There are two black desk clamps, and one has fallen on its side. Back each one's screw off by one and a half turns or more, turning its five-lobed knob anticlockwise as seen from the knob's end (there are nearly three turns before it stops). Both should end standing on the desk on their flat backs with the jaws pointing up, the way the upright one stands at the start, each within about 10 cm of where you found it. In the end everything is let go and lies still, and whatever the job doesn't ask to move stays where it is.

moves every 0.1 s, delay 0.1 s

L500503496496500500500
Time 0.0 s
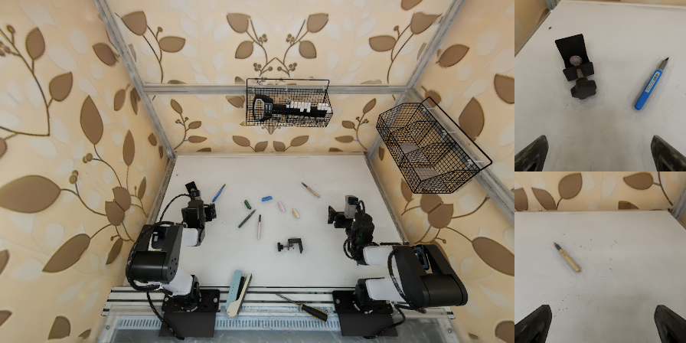C550 R586701369500537593600503499093 L429710376482556581598504519093

L500505491493500500500
L501494494494501500500
L502479500497502500500
L502474511496505502500
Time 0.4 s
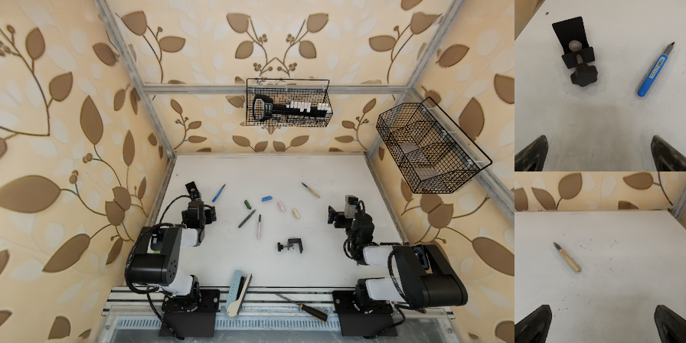C550 R586701369500537593600503499093 L429711373482562576598505518093

L501478518492508504500
L498488526485513507486
L495496529480517510486
L493501533477521511481
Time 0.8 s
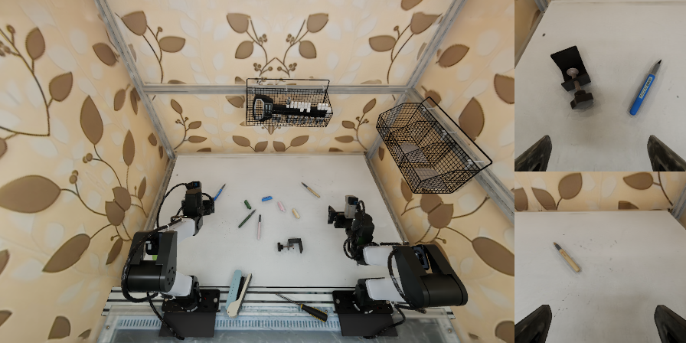C550 R586701369500537593600503499093 L428703385487568572599513506077

L492502532475524512488
L490501529476527511482
L489500526476528509487
L488501519477529507481
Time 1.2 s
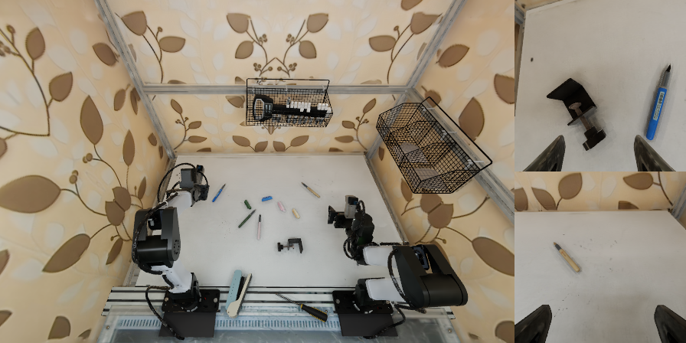C550 R586701369500537593600503499093 L424700400494580560595522480054

L488501514477529506487
L489502508479530503482
L489502505480530501487
L489502499481530499488
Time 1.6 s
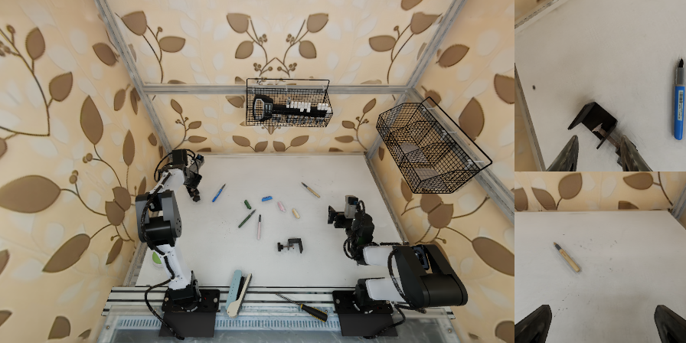C550 R586701369500537593600503499093 L417697408503588547585522453031

L489501496482530497494
L490500492484530496500
L490500490486530494500
L489501491491528495500
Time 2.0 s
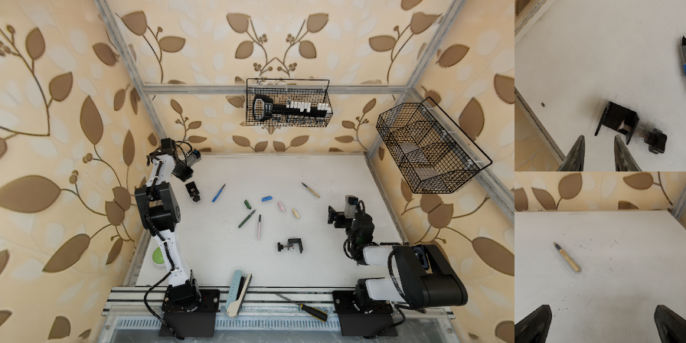C550 R586701369500537593600503499093 L411695412512592537572517433028

L489502494494527495500
L493510493496523496500
L497516494497519496500
L505521490495513495500
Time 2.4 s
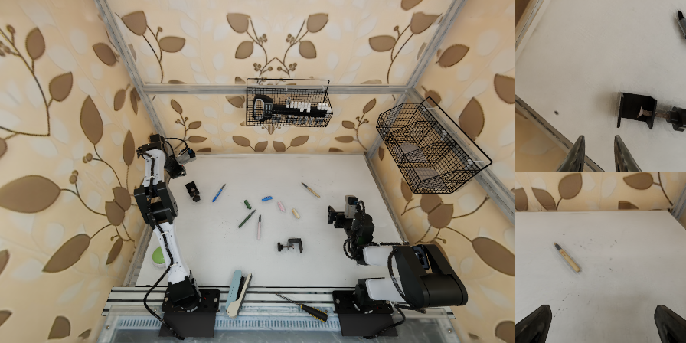C550 R586701369500537593600503499093 L405696414520593532556516419028

L508520492496509495500
L508514494497505496500
L507511494497503496500
L506509495497502496500
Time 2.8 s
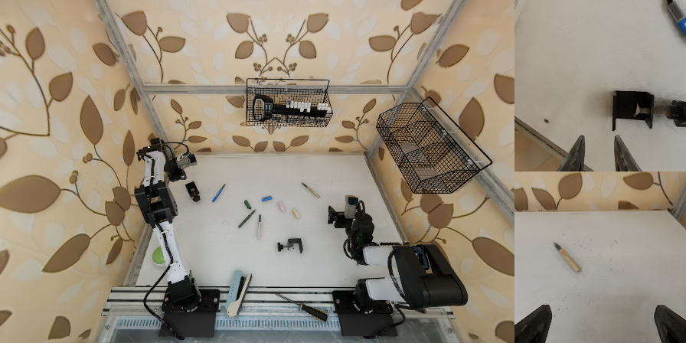C550 R586701369500537593600503499093 L406701412523593528550514415028

L506506496498502496500
L506506497498501496500
L505506497498501496500
L505506496498501496500
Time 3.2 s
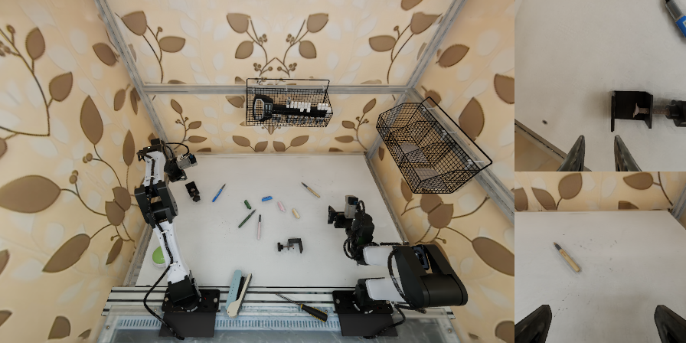C550 R586701369500537593600503499093 L406701412523593528550514414028

L505506496498501496500
L504507496497500497500
L503506496497500498500
L502506496497500498500
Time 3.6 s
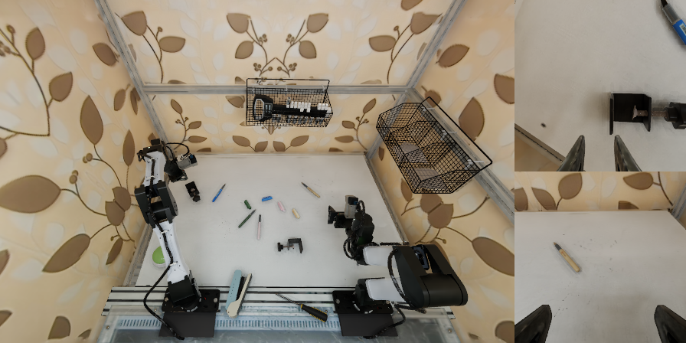C550 R586701369500537593600503499093 L407702412526593527550512414028

L501502497
L501499498
L500497500
L499496501
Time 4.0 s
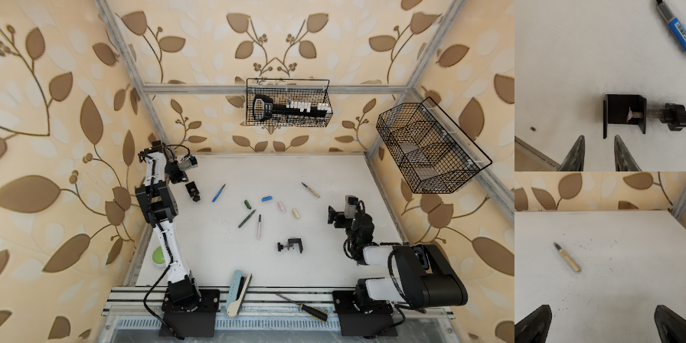C550 R586701369500537593600503499093 L408703411527593525550509414028

L499496502
L498496502
L499497502
L499498502
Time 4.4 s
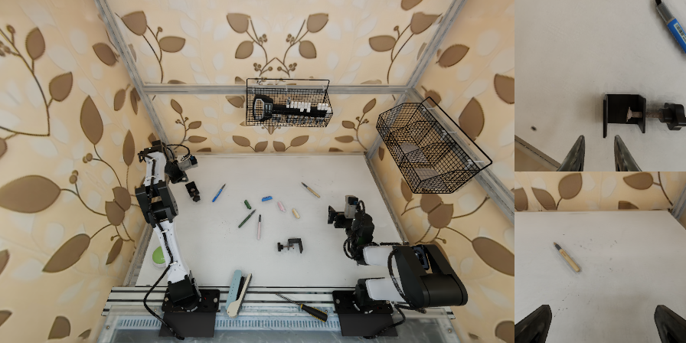C550 R586701369500537593600503499093 L408702412527593526550510414028

hold
hold
hold
hold
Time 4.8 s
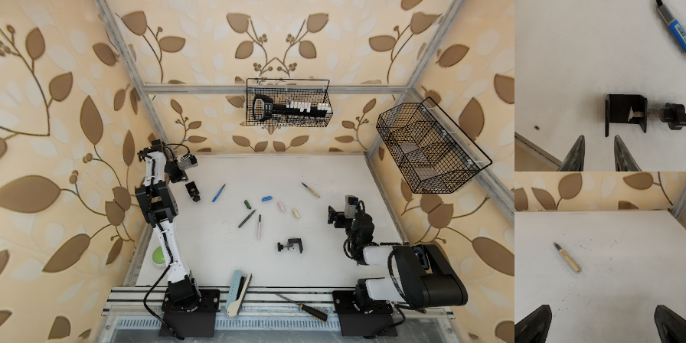C550 R586701369500537593600503499093 L408702412527593526550510414028

L501506493494500499500
L502510486488500497500
L499518497490499498500
L496525507494499500500
L500531504495500500500
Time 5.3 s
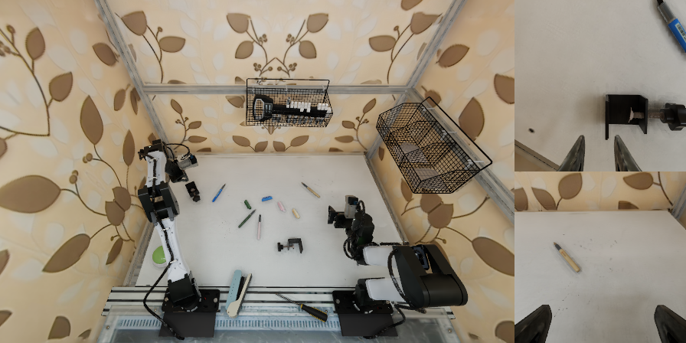C550 R586701369500537593600503499093 L407706413529593522550505413028

L504532498494500500500
L507527494494500500500
L508524496496500501500
L506520497497499501500
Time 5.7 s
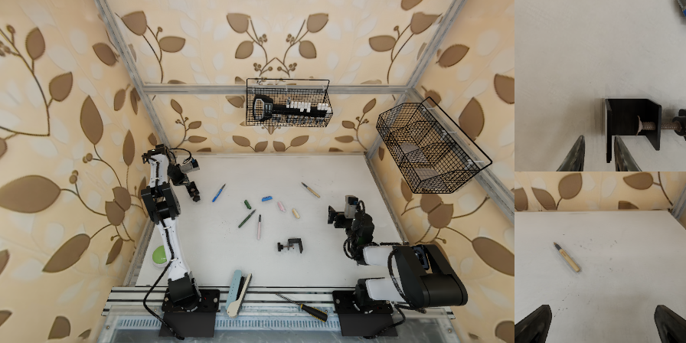C550 R586701369500537593600503499093 L408714412530594516550499413028

L505515498
L504504502
L503499503
L503494503
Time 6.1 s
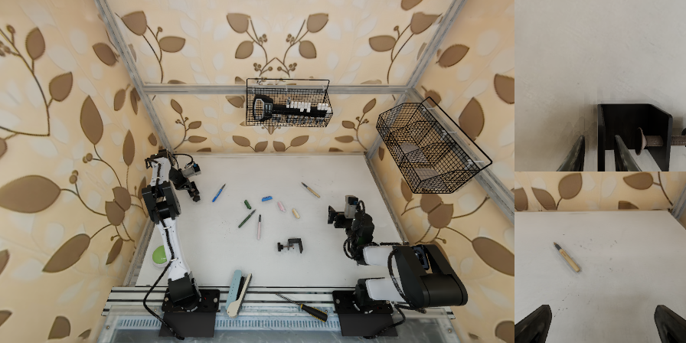C550 R586701369500537593600503499093 L408719411531594515551497414028

L503494502
L504494501
L504494500
L503494500500500502472
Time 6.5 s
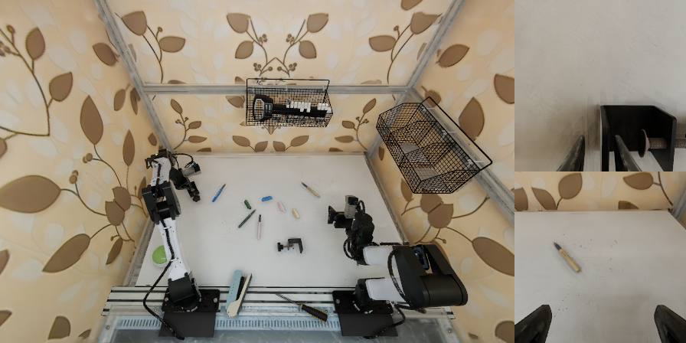C550 R586701369500537593600503499093 L409720411531594514551497414028

L501492500500500502472
L498489502501500502491
L497489502
L498490502
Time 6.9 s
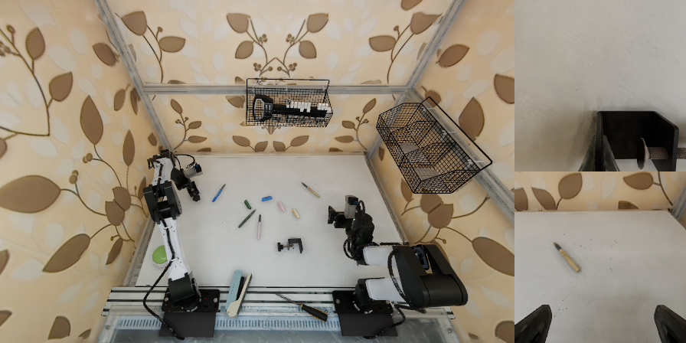C550 R586701369500537593600503499093 L409721411529595514550497414004

L499491502
L500492501
L501493501
L501496500
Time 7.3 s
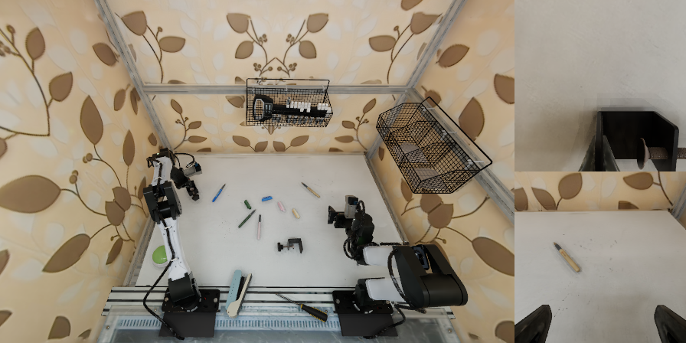C550 R586701369500537593600503499093 L409719412528595514550498414004

L501497500
L501497501
L501497501
L500498501
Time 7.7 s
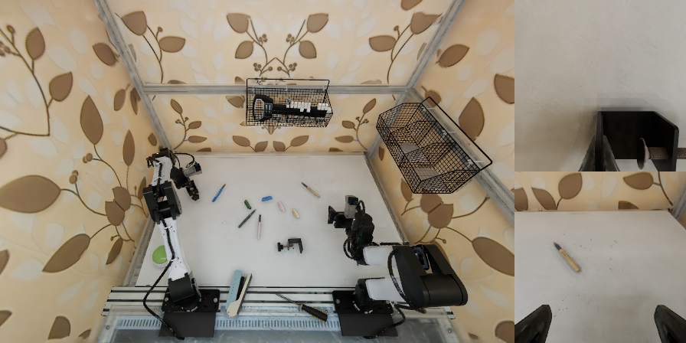C550 R586701369500537593600503499093 L409719412528595514550498414004

hold
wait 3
R495500502500499501500 L502496497
R490500504499497502500 L504491492499500499496
R476496510499494505500 L505479489
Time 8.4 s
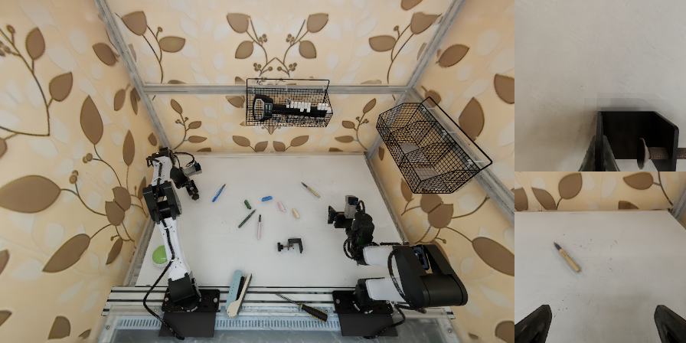C550 R586701369500537593600503499093 L409717411528595515550498414004

R461492516499491508500 L506469488500500499496
R442485521500487512500 L518468490500498498496
R431482522500485514500 L529470492499497497496
R423482517499484516500 L553479493496494494496
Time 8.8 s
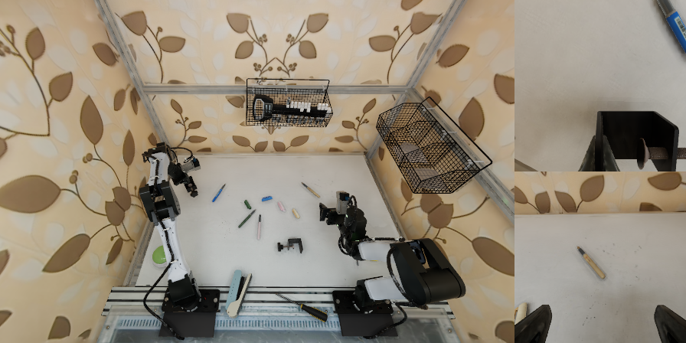C550 R567697375481536591598512516093 L413703409527594519552502415004

R419483513497483517500 L572487494493491492496
R416483506496483517495 L588492488490488490496
R414482501495483517495 L593492486490486489496
R412482493493483516500 L589490480490483490496
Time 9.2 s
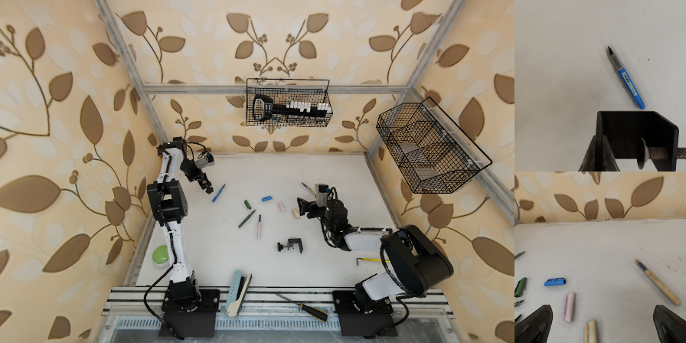C550 R543692377460533585591525533088 L438698405533594512556491417004

R412482487492484516500 L584488477490481490496
R414483482492484515500 L570491475490482492496
R417484479492485515500 L560495476489483493496
R428490484492488512500 L541501482491486495496
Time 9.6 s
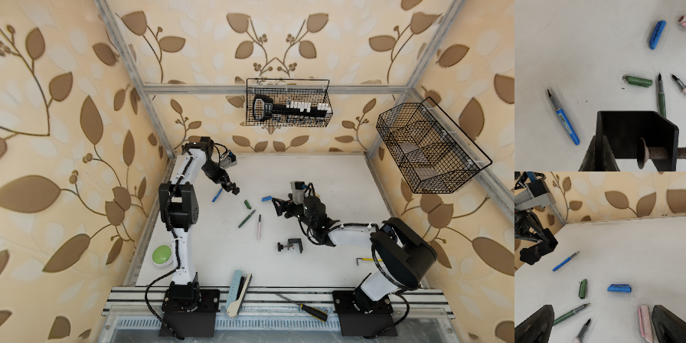C550 R514686372439530573578540548088 L464692395538592508564480426004

R437492490493491510500 L526506488492488496496
R456497500495495507500 L511509496495491498496
R470499505496497505500 L503509501497494499496
R483501507497499503500 L501509503499496499496
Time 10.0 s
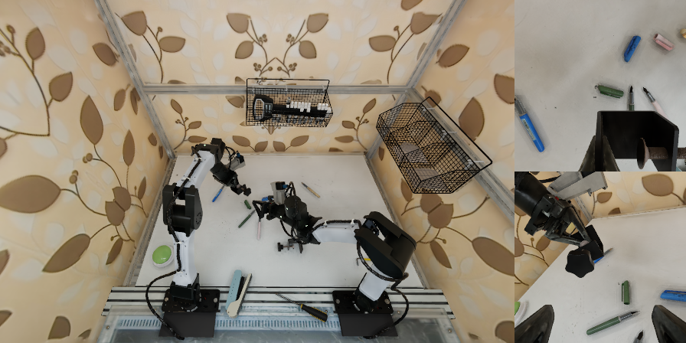C550 R497685370431529566570548552088 L470691392540592505570474433004

R488499506 L501509503
R492497503 L501509503
R493497502 L501508503
R494497501 L501507502
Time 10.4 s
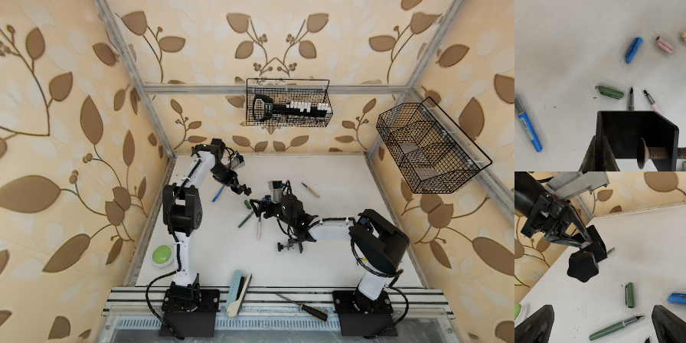C550 R496685371431530566570549552088 L470692392540592506571473435004

R494497501 L501505502
R494497501 L501504501
R495497501 L500502501
R496498500 L500502500
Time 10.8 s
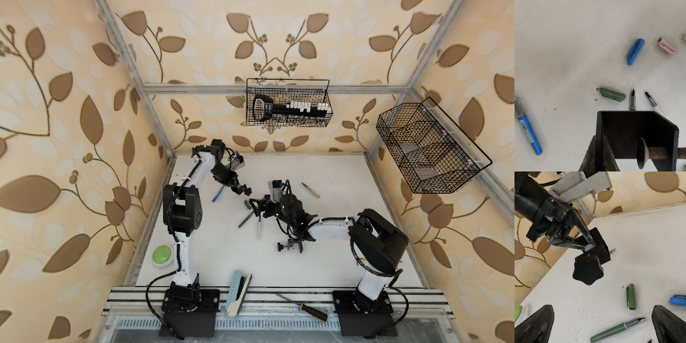C550 R495685371430529566570550552088 L471692393540591507571474435004

R498500499 L500502499
L500502499
L500502499
L500502499
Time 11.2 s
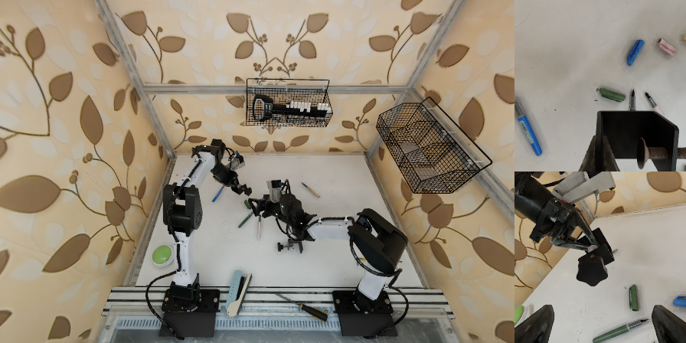C550 R495685371430529565569550552088 L471693393540591506571473435004

L500502499
L499502499
L499502499
L500502499
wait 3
R499498500494502505500
R498495499488504510500
R494489501475509523500
R490481504466512535500
R486483510458516543500
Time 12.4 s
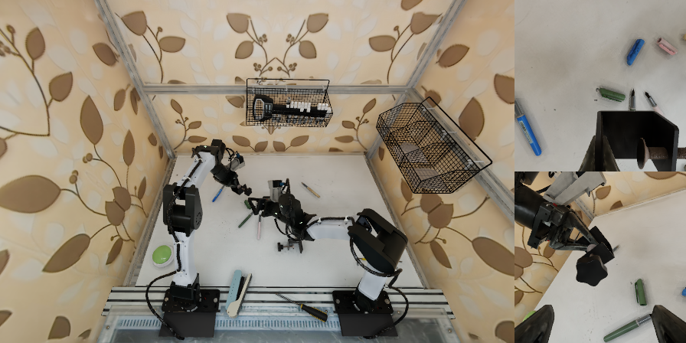C550 R493684371429530564562569536088 L471693393540591506571473435004

R485491514453517547500
R483503516449517547500
R482510517448517548500
R483506517457515540500
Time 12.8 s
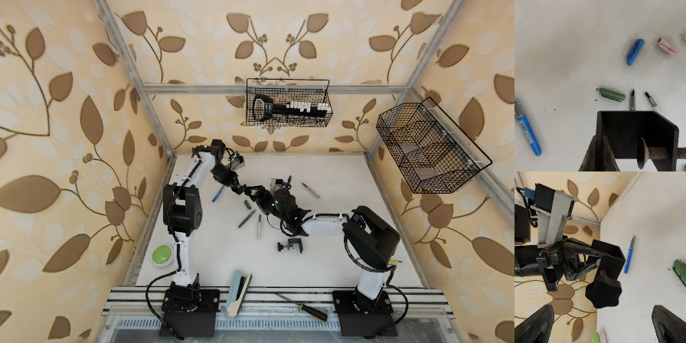C550 R487685377428528564522596482088 L471693393540591506571473435004

R484501516466513533500
R488494513479508522500
R492493510489505514500
R496496505495503507500
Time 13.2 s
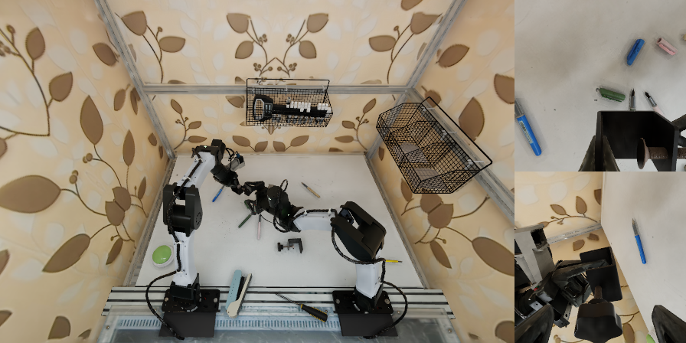C550 R483685380428526564499592461088 L471693393540591506571473435004

R499499503498502503500
R500498502499501502472
R500496502500501501472
R500496502501501501485
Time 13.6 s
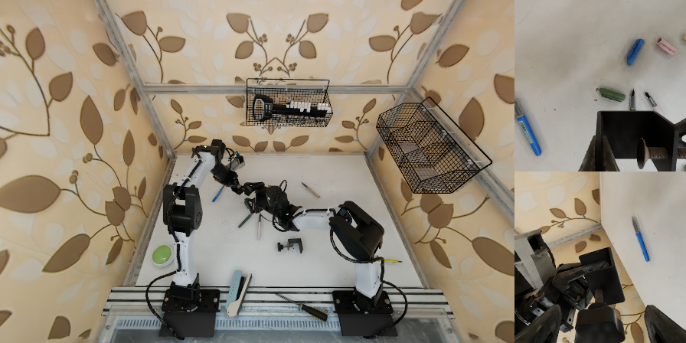C550 R483686380428527564496591458061 L471693393540591506571473435004

R500496502
R500496502
R500496502
R500496502
R500497502
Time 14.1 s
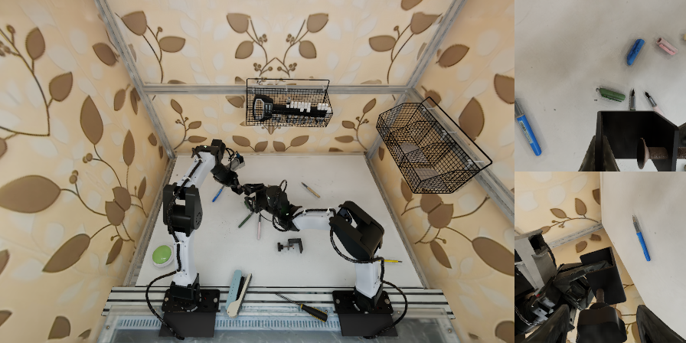C550 R483685381428526564496591458061 L471693393540591506571473435004

R500498501
hold
hold
R500499500501500500466
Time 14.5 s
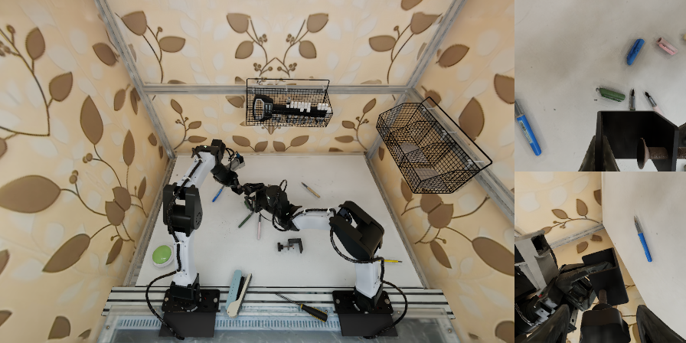C550 R483685381429526565495591458053 L471693392540591506571473435004

R500499500500500500466
R500499500500499500482
R500499500500499500491
R500499500500499500491
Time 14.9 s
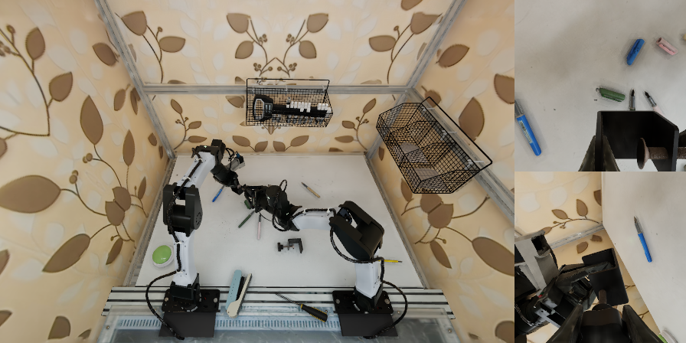C550 R483685381429526565496591458036 L471693392540591506571473435004

R500499500500499500491
R500499500518494484490
R500499500535488469490
R500499500549484456490
R500499500556482450490
R500499500560480446490
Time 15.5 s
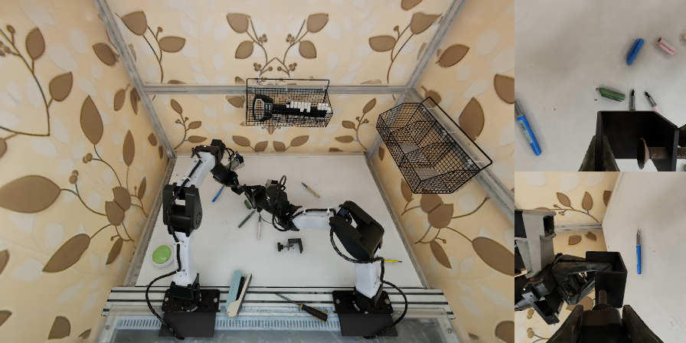C550 R483685381429526565531595495036 L470693392541591506571473435004

R500499500561480444490
R500500500562480444490
R500500500562480443490
R500500500563480443490
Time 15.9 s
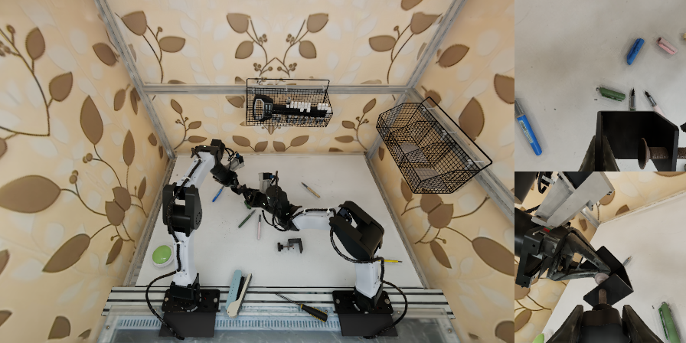C550 R483684381429526565567553552036 L470693392541591506570473434004

R500500500563480443490
R500500500563480443490
R500500500562480443490
R500500501562480444490
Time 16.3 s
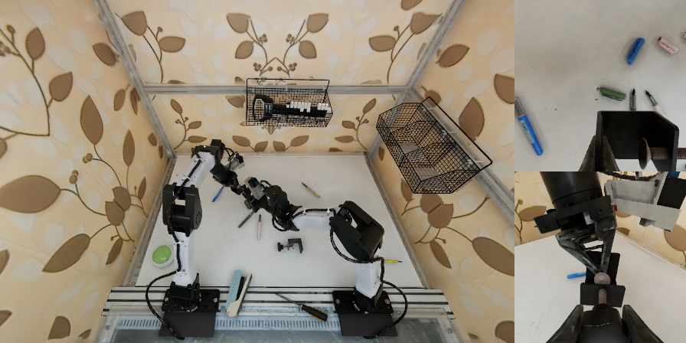C550 R482684380429526566561474575036 L470693393540591506570473434004

R500500501562480444490
R501500501562480444490
R501500501562480444490
R501500501562480444490
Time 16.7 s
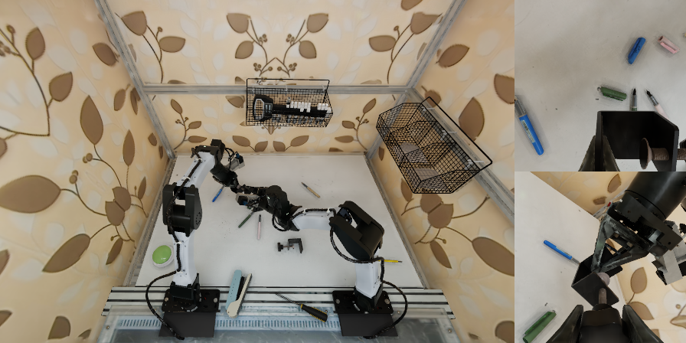C550 R482685380429525566513413548036 L470693393540592506570474434004

R501500501562480444490
R502499500544486460490
R503499499527492476490
R503499499513496488525
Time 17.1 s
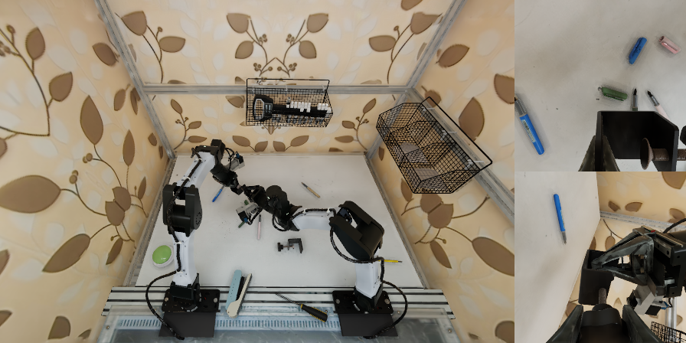C550 R482685380429525566468405501036 L470693393539592507571474434004

R503499499506498495525
R502499499503499498517
R502499499 L500499500501503500496
R502499498 L499499500502504500496
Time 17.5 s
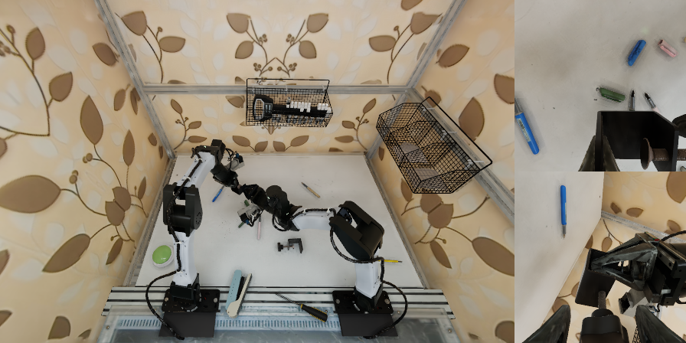C550 R482685380429524566463407494059 L470693393540591506573472437004

R502500498 L499500501502504501496
R503500498481506516500 L499499501502503501496
R502501498464511532500
R503501498450516545500
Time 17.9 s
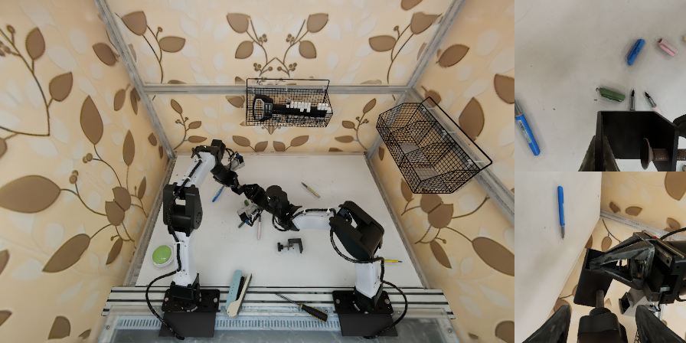C550 R482684380429524566473404506059 L470693392540591506571473435004

R502501498442518551500
R503501498439519555500
R502501499437520557500
R502501499436520558500
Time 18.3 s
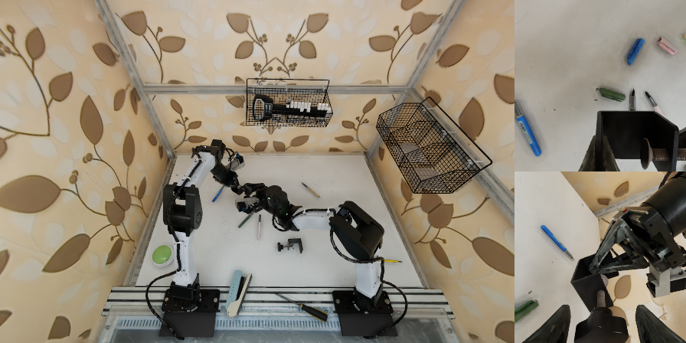C550 R482684380429525566530426560059 L470693392540591506571473435004

R502500499435521558500
R502500499435521558500
R502501499435521558500
R502501499435521558500
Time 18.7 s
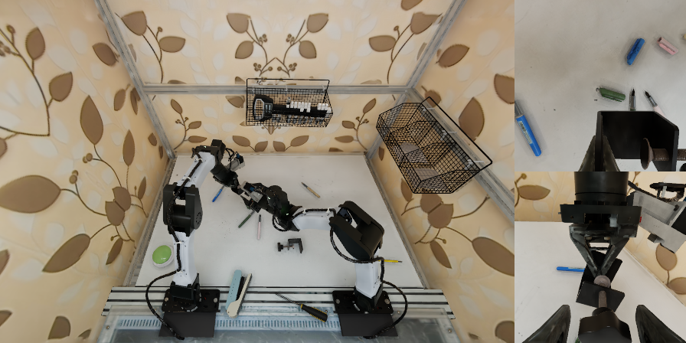C550 R482684380429525566565487575059 L470693392540591506571473435004

R502501499435521558500
R502500499435521558500
R502501499435521558500
R502500499435521558500
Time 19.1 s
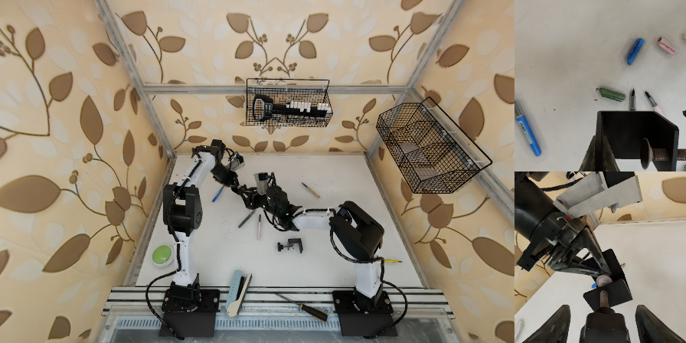C550 R483684381429526565564563544059 L470693392540591506571473435004

R502501499435520558500
R502501499436520558500
R502501499436520557500
R502501498453515542500
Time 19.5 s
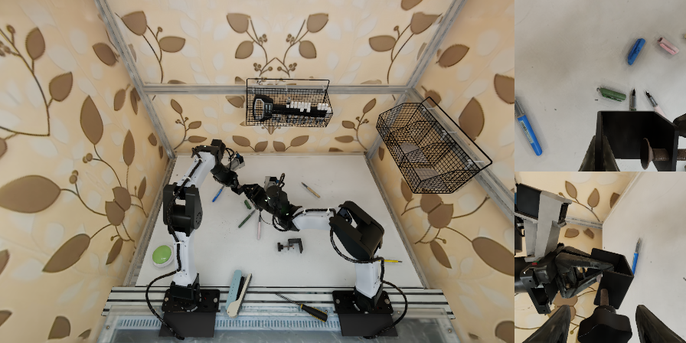C550 R483684381428525565514596477059 L470693393540591506571474435004

R502501498470509526500
R502501499485505513500
R502501499492502506500
R502501499496501503500
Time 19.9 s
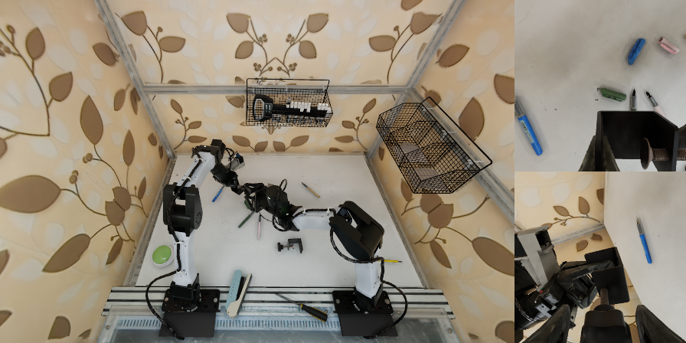C550 R483685381428525565497592461059 L470693393540591506571474435004

R502500499497501502500
R502501499
R502500499
R502499499
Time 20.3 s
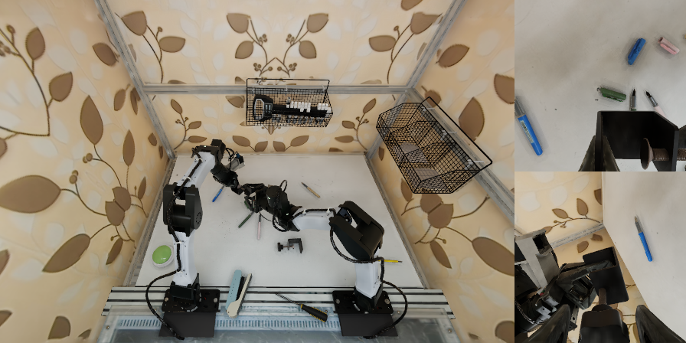C550 R483685381428526565495591458059 L470693393540591506571474435004

R501498499
R501497500
R500496500
R500496500
R500497500
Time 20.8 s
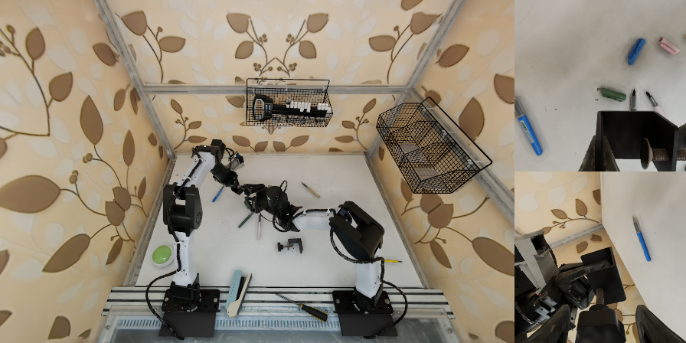C550 R483685380428526565495591458059 L470693393540591506571474435004

hold
hold
R500501500500500499467
R500501500500500499467
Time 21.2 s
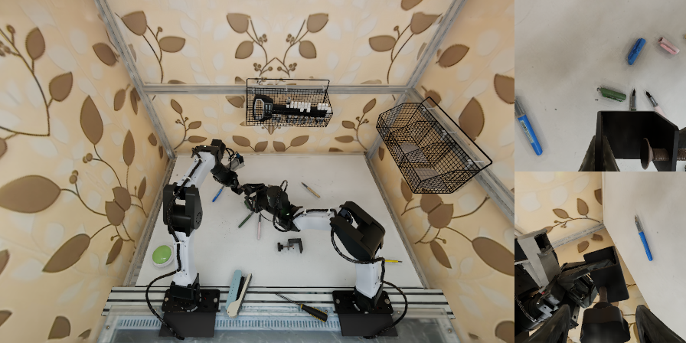C550 R483685380428525565495591458044 L470693393540591506571474435004

R500501500500500499482
R500500501501500499491
R500500501501500499491
R500500500500500499491
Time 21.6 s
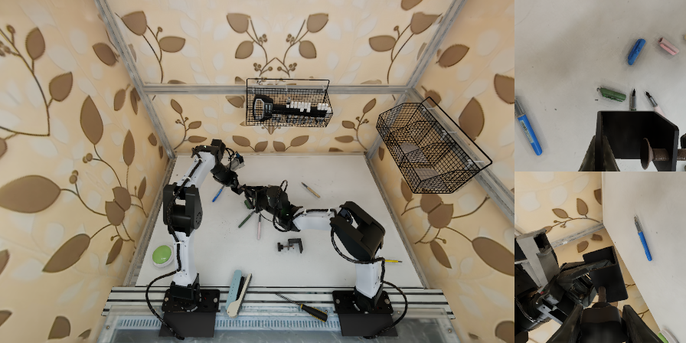C550 R483685380428526565495591459036 L470693393540591506571473435004

R500500501517495484490
R500500501534489469490
R500500501548485456490
R500500501556482449490
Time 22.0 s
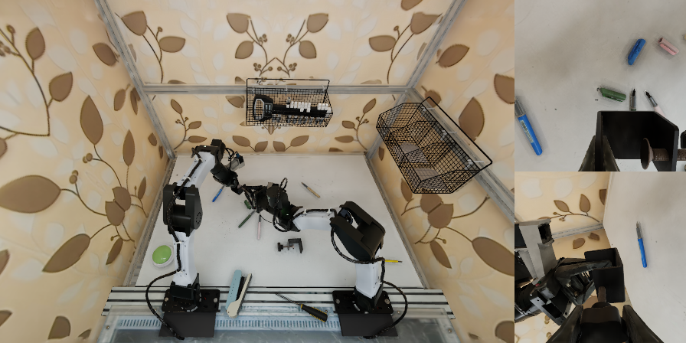C550 R483685380428526565518597481036 L470693393540591506571473435004

R500500501560481446490
R500500501561481444490
R500500501562480444490
R500500501562480444490
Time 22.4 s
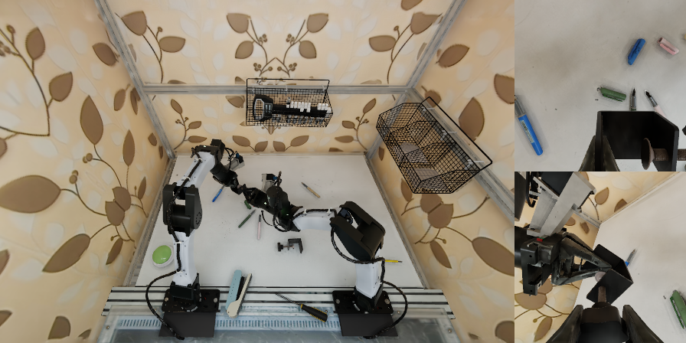C550 R483684380429526565565561546036 L470693393540591506571473434004

R500500501563480443490
R500500501563480443490
R500499501563480444490
R500499500562480444490
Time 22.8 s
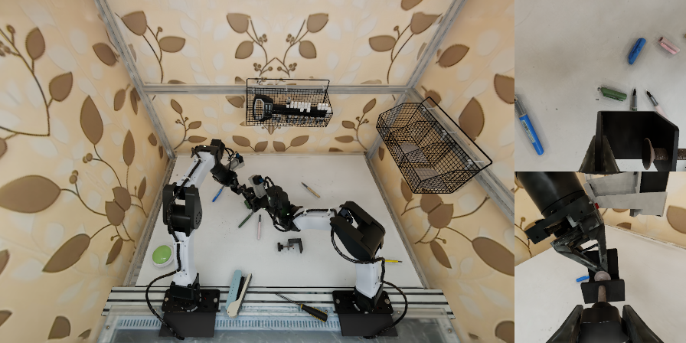C550 R483684380429526565566494575036 L470693393540591506571474434004

R500499500562481444490
R500499500562481444490
R500499500562480444490
R500499500562481445490
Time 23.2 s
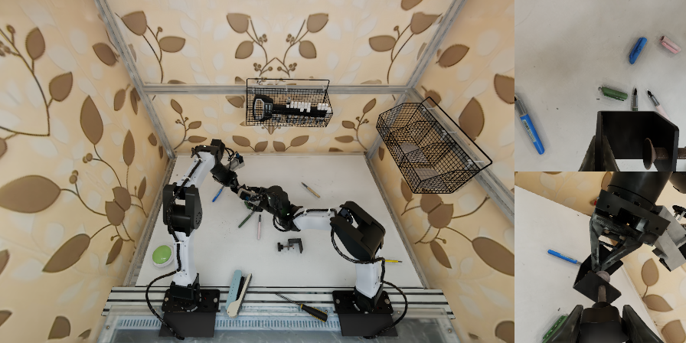C550 R483685380429526566527424559036 L470693393539592507571474434004

R499499500561480445490
R499499500561480445490
R500499499544486460490
R501499498527492476490 L502500499
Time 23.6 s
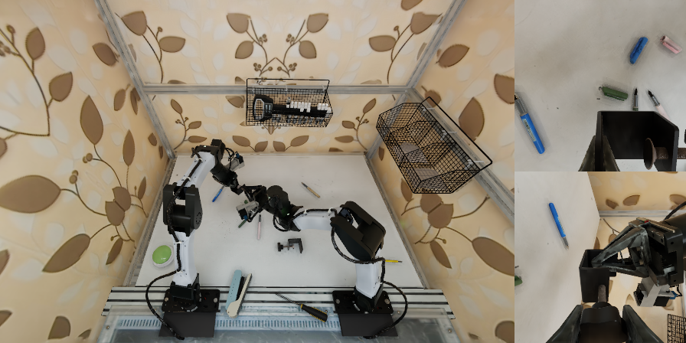C550 R483685380429525566473404507036 L470693393539592507571475435004

R501499498513496488525
R501500498506498495525
R500500498502499498517
R500502498
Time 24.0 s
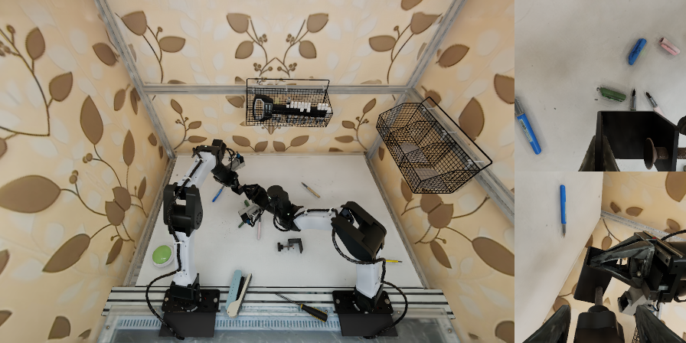C550 R483684380429525566463407494059 L471693392539592506572473436004

R500502498 L497500501
R500503498 L497500500
R500502498482506516500
R500502498464511532500
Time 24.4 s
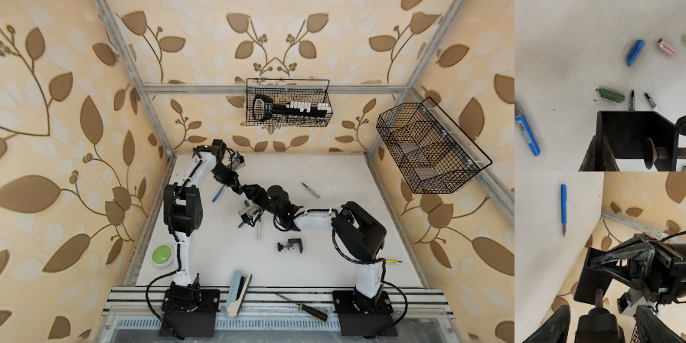C550 R483685379429525566464407497059 L471693393540591506571473435004

R500500499450516545500
R499500499443519552500
R499500499439520556500
R499500499437520557500
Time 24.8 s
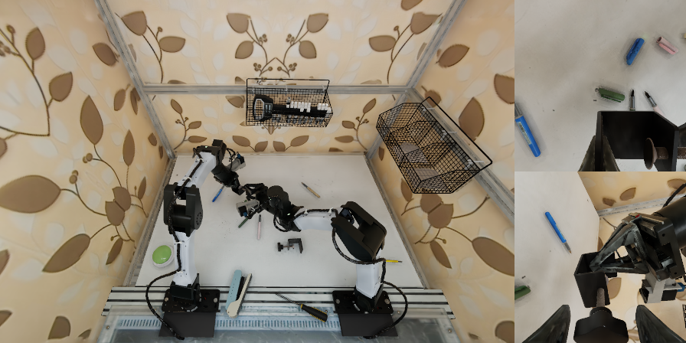C550 R483684379429526566516415551059 L471693392540592506570473434004

R499500499437521558500
R499500499436521559500
R499500499436521559500
R499500499436521559500
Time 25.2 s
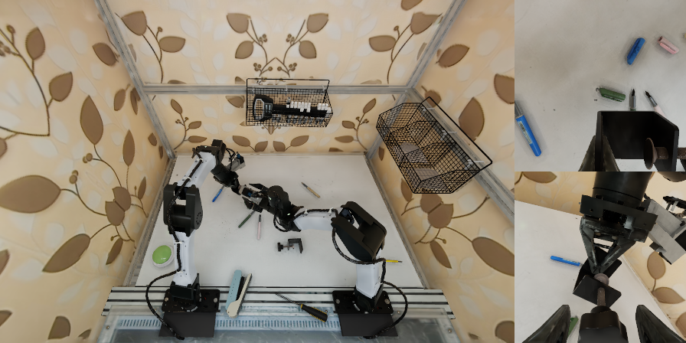C550 R483684380430526566558468575059 L471693392540592506571473434004

R499500499436521559500
R499500499436521559500
R499500499436521559500
R499500499436521559500
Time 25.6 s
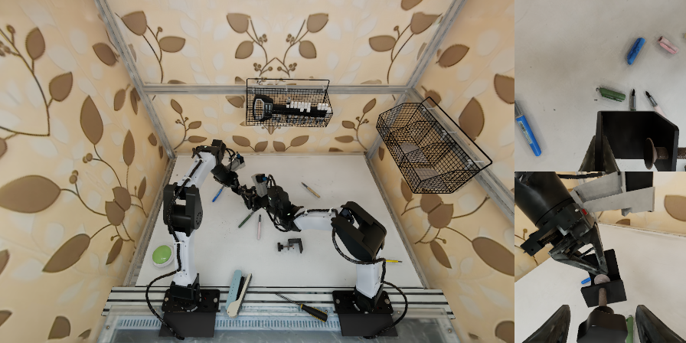C550 R484684380429527565569546556059 L471693392540592506571473434004

R499500499436521559500
R499500499436520559500
R499500499437520558500
R499500499437520558500
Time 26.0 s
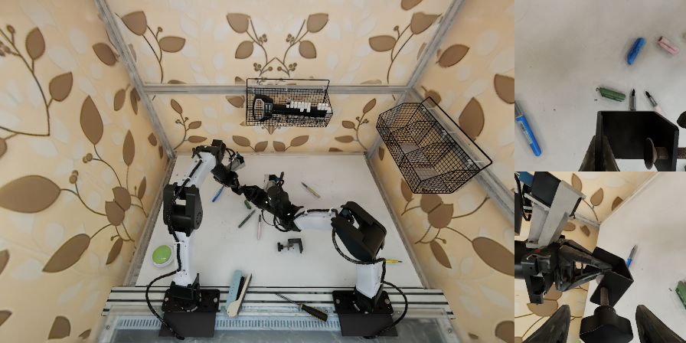C550 R484684380429527565534594499059 L471693392540592506571473434004

R499499499454515542500
R499500499471509527500
R499500499485505514500
R499499499493502507500
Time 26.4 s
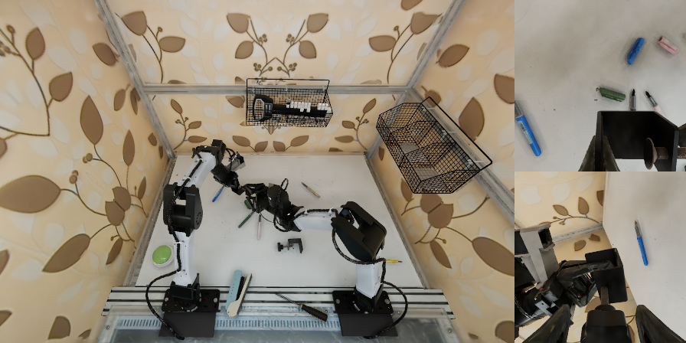C550 R484685380429526565498592461059 L471693392540592506571473434004

R499499499496501504500
R499499499498500502500
hold
hold
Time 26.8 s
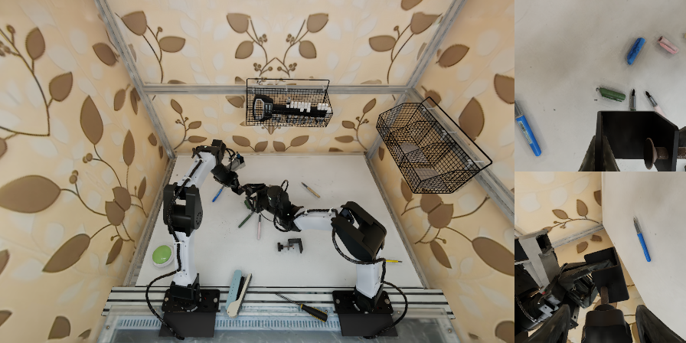C550 R484685380428526565496591458059 L471693392540592506571473434004

R499500499501500500466
R499500499501500500466
R499500499501500500482
R499498500501500500491
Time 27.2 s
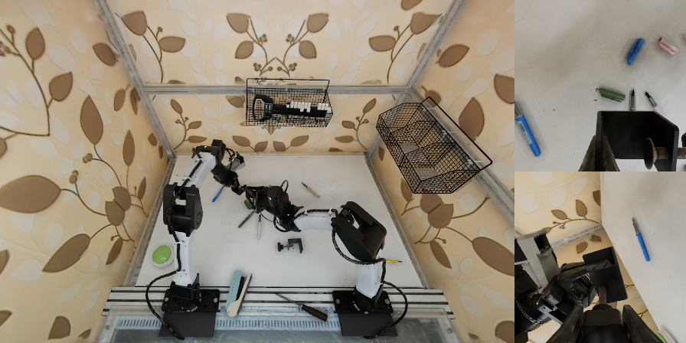C550 R484685380429527565496591458036 L471693392540591506571473435004

R499498500501500500491
R499498500501500500491
R499498500518494485490
R499498500536488469490
R499498500550484456490
R499498500557481449490
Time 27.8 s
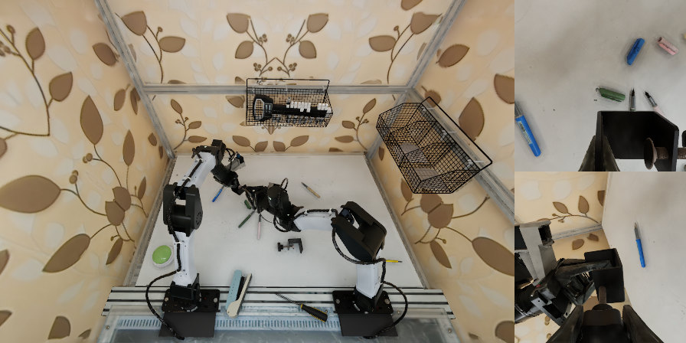C550 R484685380429527565518596480036 L471693392540591506571473435004

R499498500560480446490
R499498500562480444490
R499499500563479444490
R499499500563479443490
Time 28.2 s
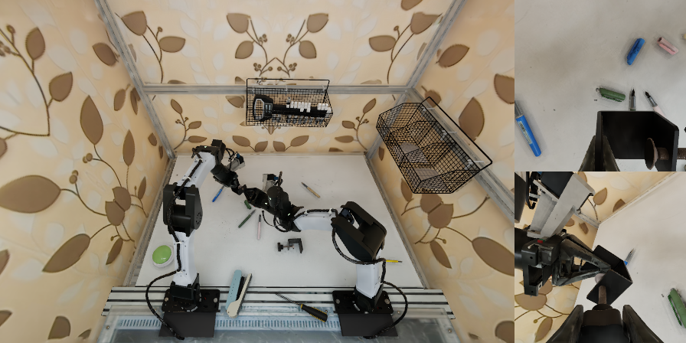C550 R484684380429527565562569539036 L471693392540591506571473434004

R499499500564479443490
R500499500563479443490
R500499500563479443490
R500499500563479443490
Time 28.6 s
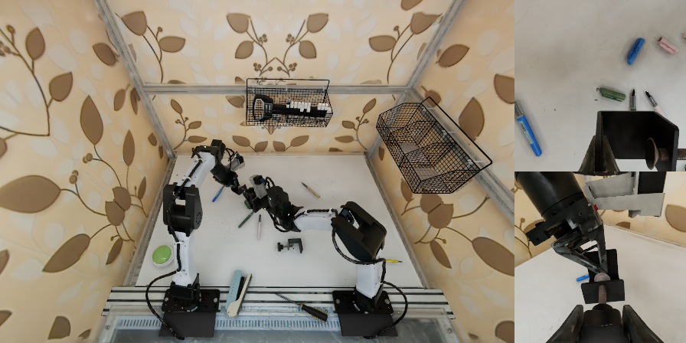C550 R483684379429526566564485575036 L470693393540591506570473434004

R500499501563480443490
R500499501563480443490
R500499501563480444490
R500499501563480444490
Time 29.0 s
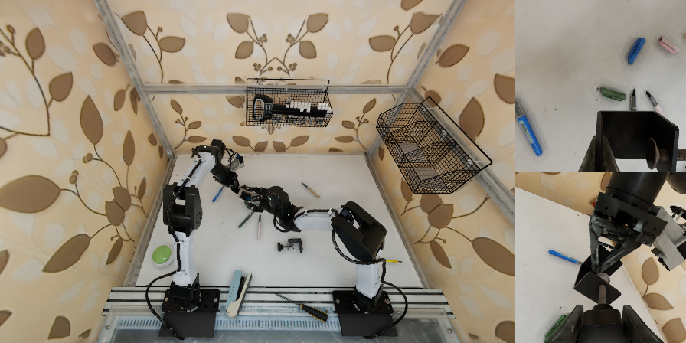C550 R483684379429526566528424559036 L470693393540591506570474434004

R500499501562480444490
R500499501562480444490
R501499500545486459490
R502498499528491475490
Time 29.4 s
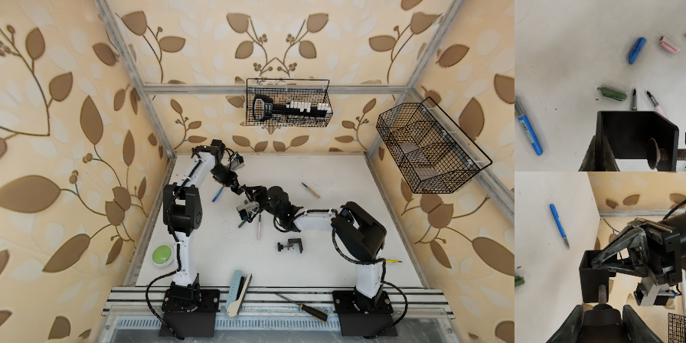C550 R483685379429525566473404508036 L470693393540592506571474434004

R502499500514496488525
R502499500507498494525
R501499500503499497517
hold
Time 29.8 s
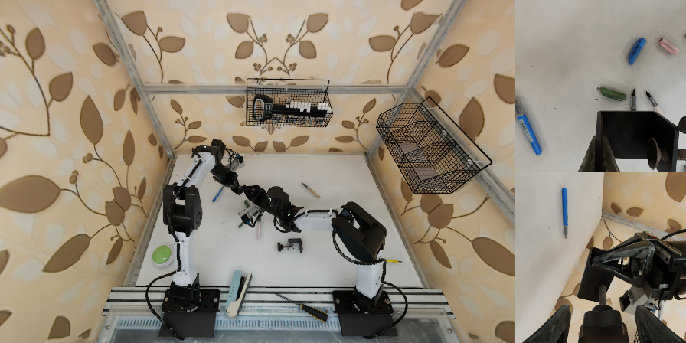C550 R483685379429525566463407495059 L470693393540592506571473435004

hold
hold
hold
hold
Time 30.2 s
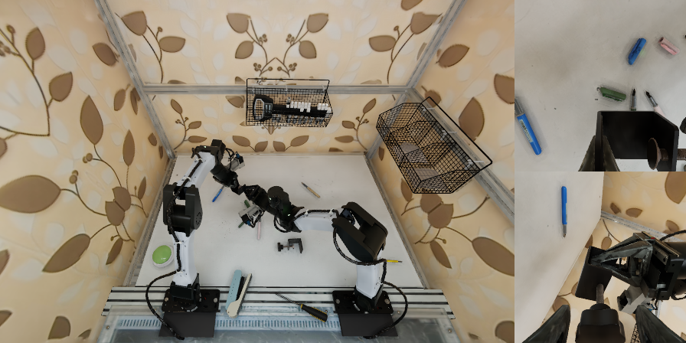C550 R483684379429525566463407495059 L470693392540592506571473435004

hold
hold
hold
R501501501
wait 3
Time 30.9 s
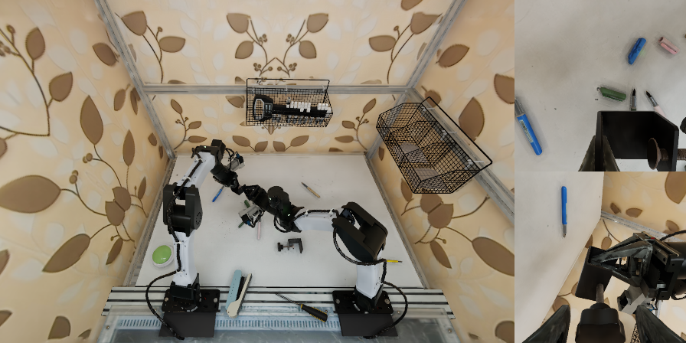C550 R483684379429525566463407495059 L470693392540592506571474435004

R504500498
R507498494
R517499486499501500500
R525500480498502499500
R526504478491505500500 L494503504500496502496
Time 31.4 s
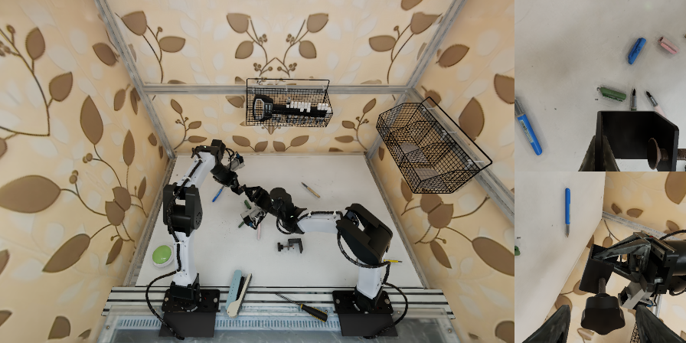C550 R489684373430527565462408497059 L470693392540592506571474435004

R524506480486509502500 L487506508500492505496
R516512480476514508500 L473511513498482509496
R511521476468518511500 L461515518497472512496
R509528473461523516491 L445520521496459514496
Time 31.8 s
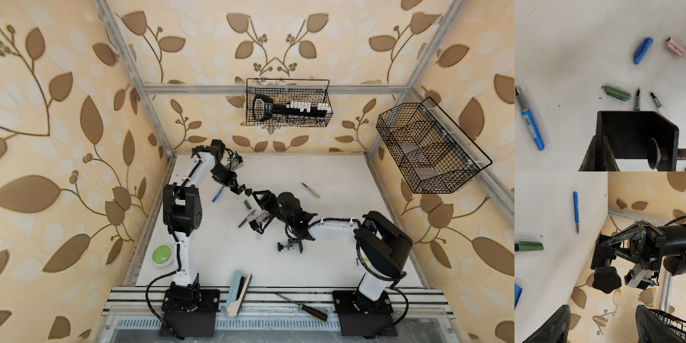C550 R494683368434533567469406515059 L466694394534593509578477442004

R511530472457528518491 L434525523494449516496
R515530471457532520489 L428528520495442516496
R518529471457535521494 L426527519496439516496
R522529471460538521491 L425529515498437515496
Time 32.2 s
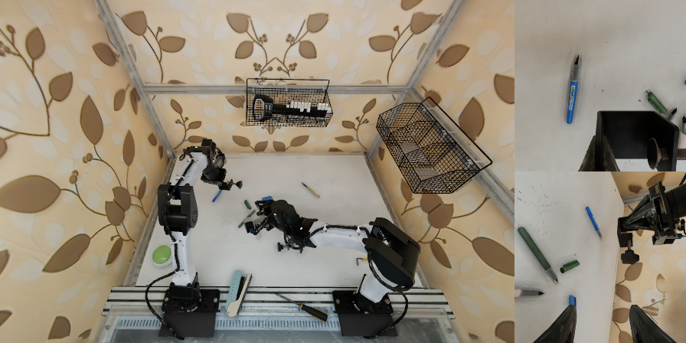C550 R495687358442547567496417555046 L448698399515597517598487488004

R525529471462540521494 L423528513500436515496
R528529471466541520491 L423529510502435514496
R530528472468543520494 L423529507503435513496
R533526474472544520491 L430531505505440511496
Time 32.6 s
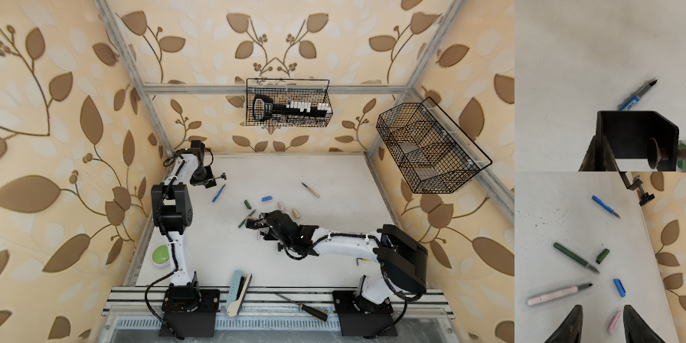C550 R500692348455559567535443574035 L427700401493597521589496545004

R534525475475545520493 L436532503506445510496
R536523476480545520495 L450535501505456509496
R537522476483545520500 L461538501504465508496
R538520478487545520500 L474541500501477507496
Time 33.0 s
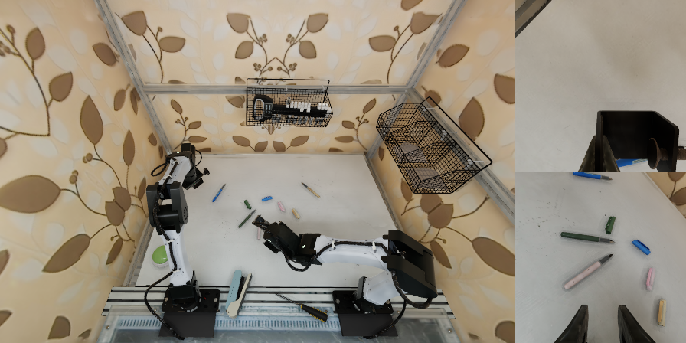C550 R508697340468566568573472562027 L413705401479596521561496579004

R539517480489545521500 L481542499499485506496
R540515483493545522500 L485539498498490505496
R541513484496544522500 L486535497497493505496
R539512486499542523500 L486530497497494506496
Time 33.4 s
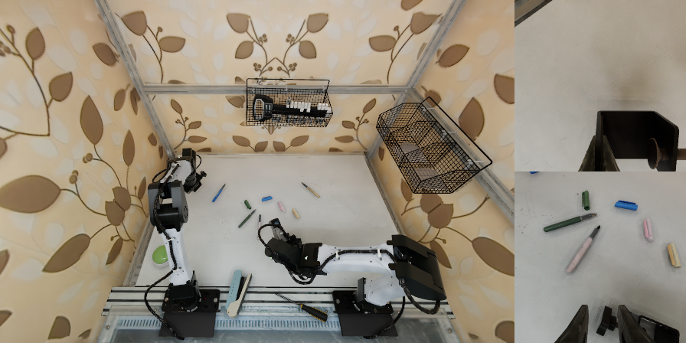C550 R516700333479567571595498530027 L412712400478596519554496584004

R538510487501541524500 L486526498497495506496
R534509489502536522500 L486524497497495506496
R530507491503532520500 L486522497496495506496
R524505495504524514500 L486522496496495506496
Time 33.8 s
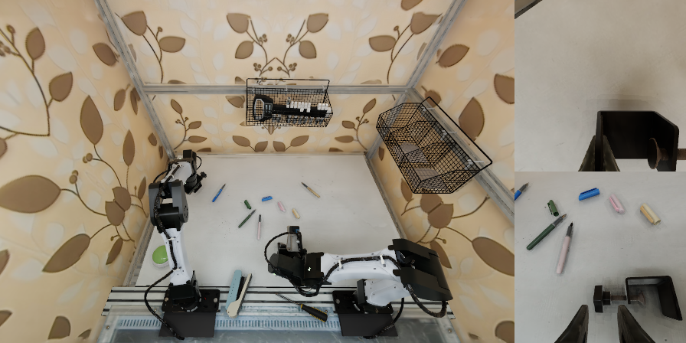C550 R523702327487565575597524496027 L412713401478595520553495585004

R520504498504518509500 L486521496496496506496
R517504501504512503500 L487520496496496506496
R515503502504507498500 L488518496496496505496
R513503502504504495500 L491514497498497503496
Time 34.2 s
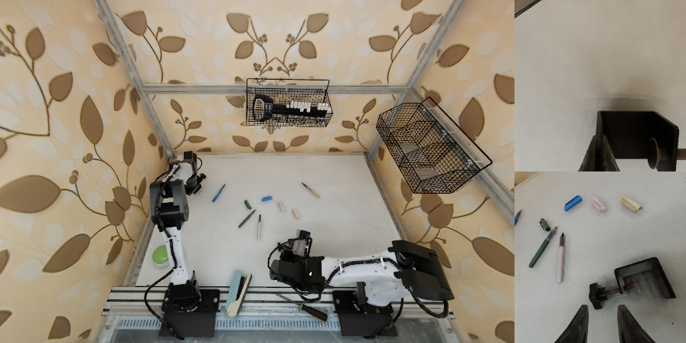C550 R525702327489564576591537482027 L410718400474595516551500586004

R512503502504502493500 L494509499
R512503501504502492500 L497505500
R512504501504501492500 L499504501
R510504501503501492500 L501503500
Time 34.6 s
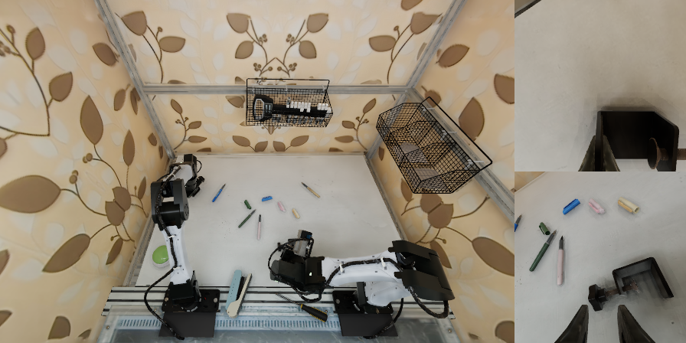C550 R526702327490563577591537481027 L409720400473595515550500587004

R508504501502501494500 L501502500
R504504501501500495500
R501503500
L501500500499500500523
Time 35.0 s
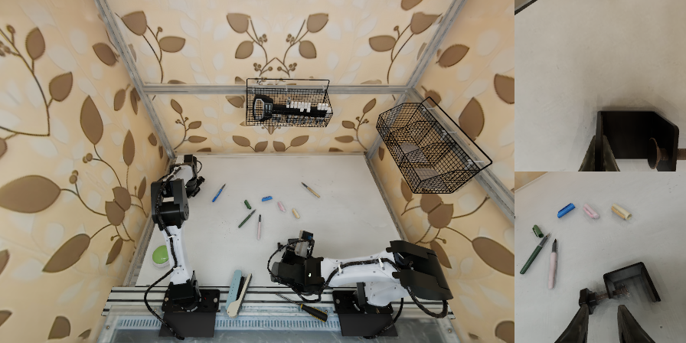C550 R528703327494562579593532481027 L409720400472595516550500587004

L501501499499500500523
L501501499499501500517
hold
L502501499
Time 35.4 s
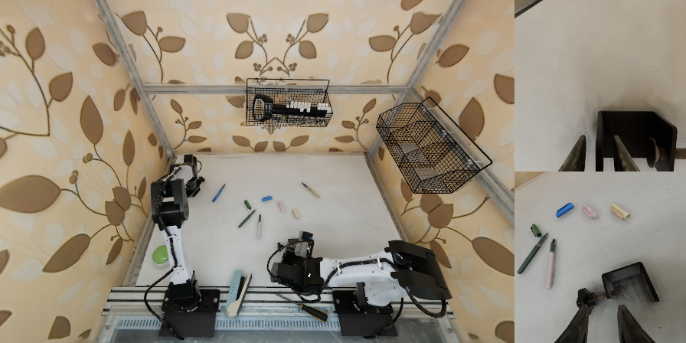C550 R529703327495562579593532482027 L408720400472595516550500587026

L502501499
hold
hold
hold
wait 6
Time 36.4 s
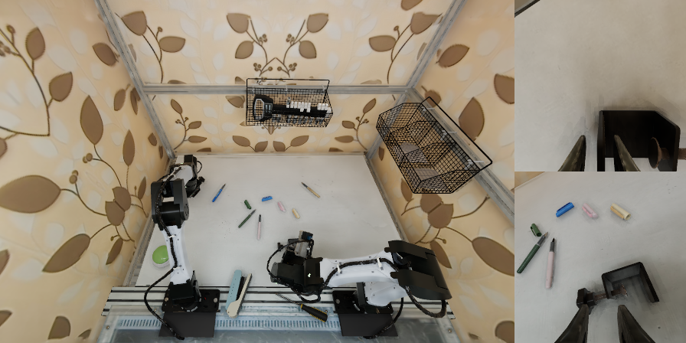C550 R529703327495562579593531482027 L409721399472595515550501587026

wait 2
R510499499502500494500 L502495495498500500500
R521498497505500487500 L503492489495500499500
R529494491510498481500 L505478489495500498500
R533491486515497478500 L507464492497500497500
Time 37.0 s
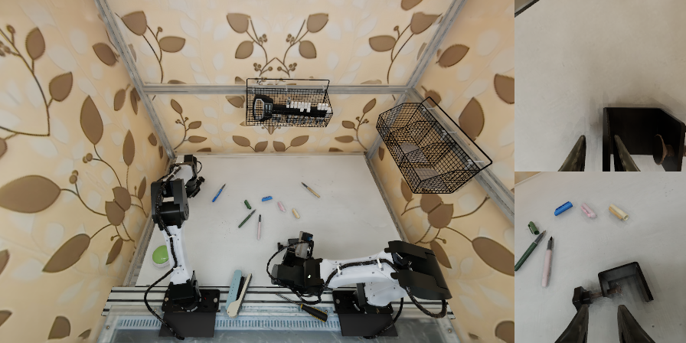C550 R531703325497560580596525485027 L409719398472595511550504587026

R529490484518494482500 L518455495500505493500
R525490485520493486500 L529452496501510489500
R523494495518494489500 L548457489499521484500
R523499503516495489500 L562463485498530479500
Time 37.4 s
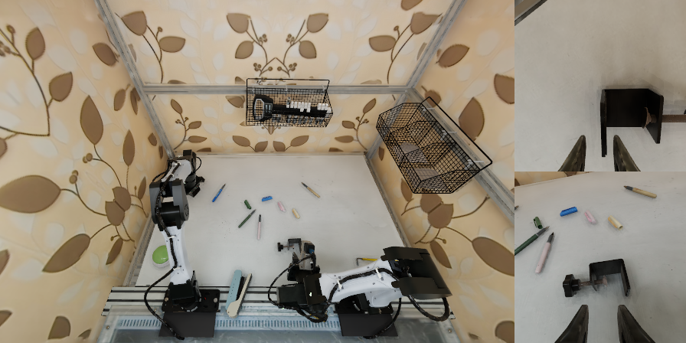C550 R534701318495548588599513498027 L414711397480598510556503583026

R521502510512497490500 L575470476497541475519
R518504512509498491500 L582477467495548472519
R513502511506499493500 L584479457496552470525
R511501510505500494500 L584478453498553469516
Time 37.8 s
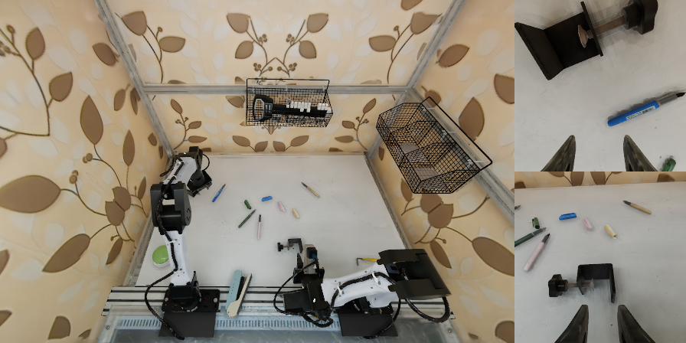C550 R538703320496542591600504502027 L436706391508599508585489552052

R509499507504500496500 L582473449502552467523
R509498506504500497500 L580467449505551465515
R509498505503501497500 L576462447508549463521
R509498505503501498500 L573458446510547461514
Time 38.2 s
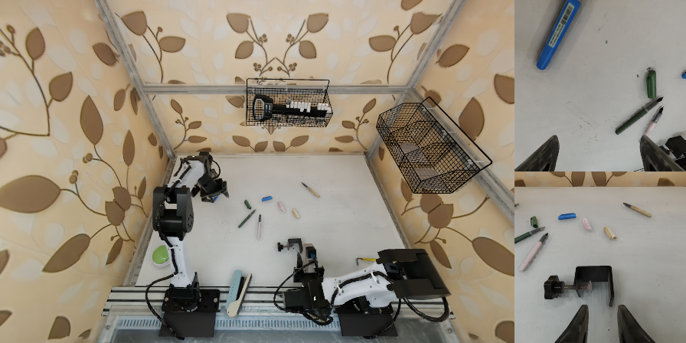C550 R538703320496541591600502504027 L461700376542591494591458500084

R509498504503501498500 L569455443512544460507
R509498504503501498500 L565452442513542458500
R508498504502501498500 L559450442515539458500
R506498503 L553449443517536457500
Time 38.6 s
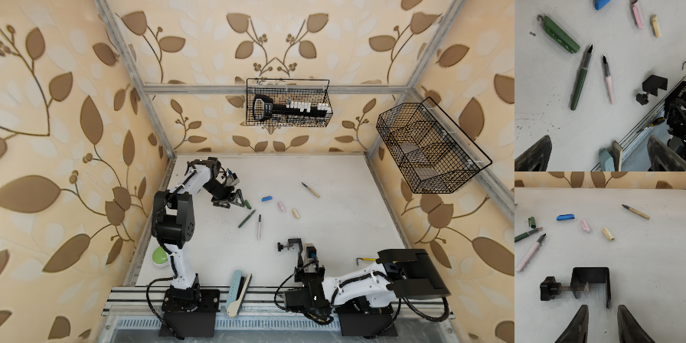C550 R540703321497540592600501503027 L478692363562576481568436465087

R503498501 L543453449517530461500
L535457455517525465500
L525465466514518473500
L518471474510513479500
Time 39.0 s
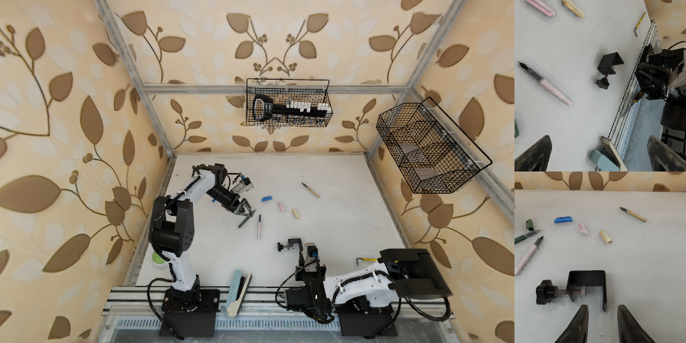C550 R540702322497539592600500503027 L488683351575560471534428439087

L512478482506507484500
L508482487503503488500
L505484489501501491500
L505484490500501492500
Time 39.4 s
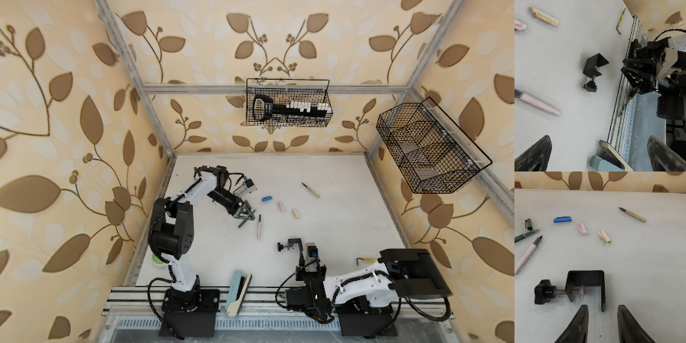C550 R540702322498539592600500503027 L490682349577556469525429434087

L505484490500500493500
L505485491500500493500
L504487492499500494500
L503491495499500496500
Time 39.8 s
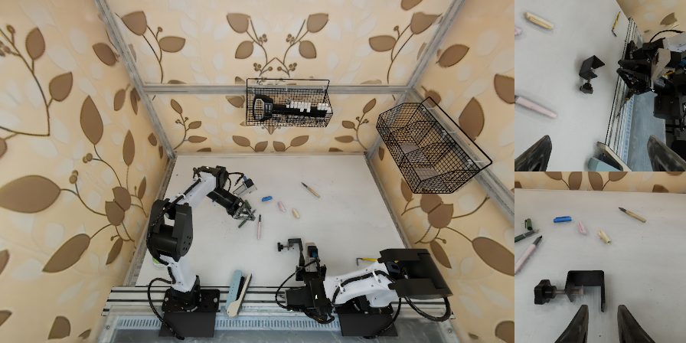C550 R541702322498539592600500503027 L491679347579553470521429433087

L502497497
hold
hold
hold
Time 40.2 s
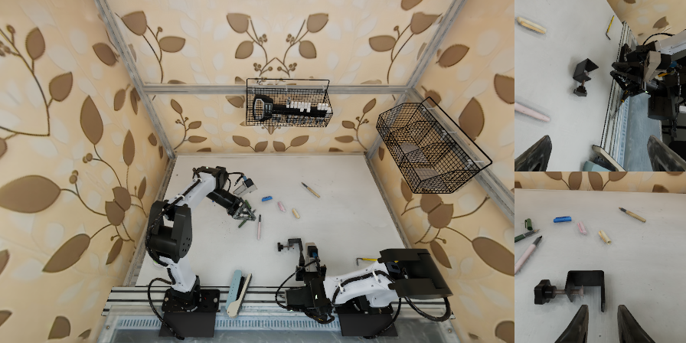C550 R541702322498539592600500503027 L492678346581550469520427434087

hold
R490503501500500509500
R479506503499499518500
R481513510499498516500
R486517516500497511500
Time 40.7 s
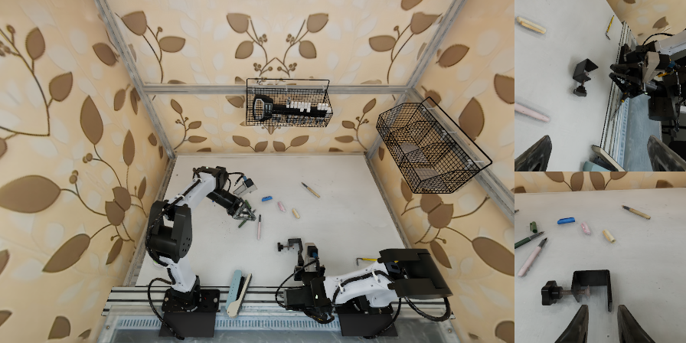C550 R538704323494539592600509502027 L492678346581550469520427434087

R492519521501497504500
R492520522501496499500
R493519519500496496500
R493518515499495495500
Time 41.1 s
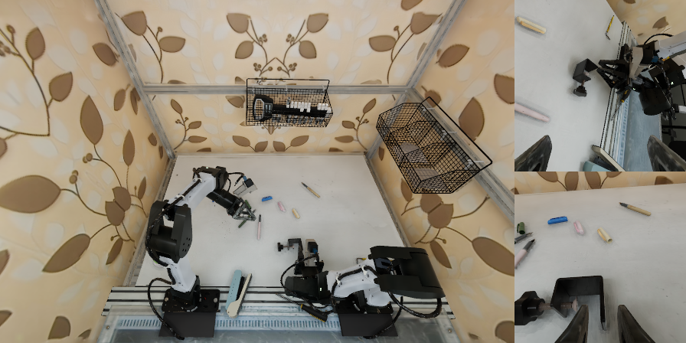C550 R542712330498537593600504500027 L492678346581550469520427434087

R491512510498495497500
R492510506498495497500
R491505503498495500500
R492504501498496501500
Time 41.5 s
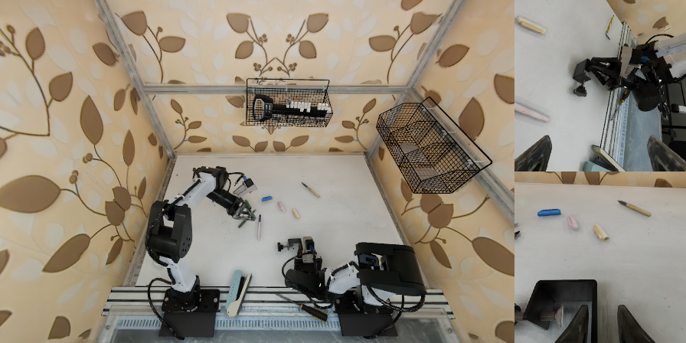C550 R542715333499537593600498502027 L492678346581550469520427434087

R493503500498497502500
R492503499497497503500
R493503499497497503500
R493503499497497503500
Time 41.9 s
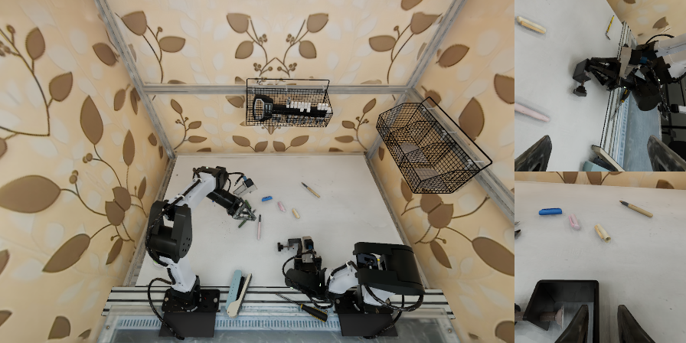C550 R542715333498537593600498503027 L492678346581550469520427434087

R495502499498498502473
R497501500499499502473
R498501500499499501491
hold
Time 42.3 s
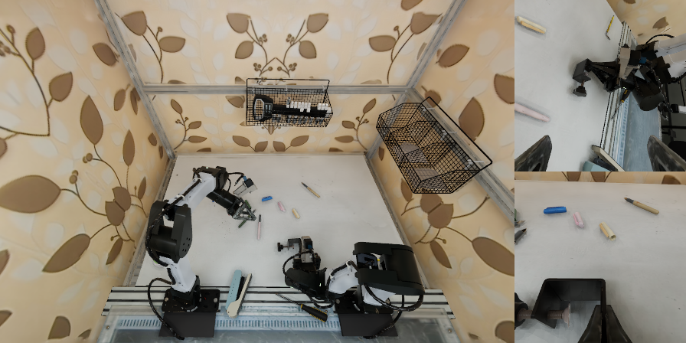C550 R540715333496538592600500505004 L492678346581550469520427434087

hold
hold
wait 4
R506500498499500495497 L503500501506502498500
R511499497498500490497 L506499503512504496500
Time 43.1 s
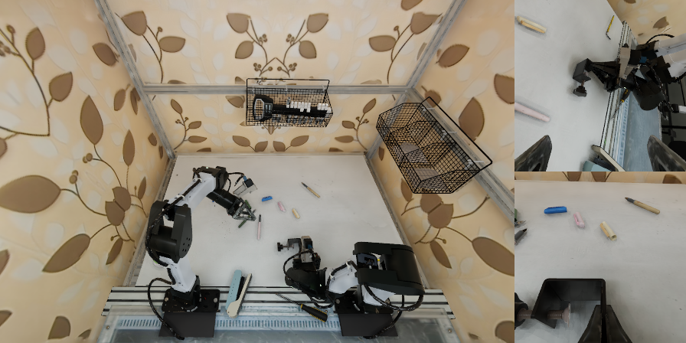C550 R540715333495539592600500505004 L491678346580551469520428434087

R511490497497500490497 L514497497521509493500
R509480497497499491497 L521495492529514490500
R502474496495500497497 L526497483528515490500
R493469497494502505497 L527500481524514490500
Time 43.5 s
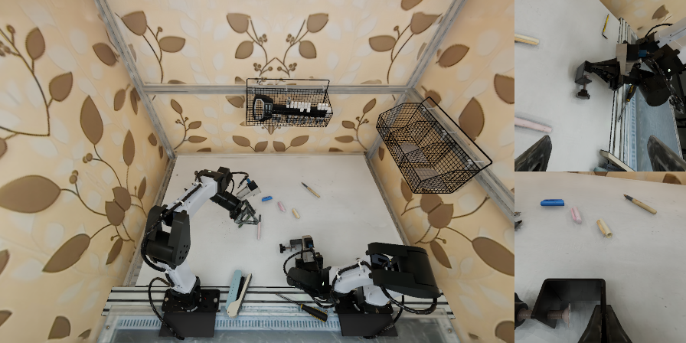C550 R543713331496545589599492508004 L497676342580552470507442419087

R487470495490507514497 L523504486515509493500
R486474493486511520497 L518507493509505496500
R486472490482517529497 L513506500504501497500
R485468489481523537497 L509505502
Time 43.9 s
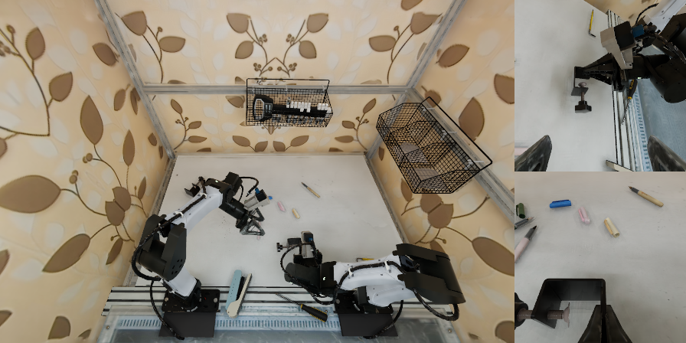C550 R538706329493557582600508502004 L502678335579551467498449414087

R486463490483525539497 L506502504
R488462492486526537497 L504500505
R493468495490521529497 L503499505
R495473498494517523497 L502499504
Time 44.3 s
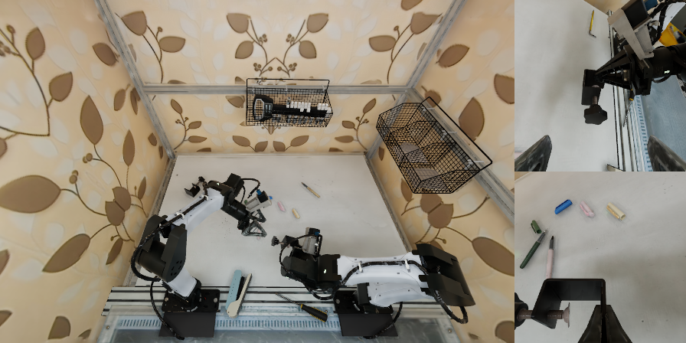C550 R533698325489568572590538478004 L503679335580551468498449414087

R498479500498512515497 L502499503
R497481503501509511497 L502499503
R496481505503507509497 L502499503
R494480506504505508497 L502500502
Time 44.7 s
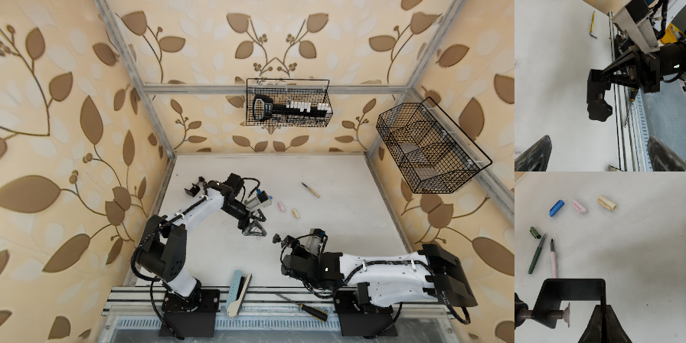C550 R534698324489572569585542469004 L504679336580551469498451413087

R494480506505504508497
R493480506505504508497
R495481506505504507497
R497486506505503504497
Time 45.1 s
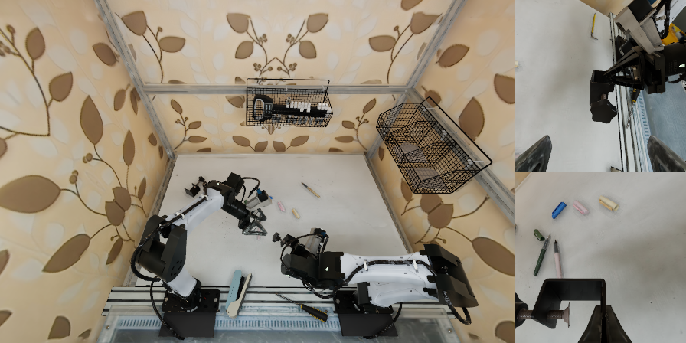C550 R532695324487571570582547468004 L504679336580551470498451413087

R501491505504502501497
R502496504503501499497
R502498502
hold
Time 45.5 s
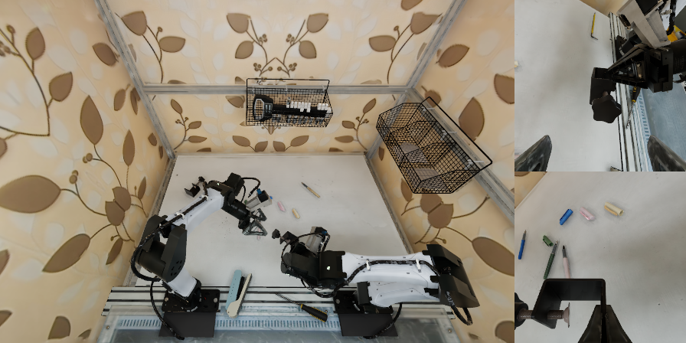C550 R532693325487568572581549468004 L504679336580551470498451413087

hold
hold
hold
L501498500507504497500
L502496500515509494500
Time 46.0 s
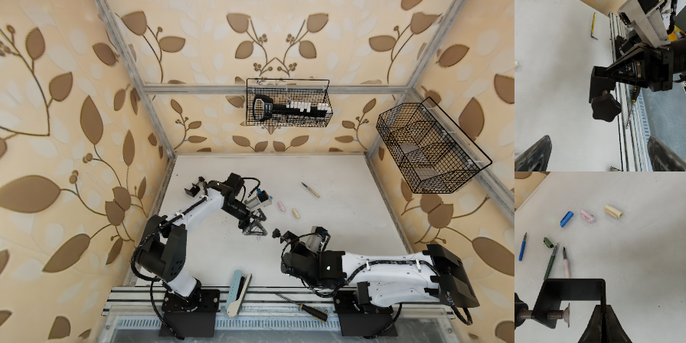C550 R532693326488568572581549468004 L504679336580551469496453412087

L505496501534519487500
L508496502549527482500
L514499501560533478500
L517502499565536476500
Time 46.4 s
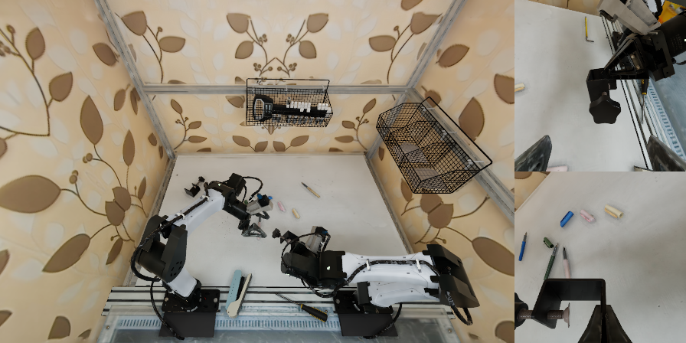C550 R532693326488568572581549468004 L506679335581551470473486405087

L520506496565537476500
L521508496565536476500
L519508496554530480500
L517508497543523484500
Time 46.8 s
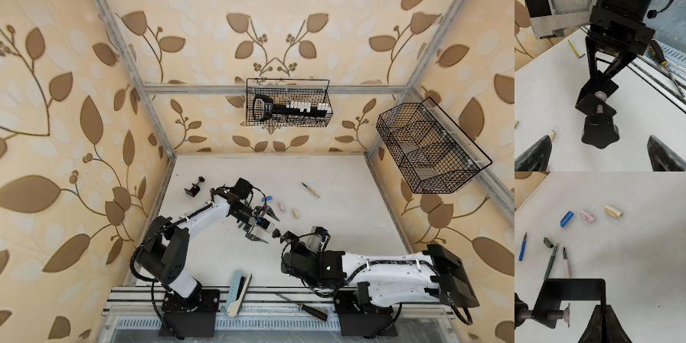C550 R532693326488568572581549468004 L512682331581549468445544429087

L512505500528514491500
L508505502517507495500
L504503504510502498500
L501504505506500500500
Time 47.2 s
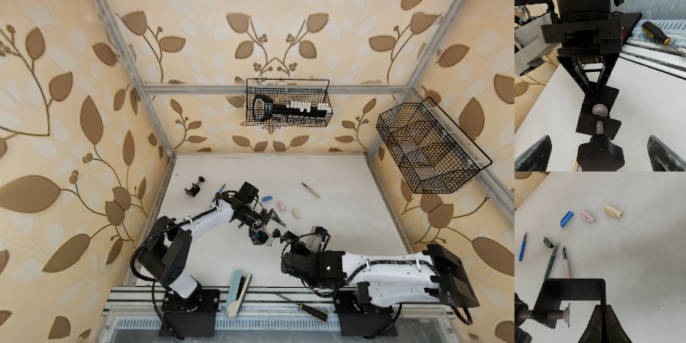C550 R532693326488568572581549468004 L515683329581549468442561446087

L500503505504499501473
L500502505504499501473
L500502504504499501485
L500502504503499501500
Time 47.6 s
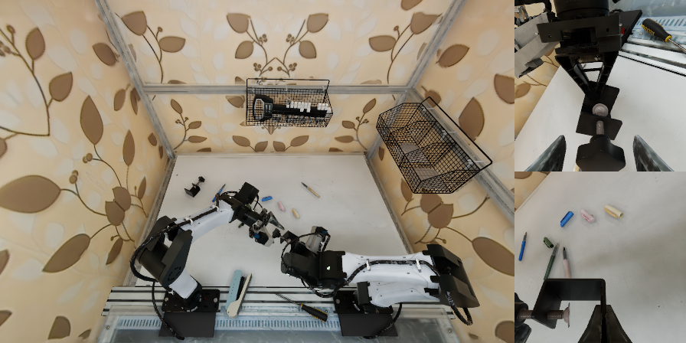C550 R532693326488568572581549468004 L516683329581549468442562447061

L500501503
L500500502
hold
hold
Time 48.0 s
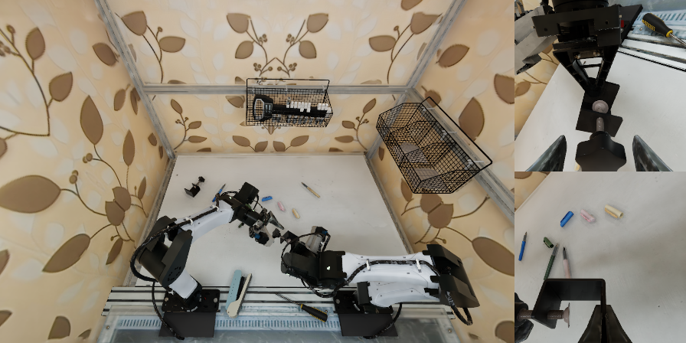C550 R532693326488568572581549468004 L515684330581550470442562448060

hold
hold
L500499500500500500466
L500499500500500500466
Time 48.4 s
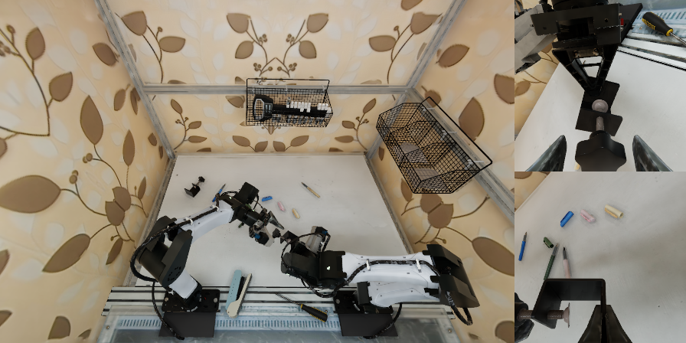C550 R532693326488568572581549468004 L515684330581550470442562448044

L500499500500500500482
L500498500500500500490
L500498500500500500490
L500498500500500500491
L500498500481489507490
L500499500461477514490
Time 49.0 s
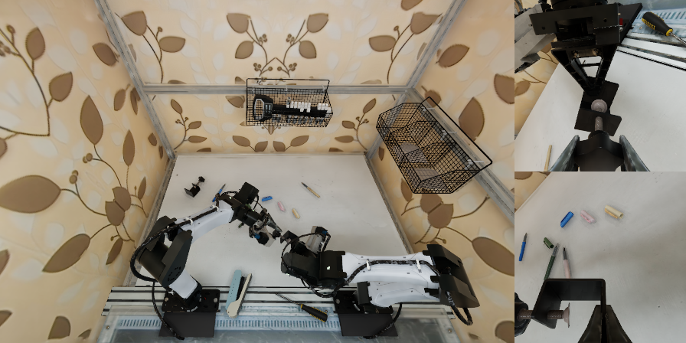C550 R532693326488568573581549468004 L515684330581551470442561446036

L500499500444467521490
L500499500436462524490
L500499501431459526490
L501499501429458526490
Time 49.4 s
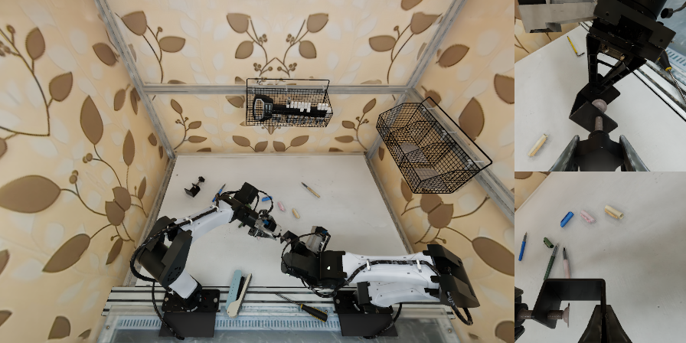C550 R533693326488568573582548468004 L515684330581550469464500407036

L501499501428457527490
L501499501428457527490
L501499502428457527490
L501499502429457527490
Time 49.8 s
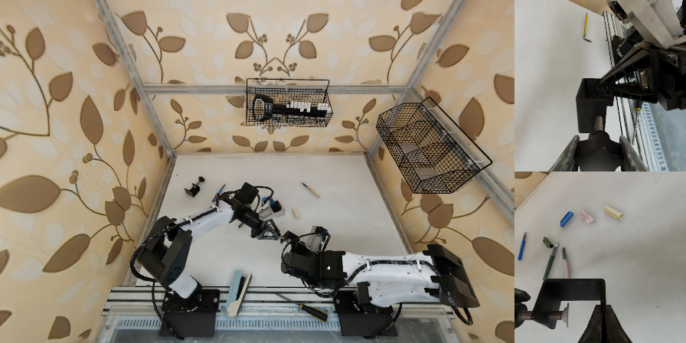C550 R533693326488568573582548469004 L515684330581549468503441419036

L501499502429457527490
L501500503429457528490
L501500503429457528490
L501501503430457528490
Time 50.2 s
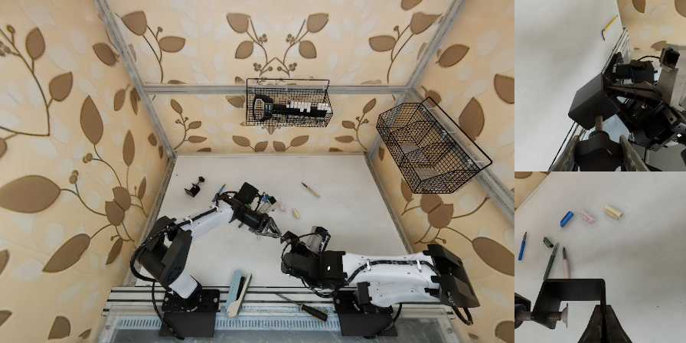C550 R533693325488568572581548468004 L515684330582548467545412483036

L501501503430457528490
L501501503430457528490
L501501502429457528490
L501501502429457528490
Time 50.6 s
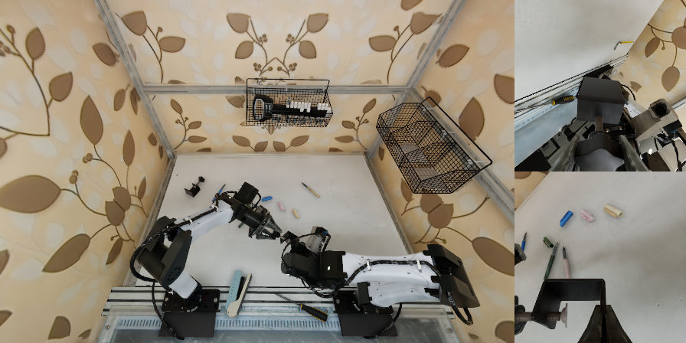C550 R533693325488568572581549468004 L515684330582547468556441558036

L500501502449469521490
L498500502468480514490
L499500502483490508525
L499501502491494505525
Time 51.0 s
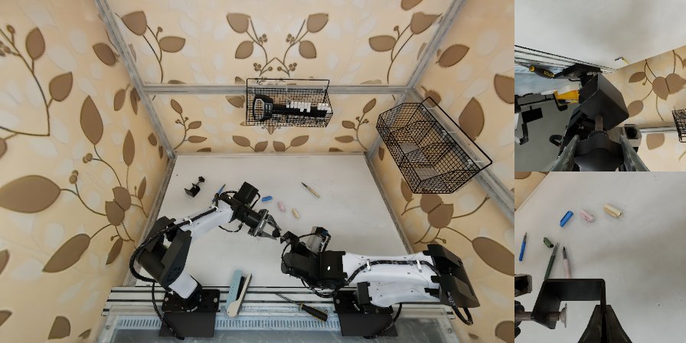C550 R532693325487568572581549468004 L514684330582548470545478587043

L499500502494496503516
L499500502496497502500
L500500502497498502500
L500500502
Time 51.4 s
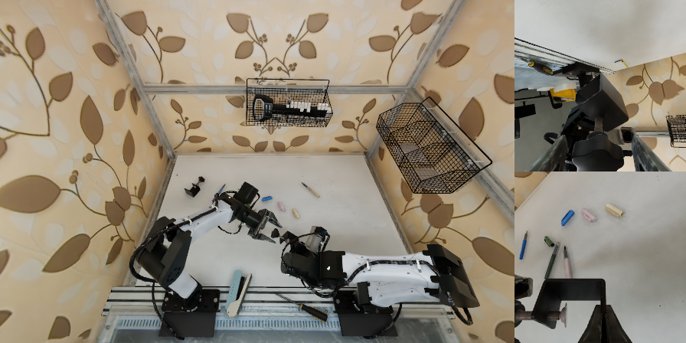C550 R532693325487568572581549469004 L514685330582548470543483589059

L500500502519511493500
L499501501539523486500
L500501501556533479500
L500502500564538476500
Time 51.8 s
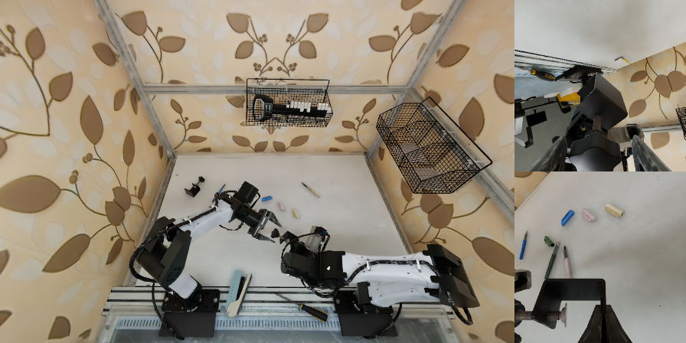C550 R532693325487568572581549469004 L514684330582548469552458574059

L500501500569541474500
L500501500571543473500
L500501500573543473500
L500501500573544473500
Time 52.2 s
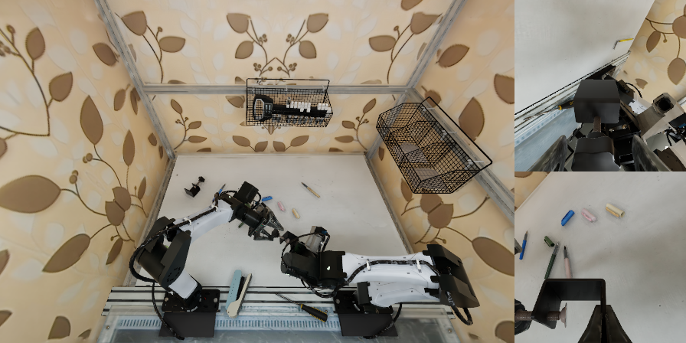C550 R532693325487568572581549469004 L515684330581549468552414501059

L501501501574544472500
L500501501574544472500
L501501502575544471500
L501500502575544471500
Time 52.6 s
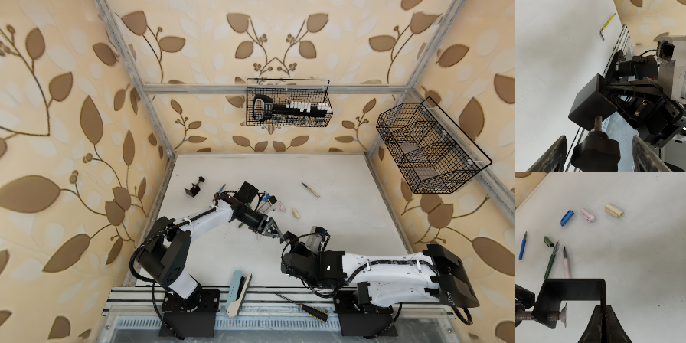C550 R532693325487568572581549468004 L515684330581550468521425438059

L501501502575545471500
L501501501575545471500
L501500501575545471500
L501500501575545471500
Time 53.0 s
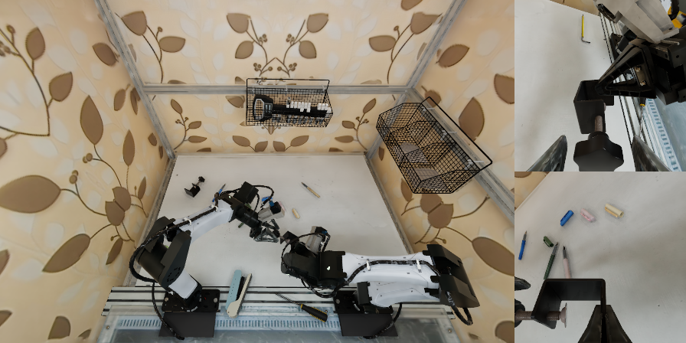C550 R532693325487568572581549468004 L515683330580550468468491406059

L501500501575544471500
L502500502575544471500
L502500502555532479500
L502500502535521486500
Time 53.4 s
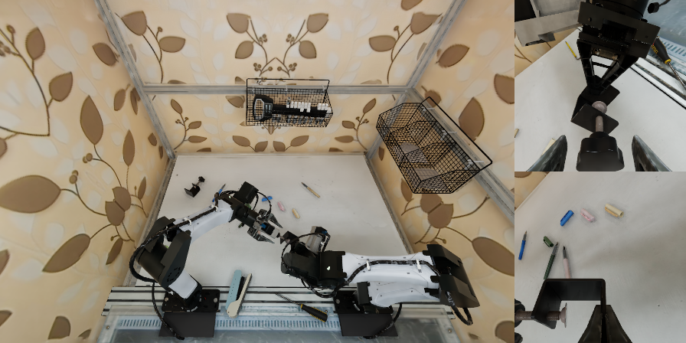C550 R532693325487568572581549468004 L515683330580551469444549433059

L501500502520511492500
L501500502512506495500
L501500502507504497500
L501500501505503497500
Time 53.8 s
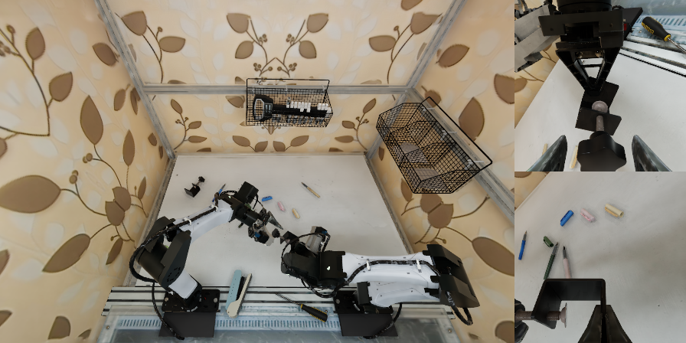C550 R532693325487568572581549468004 L515683330580551469441560446059

L501500501503502498500
hold
hold
hold
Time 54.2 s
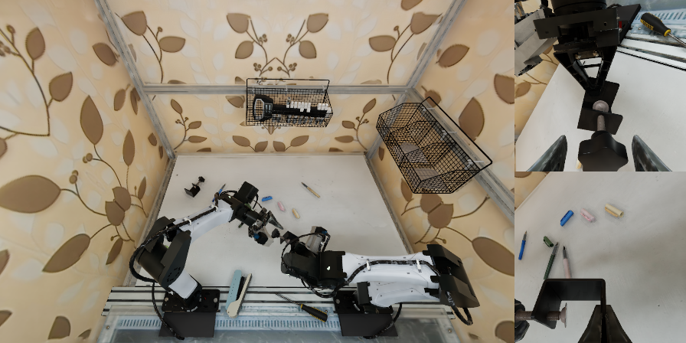C550 R532693325487568572581549468004 L515683330581551470441563449059

hold
L501501500499500500466
L501501500499500500466
L500501500499500500483
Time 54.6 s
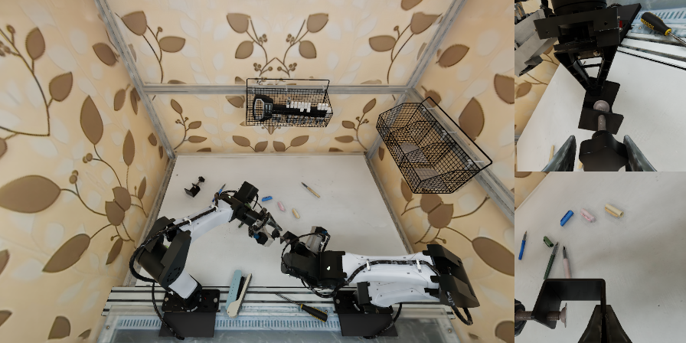C550 R533693326488568573581549468004 L515683330581551470441563449035

L501500500499500500491
L501500500499500500491
L501500500499500500491
L501500500479488507490
L501500500460476514490
L501500500444467520490
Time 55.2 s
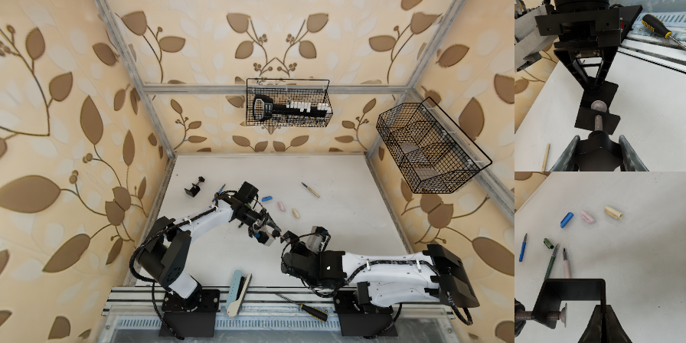C550 R533693326488568573581549468004 L515683330581551470443552437035

L501500500436462523490
L501500500432460525490
L500500500431459526490
L500500501430458526490
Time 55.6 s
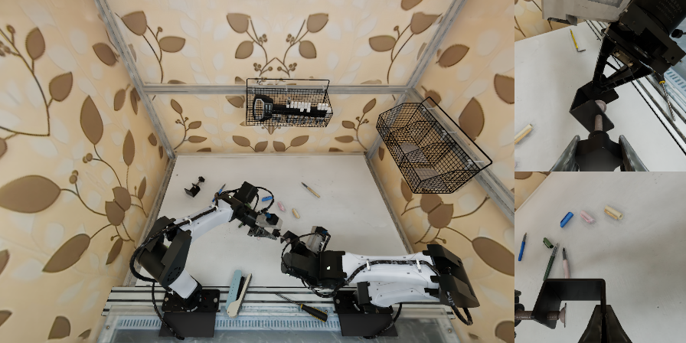C550 R533693326488568573582548468004 L515684330581550468469490405035

L500500501430458527490
L500500501430457527490
L500500501430457528490
L500501501430458528490
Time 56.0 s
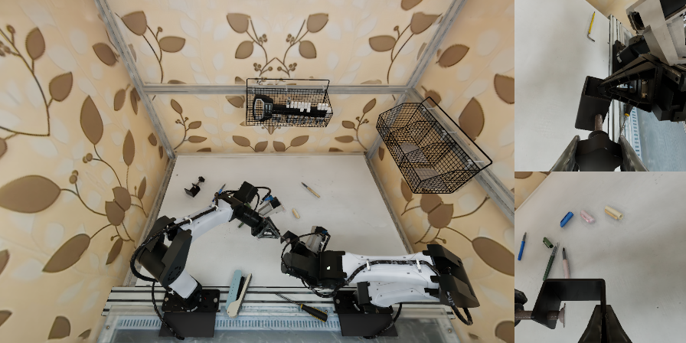C550 R533693326488568573582548469004 L515684331581548468516428432035

L500501501431458528490
L501501501431458528490
L501501500430458528490
L501501500431458528490
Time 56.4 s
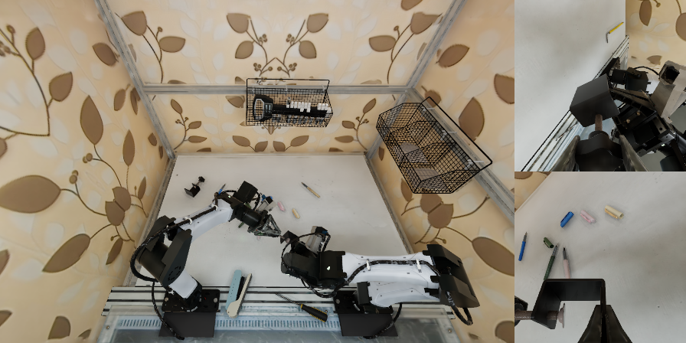C550 R532693326488568573581549468004 L514684331582547468551414504035

L501501500431458528490
L501501500431459528490
L501501499431459528490
L500500500450470521490
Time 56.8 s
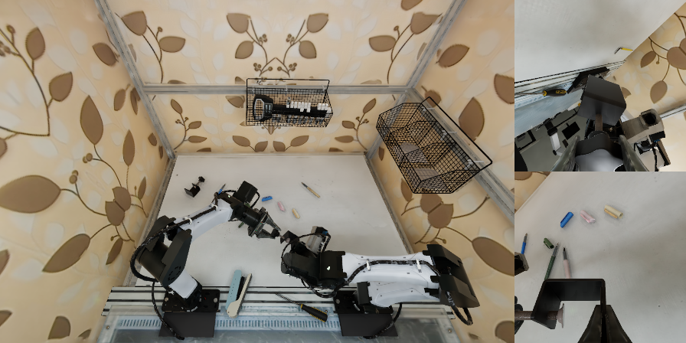C550 R533693326488568573581549467004 L514684331583547469552456573035

L499499500469481513490
L499499500485490507525
L499499499493495504526
L499499499496497503517
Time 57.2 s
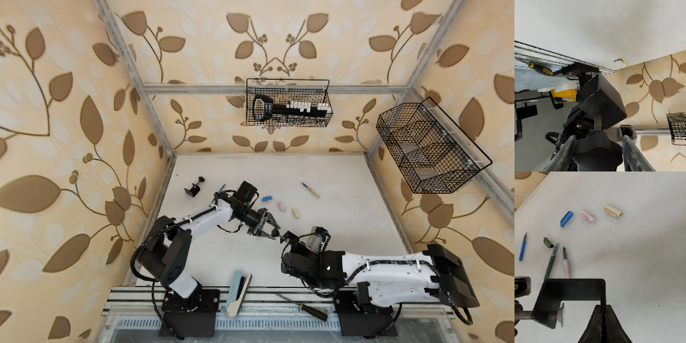C550 R532693325487568572581549468004 L514684331583548470543481588058

hold
R501499502
R501499502
R501499501 L499500499520511494500
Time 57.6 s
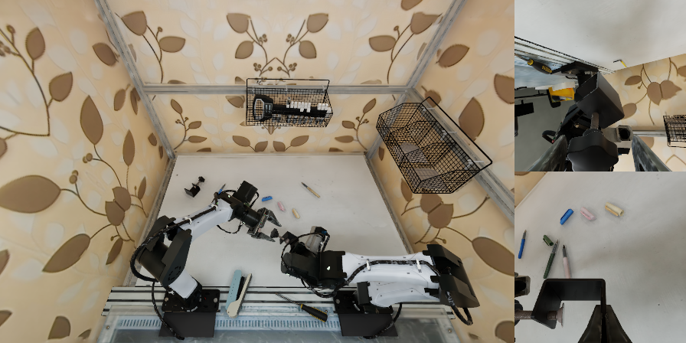C550 R532693325487569572582548469004 L514684331583548470542484589059

L499500499540523486500
L499500499557533480500
R501499502 L499500499565538477500
R502499502 L499500499570541475500
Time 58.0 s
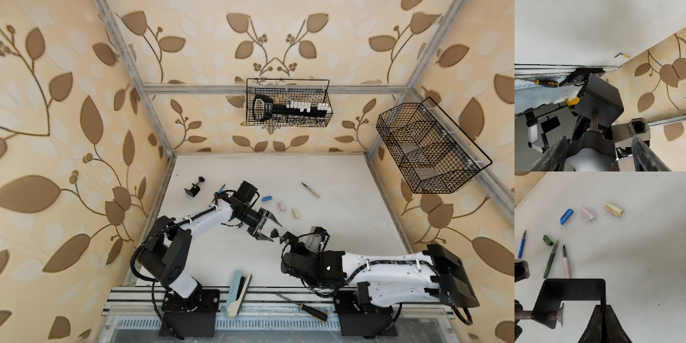C550 R532693325487569572582548469004 L514684331582547469555445562059

R501499501 L499500499572542474500
L499500499573542474500
L499500499573543474500
R501499501 L499500499574543473500
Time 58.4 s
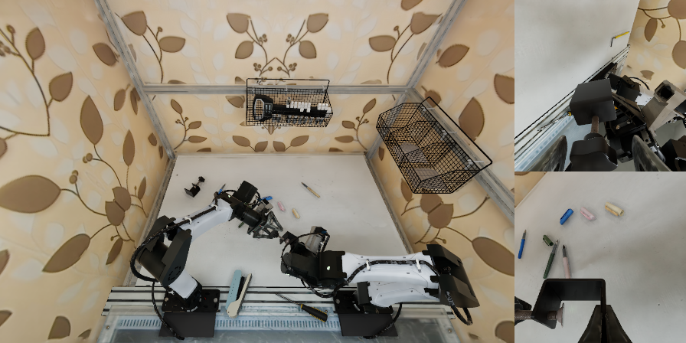C550 R532693325487569572582548468004 L514684331582548468548413491059

R501499501 L499500499575543473500
L499501499575543473500
L499501499575544473500
L499501499575544473500
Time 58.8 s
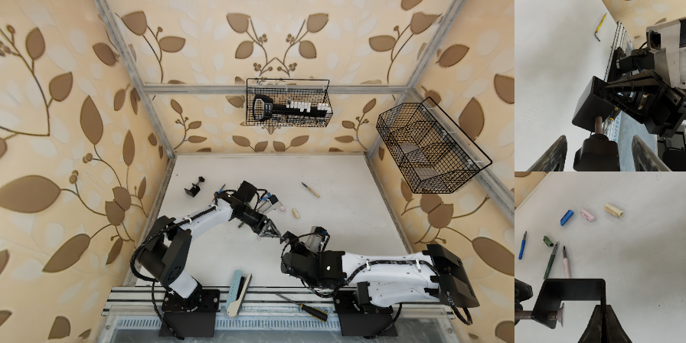C550 R532693326487568572581549468004 L514683331581549468503442419059

L499501499575544473500
L500500500575544473500
L500500500575543473500
L500500500575543473500
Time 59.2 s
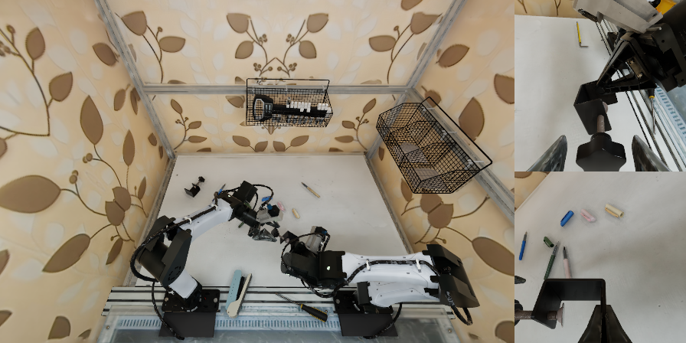C550 R532693326487568572581549468004 L514683331581550469459510409059

L499501500575543473500
L500501500556532480500
L500501500536521487500
L500501500520511493500
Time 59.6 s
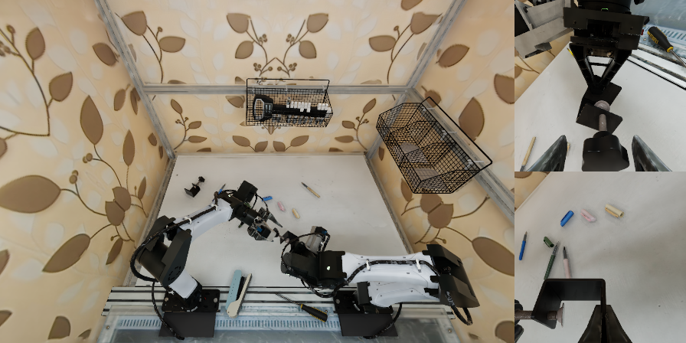C550 R532693326487568572581549468004 L514683331581550469443557441059

L499501500512506497500
L500501500507503498500
L500501500505502499500
L500501500503501500466
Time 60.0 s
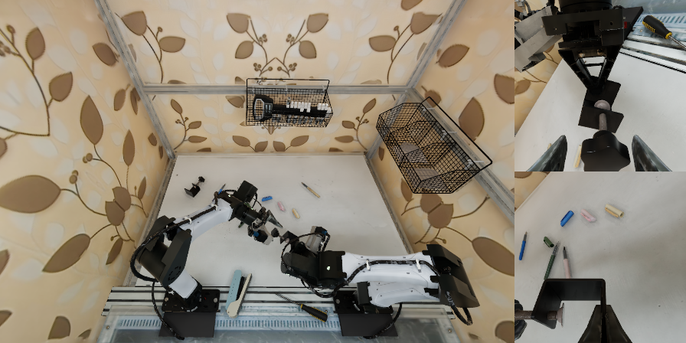C550 R532693326487568572581549468004 L514683331581550470442562447059

L499501499502500500466
L499501499500500500482
L500499499500500500491
L500499499500500500491
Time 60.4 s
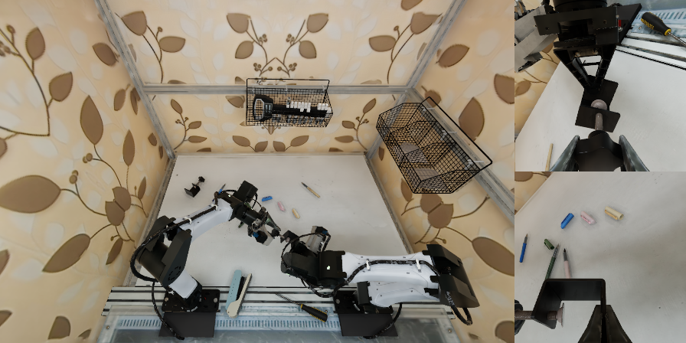C550 R533692326488567573581549468004 L514683331581551470441563448036

L500499499500500500491
L500499499480488507490
L500499499461476514490
L500499499444467521490
L500499500436462524490
L500499500432459525490
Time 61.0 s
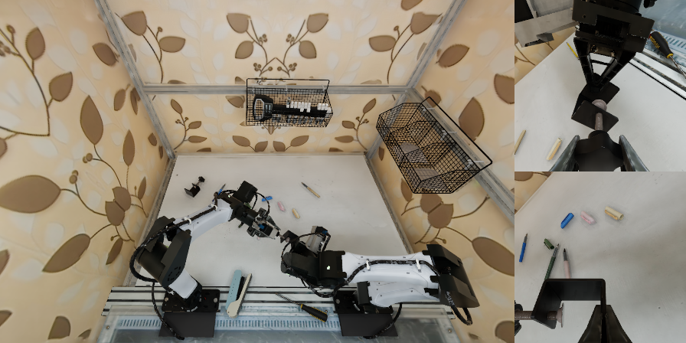C550 R533692326488567573581549468004 L514683331581551469452526416036

L500499500429458526490
L500499500428457527490
L500499501428457527490
L501499501428457527490
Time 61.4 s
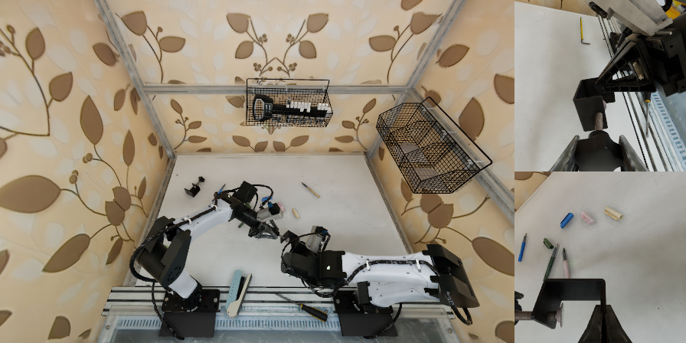C550 R533693326488567573582548469004 L514684331581550468498449414035

L500500501429457527490
L500500501429457527490
L500500501429457527490
L500500502429457528490
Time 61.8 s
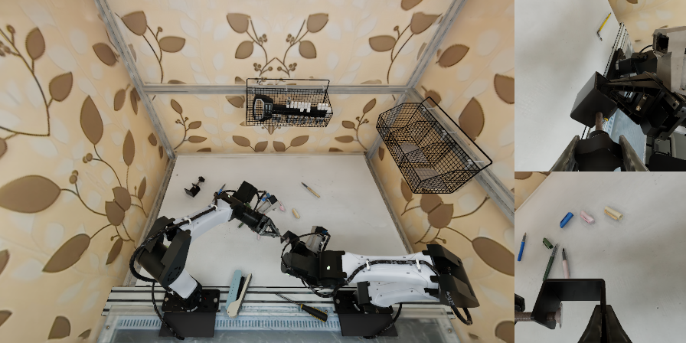C550 R533693326488568573582548468004 L514684331581548468537414464035

L500501502429457528490
L500500501429457528490
L500500501429457528490
L500500501429457528490
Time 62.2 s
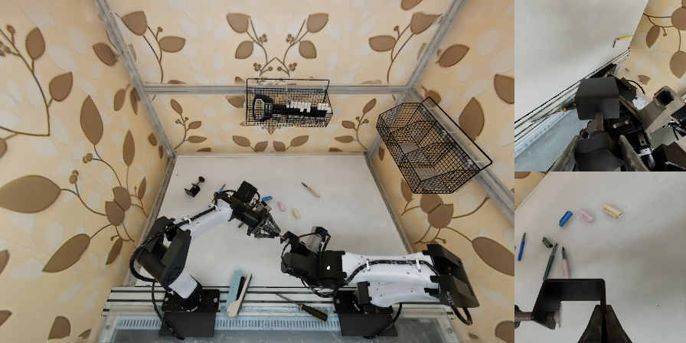C550 R533693326488568572581549467004 L514684331582548469557429541035

L501500501429457528490
L499500501448469520490
L498499502467480513490
L498499501482489507525
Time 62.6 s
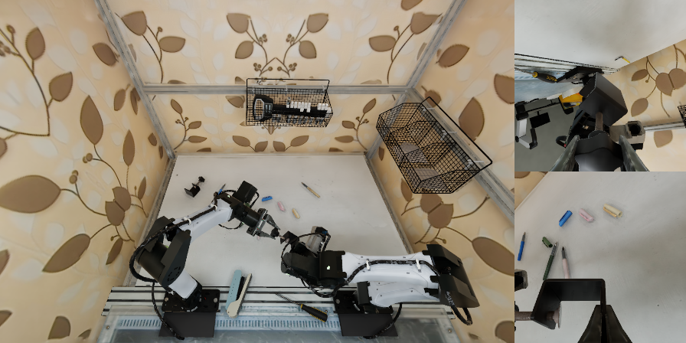C550 R532693326488568572581549467004 L513684331582548470546476586039

L499499501490494504525
L499498501494497502517
L499499501496498501500
R502500501 L499499501496498501500
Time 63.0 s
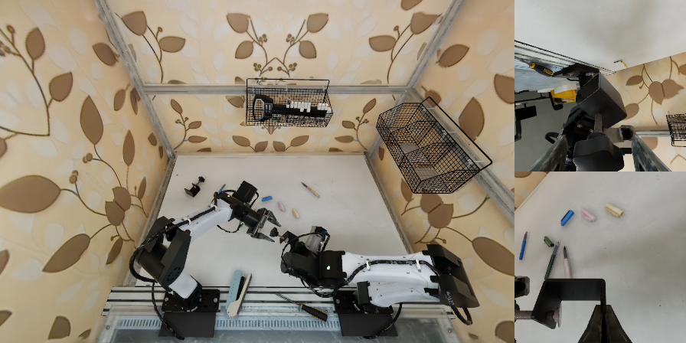C550 R532693326487568572581549468004 L513684331582549470543481588059

R502500501 L499499500497499501500
R502500501
hold
hold
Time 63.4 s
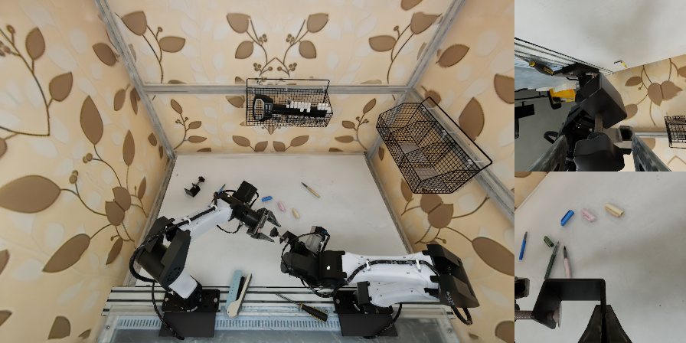C550 R532693326487568572581549468004 L513684331582549470543483589059

hold
hold
hold
hold
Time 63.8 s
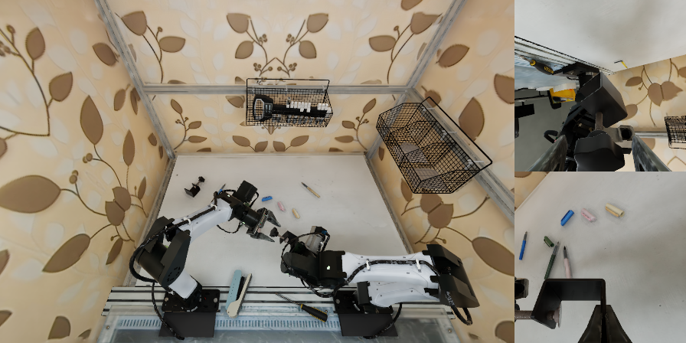C550 R532693326487568572581549468004 L513684330582549470543483589059

L495500497497500501500
L490499493493500503500
L483494496494500502500
L478489501496500501500
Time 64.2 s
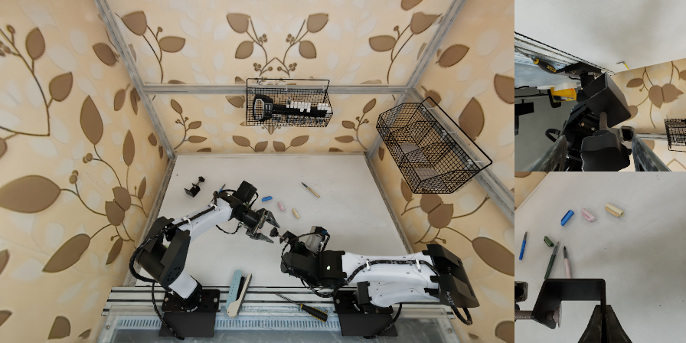C550 R532693326487568572581549468004 L510683330581550468542489590059

R503506497496498495497 L477485508500501499500
R506512494491496491497 L478483510503502497500
R508518494483493483497 L483487507504502497500
R507522495476490478497 L487494503503502498500
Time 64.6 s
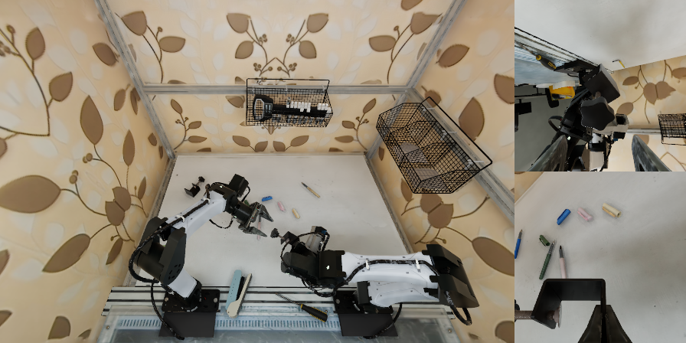C550 R534695326491572569585541467004 L505678335582549471541484590059

R507523496468486474497 L493500498
R508524495462483472497 L496500498
R511523493456480475497 L498500498
R512522489451478478497
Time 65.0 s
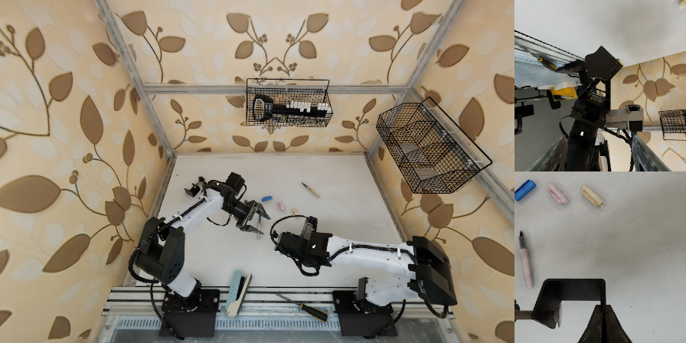C550 R535700330508589545594508467004 L504677335582549471542482589059

R512518485448478486497
R510514481446478491497
R507509483448479500497
R505504486449481506497
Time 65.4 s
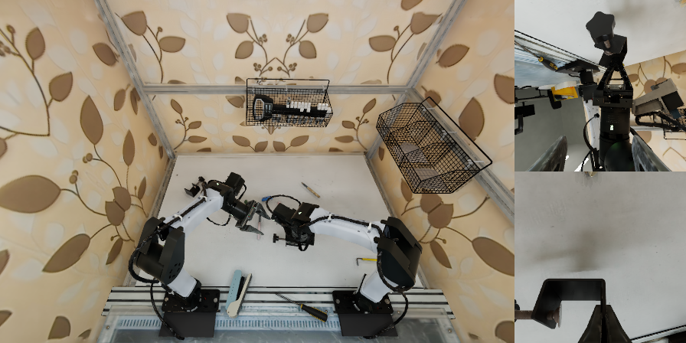C550 R538705335515599506598486484004 L503677335582549471543482589059

R503504490456484511497
R500504493462486514497
R499509489470489514497
R498512486476492512497
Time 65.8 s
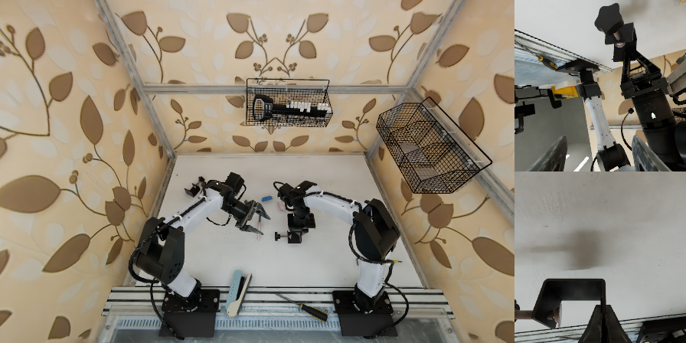C550 R540708342508597478600492498004 L503677335582549470543482589059

R497514480481494508497
R496515478484497506497 L500502500
R496514478486499504497
R498513477487500503497
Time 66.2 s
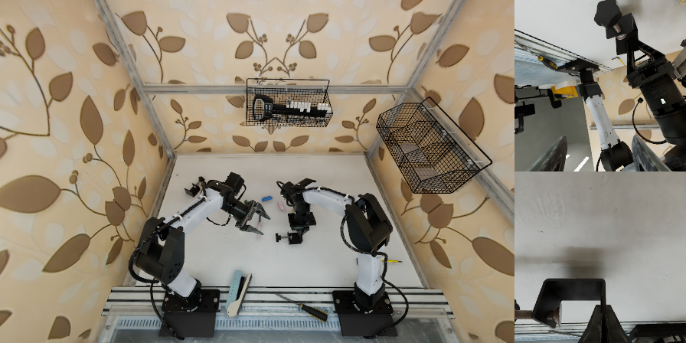C550 R540713343505596473600496505004 L503677335582549470543482589059

R500511475487501502497
R501509475487502502497
R500506476487502502497
R499504477487502502497
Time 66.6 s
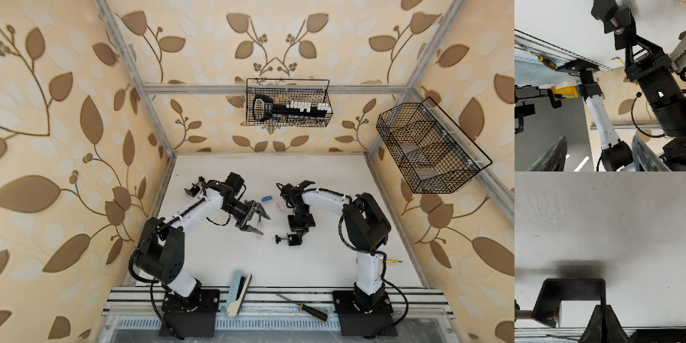C550 R540715342505596472600496506004 L503677335582549470543482589059

R499503477487502502497
R500503477487502502497
R500502477488502502497
R500501478489502501497
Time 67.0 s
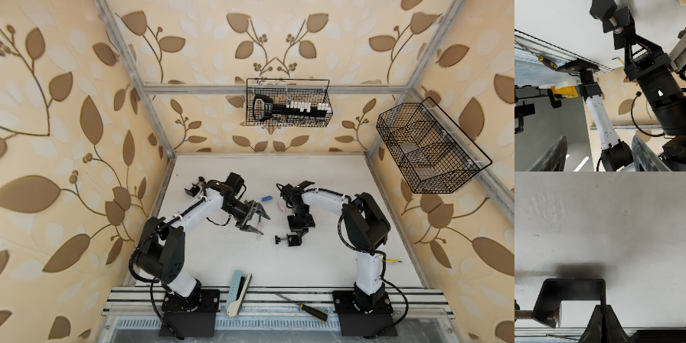C550 R540716341504595470600497506004 L503677335582549470543482589059

R500503483491502501497
R499505490494501501497
R499506494496501501497
R499505496
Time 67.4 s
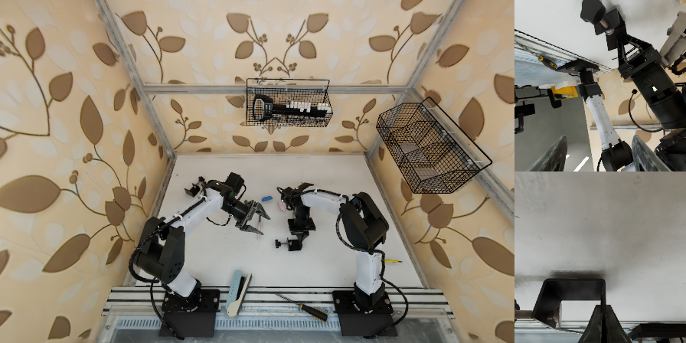C550 R540717337504593463600498505004 L503677335582549470543482589059

R499503498
hold
hold
hold
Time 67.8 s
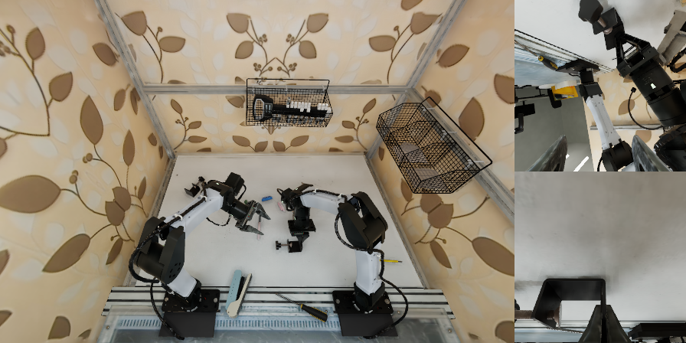C550 R540718336504592462600498505004 L503677335582549470543482589059

R498501500500500501524
R499500500500500500524
R500500500500500500517
hold
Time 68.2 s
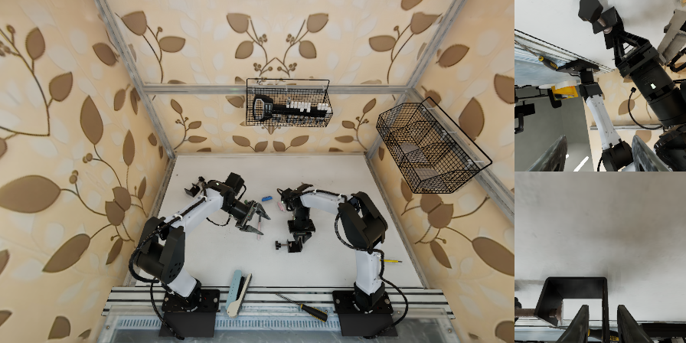C550 R540718336503592461600499504027 L503677334582549470543482589059

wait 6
R504493496498500497500
R508485491496500496500
R507470493496500496500
R504457499498500498500
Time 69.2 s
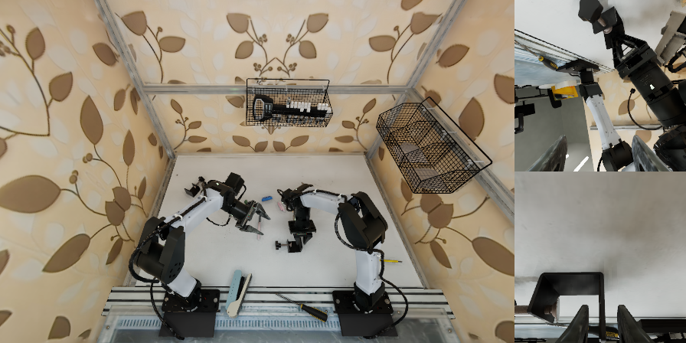C550 R542716334506590457600496504027 L503677334582549470543482589059

R498448508502500501500
R496444512504500502500
R497452509504500502500
R499462507504500502500
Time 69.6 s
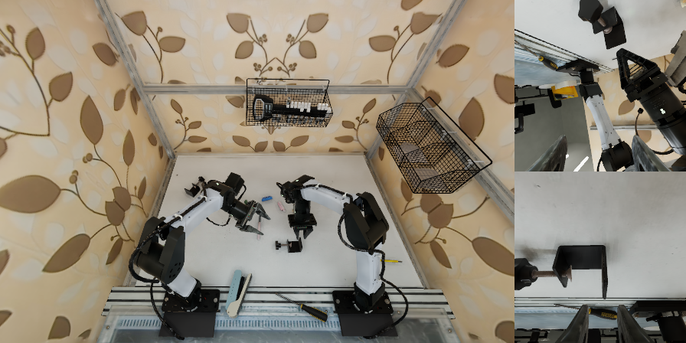C550 R539703338504591460600498504027 L503677334582549470543482589059

R503476502
R504483500
R502486501
R501486502503500501500
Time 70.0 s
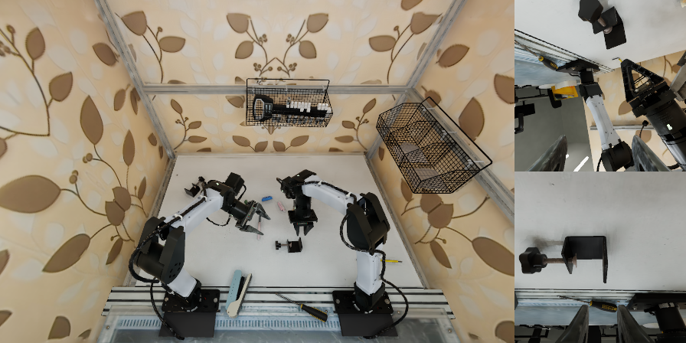C550 R539701338504591458600497504027 L503677334582549470543482589059

R501487503504500502500
R500487503504500502500
R500488503504500502500
R500492502
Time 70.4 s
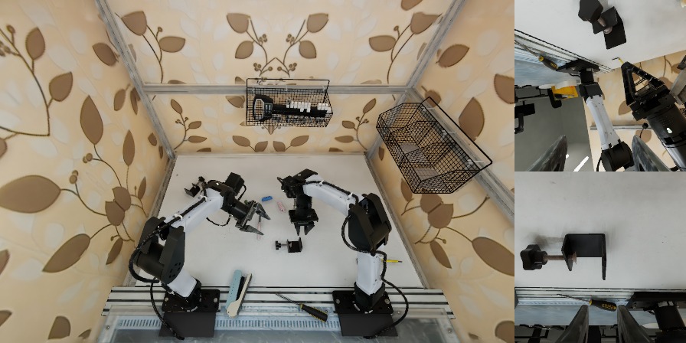C550 R539698338503592461600498504027 L503677334582549470543482589059

R500497501
hold
hold
hold
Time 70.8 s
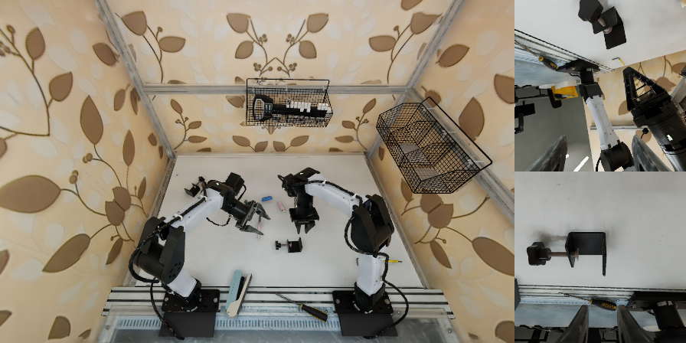C550 R539697338503592462600499504027 L503677334582549470543482589059

hold
hold
hold
hold
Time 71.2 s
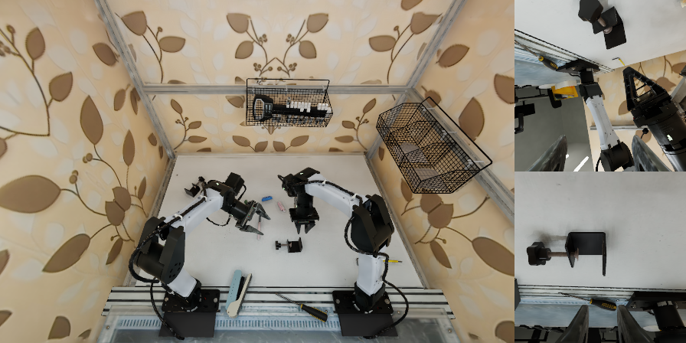C550 R539697338503592462600499504027 L503677334582549470543482589059

hold
hold
hold
hold
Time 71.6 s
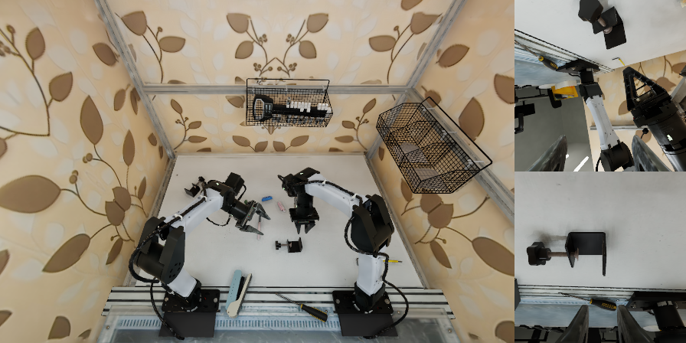C550 R539697338503592462600499504027 L503677334582549470543482589059

hold
hold
hold
hold
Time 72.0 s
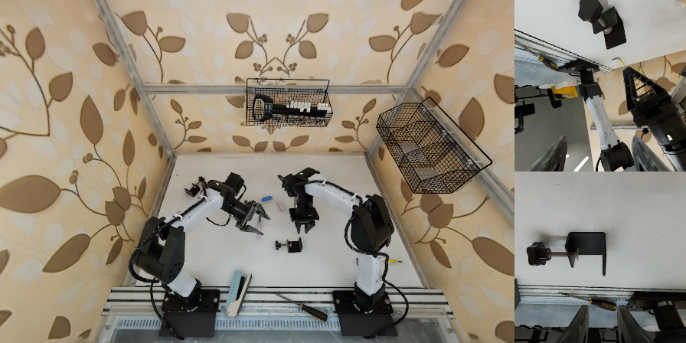C550 R539697338503592462600499504027 L503677334582549470543482589059

done
